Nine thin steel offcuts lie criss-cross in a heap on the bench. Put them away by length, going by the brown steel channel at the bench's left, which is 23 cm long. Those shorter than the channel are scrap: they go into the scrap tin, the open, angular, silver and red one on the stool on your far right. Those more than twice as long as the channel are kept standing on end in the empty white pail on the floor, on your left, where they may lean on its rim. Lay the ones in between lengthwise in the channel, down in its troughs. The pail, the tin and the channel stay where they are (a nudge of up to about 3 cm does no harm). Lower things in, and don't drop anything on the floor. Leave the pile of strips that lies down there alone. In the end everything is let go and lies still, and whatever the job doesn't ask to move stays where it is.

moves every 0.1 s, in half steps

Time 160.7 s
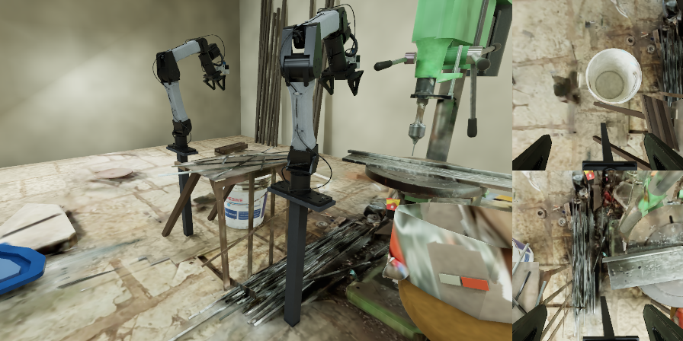C517 R579510502537588530565499424092 L446509652535589530566499425092

L507506490499502502500
L515514483498504504500
L531528464496508505490
L538534452495508506490
L544536445497508507488
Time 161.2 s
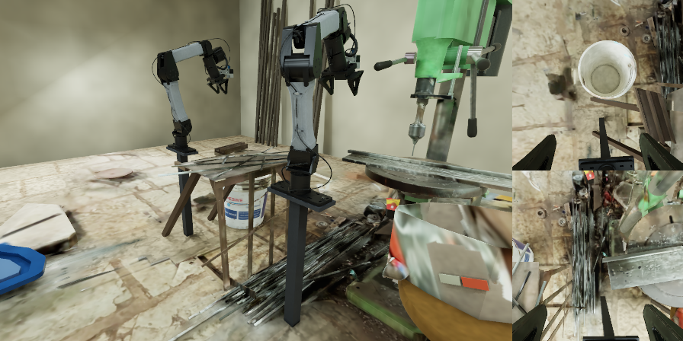C517 R579510502537588530565499424092 L452515646533591524560499420081

L543532447499506506492
L541532446499504506491
L540532448497504505494
L542534449497502505491
L544538450497502505493
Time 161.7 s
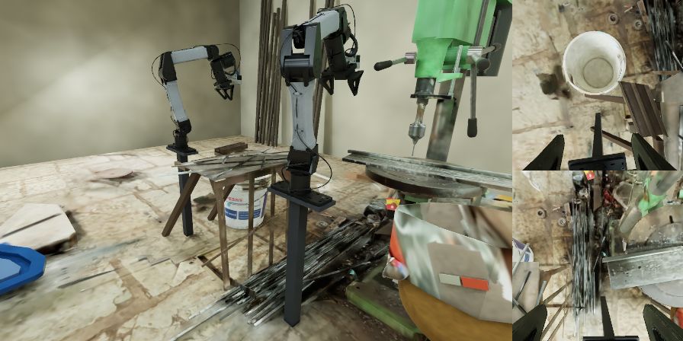C517 R579510502537588530565499424092 L462522633530594518551500414066

L546544449497502507490
L546546449496502509493
L548544450494500508490
L549542448494500508493
L547542447494498508490
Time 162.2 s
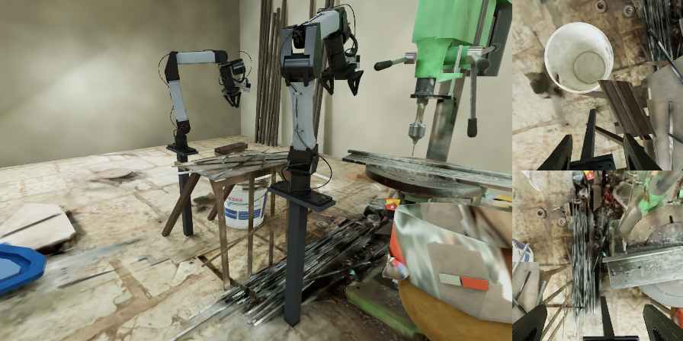C517 R579510502537588530565499424092 L472531621524596513546500411049

L548542445496498509492
L548542445496498509489
L550542446497496507492
L554536448496494505490
L556530447496494505493
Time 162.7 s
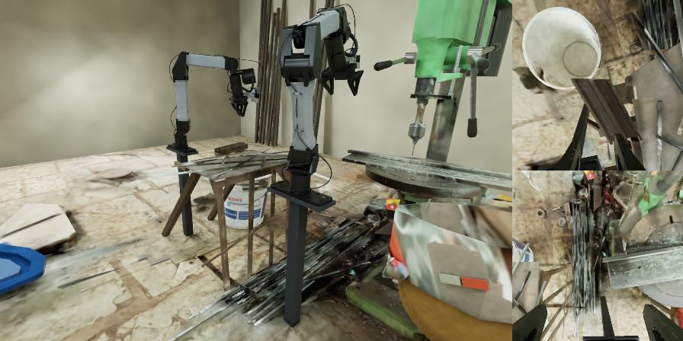C517 R579510502537588530565499424092 L481541608515599508543501410032

L562526445495492502500
L564522444496492500500
L563522441493488501500
L562522439493486501500
L561522436492482503500
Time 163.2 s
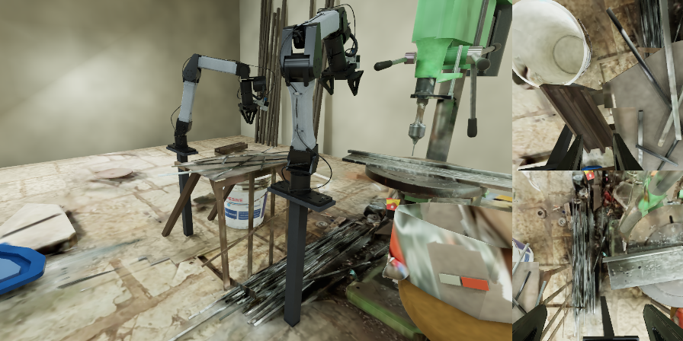C517 R579510502537588530565499424092 L492549597509599507546502411031

L560522433492480503500
L559524433491476505500
L557524432489474504500
L555524431488474506500
L555524431488472506500
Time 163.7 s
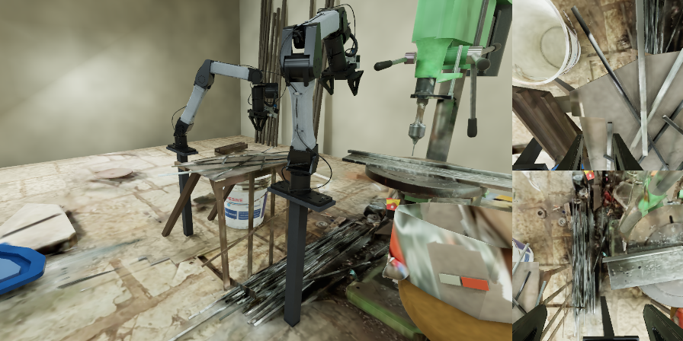C517 R579510502537588530565499424092 L503555584504600504556502417031

L550526437491476505500
L544526445492478503500
L537528455492482503500
L534530461493484501500
L528528469495488502500
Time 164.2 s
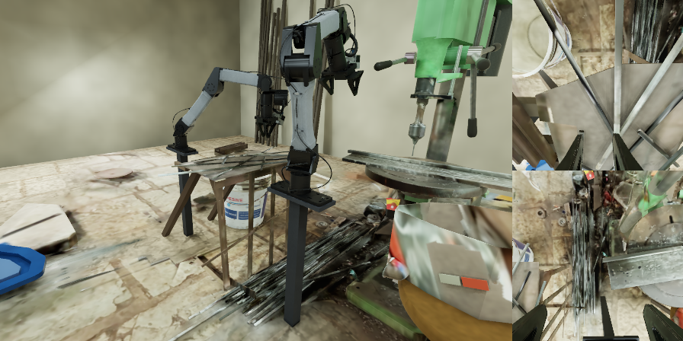C517 R579510502537588530565499424092 L511562576500600502565501424031

L522526473495492502500
L519522478496494500500
L518520480496496500500
L518520482
L515518483
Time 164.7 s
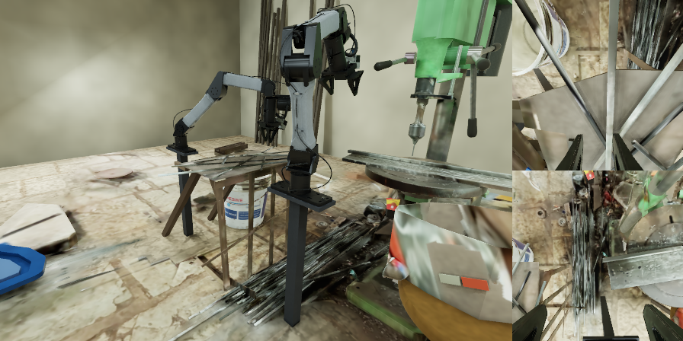C517 R579510502537588530565499424092 L514567574498600502567502426031

L514516485
L516514485
L516516485
L516516485
L513514486
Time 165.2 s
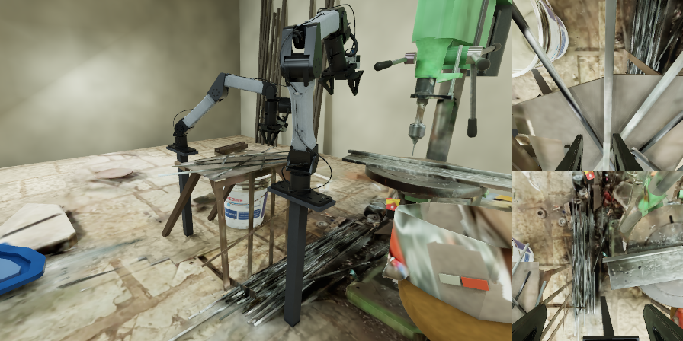C517 R579510502537588530565499424092 L515570574498600501567502426031

L510512487
L509508486
L509504486
L510502487
L510502487
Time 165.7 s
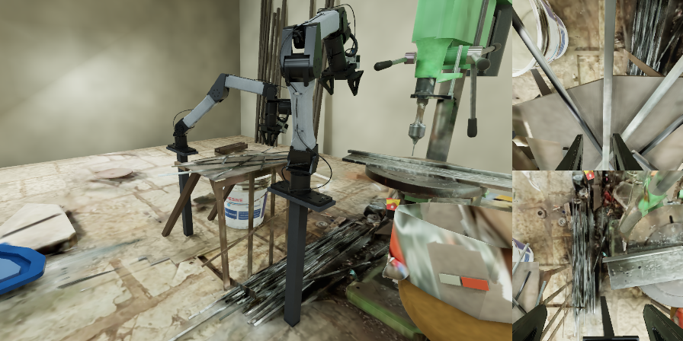C517 R579510502537588530565499424092 L515571573498600501567502426031

L508502488
L503502493
L502500496
hold
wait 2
L504516497
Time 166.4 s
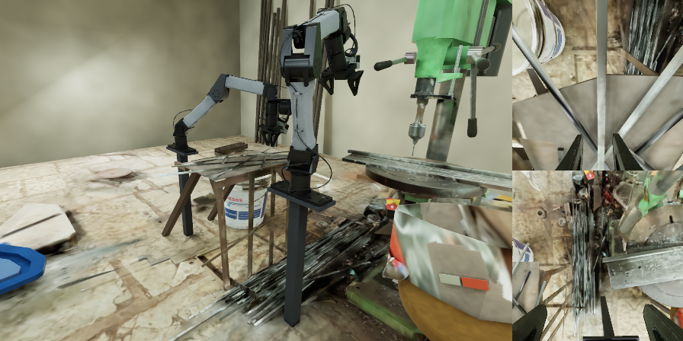C517 R579510502537588530565499424092 L516571572499600500567500426031

L506530496
L502532496501498503500
L491538500502498505500
L488538503502498505500
L483536503501500507500
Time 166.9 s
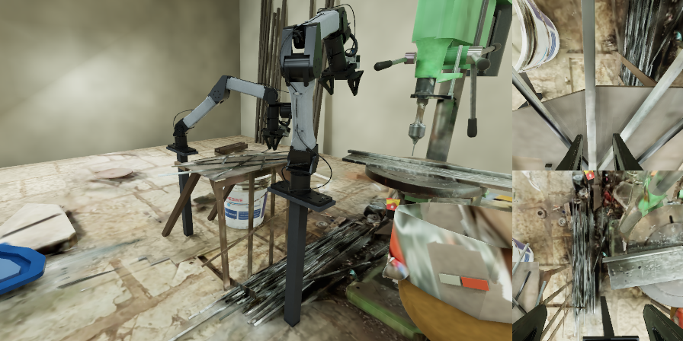C517 R579510502537588530565499424092 L519576571502600499568498426031

L482530505501500507500
L485524504502500505500
L485526504501500507500
L485526504502500505500
L485530504502500505500
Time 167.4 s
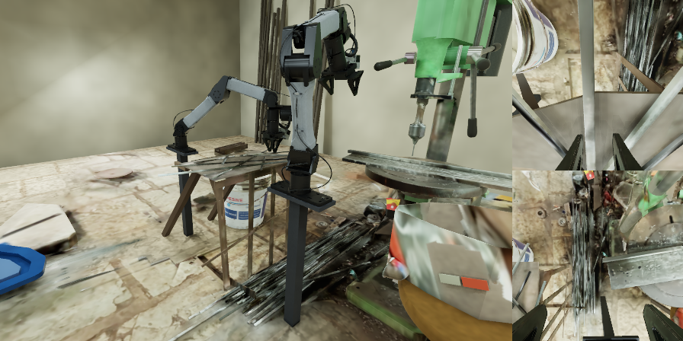C517 R579510502537588530565499424092 L519579571502600499568498427031

L482526505503500508500
L482516505503500508500
L485514504502500505500
L485512504502500505500
L485512504501500507500
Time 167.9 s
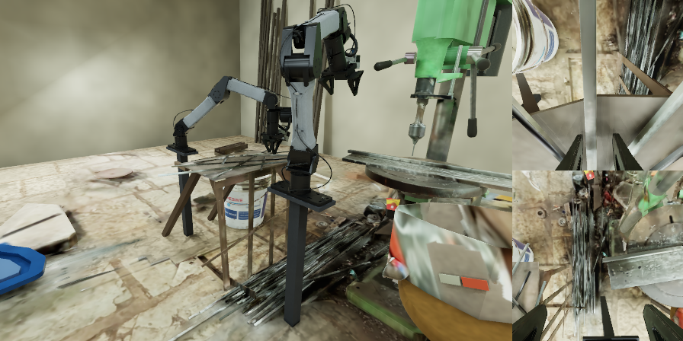C517 R579510502537588530565499424092 L518581571502600499568498427031

L485512504502500505500
L487510505
L489506504
L492504503
L492504503
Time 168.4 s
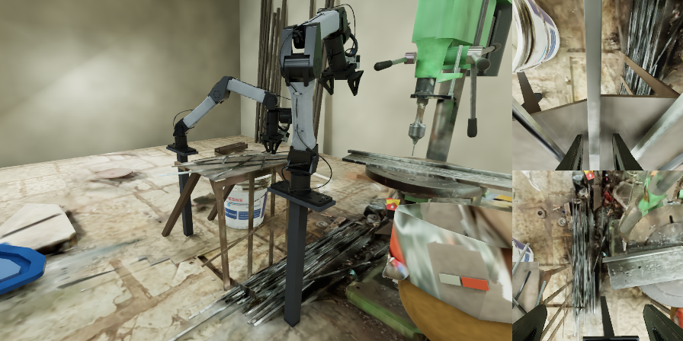C517 R579510502537588530565499424092 L518582571501600499568499427031

L493504501
L493504501
L495504502
L496504500
L497504501
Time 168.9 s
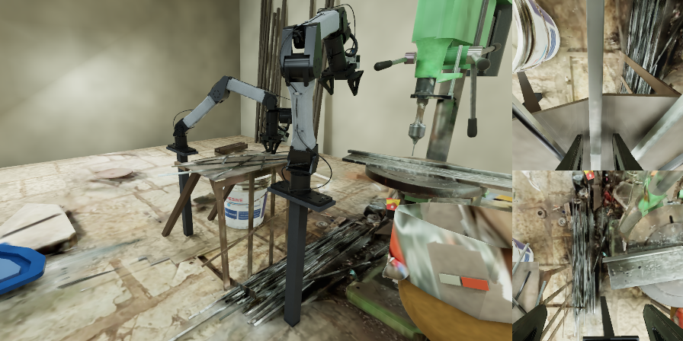C517 R579510502537588530565499424092 L517582571501600499568499427031

L497504501
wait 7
L498504499501502503470
L498504499501502503469
L501504503502500501491
L501504503502500501491
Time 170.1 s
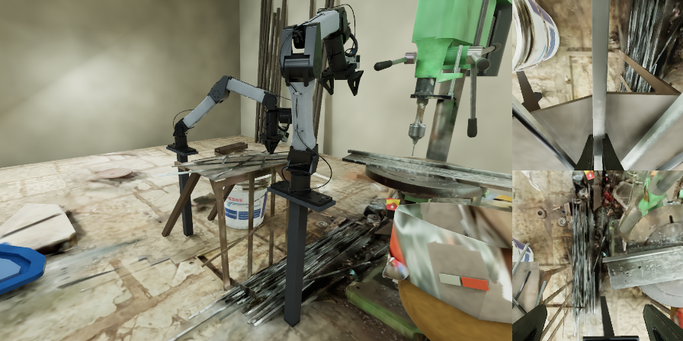C517 R579510502537588530565499424092 L517582571500600499568499427009

L501502503502500501491
hold
hold
L502486501
L502468501
L503446499
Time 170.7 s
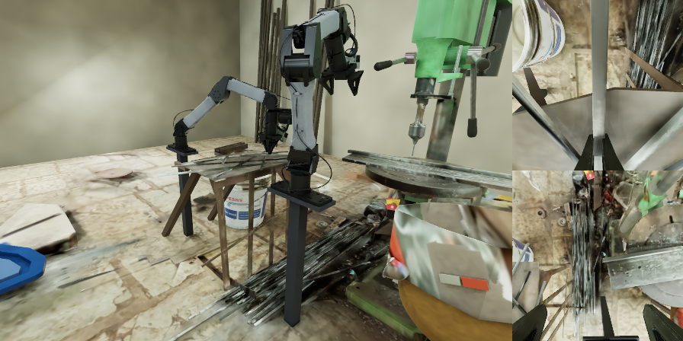C517 R579510502537588530565499424092 L514581572495600501568504427009

L505426498497500492491
L499396502496500485491
L488370506496498480491
L474364517499496475491
L463370527499492469491
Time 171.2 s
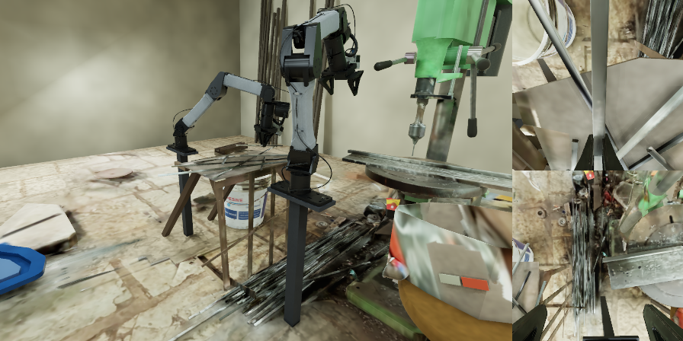C517 R579510502537588530565499424092 L506571574491600502568507427009

L451402539503490470491
L448430544507486472491
L444446549507486477491
L444448553507484477491
L447450557505482476491
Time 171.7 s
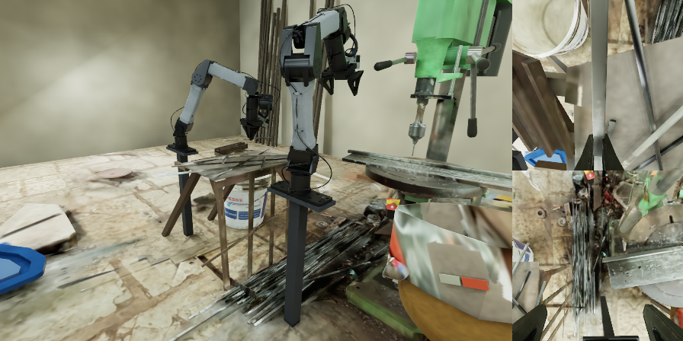C517 R579510502537588530565499424092 L491565581496600506571507430009

L447452557505482476491
L447458555504482478491
L449464551503484479491
L461472546500484480491
L468480540500486480491
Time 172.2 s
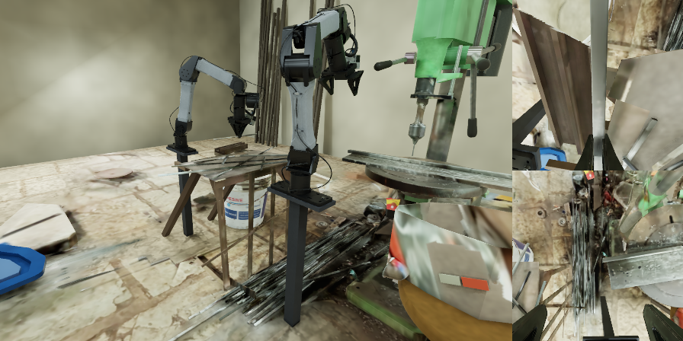C517 R579510502537588530565499424092 L477565590498600508577507437009

L480494533500488480491
L485502526500490482491
L497504521500492482491
L504500515501494483491
L512494512500494482491
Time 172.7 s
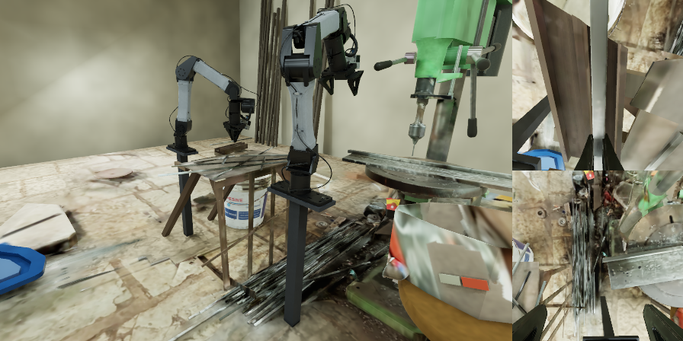C517 R579510502537588530565499424092 L471572593498600508579506439009

L515494511500496482491
L517486510500496482491
L516486508501496483491
L518488509501496483491
L518490509501496485491
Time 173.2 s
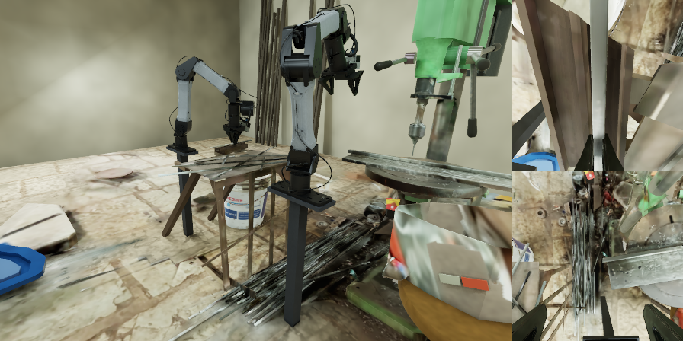C517 R579510502537588530565499424092 L471575593499600508579505439009

L518492509501496485491
L518494509501496485491
L516498508500496487491
L516494508502496487491
L516490508501496489491
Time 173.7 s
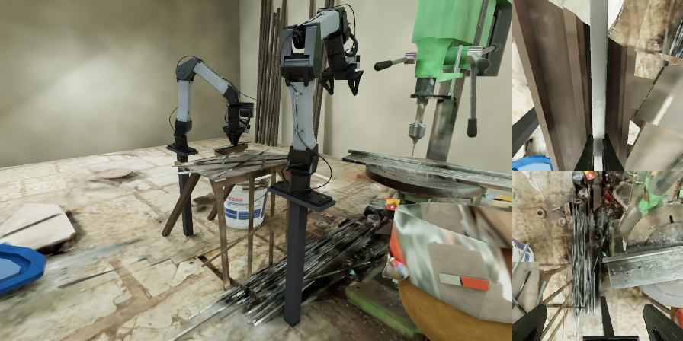C517 R579510502537588530565499424092 L471577593501600508579504439009

L516486508501496489491
L516486508502496487491
L516484508502496487491
L516484508502496487491
L514484509501496489491
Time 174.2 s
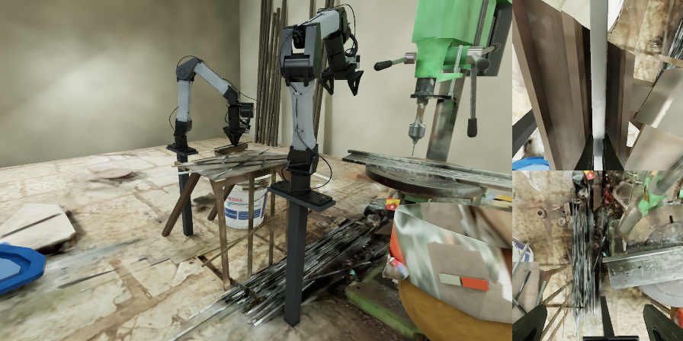C517 R579510502537588530565499424092 L472577593502600508580503440009

L511484505500496491491
L507486503499498493491
L506490501
L504494500
hold
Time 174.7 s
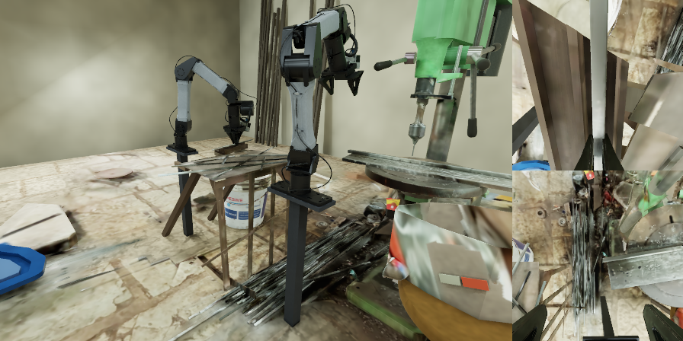C517 R579510502537588530565499424092 L473575594505600508581501441009

hold
L500496500500500500514
L500494500500500500513
L503488499501500498510
L500484500
L500482500
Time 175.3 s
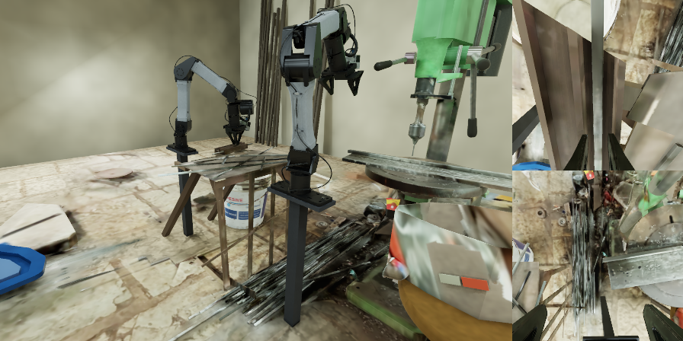C517 R579510502537588530565499424092 L473574594506599508581500441021

L503478499
L515454487496508503500
L529428476494514504500
L552434456488526506510
L560460438483538512510
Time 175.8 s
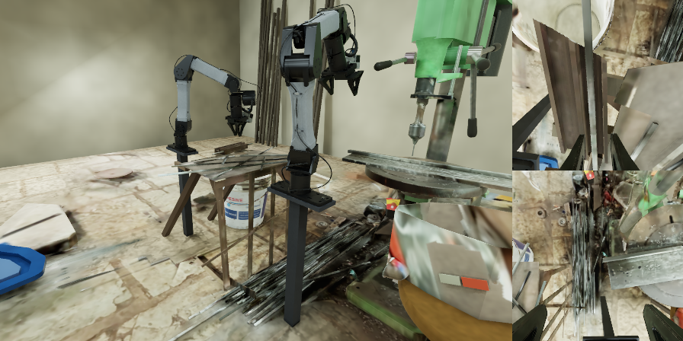C517 R579510502537588530565499424092 L477563593505600507578501437029

L561492423481548517512
L557504417480552519508
L560504416482550516508
L562502416483548512505
L563502419488544507500
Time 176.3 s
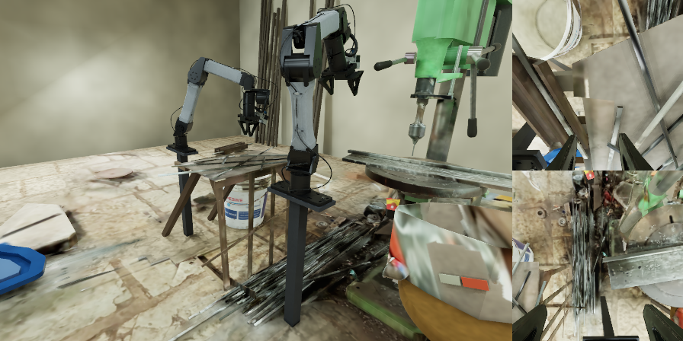C517 R579510502537588530565499424092 L491560580497600499559501419042

L564504422491542505500
L562504425495540502500
L561506427497538501500
L554514437500532500500
L548520445500528500500
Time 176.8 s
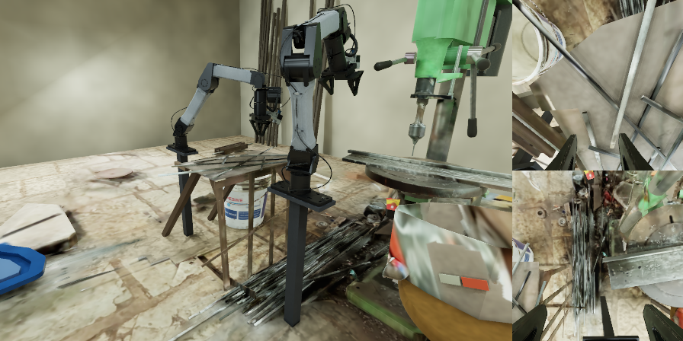C517 R579510502537588530565499424092 L504559568500600498541498409042

L539530454501524503500
L539538459503520504500
L530542465503518504500
L522542473503514504500
L515540478502512505500
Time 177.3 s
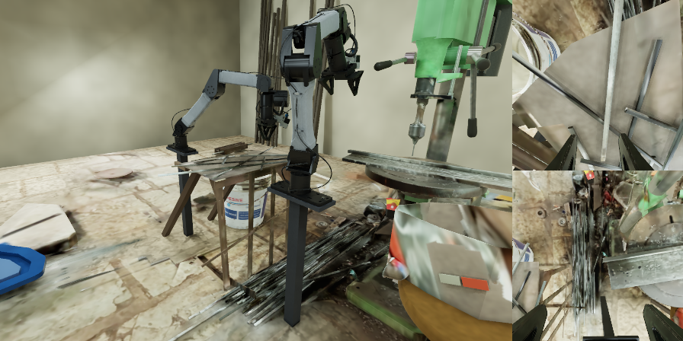C517 R579510502537588530565499424092 L511562563501600498534498406042

L514538480502510505500
L511540481502510505500
L507542481502510505500
L507538481502508505500
L509538482503508504500
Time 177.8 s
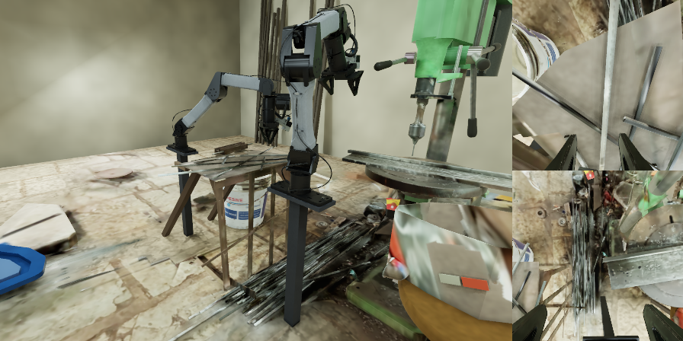C517 R579510502537588530565499424092 L513566563500600498533499406042

L509538480503508504500
L509538480503508504500
L507534481501508503500
L504530482500508504500
L501526485500508504500
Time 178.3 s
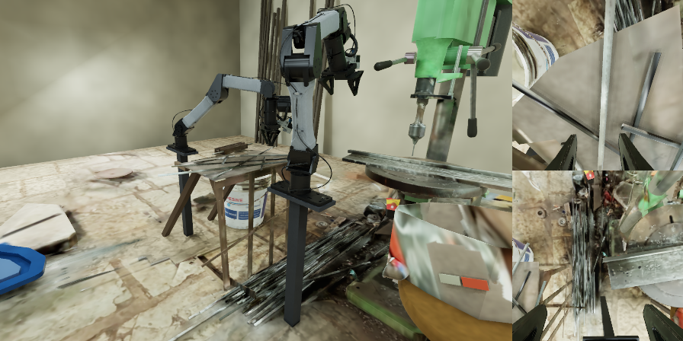C517 R579510502537588530565499424092 L515568562501600499533499406042

L499526484500508504500
L496526485502506505500
L496526485502506505500
L497522488500506504500
L499512493
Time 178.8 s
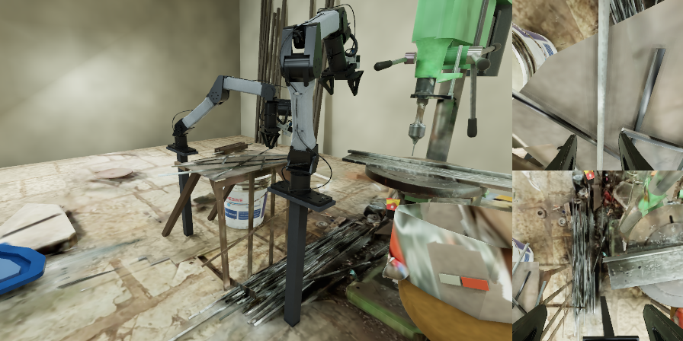C517 R579510502537588530565499424092 L514571561498600500531500405042

L502502496
L504498497
hold
hold
hold
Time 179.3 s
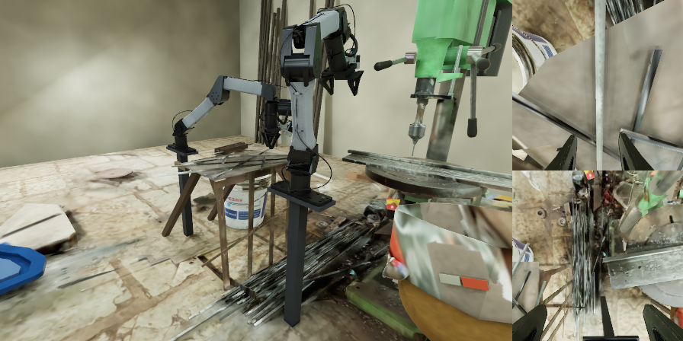C517 R579510502537588530565499424092 L515571560499600499530500405042

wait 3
L498516499
L496530498
L493532501
L486532502502498505500
L490526502
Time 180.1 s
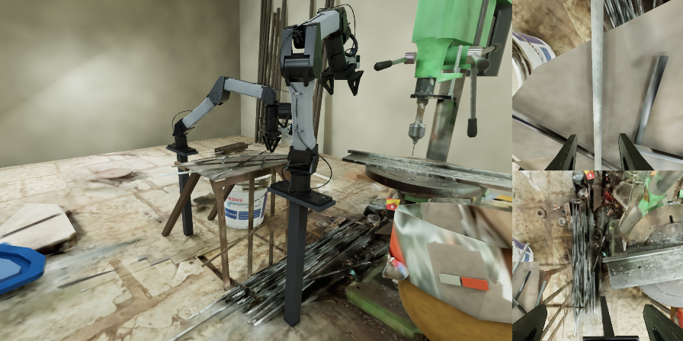C517 R579510502537588530565499424092 L516576560500600499530499405042

L488528501
L488524501
L488520501
L488520501
L488522503
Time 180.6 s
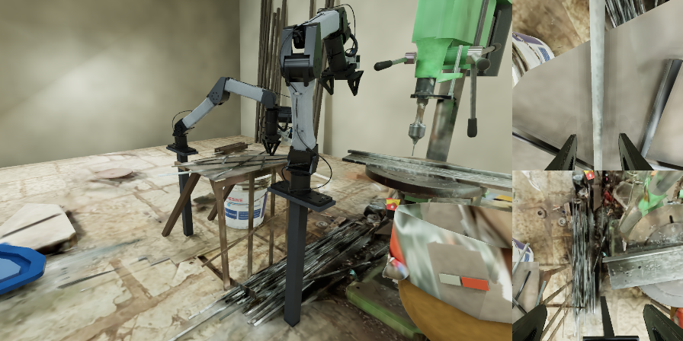C517 R579510502537588530565499424092 L516579560500600499530499405042

L488522501
L488516501
L488512501
L488510501
L488510501
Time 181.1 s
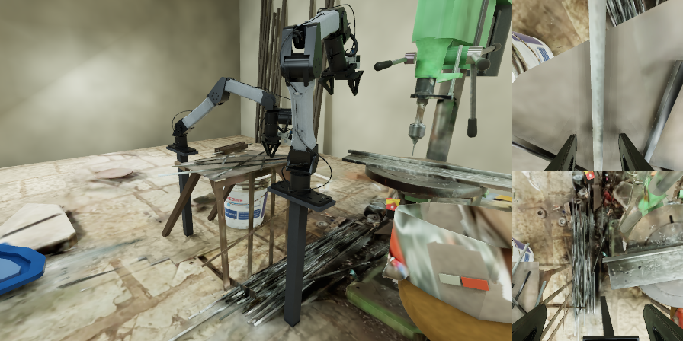C517 R579510502537588530565499424092 L516581560500600499530499405042

L490508502
L490508502
L492504503
L493502501
L493502501
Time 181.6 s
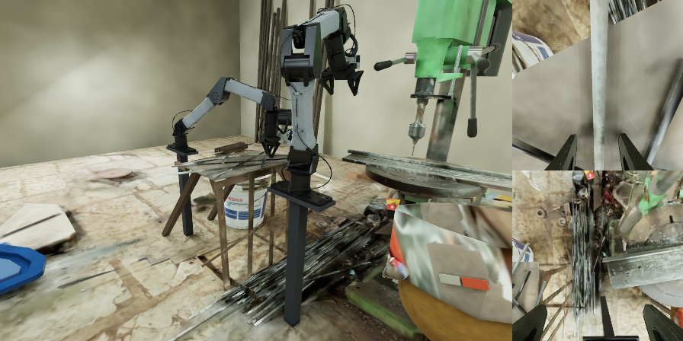C517 R579510502537588530565499424092 L515581560499600499530499405042

L493502501
L495502502
L495502502
L495502502
L496502500
L497502501
hold
L500502500500502500460
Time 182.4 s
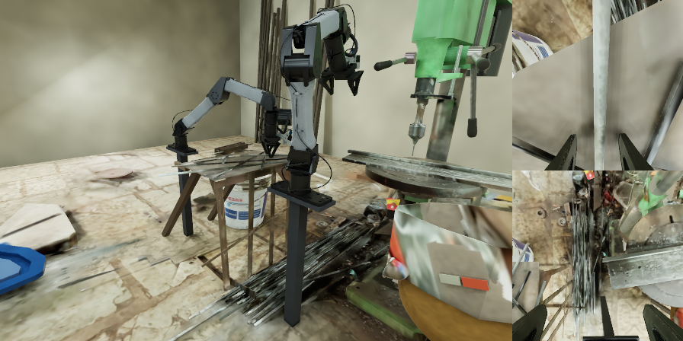C517 R579510502537588530565499424092 L515581560499600499530499405030

L500502500500502500460
L500502504502500501482
L501502507502500501492
L504502506503500499492
L504502506502500501492
L504500506
L503498504
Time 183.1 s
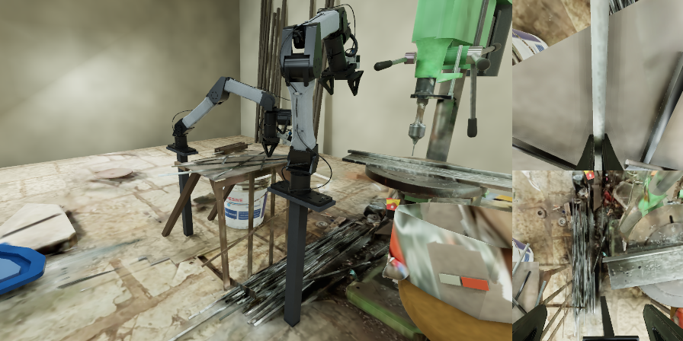C517 R579510502537588530565499424092 L514581560499600499530499405009

L504480502
L505462498
L501440498
L503418499496500489492
L488398506495498487492
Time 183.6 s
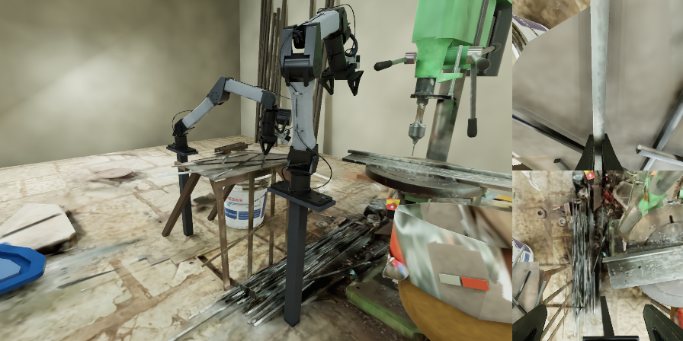C517 R579510502537588530565499424092 L509579561491600502530505405009

L481370513493494481492
L467370527495488478492
L456392537495480478492
L448430548498472481492
L449452556500468482492
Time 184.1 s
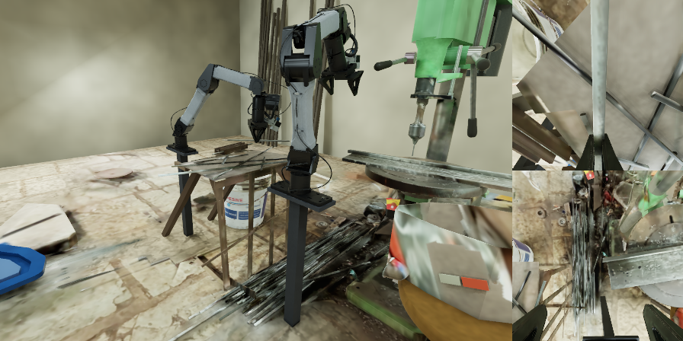C517 R579510502537588530565499424092 L498565567495600501537503407009

L448460559501466483492
L448458557501466483492
L448458557500464482492
L451462556500464482492
L449466556500464482492
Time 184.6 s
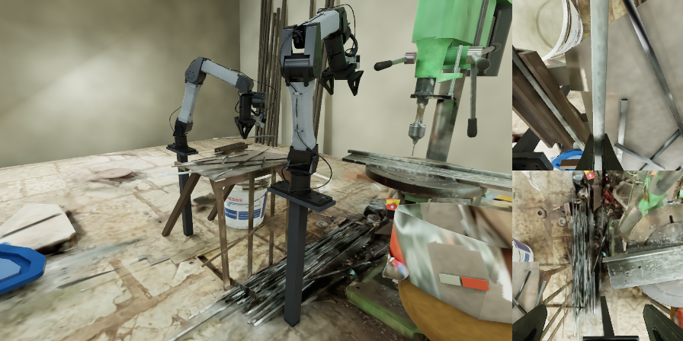C517 R579510502537588530565499424092 L483564579497600503555504416009

L449470556501466483492
L449474556501466485492
L451476556501466485492
L454480556501466485492
L455482554501468485492
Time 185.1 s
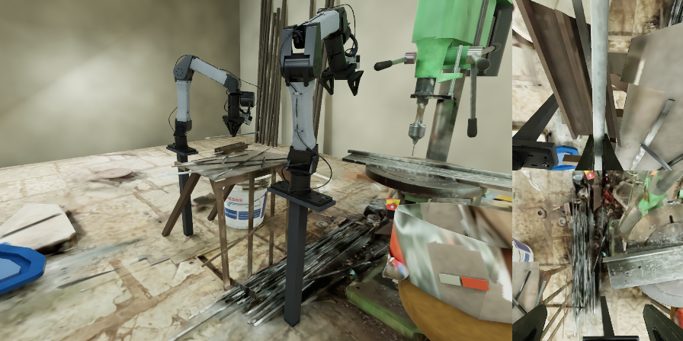C517 R579510502537588530565499424092 L469564590497600504570505429009

L462488546501472485492
L470496539500476487492
L482508529500482487492
L487516523500484487492
L495514515499488488492
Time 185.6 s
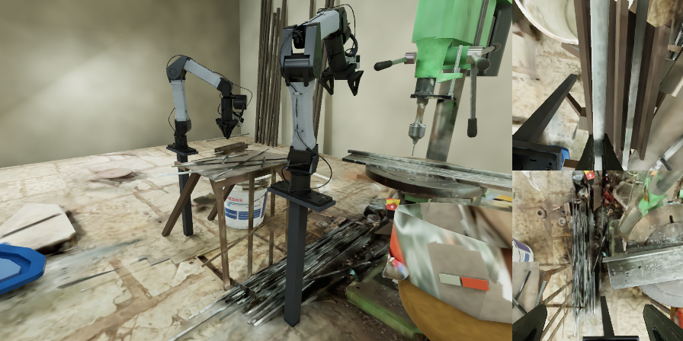C517 R579510502537588530565499424092 L461568596498600504578504438009

L501510512501490489492
L510508507499494488492
L511508505499494488492
L513502506501494489492
L511502505501496489492
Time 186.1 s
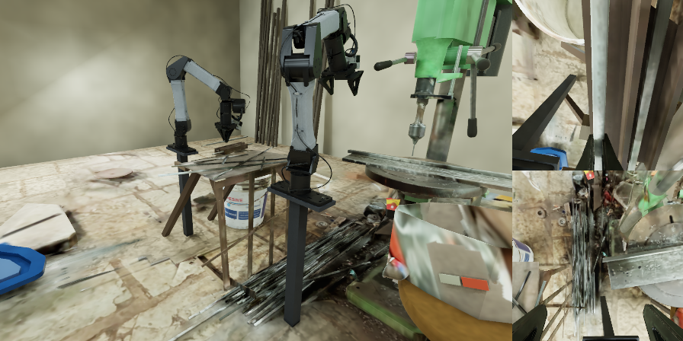C517 R579510502537588530565499424092 L460573597499600504579503439009

L514502504501496489492
L511504505500496491492
L514504504500496491492
L512508503499496493492
L511510505501496494492
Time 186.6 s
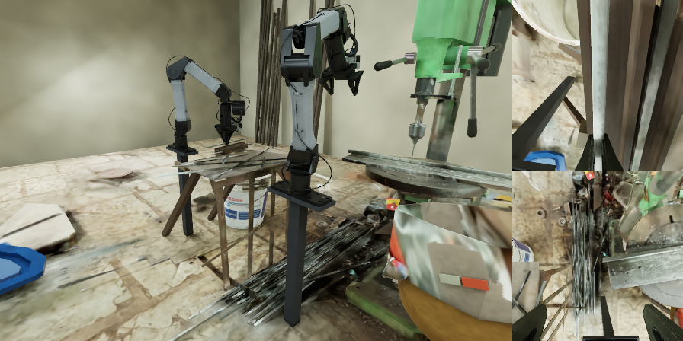C517 R579510502537588530565499424092 L460576597500600504579502439009

L509506504501496494492
L511498505501496494492
L514494504501496494492
L514492504499496493492
L514492504500496491492
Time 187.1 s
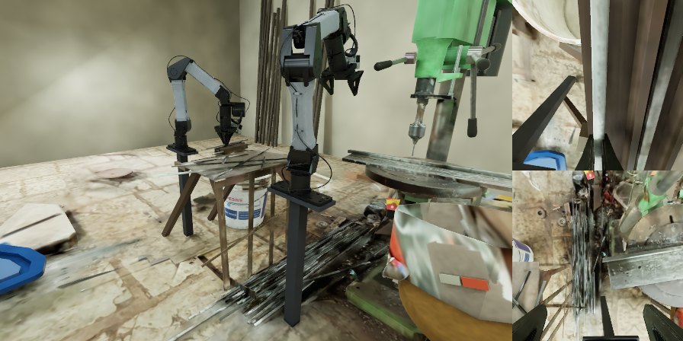C517 R579510502537588530565499424092 L460577597499600504579503439009

L515490505500496491492
L514490504500496491492
L510492502501498494492
L506492501
L506492501
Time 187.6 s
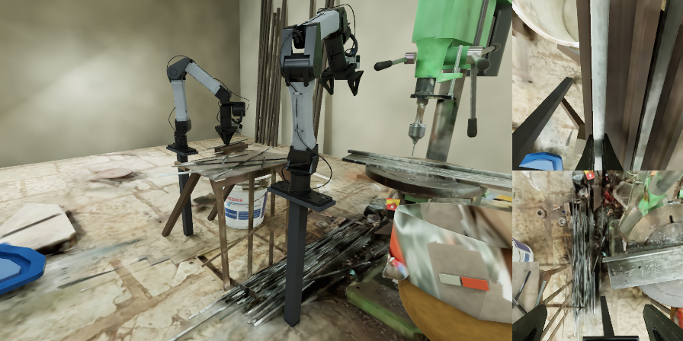C517 R579510502537588530565499424092 L461577598502600504580501440009

L504494500
L504496500
L503496499
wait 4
L503496499500500500514
L503494499500500500514
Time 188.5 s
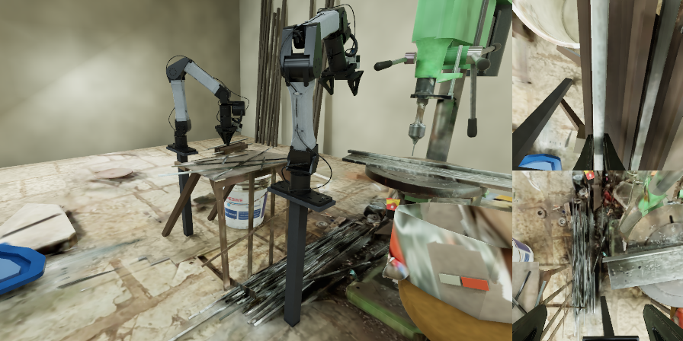C517 R579510502537588530565499424092 L462576598503600504581500441016

L503488499500500500511
L503484499
L503484499
L503486499
L505460489497502501500
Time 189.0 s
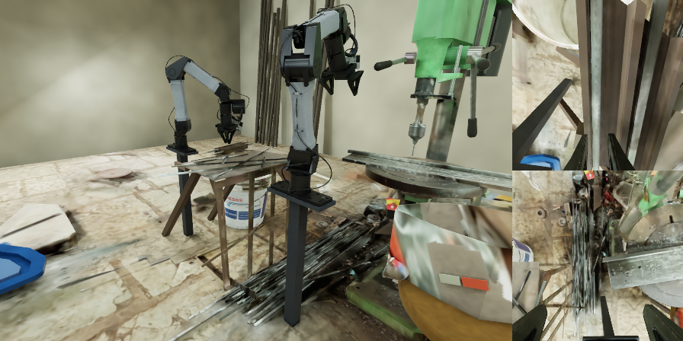C517 R579510502537588530565499424092 L462574598503600504581500441022

L509434480496506503500
L525434457493510501500
L534450434489516504500
L532476418487520509508
L530496413486520515508
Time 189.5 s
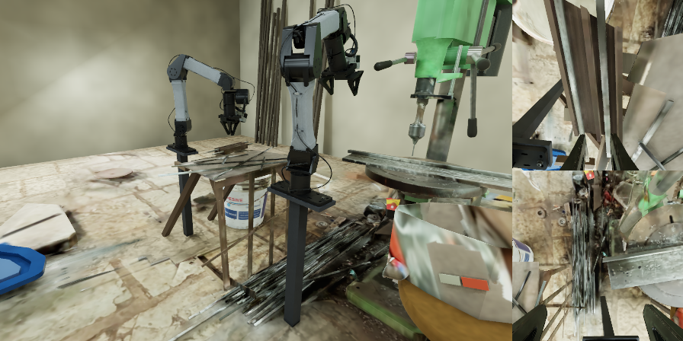C517 R579510502537588530565499424092 L468562589502600503575500434027

L528504409485520517508
L528502409483520516500
L526502408483518516506
L524502407485518517500
L521504404486518515505
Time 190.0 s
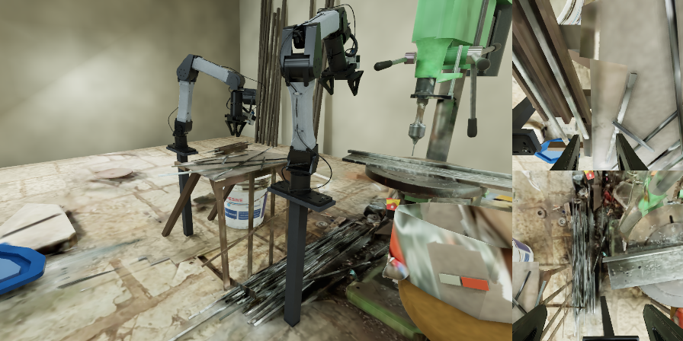C517 R579510502537588530565499424092 L475560572495600496565500424038

L521506404487518514500
L519506405488518512500
L516508406490516511500
L514508405491516509500
L512510406494514508500
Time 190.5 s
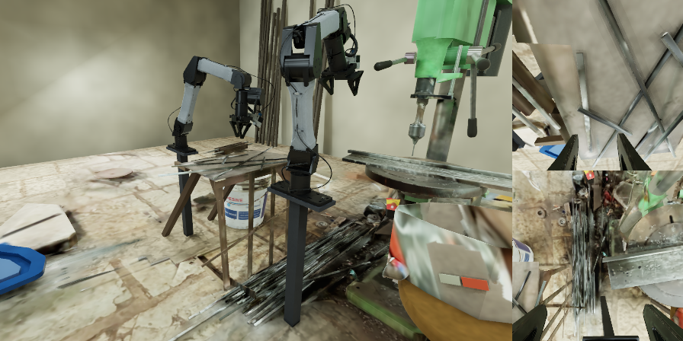C517 R579510502537588530565499424092 L481558554494600493554497416040

L512510406494514508500
L509512407497512507500
L509514407497512505500
L506516408498512504500
L506518412498510504500
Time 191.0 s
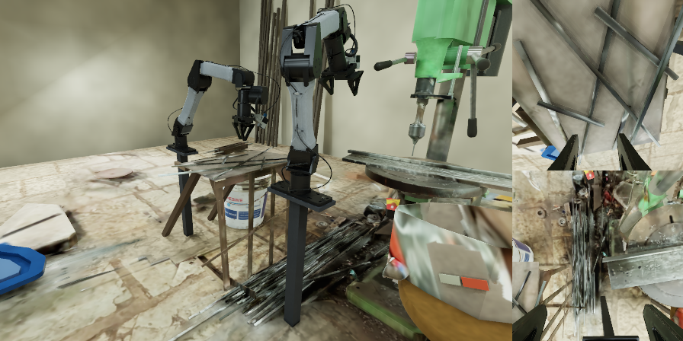C517 R579510502537588530565499424092 L485557536495599491545494411040

L507520415501510503500
L508528426503508504500
L509536435503508504500
L511544450505506504500
L512548457505504504500
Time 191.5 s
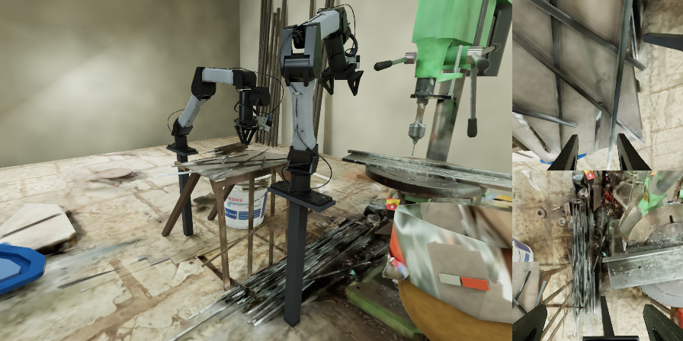C517 R579510502537588530565499424092 L489559522498599490540491409040

L509548467504502506500
L505546476506502507500
L502544481506502507500
L502546481504502506500
L501546483504502506500
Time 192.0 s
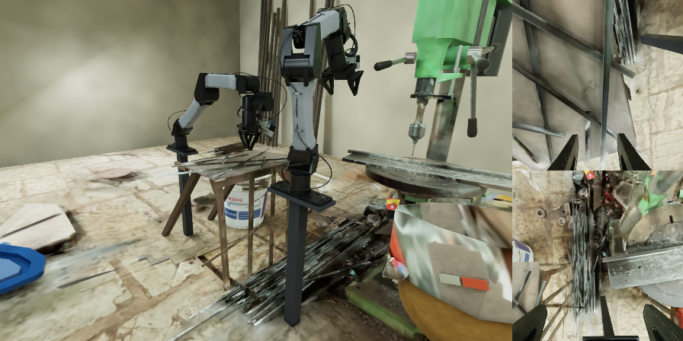C517 R579510502537588530565499424092 L492563517498599490540492409040

L498546486506502507500
L497544488506502507500
L497542488506502507500
L499542488504502506500
L498544490506502507500
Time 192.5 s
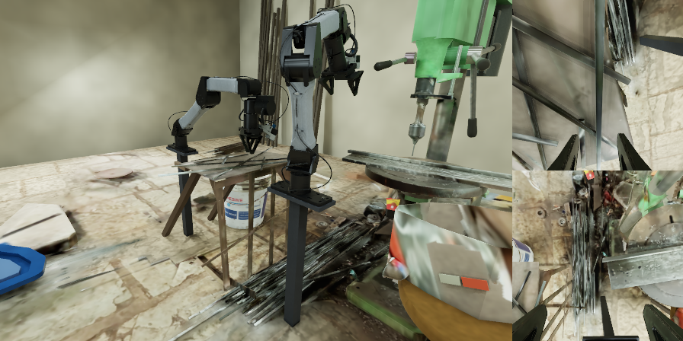C517 R579510502537588530565499424092 L493566515498599490540491409040

L494540493506502507500
L492536494506502507500
L488532497506502507500
L488530497504502506500
L488530497506502507500
L487530500505502509500
L489528499506502507500
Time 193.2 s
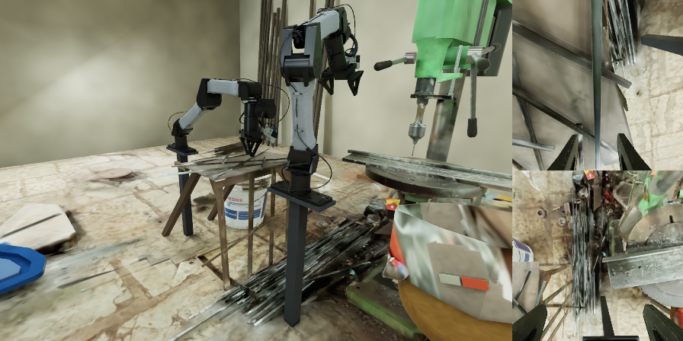C517 R579510502537588530565499424092 L493569515497600491540493408040

L494520499502502505500
L496510500
hold
L496502500
L496502500
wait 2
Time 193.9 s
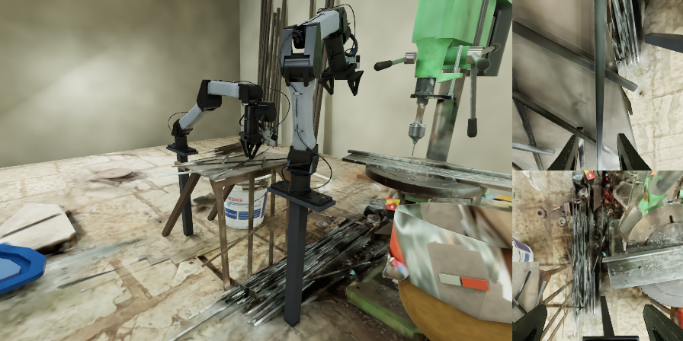C517 R579510502537588530565499424092 L493571515495600492540495408040

hold
hold
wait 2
L499510497
L498524495
L500518496
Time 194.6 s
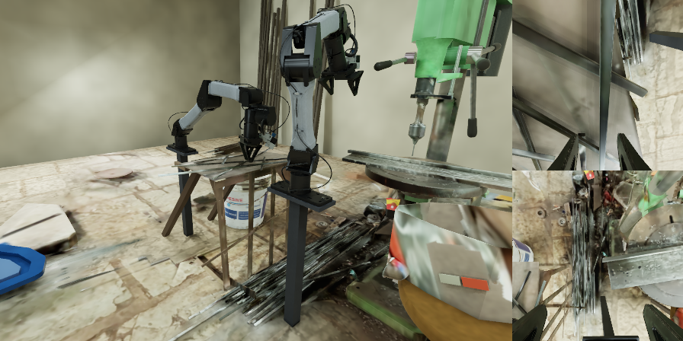C517 R579510502537588530565499424092 L492575515493600494540497408040

L501512494
L503510493
L503508493
L502502492
L504494491
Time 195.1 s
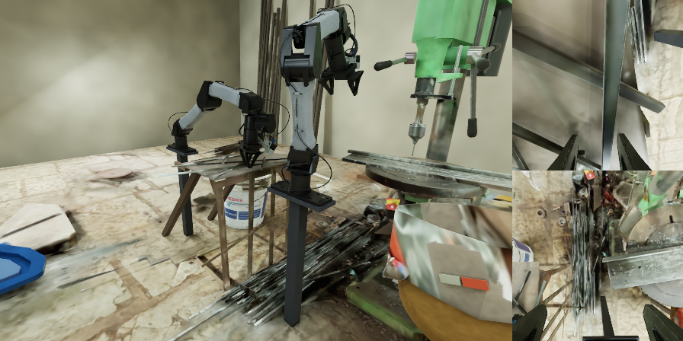C517 R579510502537588530565499424092 L491581515492600495539498408040

L504494491495498496500
L506494492496498494500
L506500492496498494500
L506498492
L506498492
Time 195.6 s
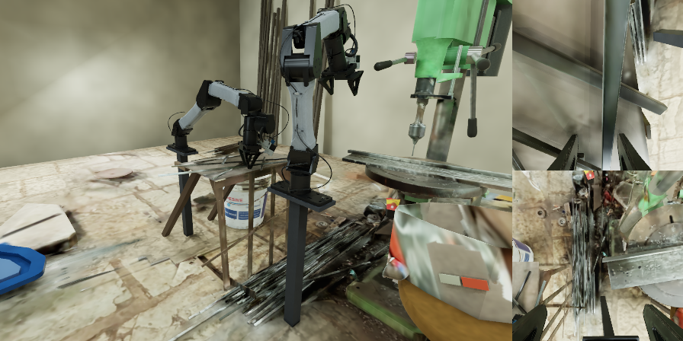C517 R579510502537588530565499424092 L491581515493600494539497408040

L505498494
L505498494
L505498494
L505498494
L503498495
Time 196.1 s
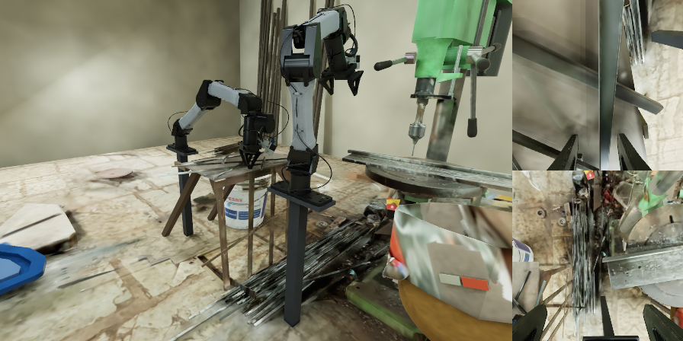C517 R579510502537588530565499424092 L491581515494600493539496408040

L502500496
hold
hold
hold
L498500499500500500460
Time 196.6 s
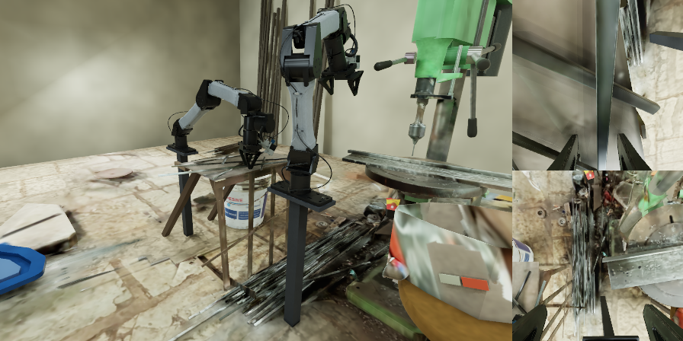C517 R579510502537588530565499424092 L492581514495600493540495408027

L500500500500500500460
L500500500501500503486
L499498502501500503492
L500498500500500500492
L503498499500500500492
L502482501
L503464499
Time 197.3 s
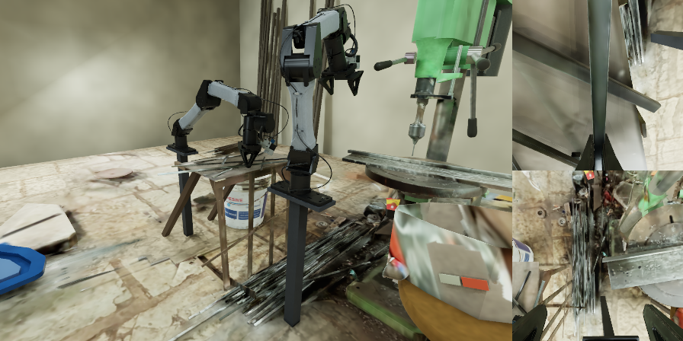C517 R579510502537588530565499424092 L491580514494600493540496408008

L500446504
L497434512
R484512506496494503493 L490422526
R469524510493488506493 L491398533494500493492
R461532512489486508500 L491386538492502489492
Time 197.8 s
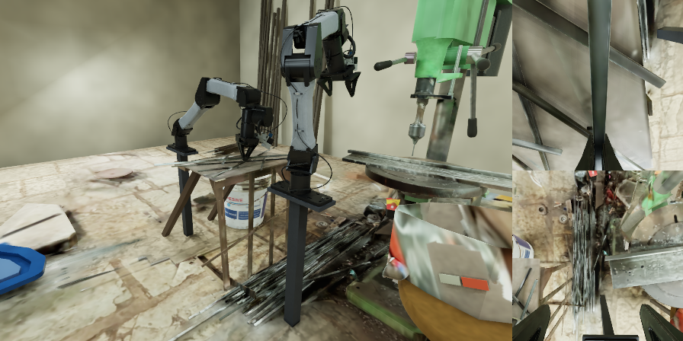C517 R576512503535589530568498426086 L488572517492600495540499408008

R449542514487482509493 L500394551493502488492
R440550518483478512493 L507412570496504489492
R433558519482476514490 L517434590500504491492
R431558520482476516493 L524446598501504489492
R430560522482476516490 L528450600502506487492
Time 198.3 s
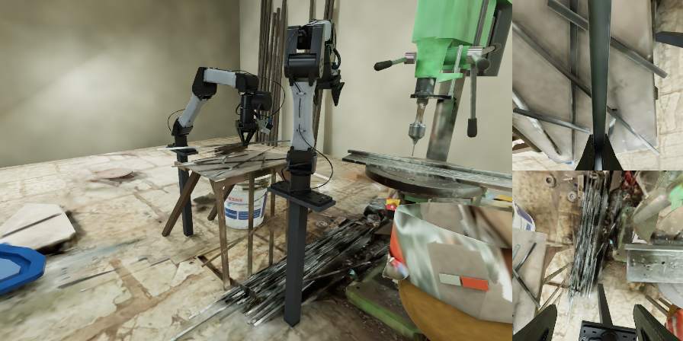C517 R564521507524594525580496440071 L488561530493600495539498408008

R429560524482476516493 L529448598502508486492
R428560521482478516490 L532448595501508483492
R428558521482480514492 L531448597502508481492
R427558523482480514489 L529450598502508481492
R428558526485480513492 L529450598504510482492
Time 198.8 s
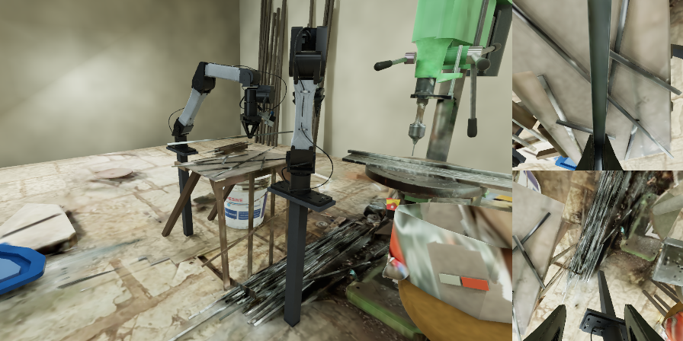C517 R550532512513598516590495456054 L493556547498600496538497407008

R428558526485482513488 L528452600503510484492
R427556523485482513491 L528452600505510485492
R425556522486482511494 L525454601505510485492
R426556520486484511500 L523454600506510483492
R424556519487484509500 L522454599506510483492
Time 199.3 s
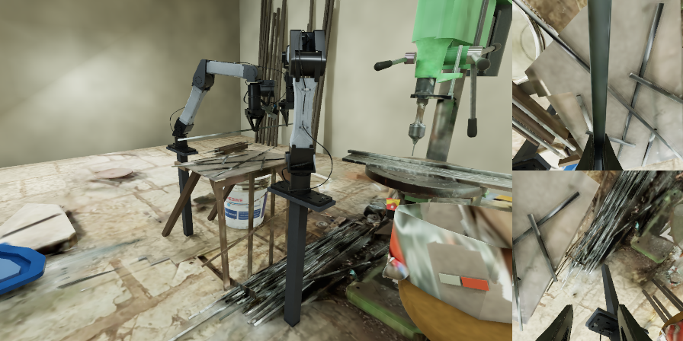C517 R536542518505599509596498471043 L498552564503600498535497406008

R426554520487486509500 L523452597506510483492
R424554519488488507500 L522454599506510483492
R424552519490490506500 L522454599506510483492
R424550519491490505500 L521454601506510483492
R427550518491492505500 L519454600506510483492
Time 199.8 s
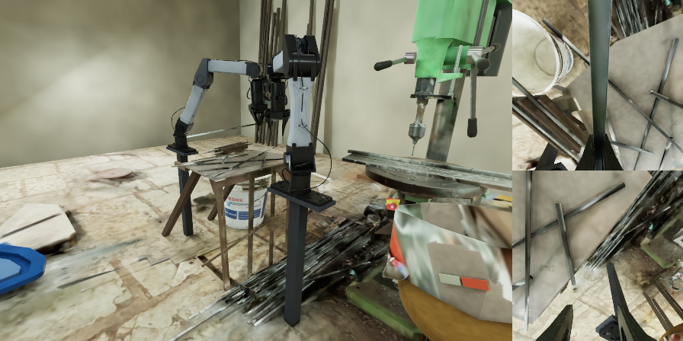C517 R522552522502600503599499483043 L503548582508600499533497406008

R437546516492494503500 L522452599507512481492
R446540516495496502500 L523450597508512479492
R455538516496498503500 L523446597507512477492
R458538518498498504500 L524444598508512475492
R467536513 L523442600508514473492
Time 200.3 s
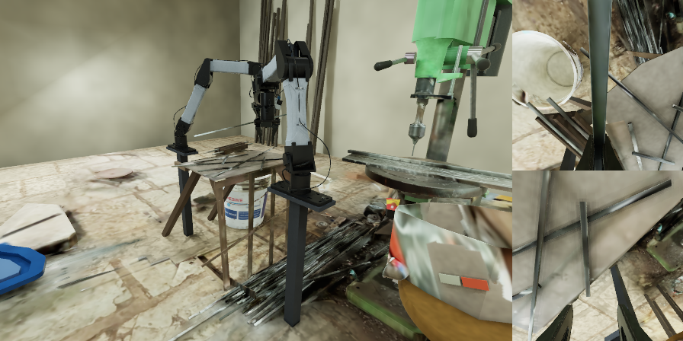C517 R513560526501600501599499488043 L507546600513599501529497404008

R472534507 L523442597508514473492
R480534500 L521444596507516472492
R485538495495500502500 L522444594507516472492
R490540493493500501500 L520446594506518469492
R491540491494500499500 L519446591506520469492
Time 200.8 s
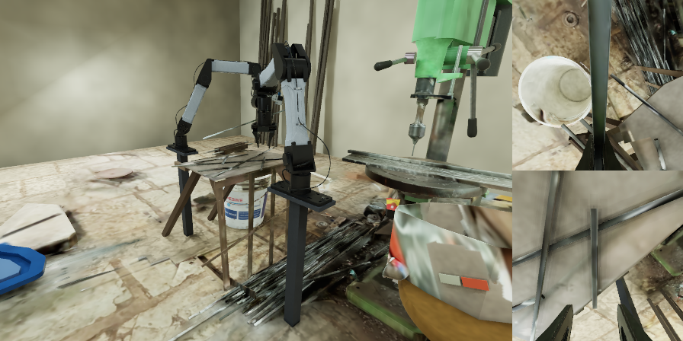C517 R510565528500600502599500488043 L512544619525597503524497403008

R493542492 L515452589504520469492
R494542490 L510458587504522469492
R495532491 L506466585505524467492
R496522489 L502474580504526469492
R495514491 L500482580503528466492
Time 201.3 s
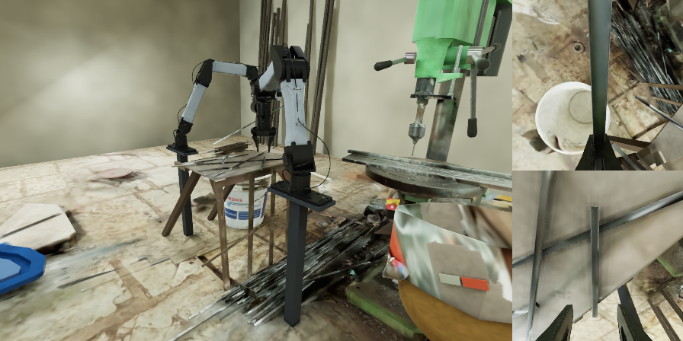C517 R510569527501600501599500489043 L517544639542591501515495401008

R494514493 L499486577502530463492
R494512493 L495494571502534459492
R494512493 L493496565502538454492
R496510494 L493504556501538452492
R497508496 L494508550502538450492
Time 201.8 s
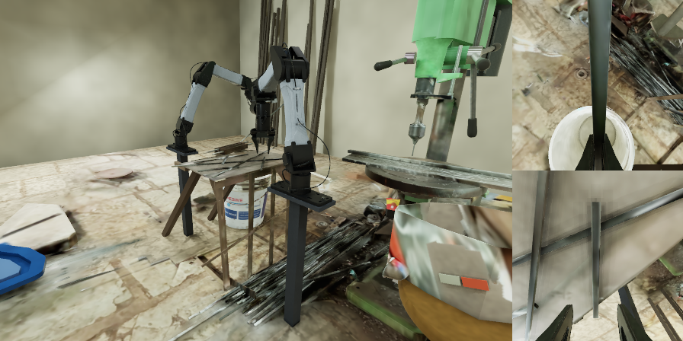C517 R509570527501600500599499489043 L518551657564577495499494400008

R499504497 L493520539501534452492
L493536532499532455492
L492554521497526461492
L491568514495522464492
L488572501494516471492
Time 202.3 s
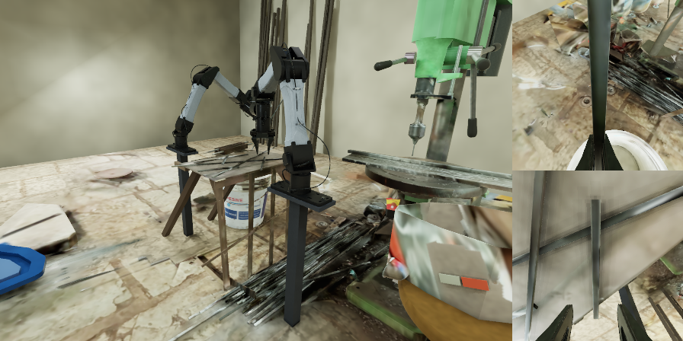C517 R509571526501600499599499488043 L520560666582555488485501401008

L487566498492510474492
L487564494492506479492
L487564494490500480492
L486568491488496483492
L485572490486494487492
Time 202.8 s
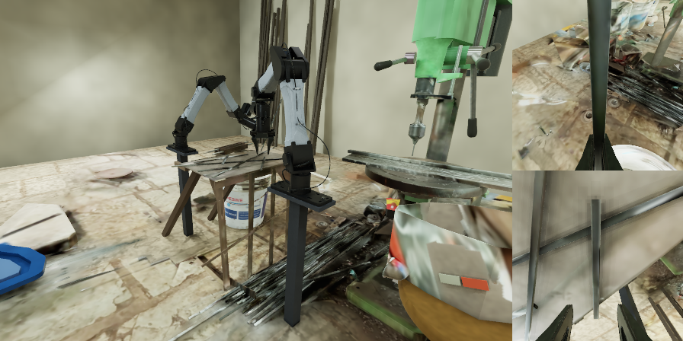C517 R509571526501600499599499488043 L521574665591540488484506401008

L484574488487492490492
L485574484487490490492
L487576481487488490492
L488580483488484492492
L492586479488482492492
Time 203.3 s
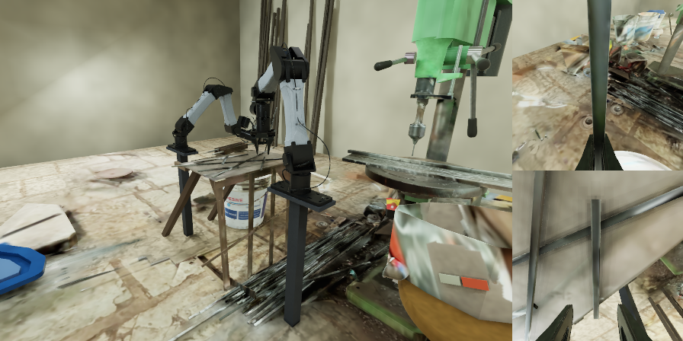C517 R509571526501600499599499488043 L520588663595529493491505401008

L494588480488482492492
L493588483488480492492
L490588489488480492492
L494576495490482493492
L502564501494484495492
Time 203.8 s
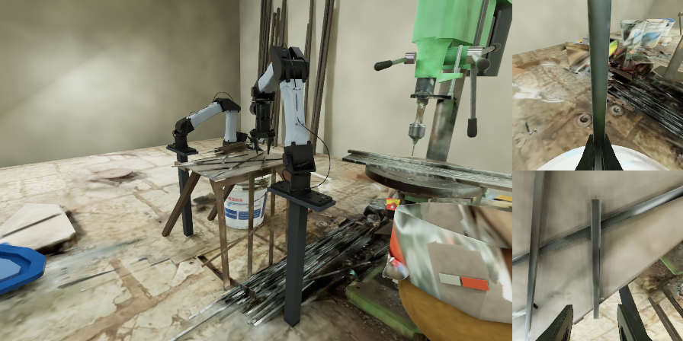C517 R509571526501600499599499488043 L519607657597523501500500400008

L513542510499486493492
L517532515502488492492
L515526514501490494492
L513522515501492494492
L514514513503494495492
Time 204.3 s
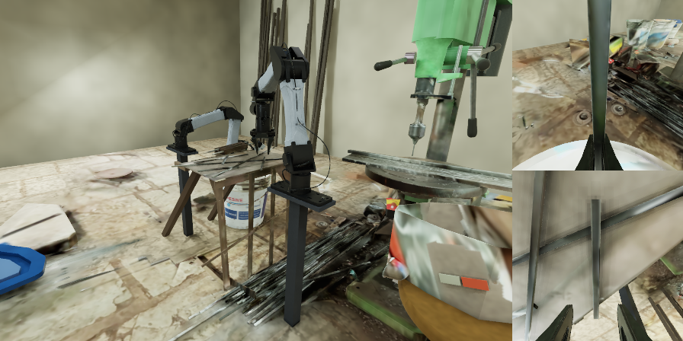C517 R509571526501600499599499488043 L521617657598522505505499400008

L514510513503496495492
L512508512503496495492
L510508511503496495492
L510506511504496495492
L510504511504498495492
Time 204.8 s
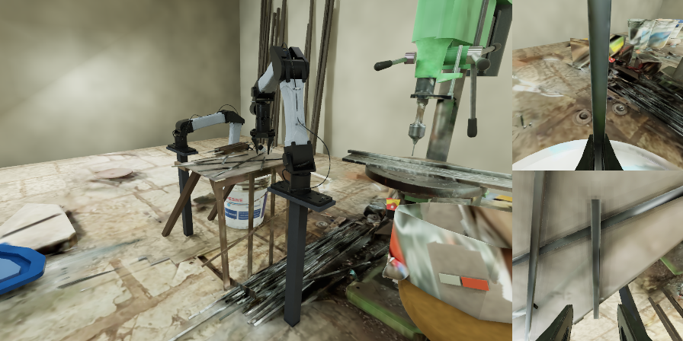C517 R509571526501600499599499488043 L523621657598521505506499400008

L510502511504498495492
L510504511
L506502510
L506496510
L505494509
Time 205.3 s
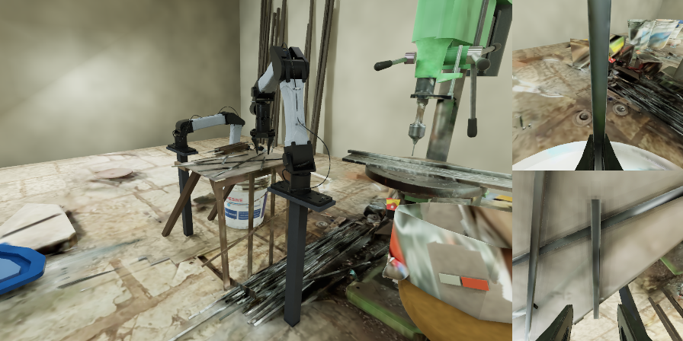C517 R509571526501600499599499488043 L524622657598520505506499400008

L505494509
L505494509
L505494509
L504494506
L504494506
L502494505
L502494505
L503494504
L502494505
L501496503
L501496503
L500496504
L501496503
L501496503
L501496503
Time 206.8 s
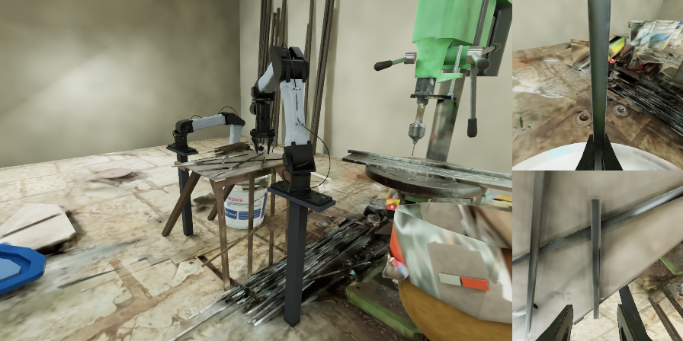C517 R509571526501600499599499488043 L524622658598520506506499400008

L501496503
hold
hold
hold
R499518502 L499496502502500501522
R501538503499502502500 L497494501500500500522
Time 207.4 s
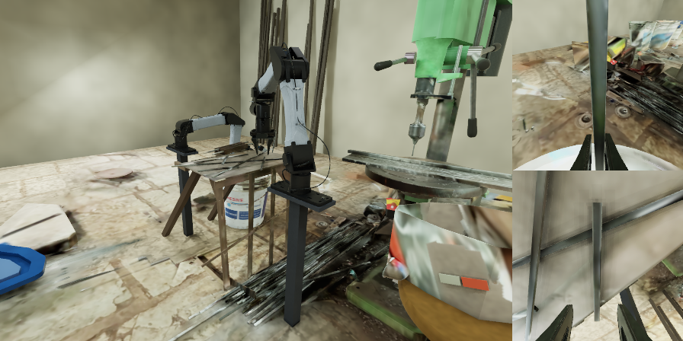C517 R509572527500600501599500488043 L524621658598518507506502400021

R504552497 L492496498497500501515
R503558493 L485496495494500504500
R504556491492502498500 L477492493491500509500
R504548491492502498500 L468486489490500513500
R505532494495502497500 L465470494490500515500
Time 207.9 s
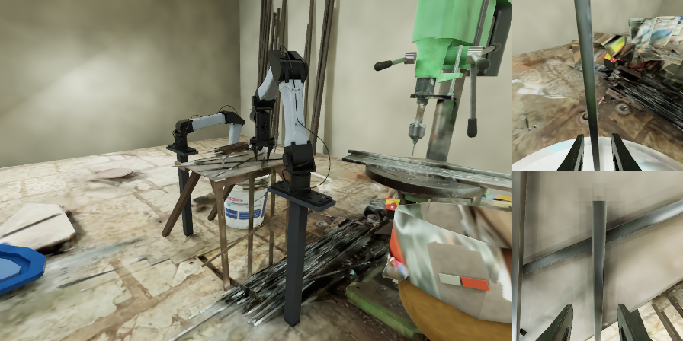C517 R509580527499600501599501488043 L522621657598521506506503400029

R504522495 L462460500490500515500
R504516495 L463464503491500514500
R504514495 L465472499491500514500
R504514495 L466482493489502515500
R504514497 L465482490490502513500
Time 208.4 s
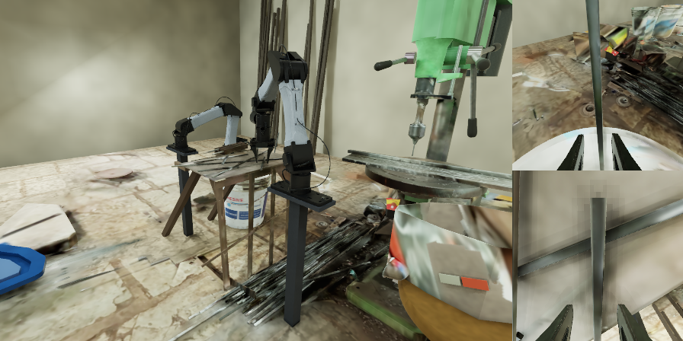C517 R509581527500600501599500488043 L516615658595529508507504400029

R504512497 L469478492490502511500
R503508499 L471480491490502511500
L474484490489502510500
L474484490489502508500
L472486489488502507500
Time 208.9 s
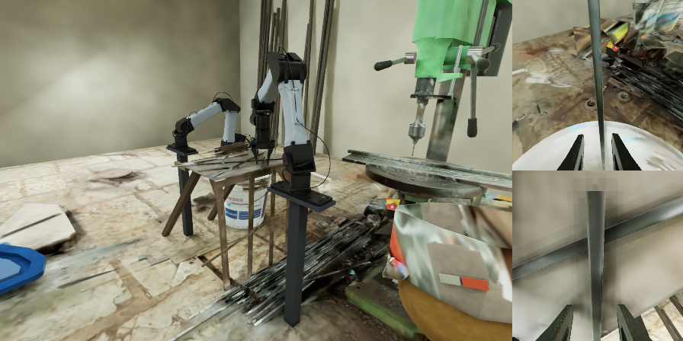C517 R509582526500600499599500488043 L513612658594534508507505400029

L472486489487502509500
L475490488488502507500
L481490489488502506500
L484496488489502504500
L484496488488502503500
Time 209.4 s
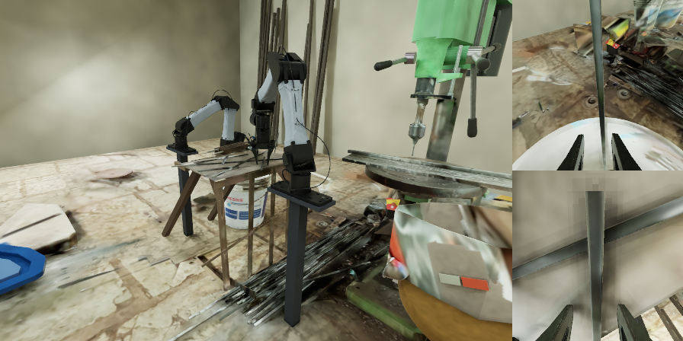C517 R509582526500600499599500488043 L512611658593536509507505400029

L484496488488502503500
L484496488488502503500
L489496490488502503500
L494496493491502500500
L498498495494502499500
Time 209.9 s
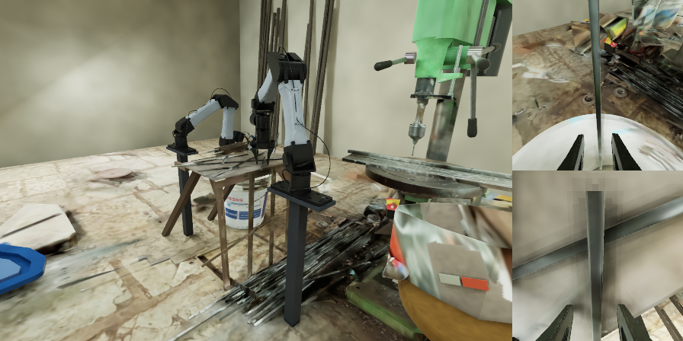C517 R509582526500600499599500488043 L510610657593537506506502400029

L497502496
hold
hold
hold
hold
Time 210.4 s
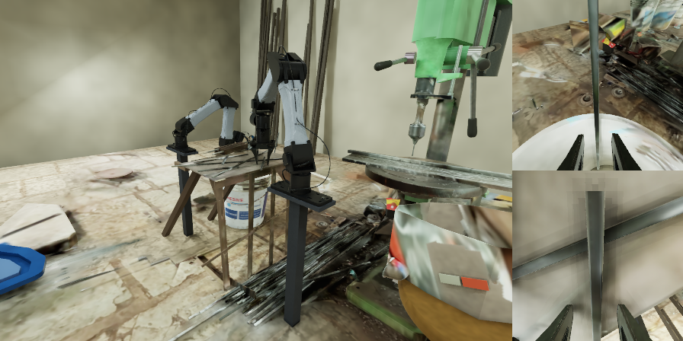C517 R509582526500600499599500488043 L510610656593537505505500400029

R502500501500500500460
R502500501500500500460
R500500500500500500482
R498500499500500500493
R498500499500500500493
R500500500500500500493
R500496500 L497472505499506497500
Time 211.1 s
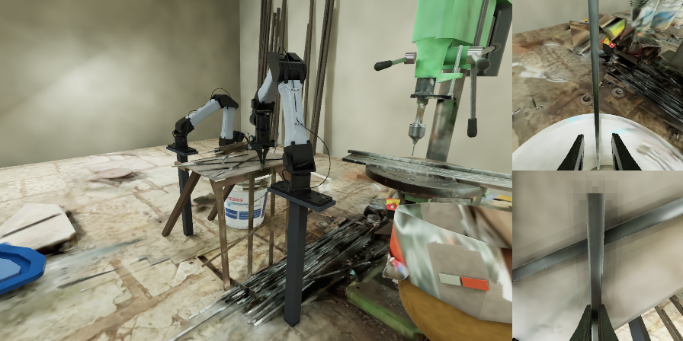C517 R509582526500600500599500487007 L510610656592538505505499400029

R500490500 L492442512498512495500
R500490500 L496436514502512492500
R500478500 L501418512506516487507
R498468504 L496424500502520490507
R497458505 L491414500502522490500
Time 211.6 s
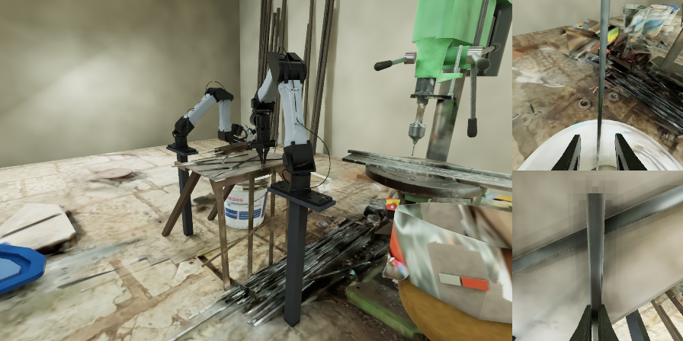C517 R510581525502600497599498487007 L508598660594535498500496400035

R493458514507500503493 L497426501505518489500
R493430514508500506493 L495408487504518491500
R493402514508500506493 L490394475499518497500
R506380510514502507493 L488378459499510502508
R522372504521502508493 L493374450503502504508
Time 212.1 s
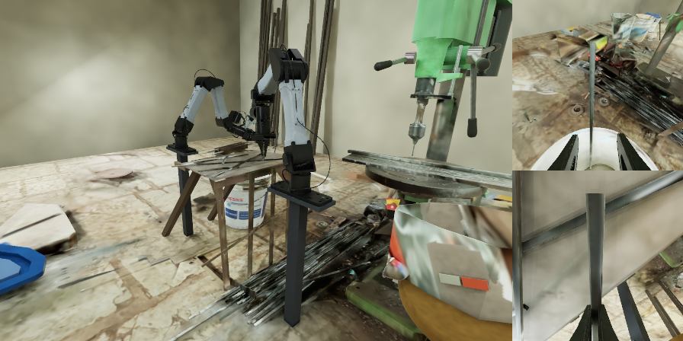C517 R511571523503600494599496487007 L505577657593535490493492401041

R545390490523504507493 L495410436503494512500
R559414484522506504493 L500444429500486520500
R567438470519504502493 L501470428499476526500
R572454455513502500493 L500482431499468530500
R572460450512500499493 L500490434498462532500
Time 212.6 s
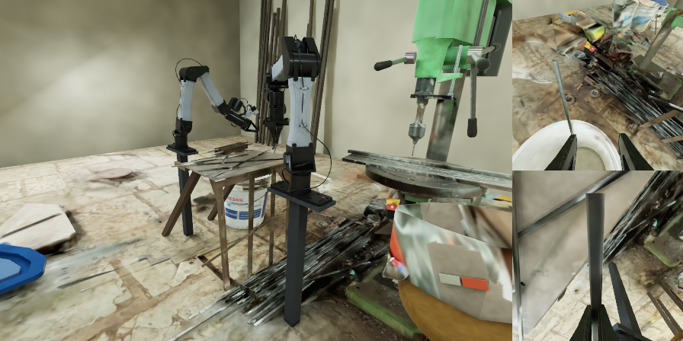C517 R523558519502600504598499479007 L503565639587549494500489401043

R572458450512500499493 L500494440500458533500
R571460452513502500493 L498500444500454533500
R571464449513502500493 L497500445500452533500
R570468447514502498493 L501494447501450529500
R568470446515504496493 L510480451503450526500
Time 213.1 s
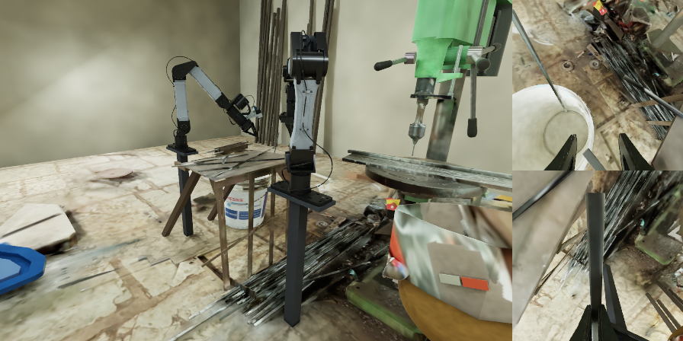C517 R539552510504599512596500471007 L500569619568573506521488403043

R566474445516506494493 L518466453503448521500
R565478442516510494493 L521462452502448519500
R566484441517514493493 L522466449499448517500
R563488441518516491493 L520478443498450519500
R561494442521520488493 L518488438495450520500
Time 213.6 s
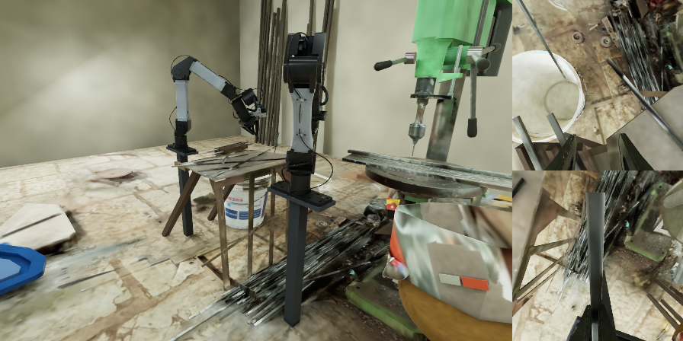C517 R554550499511597521590499456007 L498564603546587518545494411043

R561498442522524486493 L521488432493450519500
R559502437522530486493 L525486430490450515500
R556506438522532486493 L525488423487452514500
R551508435519536487493 L524492421484452515500
R549506435517536488493 L522494415480454515500
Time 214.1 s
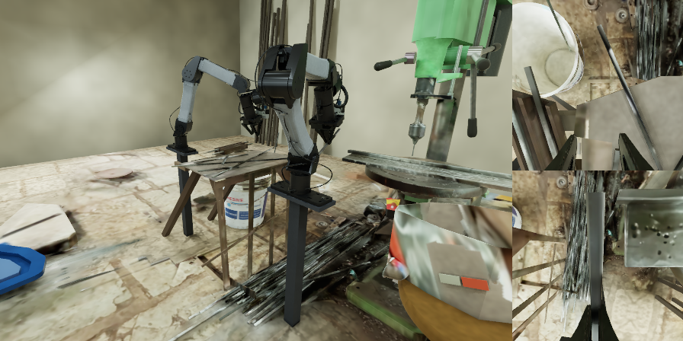C517 R567551486527592528573500432007 L498561588523595520567499426043

R547504434513538491493 L523498409475454515500
R545504433512538494493 L519500405473456516500
R539502432510536498493 L517506408475460515500
R535500435507534499493 L514510416478466514500
R533498436506534501493 L511520426480470515500
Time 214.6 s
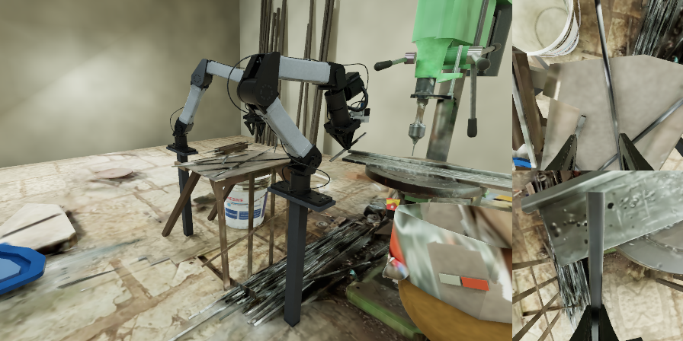C517 R578552469539590519544500410007 L500559572508599509583498445043

R529498434505536504493 L509526429481472513500
R525496434504536506493 L508532442486478511500
R525492434503536508493 L505534452489484510500
R522486435503536508493 L504536464494490508500
R520480434503536508493 L505538471497492507500
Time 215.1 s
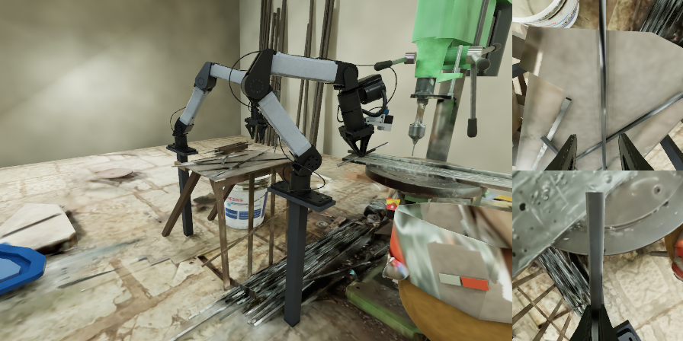C517 R582554453534594504511500401007 L501563565502600500590499456043

R511484434504536511493 L505542476499496506500
R508486433506536512493 L505546480
R498490435507534514493 L505548485
R492492434506532516493 L499552488
R487494434507530517493 L494550490504502506500
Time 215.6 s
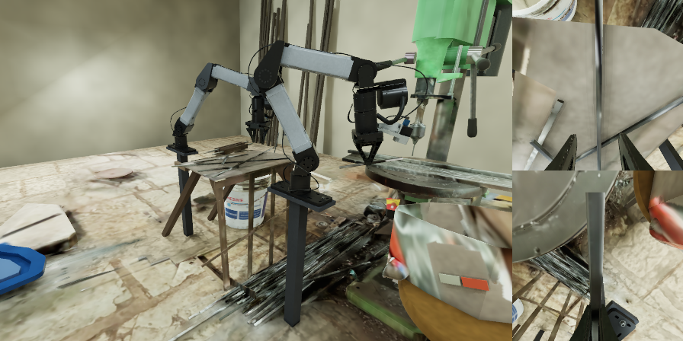C517 R579556437516599497479500402007 L502567563502600499591497458043

R489496430507528517493 L494542490504502506500
R500496429507522512493 L494534490504502506500
R511496426506518510493 L495530491504502506500
R523494424506512507493 L495530491504502506500
R531492426503508504493 L496526494504502506500
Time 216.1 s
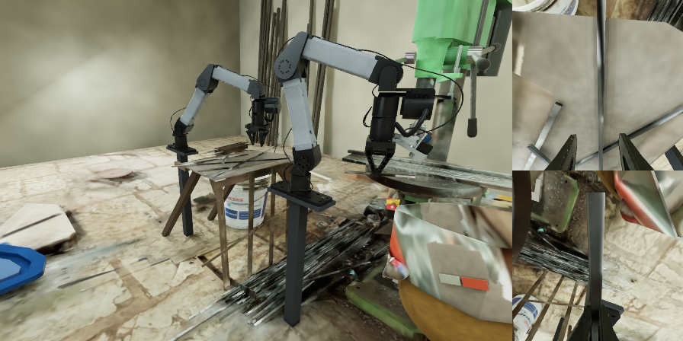C517 R579559421501600500459500409007 L501570562500600499590500457043

R541490429502504501493 L499516497
R546488427 L501504498
R553488426498498495493
R555488426498498495493
R560488429497496492493
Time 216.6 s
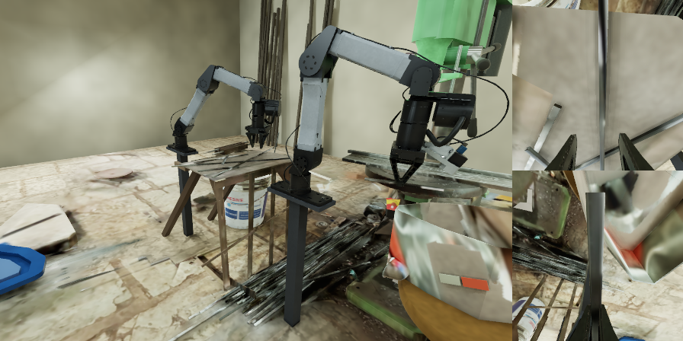C517 R588560406498600502455500411007 L501572562498600500590501457043

R560488429497496492493
R562486430497494492493
R562486430497494492493
R559486433497494492493 L503496499
R556488434497494492493 L504496500
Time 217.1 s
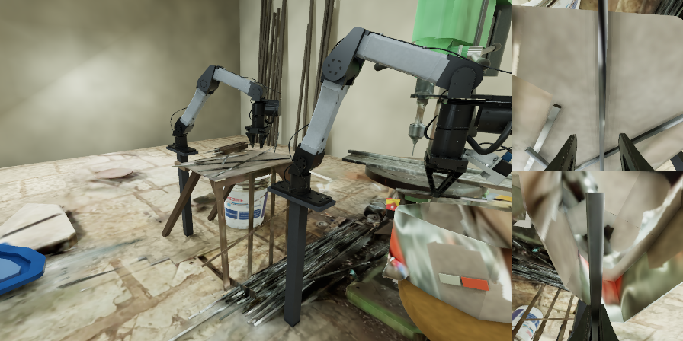C517 R601561391500600500455500411007 L501572562498600500590501457043

R552502436499494493493 L504496500
R549516439499496493493
R536538457500496496493
R524552472500496496493
R516550485501494494493
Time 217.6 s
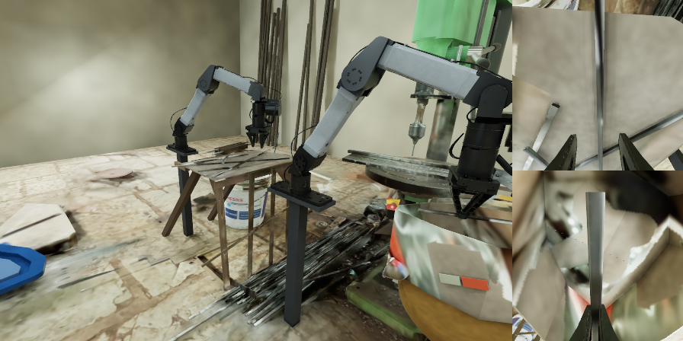C517 R610569382501600499455499411007 L501571562499600499590501457043

R502550496502496496493
R491552505504496500493
R490554506504496500493
R493544506504496500493
R493536506
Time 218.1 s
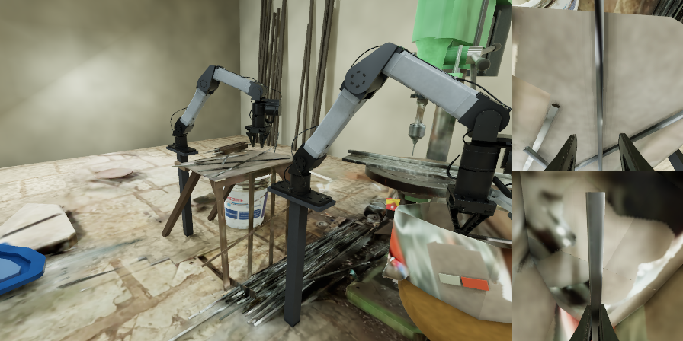C517 R610579381502600498455499411007 L501571562499600499590501457043

R494530504
R494528504
R493526506
R493524506
R494520504
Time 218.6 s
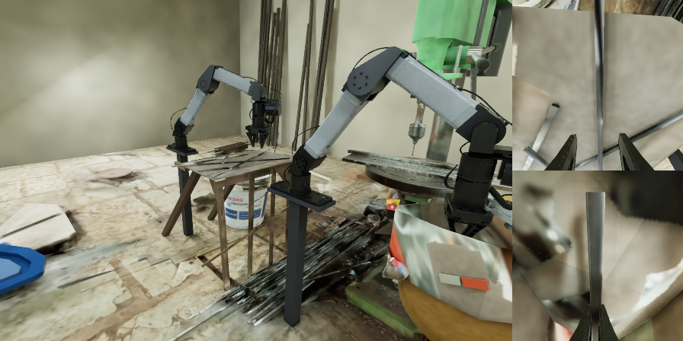C517 R610585381502600498455499411007 L501571562499600499590501457043

R494518504
R494518504
R494520504
R494516504
R493510506
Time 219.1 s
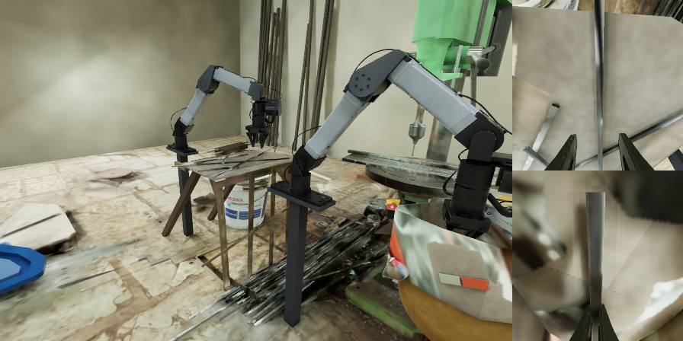C517 R610588381502600498455499411007 L501571562499600499590501457043

R494504504
R496502503
R496500503
R496500503
R496500503
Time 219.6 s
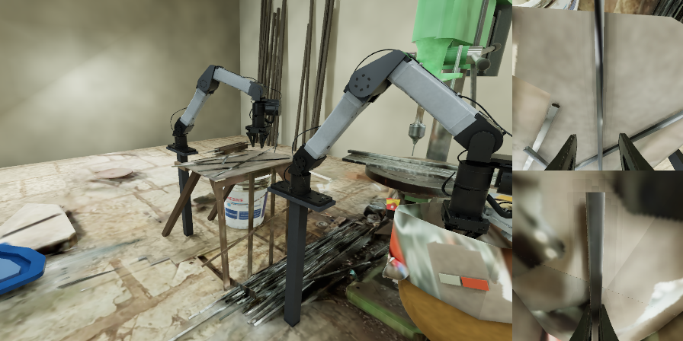C517 R609589381501600499456499410007 L501571562499600499590501457043

hold
hold
R504496502
R504496502
R502496501
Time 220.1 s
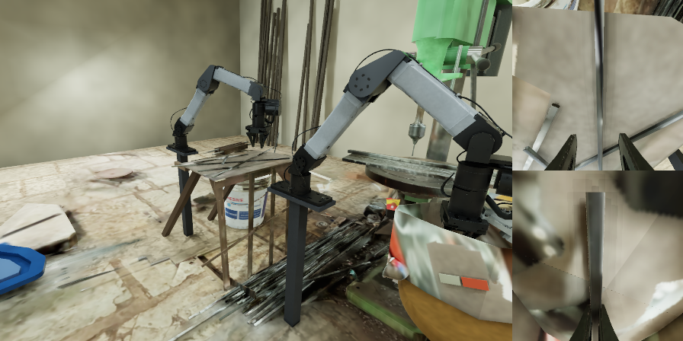C517 R609589381501600499457500410007 L501571562499600499590501457043

hold
R502496501
R501496498
R501496498
R501494498498500499517 L500520500501498498500
R501490498498500499517 L502538501
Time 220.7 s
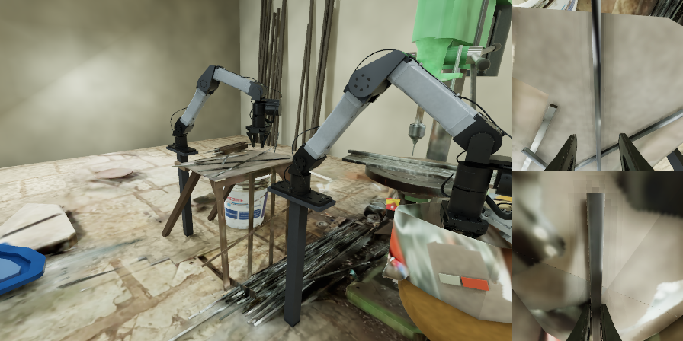C517 R609589382501600500457500410017 L502572561501600499590499457043

R501486498498500499512 L495556502
R501480498 L484566506503498508500
R501462498 L481560507503498508500
R503444499 L482548505502498505500
R509416491495500496500 L484530506
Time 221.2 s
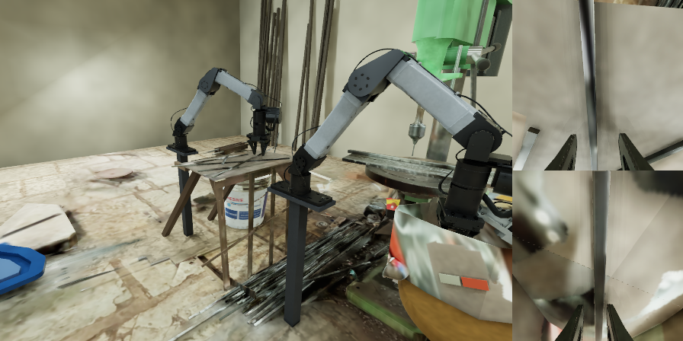C517 R606587383498600503457502410023 L503580561501600499590498457043

R519392483493500492500 L484520506502498505500
R523386480492500489500 L485514504502498505500
R522406482490500489500 L487514505
R518422486492500489500 L487514505
R511432490494500493500 L485514504
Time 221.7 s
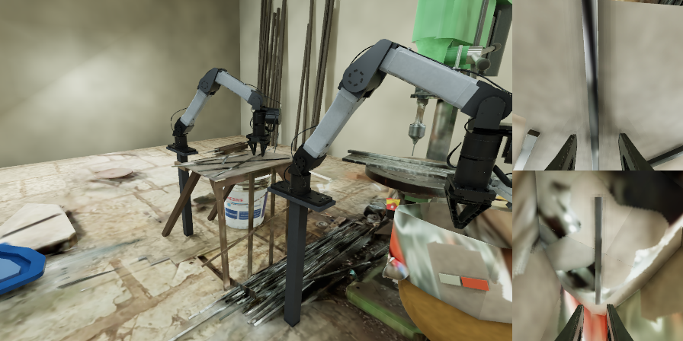C517 R608572382500600502457501410023 L502581561501600499590499457043

R511434490494500493500 L488512503
R512436488493500492500 L492508503
R512442488493500492500 L492508503
R511446490493500492500 L492508503
R511450490494500493500 L492508503
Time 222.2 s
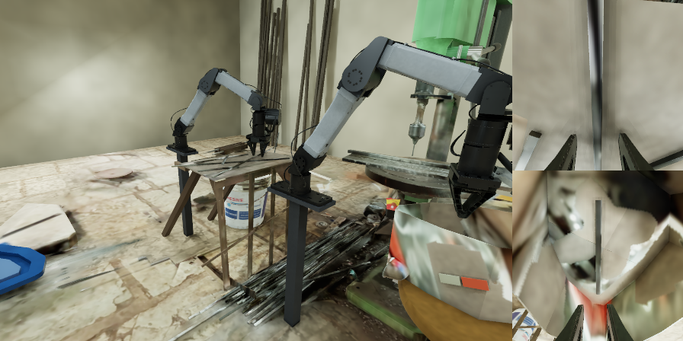C517 R608566382500600502457501410023 L502581561500600499590499457043

R511452492494500495500 L492508503
R511452490494500493500 L492508503
R509456491494500495500 L492508503
R509462491494500495500 L492508503
R508468493494500495500 L492508503
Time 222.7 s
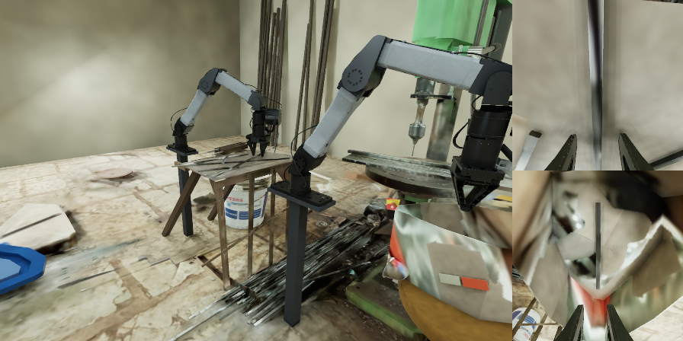C517 R609563382500600501457501410023 L502581561500600499590499457043

R508472493494500495500 L492508503
R507472494494500495500 L492508503
R505472494495500496500 L492508503
R505472494495500496500 L492508503
R507476494494500495500 L492508503
R504484495 L492508503
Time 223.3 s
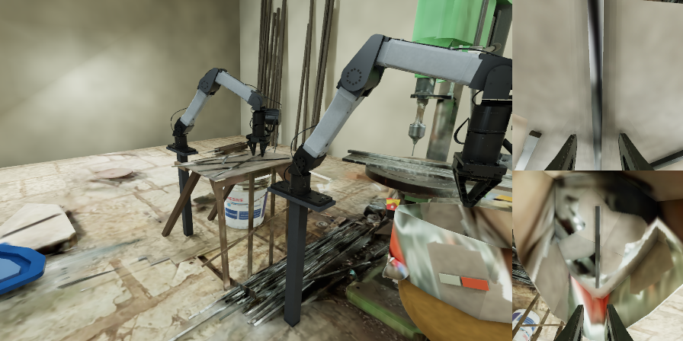C517 R609560381502600500457501410023 L502581561500600499590499457043

R501492498 L492508503
L492508503
L492508503
L492508503
L492508503
L492506503
L492502503
L492502503501500503460
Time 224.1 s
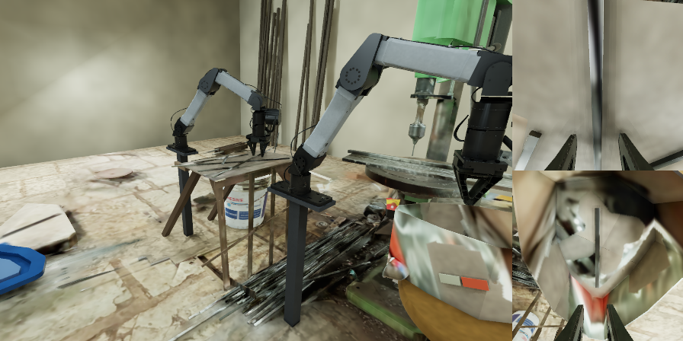C517 R609559381503600499457500410023 L502581561500600499590499457030

L493502501501500503460
L492502503501500503482
L493502501501500503494
L492502503501500503493
L492502503501500503493
R488500512 L495494502
R475500524502500501500 L495486502
R453498542503500504500 L496468500
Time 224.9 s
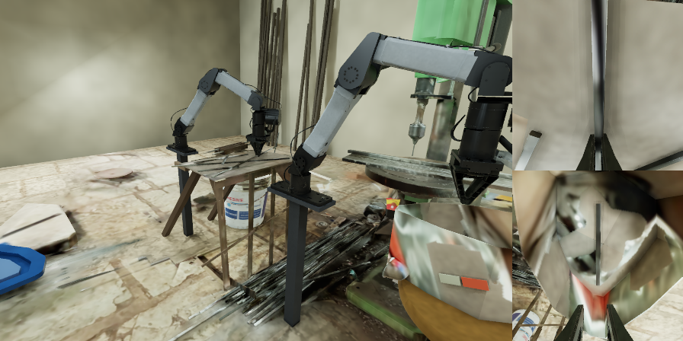C517 R607559383502600500457501410023 L501581562499600500591501458007

R439494553 L497450501
R439494558 L512422497498500495493
R443496555502500501500 L526394492495500487493
R454502547 L531394490494500484493
R454506549504498502500 L529394509495504482493
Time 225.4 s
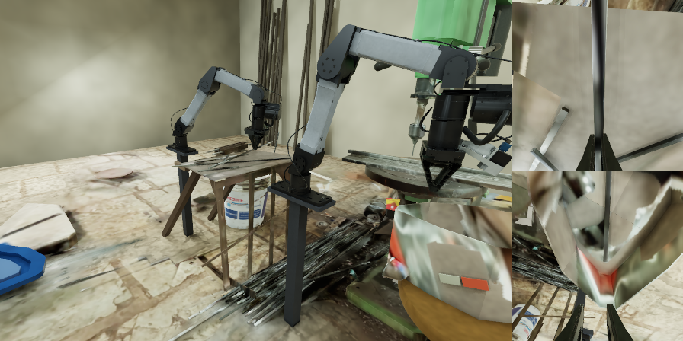C517 R596556392502600500457501410023 L498573563493600503590508458007

R451506556 L528390529496510480493
R459506549 L527398528497512479493
R463502555502494501500 L530400548496516476493
R457506566503492499500 L528406562499520475493
R453506580502490496500 L525408578500524476493
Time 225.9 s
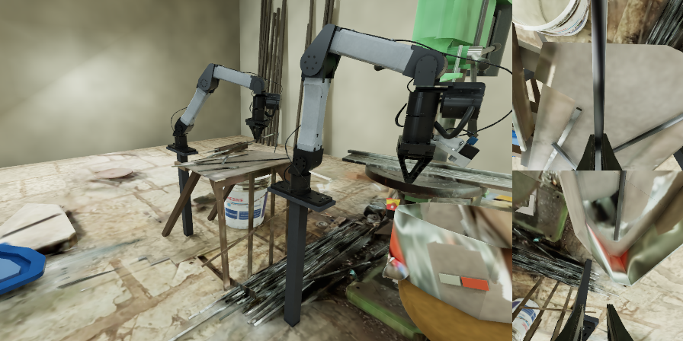C517 R587555403502600500459501409023 L501563571497600504588505453007

R456502583501488494500 L522410584502528477493
R465502587502486492500 L515416585506530478493
R471506590502484490500 L509422584507530481493
R480508593503482488500 L506426585506530483493
R487506593502480486500 L505426587506532483493
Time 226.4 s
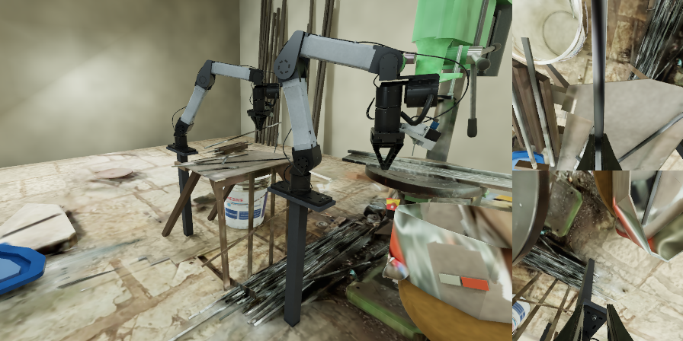C517 R582552420511599497472501404023 L503554588505600507582500442007

R500508593501478483500 L504426586508532484493
R505508593502476481500 L502426585509532482493
R505510591502474481500 L504424584509532482493
R503512592504474482500 L504424586509532482493
R498514592505472485500 L506424585509532482493
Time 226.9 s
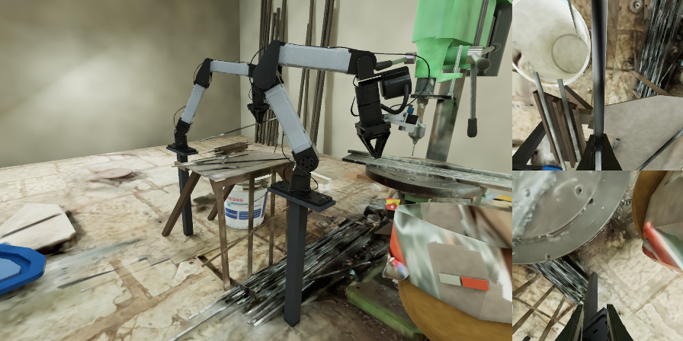C517 R584550438529596499495500400023 L503549606509599509573500431007

R494516592504470486500 L509420584510532478493
R487518589503468488500 L513412584512532475493
R481520586503466488500 L515408585513534473493
R474522583504464491500 L519408586515534469493
R469524578503462493500 L521412587515534467493
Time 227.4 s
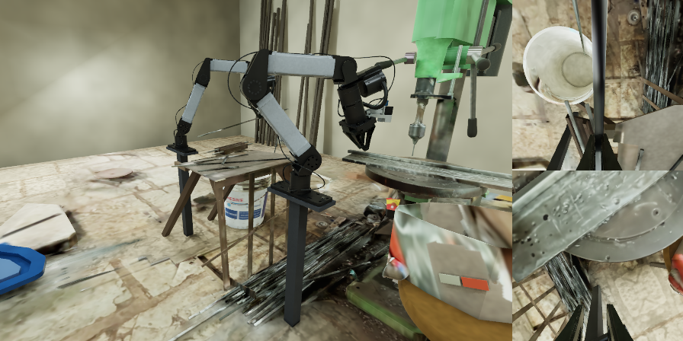C517 R583549457541591512526501403023 L504544624515598512562500422007

R465524574502460496500 L519416586515534467493
R461526572501460498500 L518418584514534467493
R456526570498458499500 L519420582515534463493
R454526569497458501500 L518424579515534463493
R451524565495460502500 L515438576518534462493
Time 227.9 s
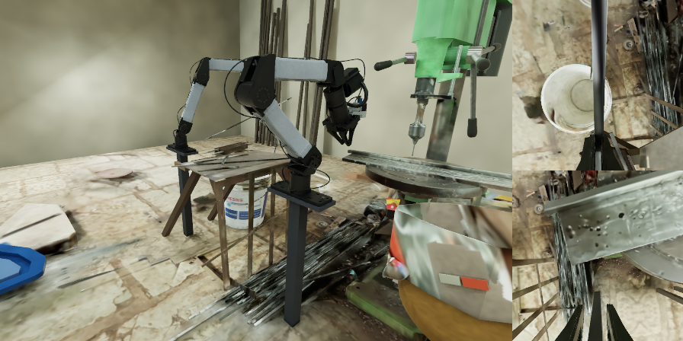C517 R575549474538588528558501419023 L508539644533593518551498414007

R452522564492460503500 L514454573518534462493
R450520558488460506500 L514468564518534462493
R450516558483462507500 L514472555519532460493
R450508558480462508500 L514476540518530458493
R452496559480462508500 L512478530518526458493
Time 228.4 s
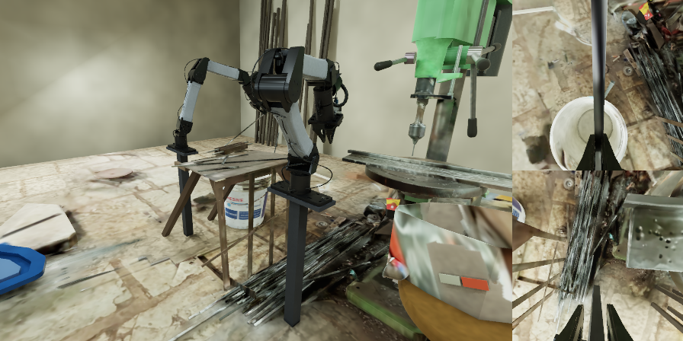C517 R564550488524592532583498444023 L513544660556580522539498408007

R449492556480466508500 L513482519514524460493
R446492554480466510500 L513484515514522460493
R440498551480472508500 L515488511514522460493
R438498550483476507500 L512490508513522459493
R434504546484480506500 L513492502512524461493
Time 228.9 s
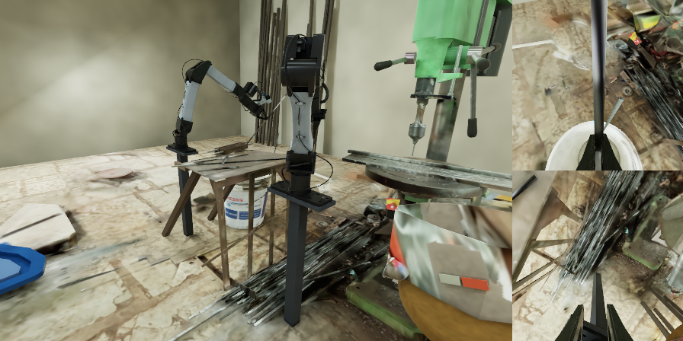C517 R551548500509597524595499468023 L516552665574563523531497405007

R433506543484484506500 L513498500511524463493
R432510541487488505500 L512512493509526467493
R430512540488492503500 L512534488507528470493
R429514537488496503500 L509554482505528476493
R427514536488496501500 L508558477505530476493
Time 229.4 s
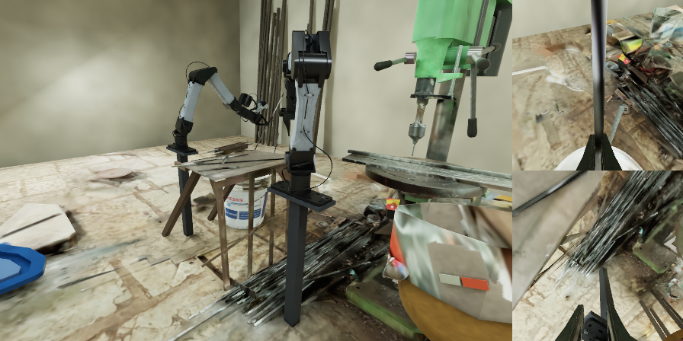C517 R535549508503599517598500482023 L518561666588544518521497402007

R428516535488498501500 L507556470503532475493
R428518535491500500500 L507554468503532475493
R428520535491502500505 L505558462501534479493
R426520534491502500505 L503560457502534481493
R425522533492504498500 L502558454502534481493
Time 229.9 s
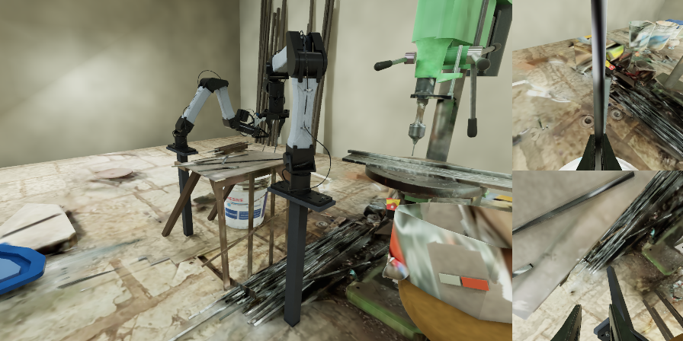C517 R519550516501599511599501488027 L519578660595530504505497400007

R423522532492504498500 L502556454502534481493
R424524530492504498500 L502556454502534481493
R425524531492504498500 L501556456502534481493
R426526529492502498500 L504552460503532479493
R424526530492502498500 L510544465504532478493
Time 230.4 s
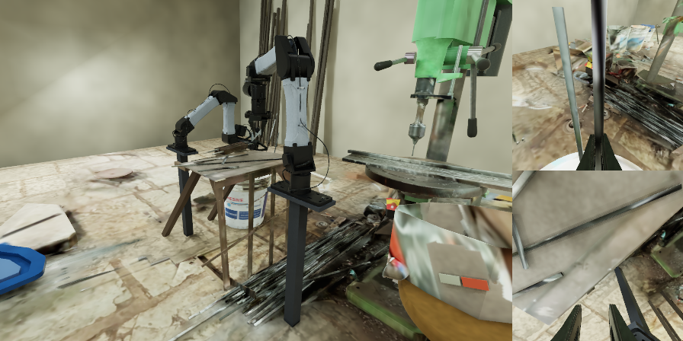C517 R502553523500600509600500491027 L517596651597521488489497401007

R423528528490502498500 L516532472503526479493
R421528527490502498500 L517524477504524482493
R421530527491502500505 L521520483503520484493
R418530528491502500505 L524518487505518485493
R422530525489500499500 L523512489506514487493
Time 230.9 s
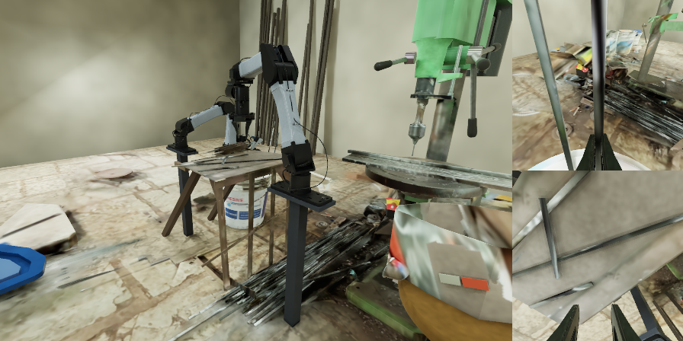C517 R486555530500600505600500493031 L518607648597516481481497402007

R422532525489500499500 L523506489505512489493
R432536521492500498500 L527498491506512487493
R440538520492502498500 L528496493508510488493
R451542514492502498500 L526498492507510490493
R457548515492502498500 L525498494507508490493
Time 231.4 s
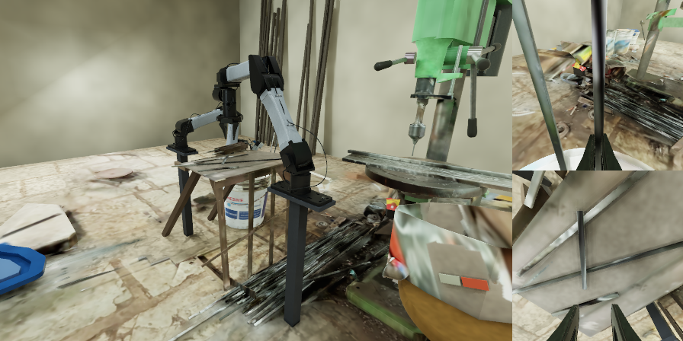C517 R473558536499600503600501495031 L520613646597515479479496402007

R468550507492502498500 L527500495507508490493
R476548504493500497500 L526502497507508490493
R480546504495500497500 L523492498507506490493
R480546504 L517492497506506492493
R483548503 L512490497508506493493
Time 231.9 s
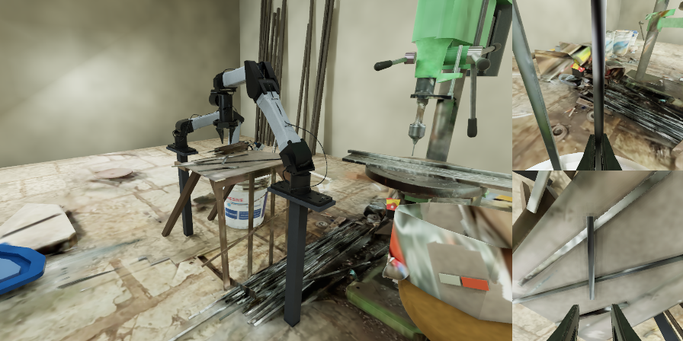C517 R470563538500600502600501495031 L522615646597514478478496403007

R486546502 L512490497508506493493
R489546499495502497500 L512490497508506493493
R489546499493502497500 L512490499508506493493
R490546498493502497500 L510490498508504493493
R492548498495502497500 L507490499507504494493
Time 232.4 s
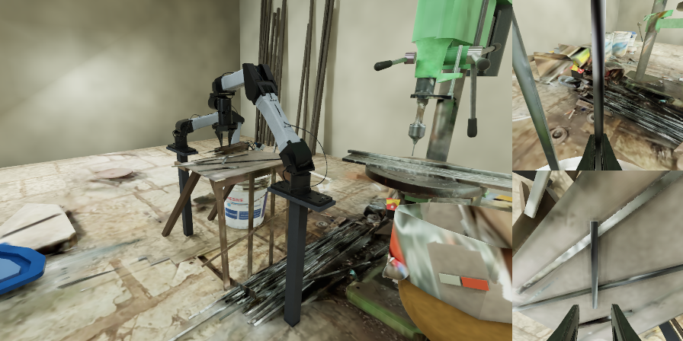C517 R469567539499600502600501495031 L523614646596512477477498403007

R493540497 L504492500506502496493
R497536492493502497500 L503492499
R500536487492502494500 L503492499
R499536488492502494500 L503494499
R499536488492502494500 L503494499
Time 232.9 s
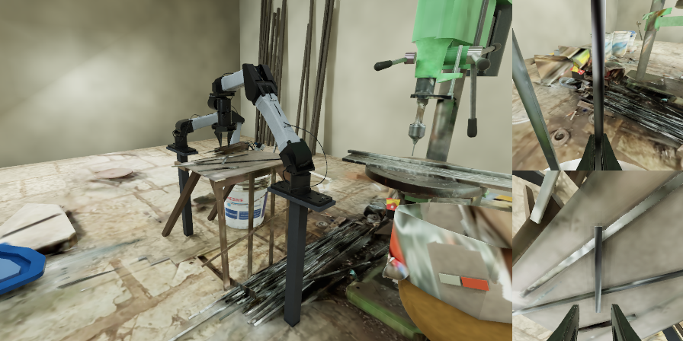C517 R468567540498600503600502495031 L523614646596512476476500403007

R499536488492500494500 L502494501
R501530489494500495500 L502494501
R502518492 L502494501
R503508495 L501494503
R504506497 L501494503
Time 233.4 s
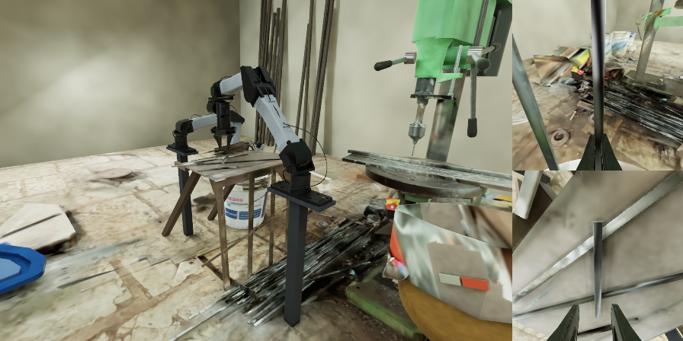C517 R468571539501600500600499494031 L523614645596512476476500403007

R501506498 L501494503
R501504498 L501494503
L501494503
L501494503
L501494503
L501496503
R502518501 L499494502500500500523
R504536502 L496492503500500500523
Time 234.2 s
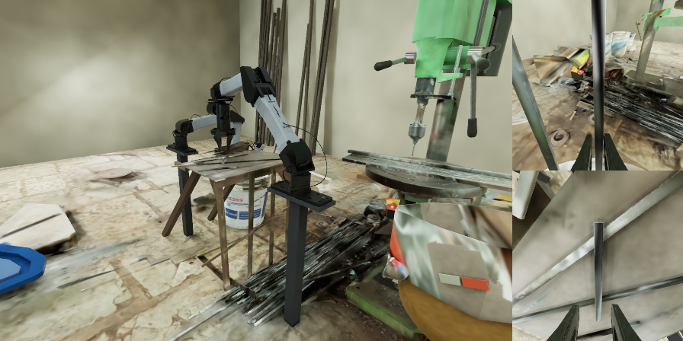C517 R467573539500600500600500494031 L523614645596512476476500403021

R505548498 L494490504500500500516
R505548498 L489488504
R505538498 L480484504500500504500
R505530498 L471484506500500509500
R504516500 L463478513502498514500
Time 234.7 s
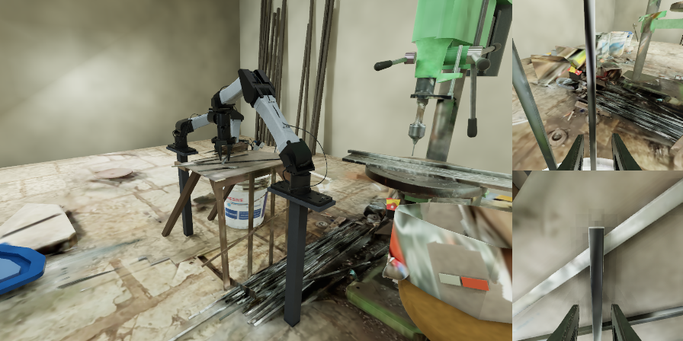C517 R468582538501600500600499494031 L521611645596514474474498403029

R504506502 L458476518506498516500
L462476515507500512500
L466480511509500509500
L468490507509500509500
L467494504508500511500
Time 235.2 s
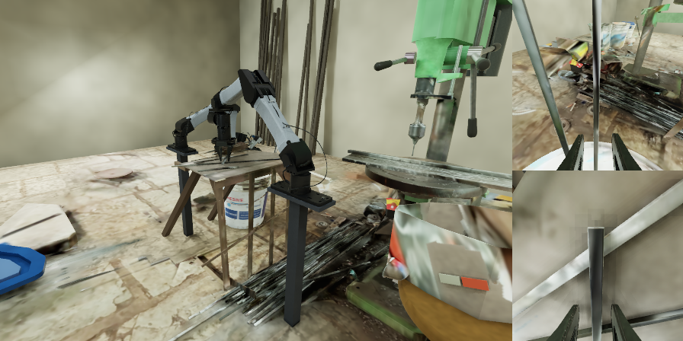C517 R468582538501600499600499494031 L516606647594522475475498403029

L468492507506500510500
L472490507507500508500
L475494506506500507500
L476498504506500507500
L476498504505500509500
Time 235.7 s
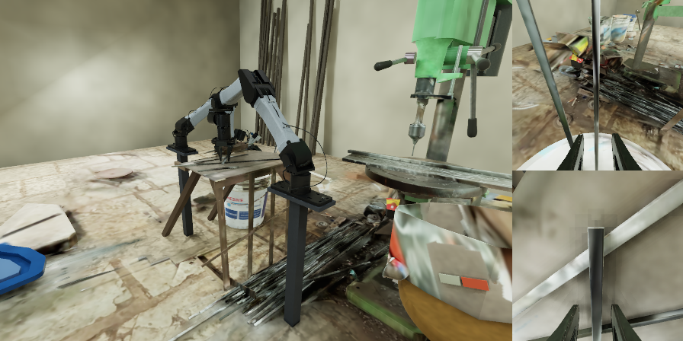C517 R468582538501600499600499494031 L512603648593527476475498403029

L475496506505500509500
L480496506505500504500
L483500503
L485508499
L485510499
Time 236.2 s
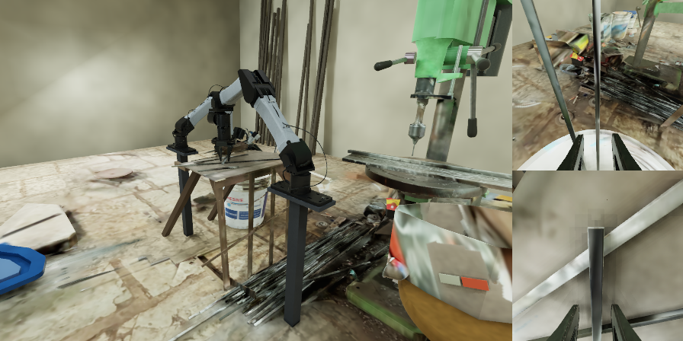C517 R468582538501600499600499494031 L511602649593529476475500403029

L487508500
L487508500
L489508499
L494504499
hold
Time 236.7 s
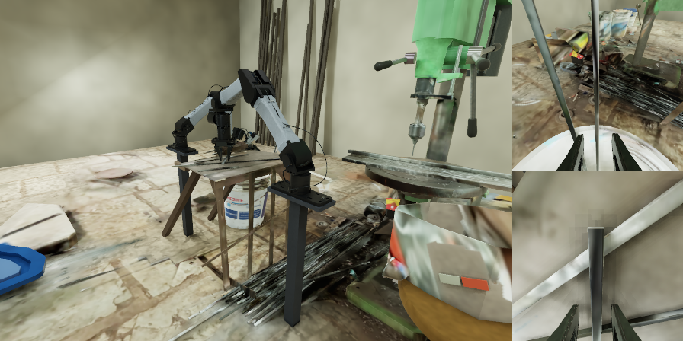C517 R468582538501600499600499494031 L509603648592530476475500403029

hold
hold
hold
R500500500500500500468
R500500500500500500468
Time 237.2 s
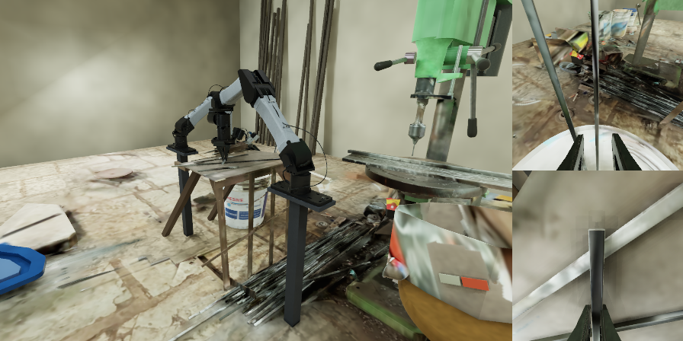C517 R468582539500600500600500494009 L509603648592530476475500403029

R503500499498500499490
R501500498498500499493
R501500498498500499493
R501500498500500500493
R500484500 L496488505501502503500
R501468498 L490476511502504505500
R501446498 L486454520506508505500
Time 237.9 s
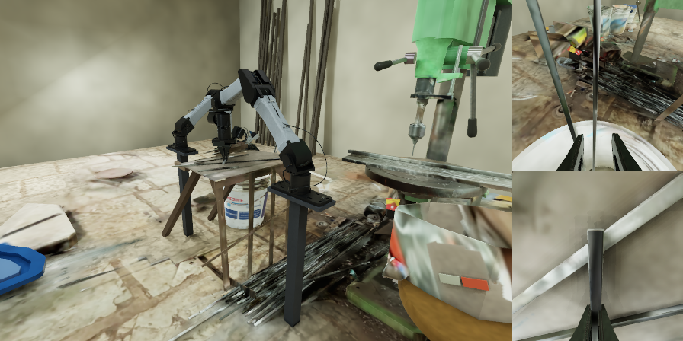C517 R469582537503600497600497495007 L507601649591534475475495403029

R496424503 L486442524512512503500
R499404506509500509493 L488442521515512501500
R505386504513500510493 L494446522517512497500
R505380503515500511493 L500454520517512497500
R521376503520502514493 L500452524516512499505
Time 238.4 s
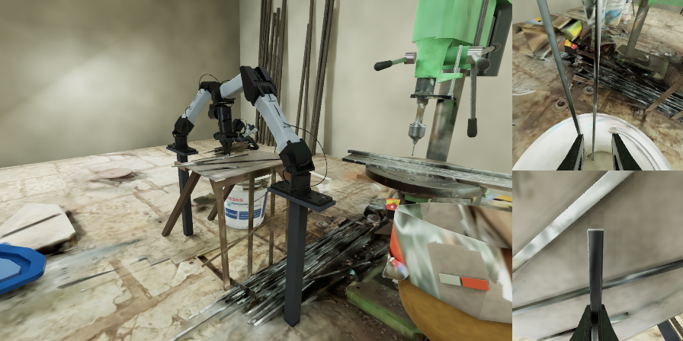C517 R472573533506600493600493495007 L502593652586541470470493405030

R539386501522504515493 L501444527516514499505
R565408489519506511493 L501436529519514498500
R577430481516506508493 L501430529521516497500
R579444478515504505493 L501434529523516498500
R577448477515504505493 L502434528523516498500
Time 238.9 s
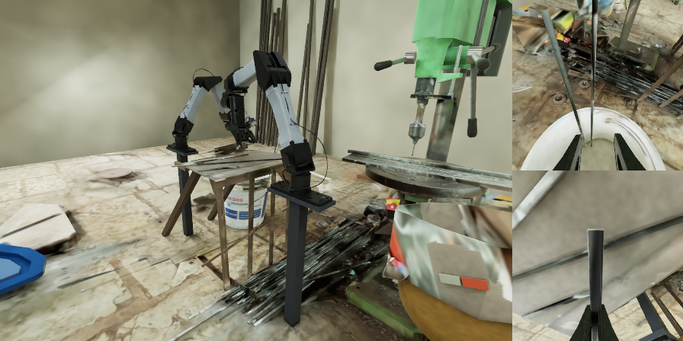C517 R486563528505600497600495492007 L499583654580548464464491407033

R577446477517504506493 L503434526524516500500
R577446479517504506493 L501434525523516502500
R577448479517504506493 L504434524528516507505
R577450479517504506493 L505434522529516509505
R577454477517502506493 L507432508533518515505
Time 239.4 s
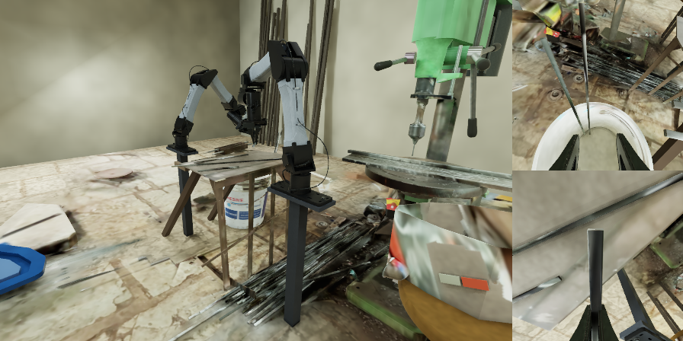C517 R503559521504600501599496488007 L496571655571557459456490411039

R577454477517502506493 L514430493534520521500
R577456477518502504493 L524438474537522524500
R577458477518502504493 L532448456538522527500
R576460474516502503493 L536468444535518528500
R576462474516502503493 L536480442533512529500
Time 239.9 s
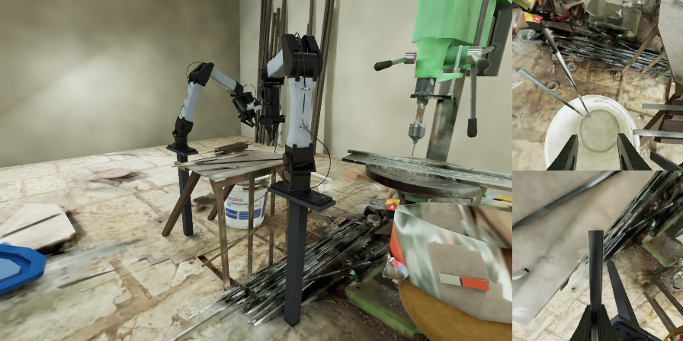C517 R520555515504600505599497483007 L498559644553575460443496418040

R575464472517502501493 L537492440528506529500
R576466470518502500493 L539496441527502528500
R575468467518504500493 L539502441524498525500
R576470465519506498493 L542502440523496522500
R574472465519508498493 L542504440521496521500
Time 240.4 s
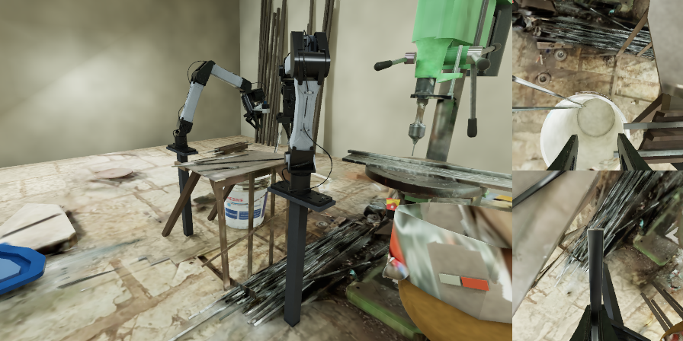C517 R536552508505599511597497476007 L504560628536587467438496422040

R573474462520510496493 L544502439522494519500
R573476462520512494493 L543508437522492519500
R573478464520512494493 L541520437518492522500
R572480461523516493493 L541526437517490524500
R569484457524518491493 L541534437517488524500
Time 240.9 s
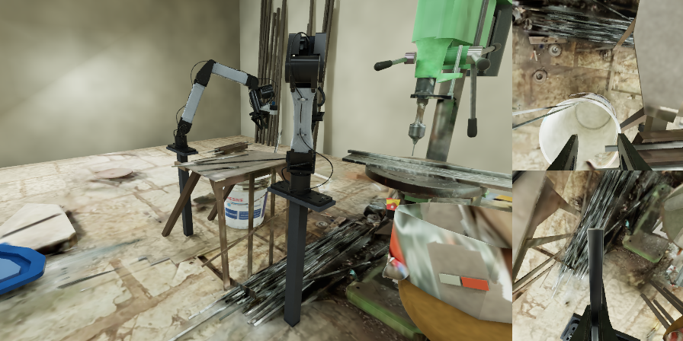C517 R552551498511598518593497463007 L511558612526594476437498423040

R564488455528524489493 L539536432517486524500
R560492453528528487493 L537532431518486522500
R556496447526534488493 L535530430517482521500
R555498444526538488493 L533530430517480519500
R553498443524540487493 L530530428517478519500
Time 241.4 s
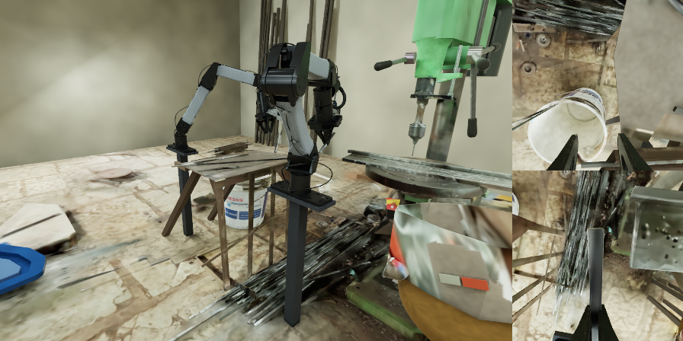C517 R565552486525593526579496439007 L515560595514598484440496420040

R550496442523542489493 L527530424517476519500
R546494440520542492493 L523528423516472517500
R544492439518542495493 L521528424515468514500
R542490440515542496493 L511526421515462514500
R542488440512542497493 L506524421514458513500
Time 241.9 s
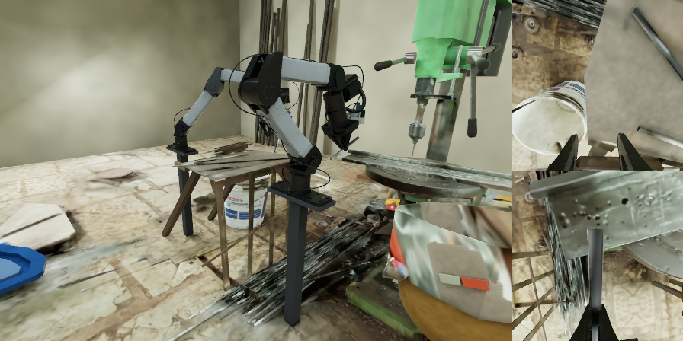C517 R576554470536591519553497415007 L516561578504600492452495412040

R537486440510542498493 L498522421513452510500
R535486439508542502493 L490522422511448510500
R532482438507542503493 L480518426510442507500
R530478437506542505493 L474518430510438507500
R527470438507542503493 L467516434510436507500
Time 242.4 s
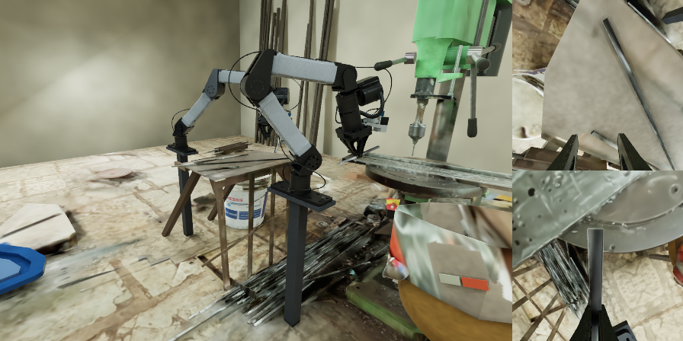C517 R581555454533594505520499402007 L511560561500600494479494402040

R523470438507542503493 L464512436509434504500
R513474435508540506493 L467512444510440502500
R508476433509540509493 L466508451510444502500
R499478433510538511493 L477504456509450500500
R494480433509536513493 L480508457507454499500
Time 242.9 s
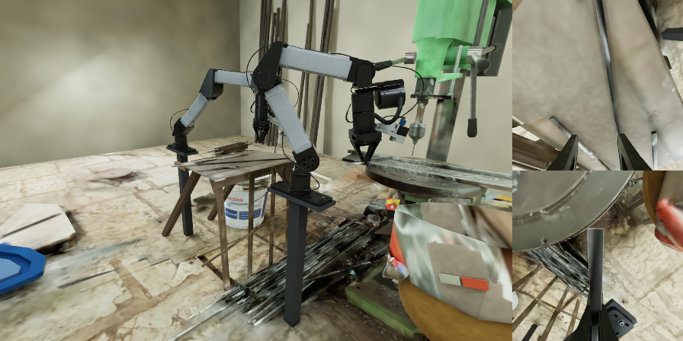C517 R578556438515599499487501401007 L503562549497600496511496401040

R492484432509532513493 L489516466508464497500
R493486430509528513493 L494522475508472497500
R504488427506524510493 L501528483508480497500
R515488423506520507493 L507532486508484497500
R529486421501514503493 L510538489508490497500
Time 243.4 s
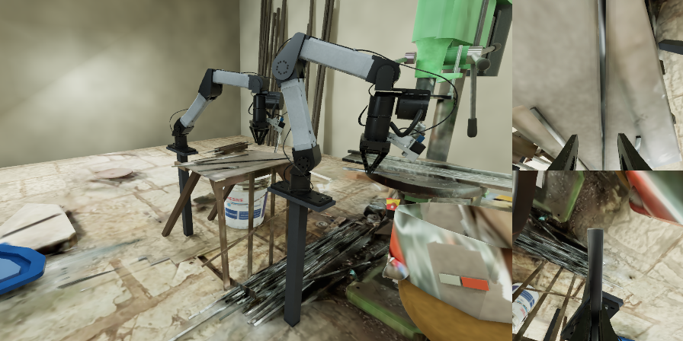C517 R575558423498600504465503406007 L502563544498600496525496403040

R539486419500508500493 L510546489509494500500
R549484421496502494493 L508554493511496501500
R555484422494500493493 L511560492510498502500
R562484425494498490493 L505560494512498503500
R569484424493496488493 L502554496512498503500
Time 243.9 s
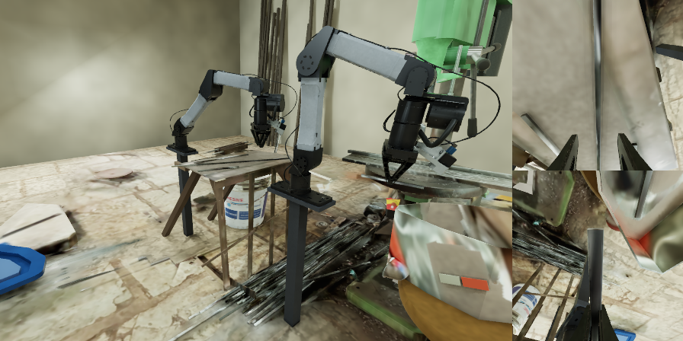C517 R583560409493600506463503407007 L504566543499600495527495404040

R573484426492494485493 L501544498510498502500
R576482428491492482493 L501540498510500502500
R576480430491492482493 L501538498510500502500
R575480431493492483493 L501536498510500502500
R577482430493492481493 L501534498510500502500
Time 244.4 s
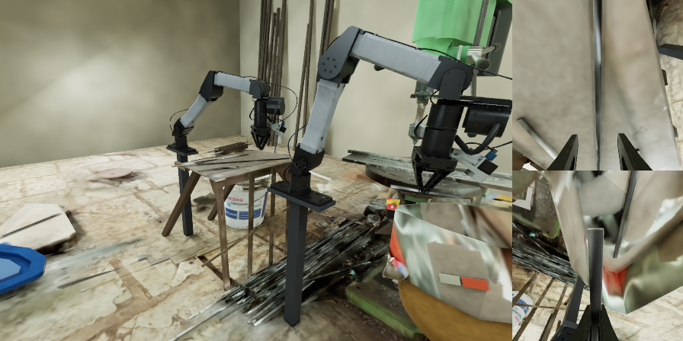C517 R597561396497600503467502406007 L503569543498600497527498404040

R576482432493492481493 L502522501506498501500
R572496437493492481493 L504508502
R569510440493492483493
R552530456494494484493
R540544468495496487493
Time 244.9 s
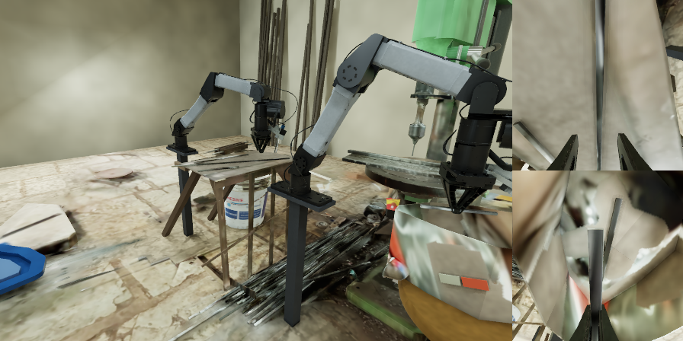C517 R609568384502600499472499404007 L504571543498600500528500404040

R522542482499498488493
R506546496503500495493
R501546503504500495493
R504544502503500495493
R504534502503500495493
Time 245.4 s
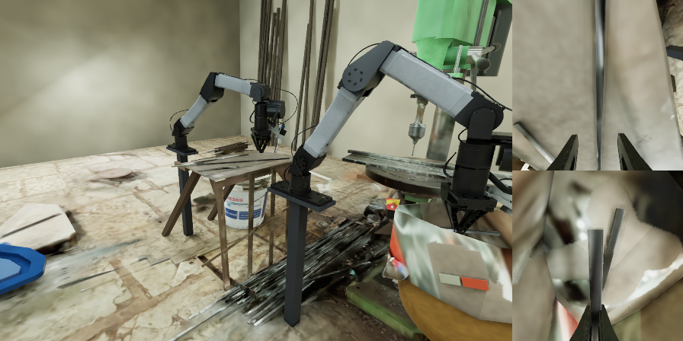C517 R610579383503600498474499404007 L504571543498600500528500404040

R504526502503502495493
R504520502503502495493
R504518500502502492493
R504516500503502493493
R504514500503502495493
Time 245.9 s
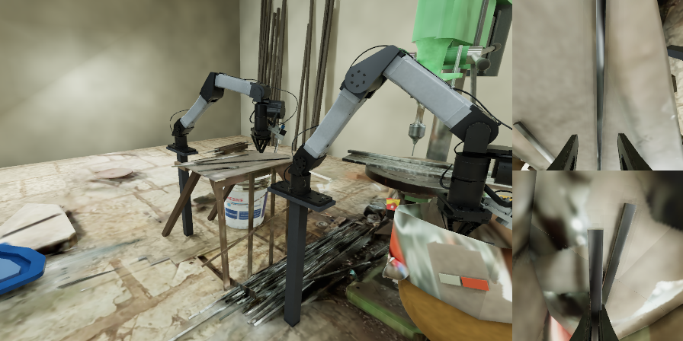C517 R610585383503600498474499404007 L504571543498600500528500404040

R506510501503502495493
R506510501502502492493
R506510501502502492493
R506510501503502495493
R506504501503502495493
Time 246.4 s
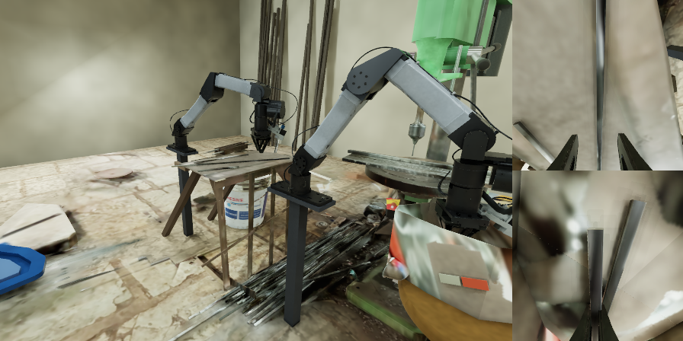C517 R610588383503600498474499404007 L504571543498600500528500404040

R507500499503502495493
R507500499503502495493
R507500499503502495493
R507500499503502495493
R507500499503502495493
R506500501503502495493
R504500500503500495493
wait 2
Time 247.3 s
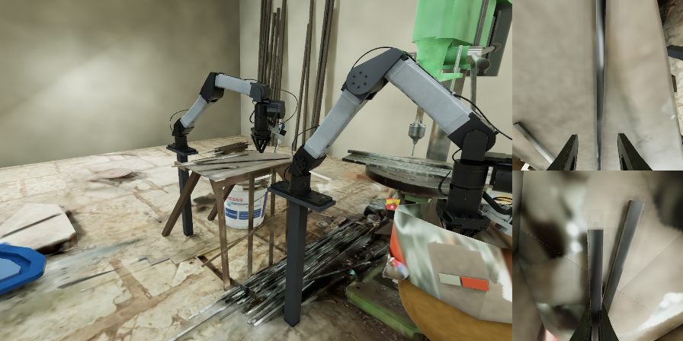C517 R610589383505600499473500404007 L504571543498600500528500404040

hold
hold
hold
hold
R499498502500500500517 L500514500
R499496502500500500517 L499530502
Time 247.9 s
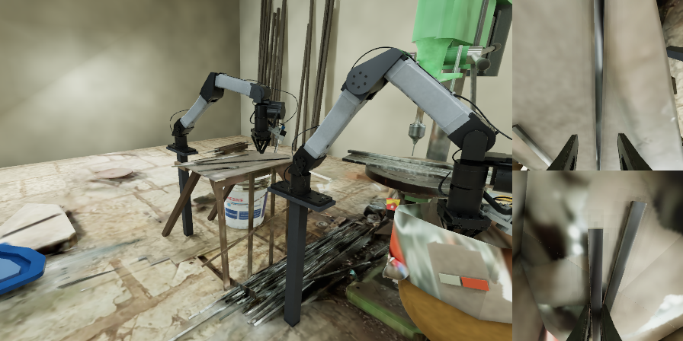C517 R611589383507600500473501404017 L504573543499600499528500404040

R499490502500500500512 L496542505
R496486500 L496542503
R495466497 L497530501
R495448497 L497524501
R500420496 L497516501
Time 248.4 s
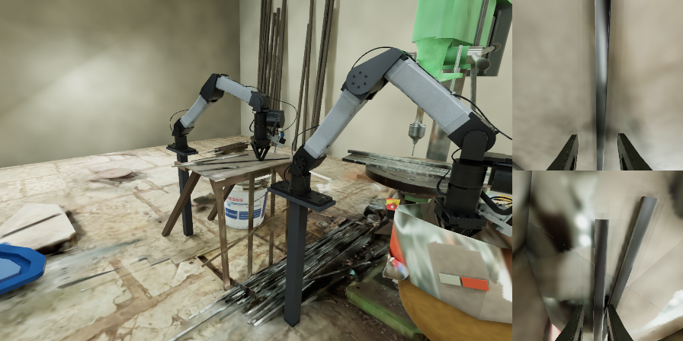C517 R609588385505600502473504404022 L503581543499600499528500404040

R512390484491500496500 L499506502
R523372475487500490500
R527378471483500485500
R523390475485500486500
R516402481487500490500
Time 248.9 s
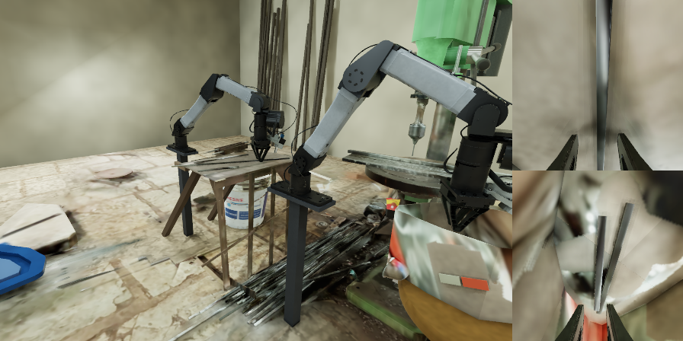C517 R609576385502600504473505404022 L503581543499600499528500404040

R513408482486500491500
R515412483485500489500
R513416482485500489500
R512420484487500490500
R512422484487500490500
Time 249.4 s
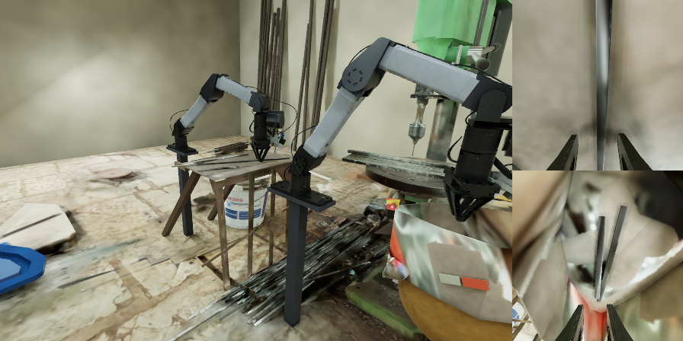C517 R610570385502600504473505404023 L503581543499600499528500404040

R511424485487500490500
R509426486487500490500
R509426486487500490500
R509432486487500490500
R510436485485502489500
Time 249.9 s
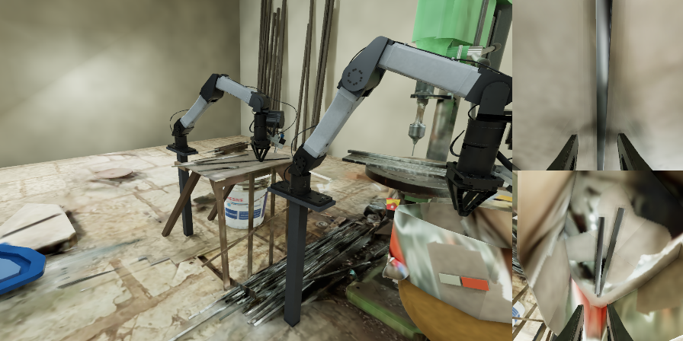C517 R610567384502600504473505404023 L503581543499600499528500404040

R509440486487502490500
R508440488486502491500
R508440488486502491500
R508442488486502491500
R505450489488500492500
R503470495493500497500
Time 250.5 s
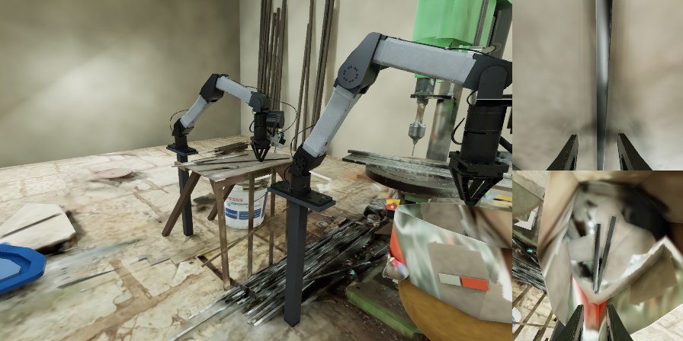C517 R611560383507600500473502404023 L503581543499600499528500404040

R499492497
R498504499
R498506499
R500506500
R500506500
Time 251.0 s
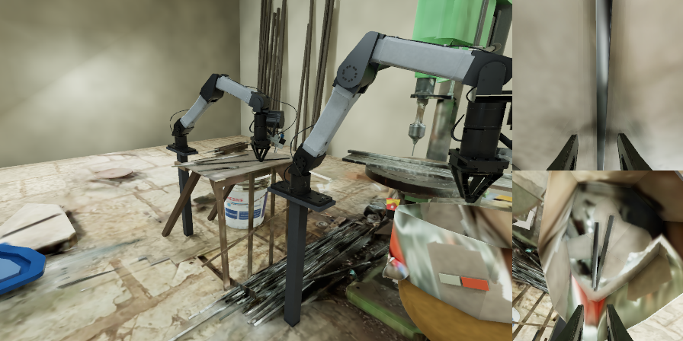C517 R611559383507600499473501404023 L503581543499600499528500404040

R500506500
R500506500
R500506500
R500504500
R500504500
R502504501
R502506501 L500502500500502500460
R500506500 L500502500500502500460
R500506500 L500502500500502500485
R500506500 L498502499500502500494
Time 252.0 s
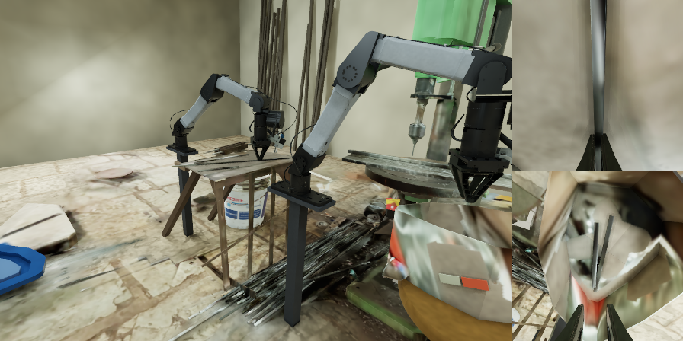C517 R611559383507600499473501404023 L503581543499600499527500404007

R499504502 L498502499502500501494
L500502500502500501494
R479500517503504504500 L499490502
R456498532506508507500 L501480503
R434494551508510511500 L502460501
R424480557505512509500 L503442499
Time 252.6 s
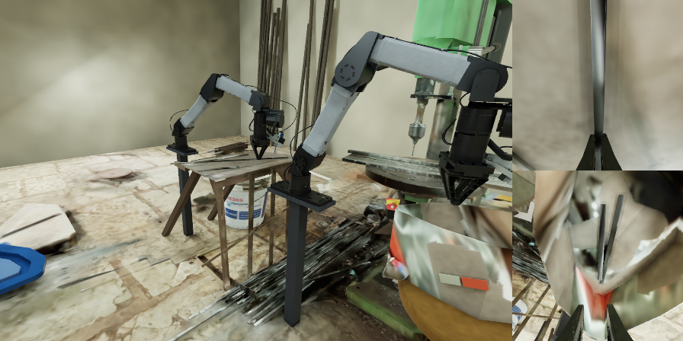C517 R605561388501600504471504405023 L502579544496600500527501404007

R431470551500510504500 L501422503498500495494
R438472546501510503500 L498406508497500492494
R446482543501508503500 L498396510496500489494
R443486550503508504500 L509384524495500482494
R439486558503508504500 L516380541495498478494
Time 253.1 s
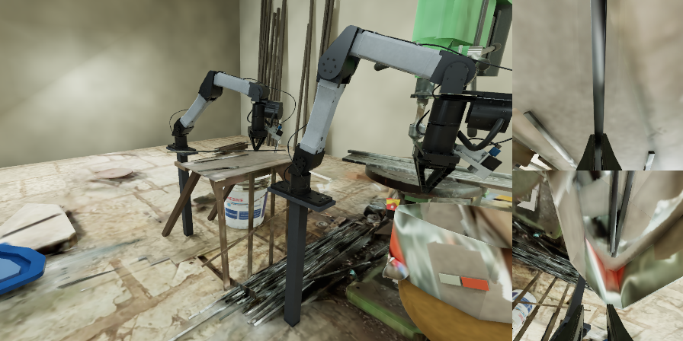C517 R594558397498600506466505406023 L499569546494600502526503404007

R453484548502508501500 L518400542496498480494
R456484555501506498500 L521414559499496479494
R453488566502506496500 L520426569502498481494
R452486581501504494500 L518428584505498480494
R459484587501502489500 L516430592505498480494
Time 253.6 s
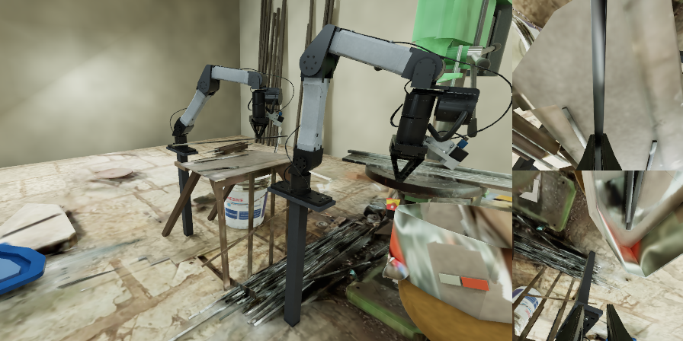C517 R585555408498600506462505407023 L502558558502600501529501404007

R471486593501500485500 L517432590505498480494
R478490598502498481500 L518434588506498478494
R490492599500496476500 L518434588508498479494
R501492596499496473500 L515434589508500479494
R506494596500496471500 L515434589508500479494
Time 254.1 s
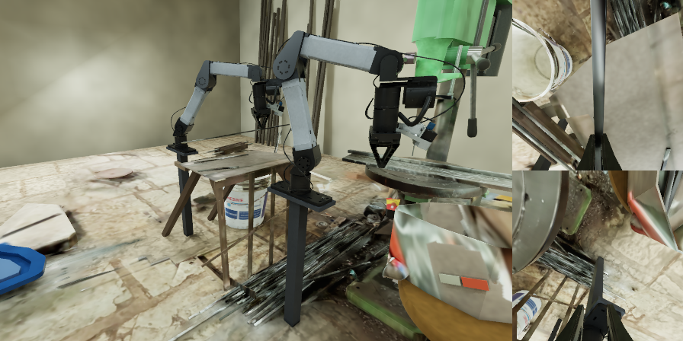C517 R583552426511599503469507405023 L507551575510599504531500405007

R504498595502496472500 L513434590507500481494
R499500595504494473500 L513434590507498481494
R497500594503494475500 L513434588508498479494
R492502591506494478500 L514432586508500479494
R487504589507494481500 L514430586508500477494
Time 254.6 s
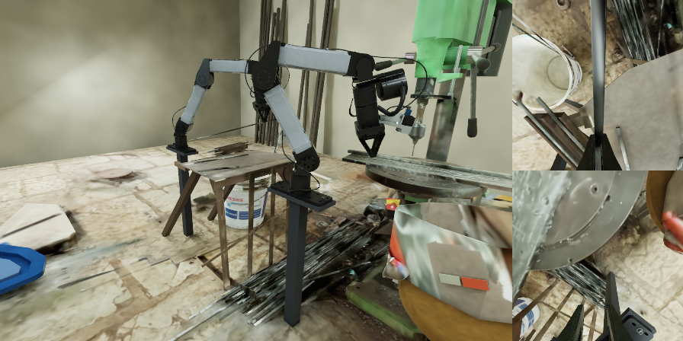C517 R585551446530595506482512402023 L510545592517598507534501406007

R480508584508494484500 L514428586508500477494
R475510581510494485500 L516424587509500476494
R468512576512492488500 L518422588510498474493
R466512572513492491500 L518420588509498471494
R462514571513490495500 L515422589511498472494
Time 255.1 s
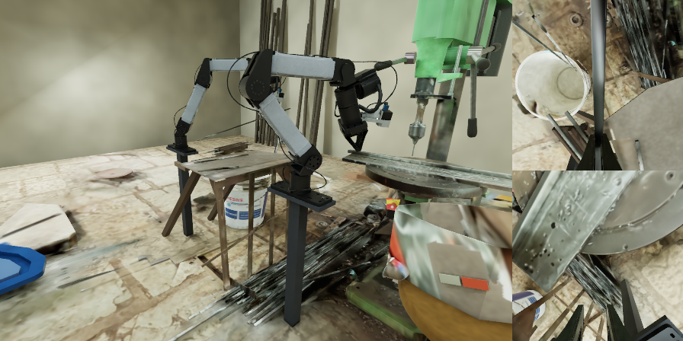C517 R580551464537591518497520402023 L513540609524596510536501407007

R458514571512488497500 L513422590511498472493
R455514567511488501500 L512426592511498472494
R454512564508488502500 L510428591511498472494
R451510561505490504500 L506432589511498472494
R450508558501490507500 L504438586511498472494
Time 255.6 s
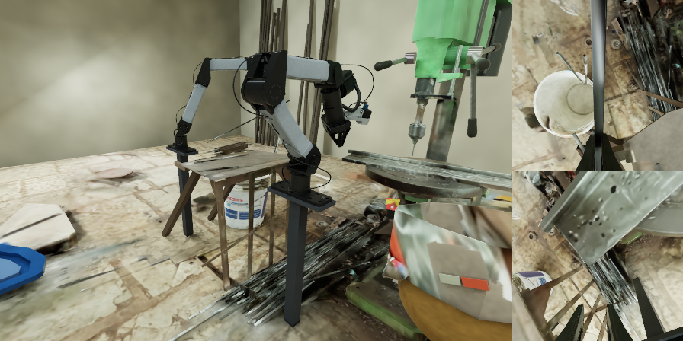C517 R570551481532590529513526404023 L517535628536592517540501408007

R451504556498492510500 L497448585512498475494
R451496556495492511500 L492460582510498478494
R451486556492492512500 L490472582509496480494
R451480556490492511500 L490476582510496478494
R446482552490492513500 L486480580510496478494
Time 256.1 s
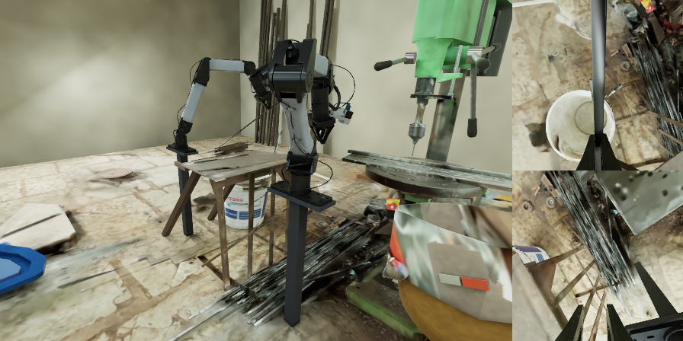C517 R557551493517596524524520405023 L518535648547585525545502411007

R440484547490494511500 L483480578510496478494
R433488539493496510500 L483484574510496478494
R428490535493496510500 L481488573512496479494
R426494529494500508500 L480496570512496479494
R424498526494500508500 L479500568512494479494
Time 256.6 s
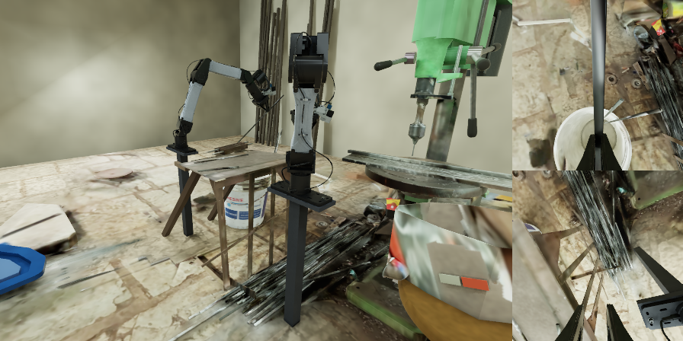C517 R542550501507598516531513406023 L517540665555576534550503413007

R422500520494502508500 L476504564512494479494
R421502518495504506500 L475508561512494479494
R418502514497504507506 L476510560511494477494
R417504512497504507506 L476512560511496477494
R416506509497506507505 L477520553511498477494
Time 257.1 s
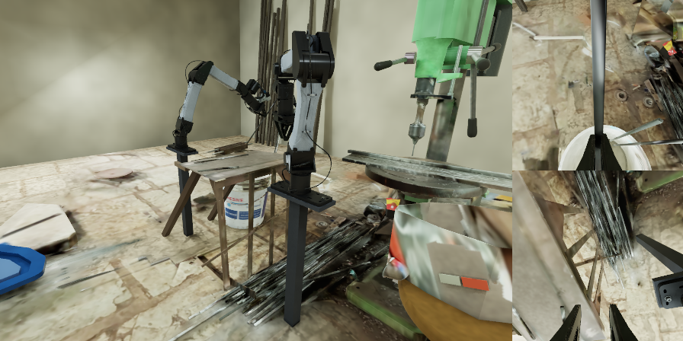C517 R525551504503599510535508407028 L513549680563564544556502417007

R414508508495506506500 L479530550510502478494
R414508508497506505500 L481548540508506479494
R414508508497506505500 L485564533505512480494
R414508508499506506500 L487584514502518481494
R414508508499506506500 L489588499501524483494
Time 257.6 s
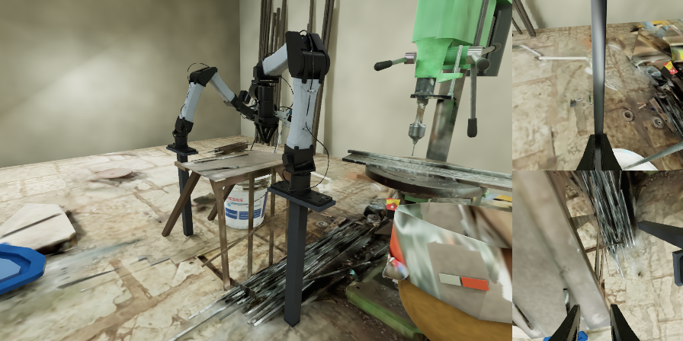C517 R507554505501600505536504407030 L510559690574547548554500416007

R415508506497506505506 L493584477500534482494
R412508507497506505506 L497580463500542480494
R412508507497506505500 L500574445498548481494
R411510506497506505500 L503572428497554483494
R411510506497504505500 L508560418499556484494
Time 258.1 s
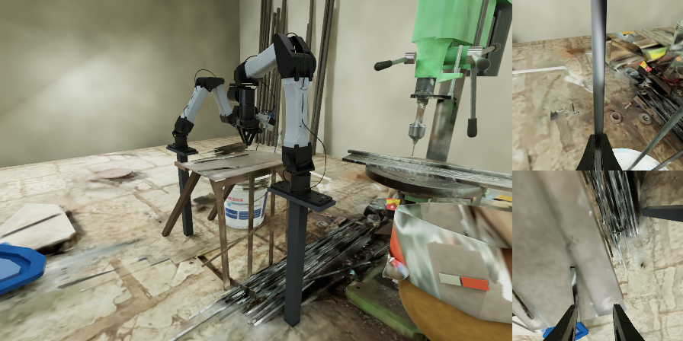C517 R489557506500600501536501407035 L510575683589535529532497405007

R412510504497504505500 L509550411499556484494
R414510504497504507506 L508544409498556486494
R416508504497504507506 L507540406497556488494
R428510503497502505500 L505538405499556488494
R435512502 L506536403500556487494
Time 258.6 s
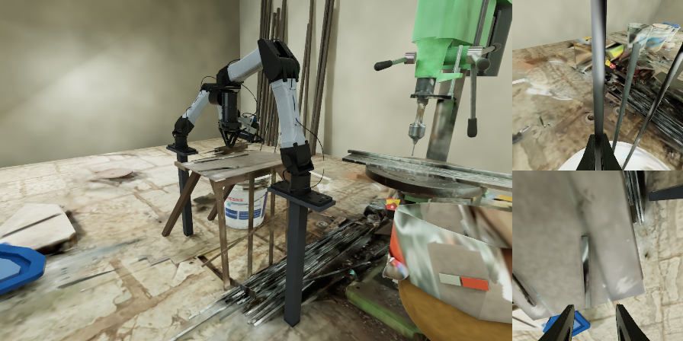C517 R473560507498600498536499407040 L511585668596527500501495400007

R447518499498502504500 L505536401500556487494
R452522499 L506534399500556487494
R464524501498502504500 L511530397501558485494
R471522500 L514524400502558481494
R480520500 L512522408504556482494
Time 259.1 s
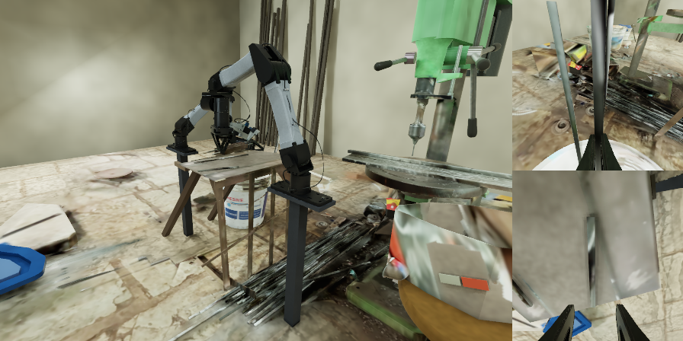C517 R466565508497600496535498407040 L511596650593521469470494405007

R481520498 L511520412504552482494
R486524496 L511520426503546484494
R492530494 L511522434502540486494
R498536490 L513524449504530486494
R504542486 L513526458503526488494
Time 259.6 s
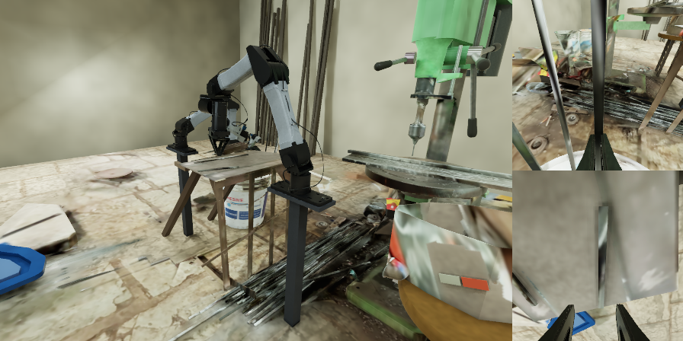C517 R462568510494600499535501406040 L513603638585515449449498414007

R508536484495498497500 L514524467502520492494
R508524484495498497500 L514518476502514492494
R508516484 L513514482501510494494
R507514486 L513516486500508496494
R507514486 L512516488499508497494
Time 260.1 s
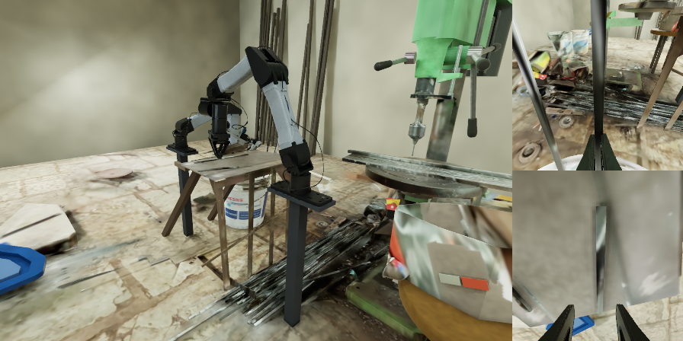C517 R463570509494600498535500406040 L515609634583514445445500417007

R506514487 L512512488499508497494
R505510489 L511508490500506496494
R501504494 L511508490500506496494
R500500496 L511510490497506496494
L513512491
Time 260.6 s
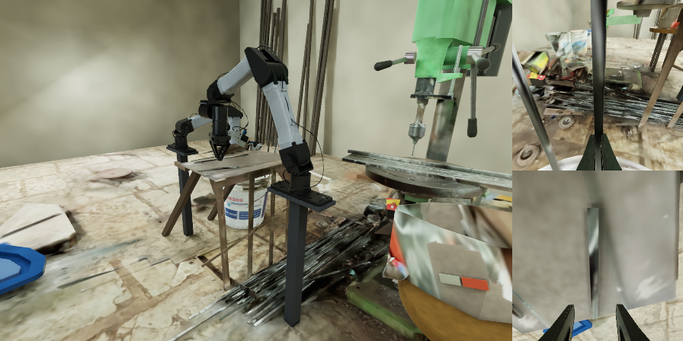C517 R463572508495600496535498407040 L516612633582513445444501417007

L511506492
L508500493
L509494495
L509494495
L509494495
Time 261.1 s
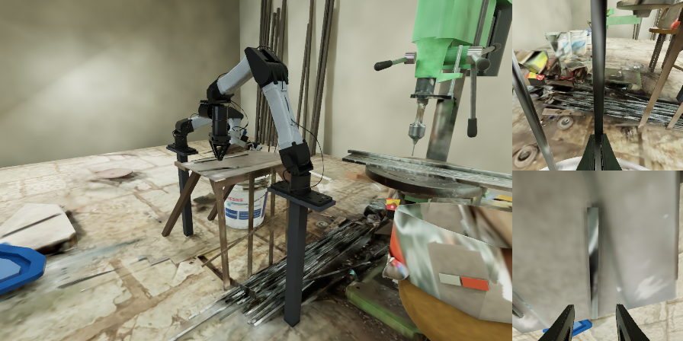C517 R463572508495600496536498407040 L517613633582513444444501417007

L505496494
L500498496
hold
hold
hold
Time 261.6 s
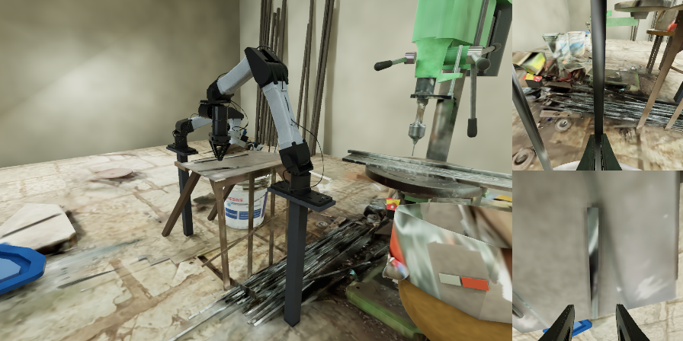C517 R463572508495600496536498407040 L517613632581512443442500418007

hold
hold
R498518504 L499498502502498501524
R497538505 L498496504502498501524
R496552503 L493494506502498501516
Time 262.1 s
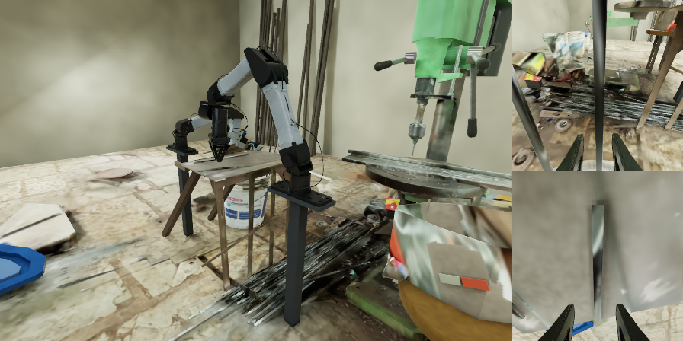C517 R462574508493600498536500407040 L517613632581512442442500419030

R501560498 L489490508
R504558497495502496500 L481482513505498504500
R504548497495502496500 L474470518507500508500
R502532496 L475450530514500502500
R502522496 L481434540525500494500
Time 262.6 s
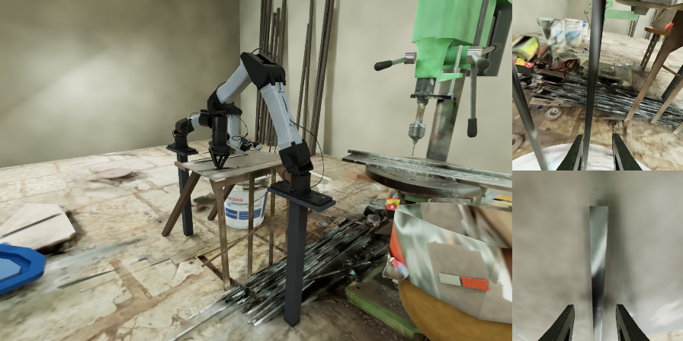C517 R462581508494600497536500407040 L512613633579519441442489419030

R501516498 L484440534526500492500
R501514498 L483452527524500491500
R501514498 L480460524522500495500
R501514498 L479464525519500498500
R500512500 L489464523520498494500
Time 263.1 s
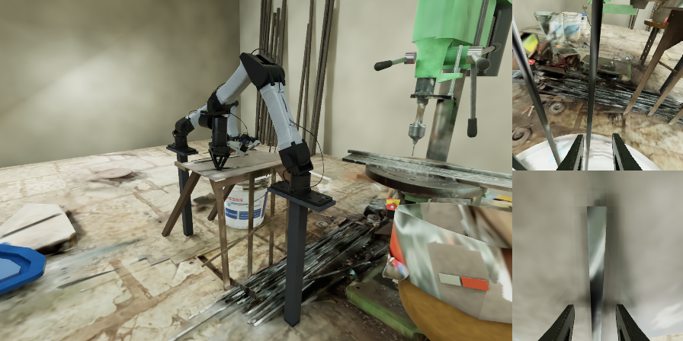C517 R462582508495600497536499407040 L509608636577525441441492419030

R500508500 L491464524521498492500
R500508500 L488470521517498497500
R500508500 L485472522513496500500
R500508500 L486470524516496499500
R500508500 L487470523515496501500
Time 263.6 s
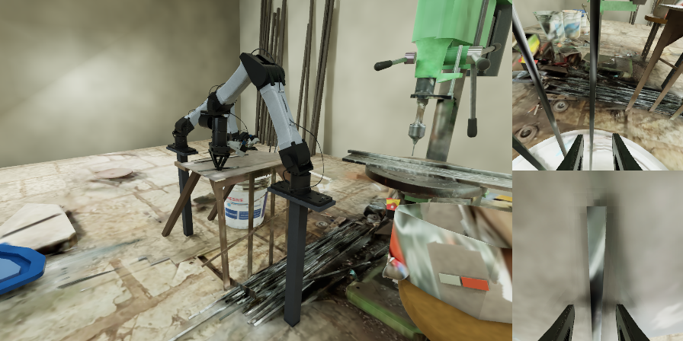C517 R462582508495600497536499407040 L507606637576528442441494419030

R500508500 L487470523516498499500
R500508500 L488474521514498498500
R500508500 L493476519513498495500
R500508500 L498478519513498495500
R500508500 L499478515511496496500
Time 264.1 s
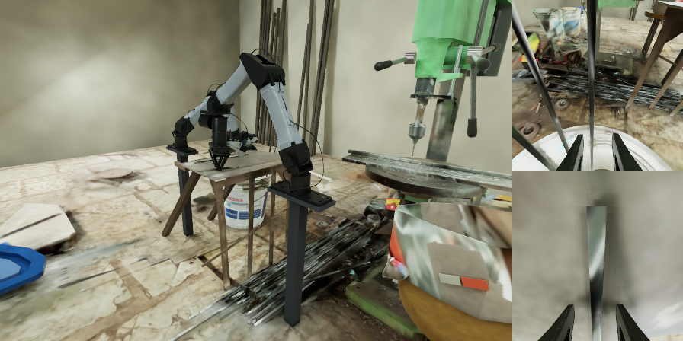C517 R462582508495600497536499407040 L505605638576530442441496420030

R500508500 L499478517510496498500
R500508500 L499478515508496497500
R500508500 L498482513507498499500
R500508500 L496494505
R500508500 L496502500
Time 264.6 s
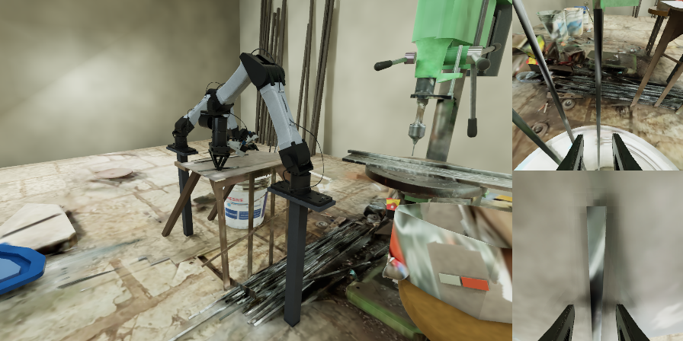C517 R462582508495600497535499407040 L505602640577531444441500419030

R500508500 L496502498
R500508500
R500508500
R500508500
R500508500
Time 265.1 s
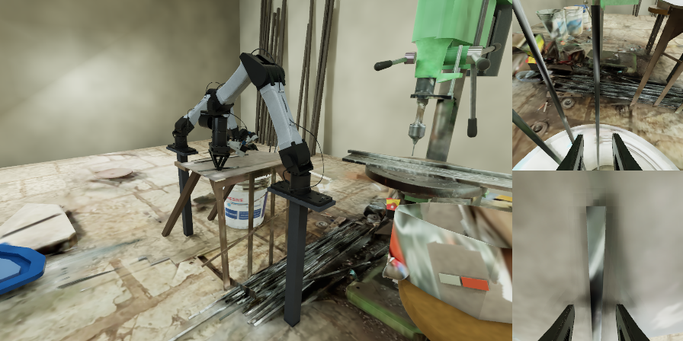C517 R462582508495600497535499406040 L505602640577532445441500419030

R500506500
R500502500
R500502500499500497460
R500502500499500497460
R500502500499500497484
R502502501498500499492
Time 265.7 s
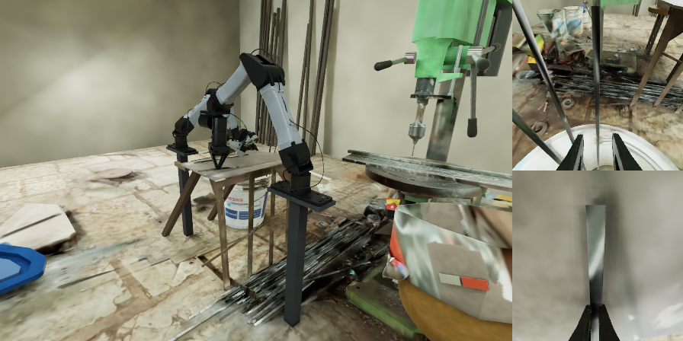C517 R462582508494600497535499406008 L505602640577532445442500419030

R502502501500500500492
R500502500500500500492
R503496499 L499498502
R503488499 L499496502498500499500
R499476502 L494468517494498493500
R499462502 L489442528493496488500
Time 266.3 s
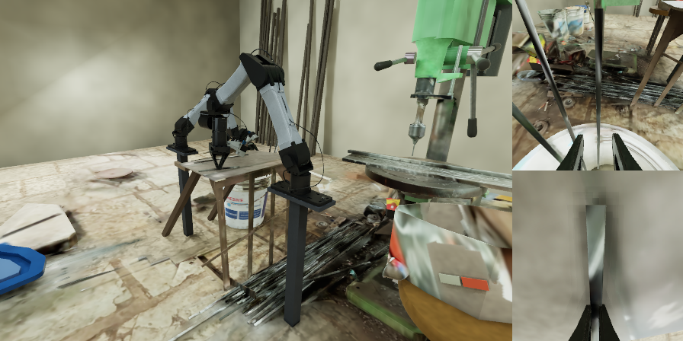C517 R463582507497600495535496406008 L504600642578531446443500418030

R494454508 L487432532490496484500
R490422515506500505492 L479406530485494484507
R492392516507500508492 L470390526481492484507
R510382520513500510492 L460374510482488491508
R530380521516500512492 L456372490483486503505
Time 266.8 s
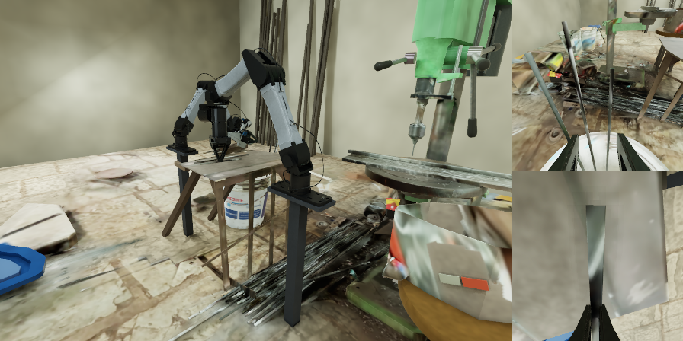C517 R466572505501600491535491407008 L499579649585522452450502413040

R554394517519500511492 L460400463488486516500
R568412521521502512492 L466428451493484523500
R557440516518500509492 L480472468497486521500
R567458508514498502492 L482492463501486527500
R576464503513498500492 L482500445499486535500
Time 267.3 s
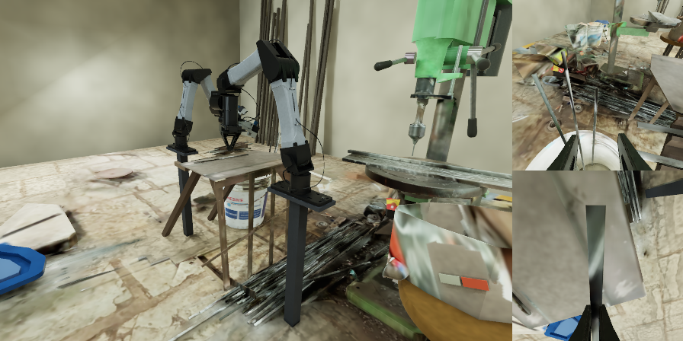C517 R476563506498600495533496406008 L491564641586530459458495409040

R592460506515498501492 L479494428506486538500
R596454508519498502492 L481490429512484539500
R598454504520496500492 L480502431513482542500
R597458502518496500492 L479512432512480545500
R597460502516496499492 L480516435513478546500
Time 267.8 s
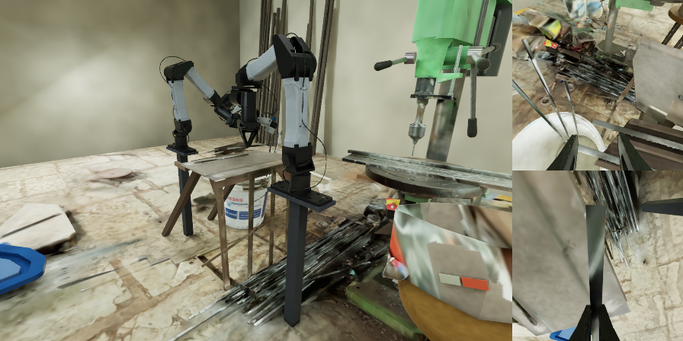C517 R494558506499600500530501405008 L485559623578553466464493407041

R598464500515496496492 L479518437513476546500
R597466497517494497492 L478518439513474546500
R597466497517494497492 L476518442511470547500
R597466495515494496492 L476518444512468545500
R598466494516494494492 L480510449513466542500
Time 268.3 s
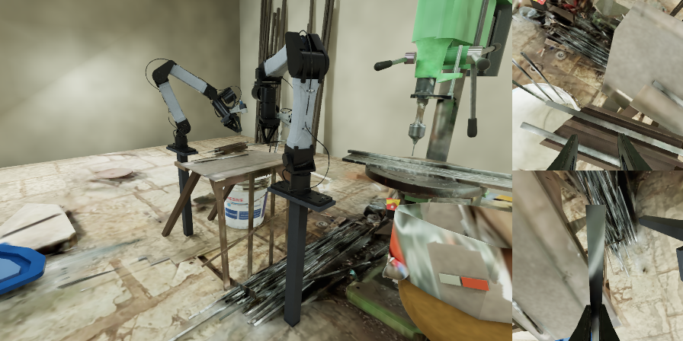C517 R512555506500600505527504404008 L477561604559577475472490404041

R597470491516492494492 L488498450513464537500
R596470488517492493492 L496486452515462534500
R595472486515492492492 L499482451514458531500
R594474483516494490492 L498484448512456530500
R596476479517494488492 L497492445510454529500
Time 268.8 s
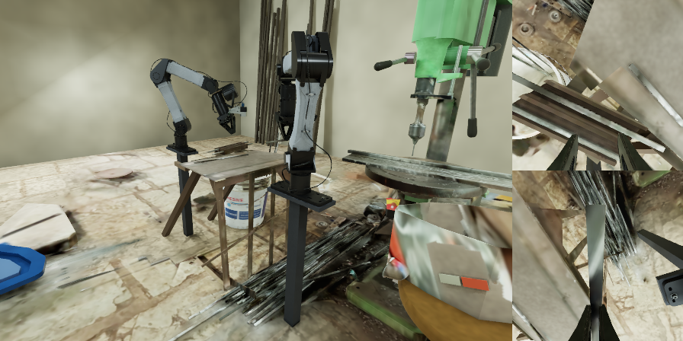C517 R530552504502599510525509404008 L470560588538592487487492401041

R593478476517496488492 L499494442509452528500
R593480471516496485492 L501494438508450526500
R591482468517496484492 L501494432505448522500
R590486465518498482492 L499498428504444520500
R589486462519500478492 L498500426502442519500
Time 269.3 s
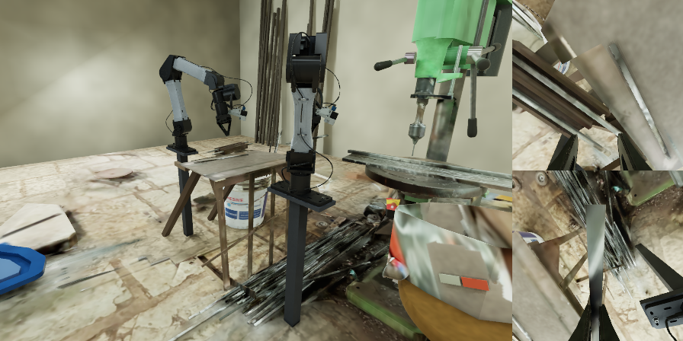C517 R548551499508598517520515403008 L465559573518598497510495401041

R583490455520502476492 L498502424500440518500
R578494448521504475492 L498504421499440517500
R571498439520508472492 L497506428498444514500
R567500434518510471492 L497510432498450514500
R564500431513512473492 L494518437498456514500
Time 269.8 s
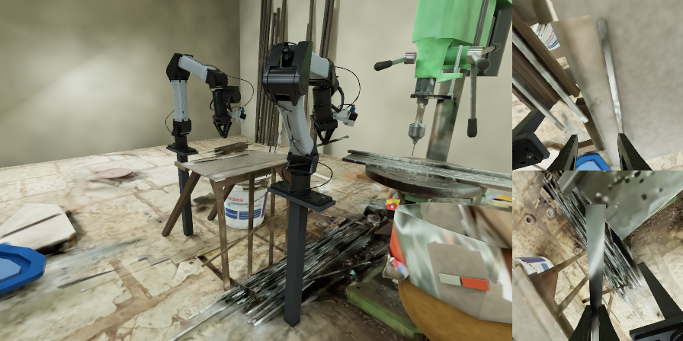C517 R563552488523594526511524404008 L462559559507600500539497408041

R561498432509512476492 L495526440498460514500
R556498429503512479492 L495530451498468513500
R550496431502510481492 L497530461500476509500
R547494429498508486492 L501530470502482505500
R543492428494508488492 L503534475502488505500
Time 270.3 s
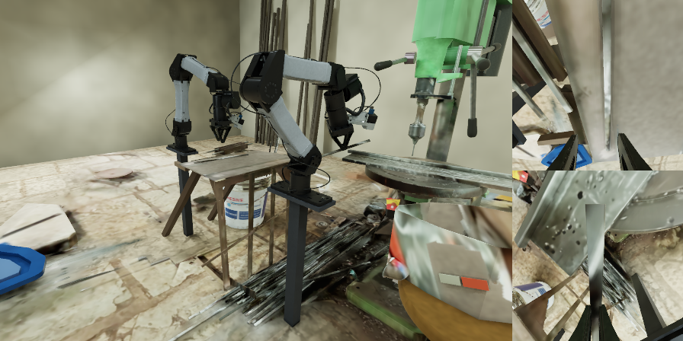C517 R575553473534592521495524403008 L460563553501600499553499415041

R541490429494508490492 L506538478501490503500
R536488429490508493492 L503542484503494504500
R533486425488510497492 L496546489505496504500
R535482426487510494492 L492552494506496505500
R536476424488510492492 L494544495506498505500
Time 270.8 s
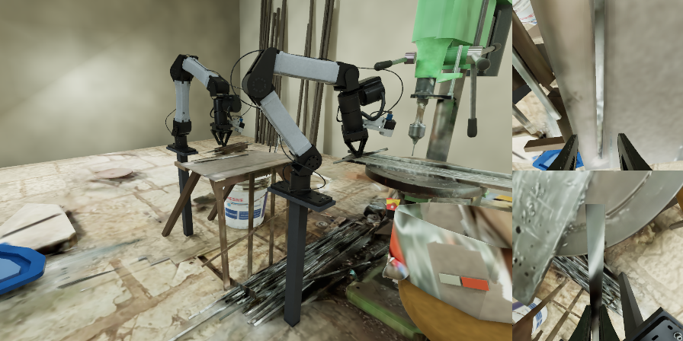C517 R581556456531595508480515403008 L461567551502600497555497417041

R531478422487510494492 L494534495506498505500
R522482417486512496492 L495526496506498505500
R512488415487512498492 L495526496506498505500
R507490415487512498492 L495526496506498505500
R508490413489510499492 L495526496506498505500
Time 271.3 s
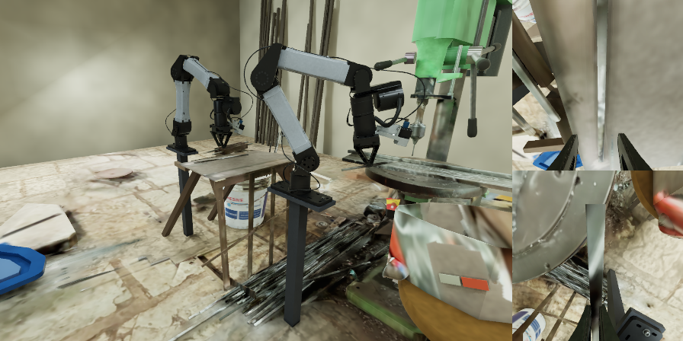C517 R582558440524597499464508407008 L460569551500600499556499417041

R509490411489506499492 L497520496
R512492410491504500492 L499510497
R522488413491500500492 L498504499
R530484413492498498492
R538480410493498497492
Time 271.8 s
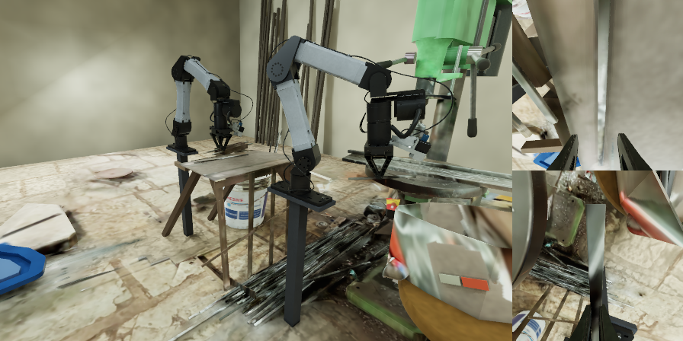C517 R583561423514599496456503410008 L460571550499600500557500418041

R541480409495496497492
R545478411495494497492
R548478412495494497492
R548476412496494498492
R548474412496494500492
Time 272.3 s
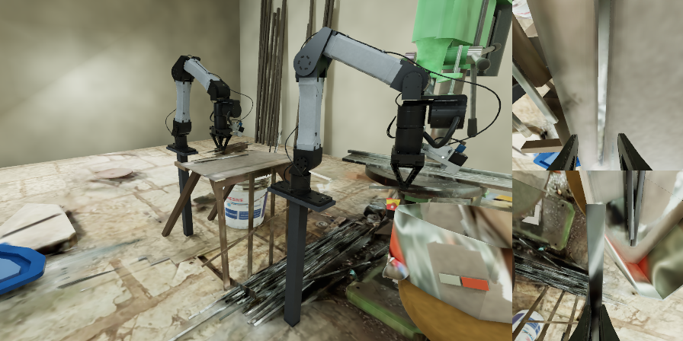C517 R591562406507600499455502411008 L460571550499600500557500418041

R546474413497494501492
R547474414497494501492
R545476411496496500492
R545476411496496500492
R541488413496496500492
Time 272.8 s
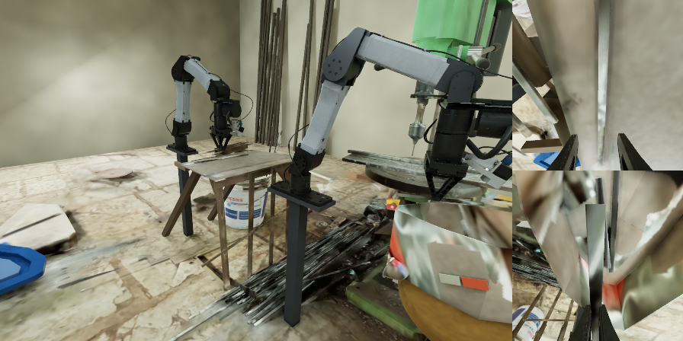C517 R601563391501600502455503411008 L460571550499600500557500418041

R538500416496496500492
R526520435496496500492
R518534449494496499492
R507536466495498497492
R507532472492498494492
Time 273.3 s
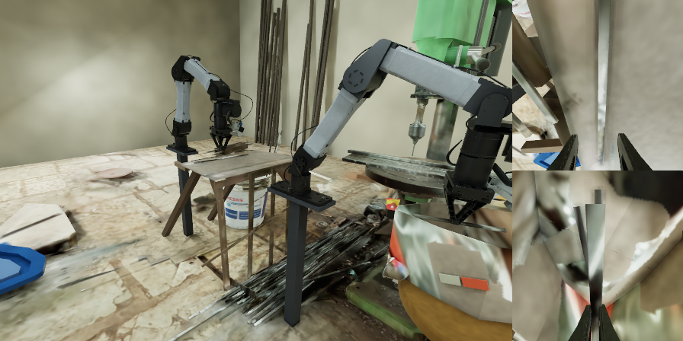C517 R607572382498600504456502410008 L460571550499600500557500418041

R498532481494498495492
R489538490
R486534491
R486526491
R490518489
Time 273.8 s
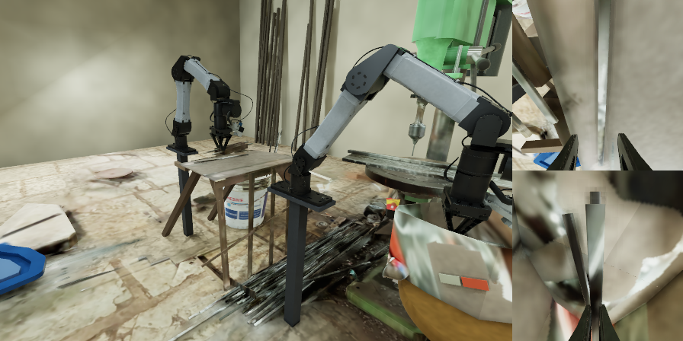C517 R607581382499600503456502410008 L460571550499600500557500418041

R490516489
R490508489
R489508490
R493506488
R492508489
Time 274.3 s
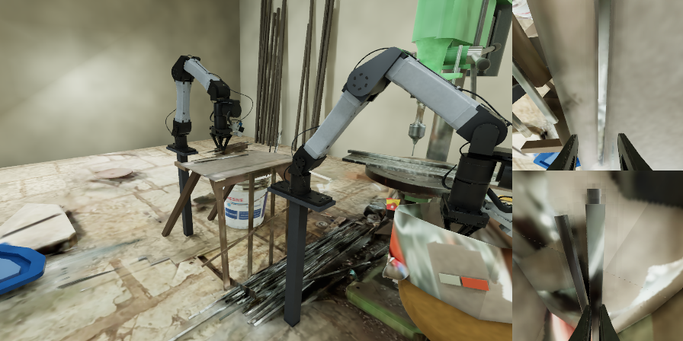C517 R607585382499600503456502410008 L460571550499600500557500418041

R490510489
R490510489
R490508489
R492504489
R492504489
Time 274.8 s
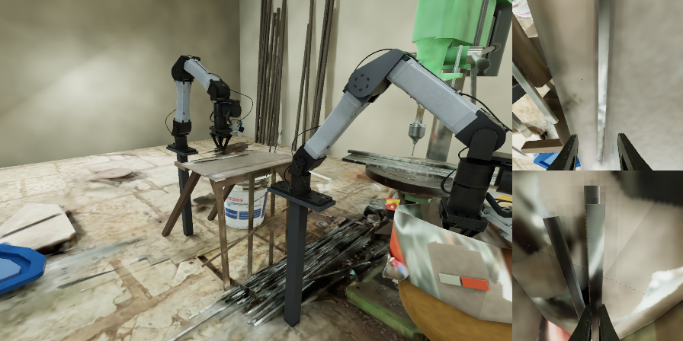C517 R607587382499600502456502410008 L460571550499600500557500418041

R491502491
R491502491
R491502491
R491502491
R491500491
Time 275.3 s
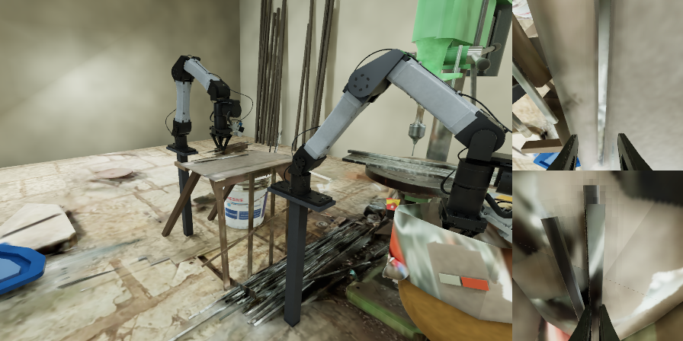C517 R607587382499600502456502410008 L460571550499600500557500418041

R491500491
R491500491
R491500491
R492498494
R494498495
R494496495
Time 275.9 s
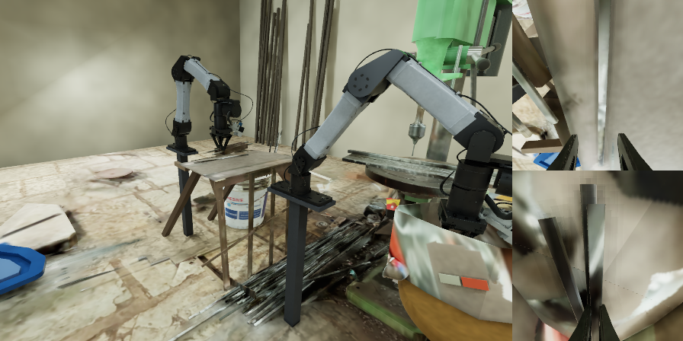C517 R606588381500600502457502410008 L460571550499600500557500418041

R494496495
R495496496
R495496496
R495496496
R495496496
R495496496
R495496496
R495496496
R495494496498500499516 L504516497
R495492496498500499516 L505532494
R495484496498500499512 L502546496
R502474496 L497550501
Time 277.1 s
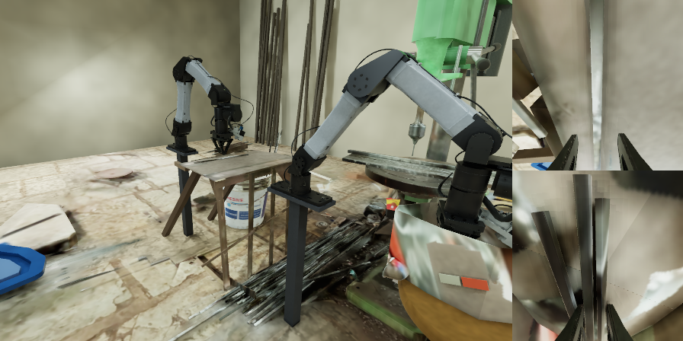C517 R605589381499600502457502410023 L461575549500600499556499417041

R504460497 L496540503
R504446495 L496530503
R511416492495500496500 L497516501
R519388483491500491500 L497506501
R527374475486500487500
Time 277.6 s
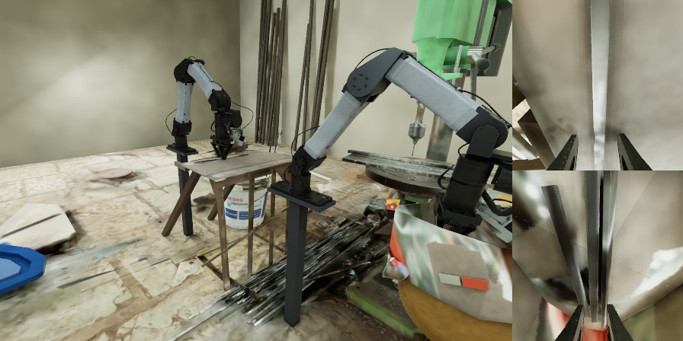C517 R603583383494600507457504410023 L460581550499600500556500417041

R527386475485500486500
R524394478486500487500
R518406484490500489500
R518410486490500489500
R518414486488500488500
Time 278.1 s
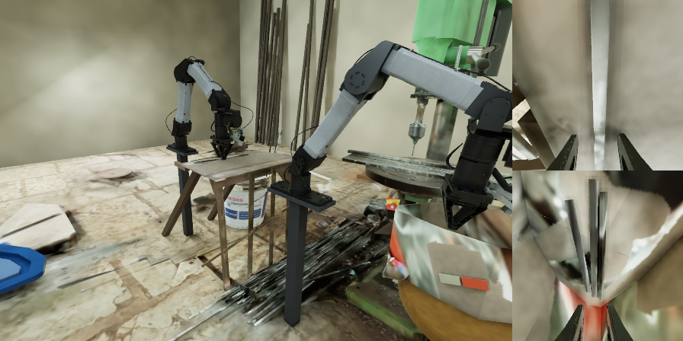C517 R604572382495600506457503410023 L460581550499600500556500417041

R518418486488500488500
R517422488488500488500
R517426488488500488500
R514428489488500488500
R514426489488500488500
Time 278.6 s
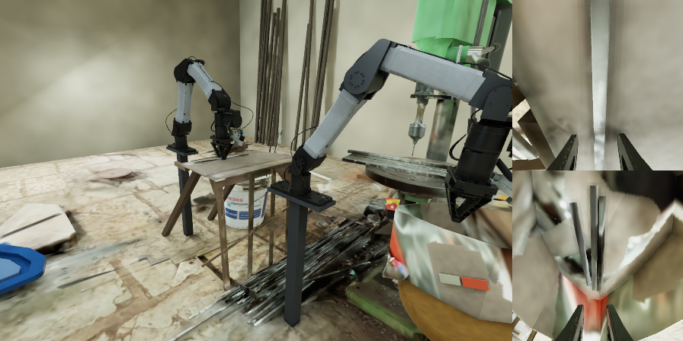C517 R604568381495600506457503410023 L460581550499600500556500417041

R513426491488500488500
R514432489488500488500
R513438491488500488500
R512442493490500489500
R512444493490500489500
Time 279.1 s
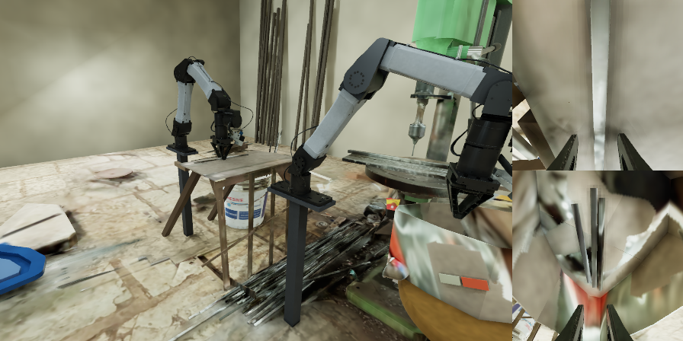C517 R605566381495600506457503410023 L460581550499600500556500417041

R512444493490500489500
R512444493490500489500
R510452494490500489500
R506472496494500493500
R502492501
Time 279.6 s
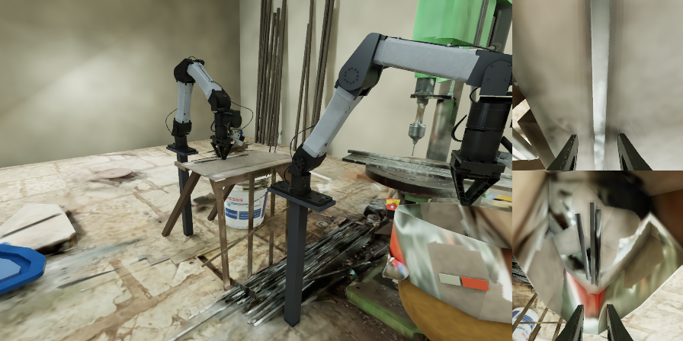C517 R606559380501600500457501410023 L460581550499600500556500417041

R501504503
R501506503
R502506501
R502506501
R502506501
R502506501
R500508500
R500508500
R499508502
R499508502 L500502500500500500460
R499508502 L500502500500500500460
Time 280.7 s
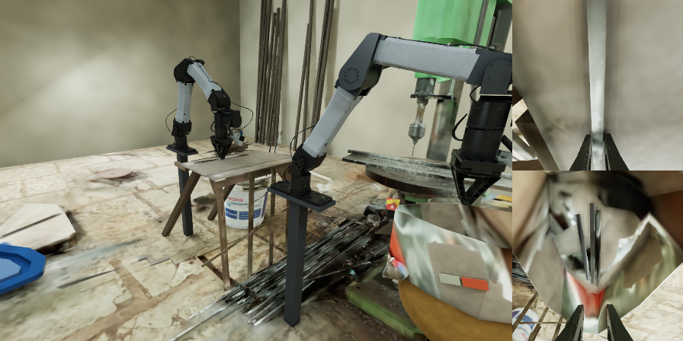C517 R606558379501600500457501410023 L461581549500600499556499417012

R499508502 L498500504502500501485
R499506502 L500500504502500501491
R499504502 L501500503500500500491
L502500501500500500491
L501490503
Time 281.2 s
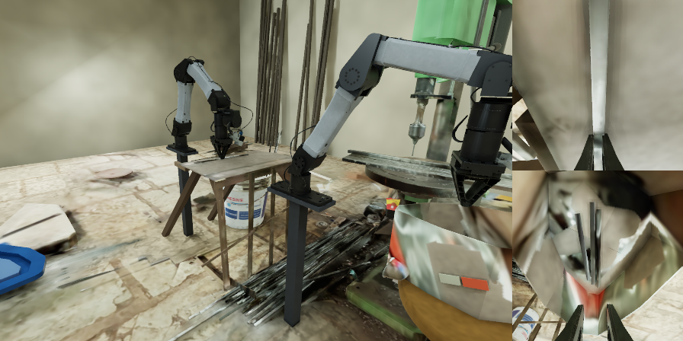C517 R606559380501600501457501410023 L460581549500600499556499417010

L501480503
L504462502
L509444495
L520406490493498492491
L533372482489498486491
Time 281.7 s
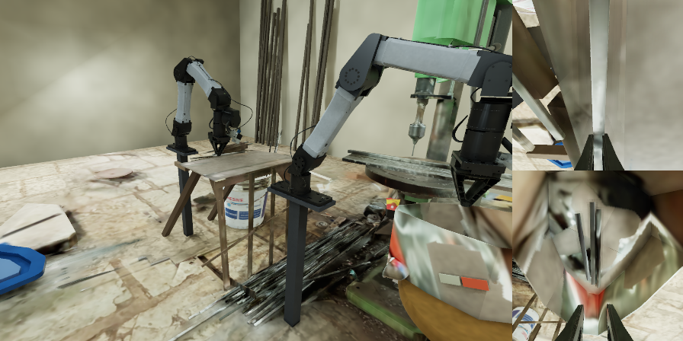C517 R606559380501600501457501410023 L456576553492599506556510418010

L541372502484494482491
L543394525484490482491
L540426555489486486491
L540446565491484487491
L535456570491486487491
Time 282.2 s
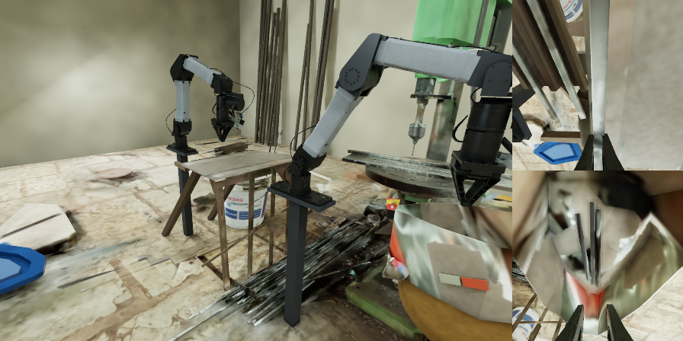C517 R606559380501600501457501410023 L461563562496600502565504424010

L527464579494488490491
L520472585495488491491
L520476585495490491491
L520478585495490491491
L520478583495490491491
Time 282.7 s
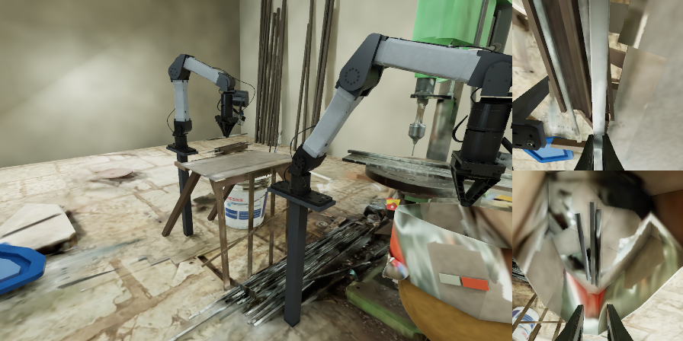C517 R606559380501600501457501410023 L463562580496600501574503433010

L519482582497492492491
L520484578498492490491
L518490569498494490491
L517494561498496490491
L519504549499498488491
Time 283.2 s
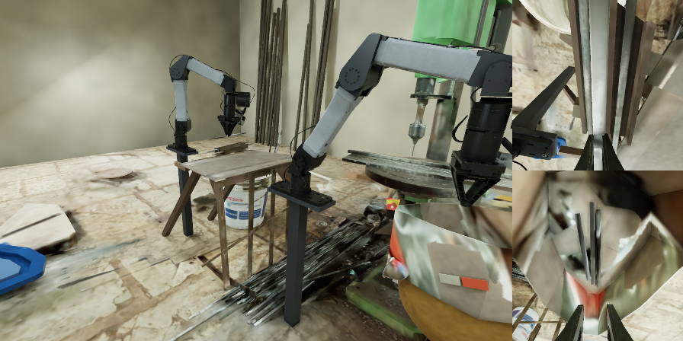C517 R606559380501600501457501410023 L464564594494600500580504441010

L520514538499500488491
L517516526500502491491
L514514518499502493491
L514514513499502493491
L515516511499502493491
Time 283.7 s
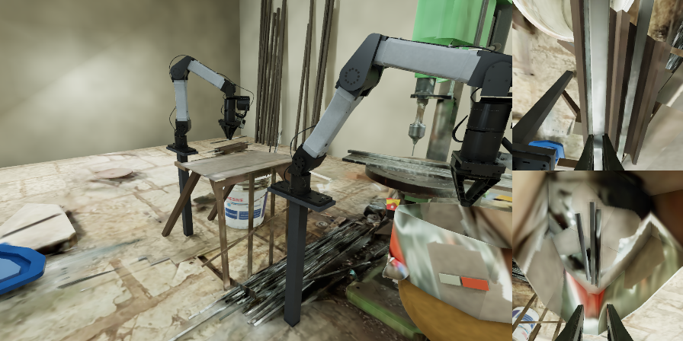C517 R606559380501600501457501410023 L464570598497600499581502441010

L514508509
L514506507
L516506508
L516508508
L514508507
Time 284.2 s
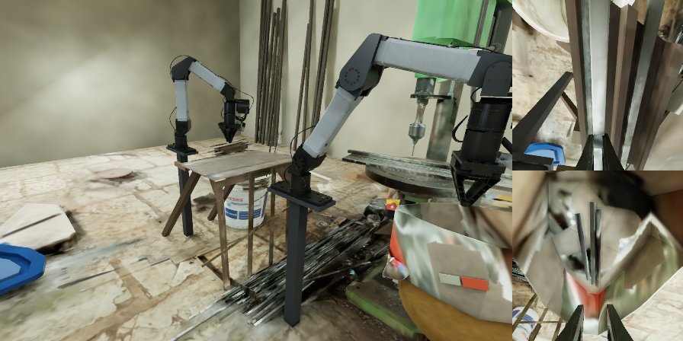C517 R606559380501600501457501410023 L464573598497600499581502441010

L514508507
L516508508
L516502508
L516496508
L517492506
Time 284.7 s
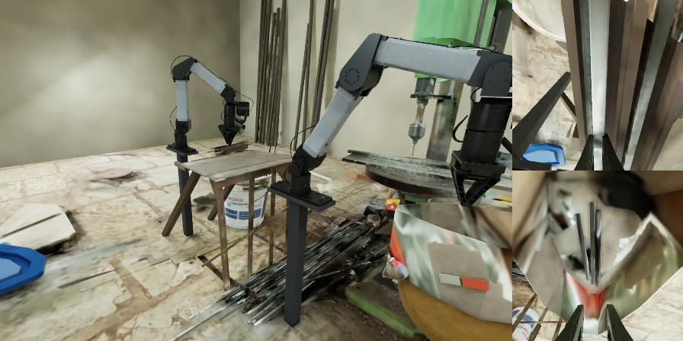C517 R606559380501600501457501410023 L464576598497600499581502441010

L517492506499500493491
L515492505
L513492502
L511492501
L512492499
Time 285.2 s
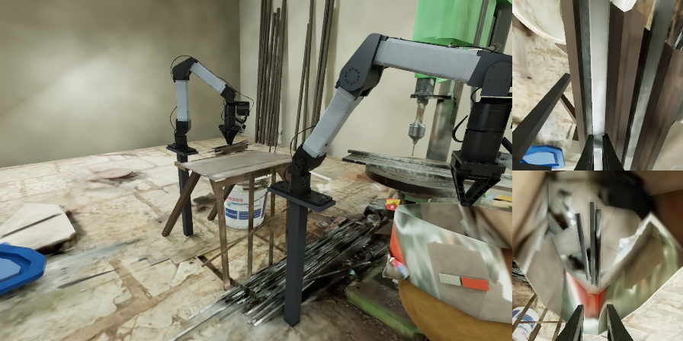C517 R606559380501600501457501410023 L465576599498600499580501441010

L511492501
L511492501
L509494500
L504496500
hold
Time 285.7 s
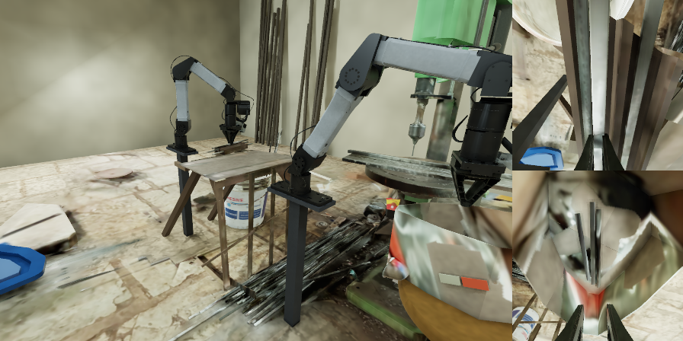C517 R606559380501600501457501410023 L466575599499600499580500441010

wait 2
L500496500500500500514
L500494500500500500513
L500490500500500500510
L496486500
L496466500
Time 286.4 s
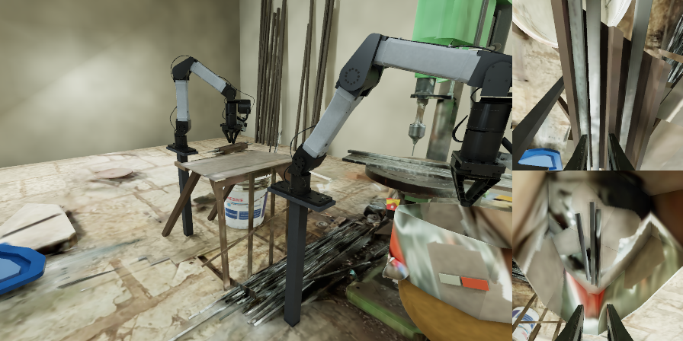C517 R606559380501600501457501410023 L467574599500600499580500441021

L494446499
L500410500
L502386501
L504416500
L504460500
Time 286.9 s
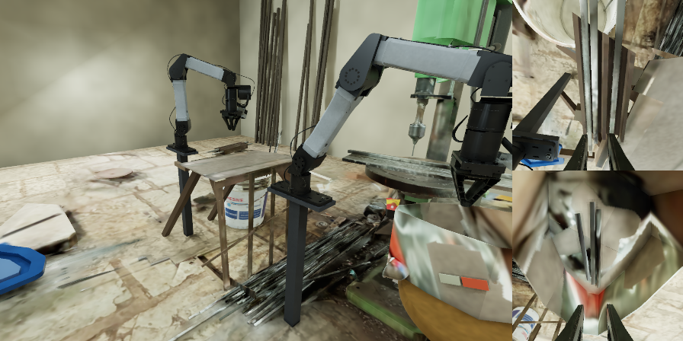C517 R606559380501600501457501410023 L468557599502600499580498441021

L494494499
L489500499
L489500499
L489500499
L494500499
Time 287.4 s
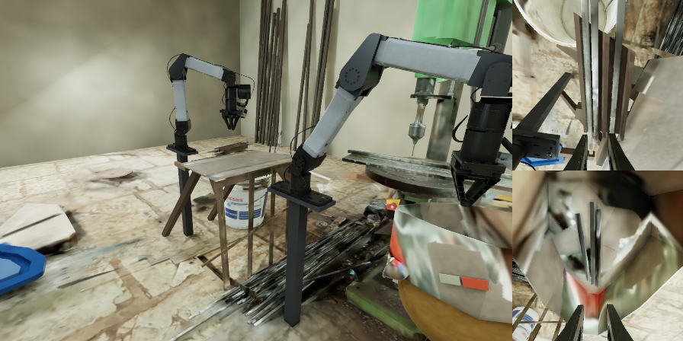C517 R606559380501600501457501410023 L467556599501600499580499441021

L496500500
hold
hold
hold
hold
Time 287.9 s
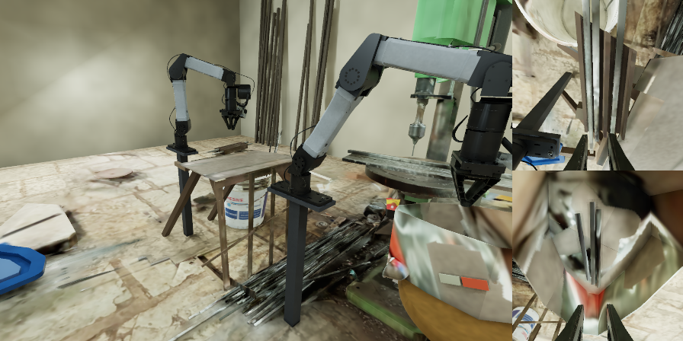C517 R606559380501600501457501410023 L467556599500600499580499441021

hold
hold
hold
hold
hold
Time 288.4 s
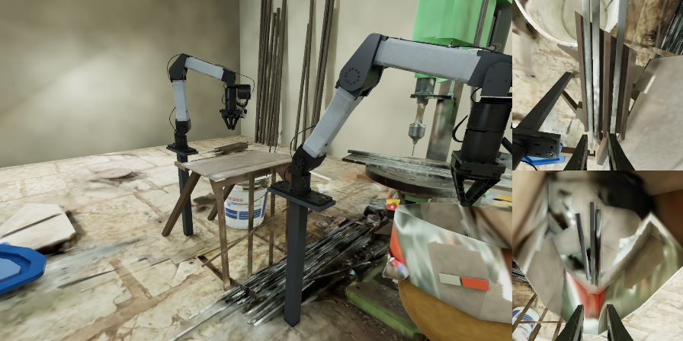C517 R606559380501600501457501410023 L467556599500600499580499441021

hold
hold
hold
hold
hold
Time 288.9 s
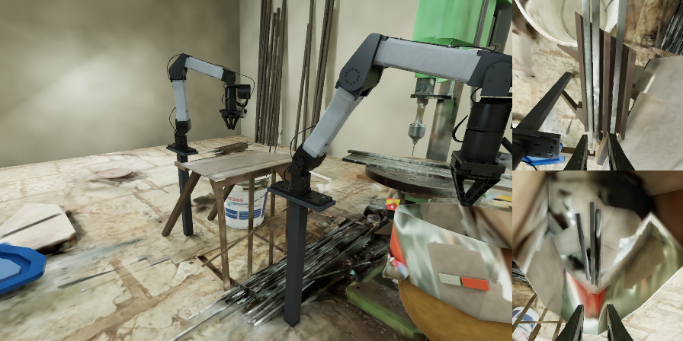C517 R606559380501600501457501410023 L467556599500600499580499441021

done
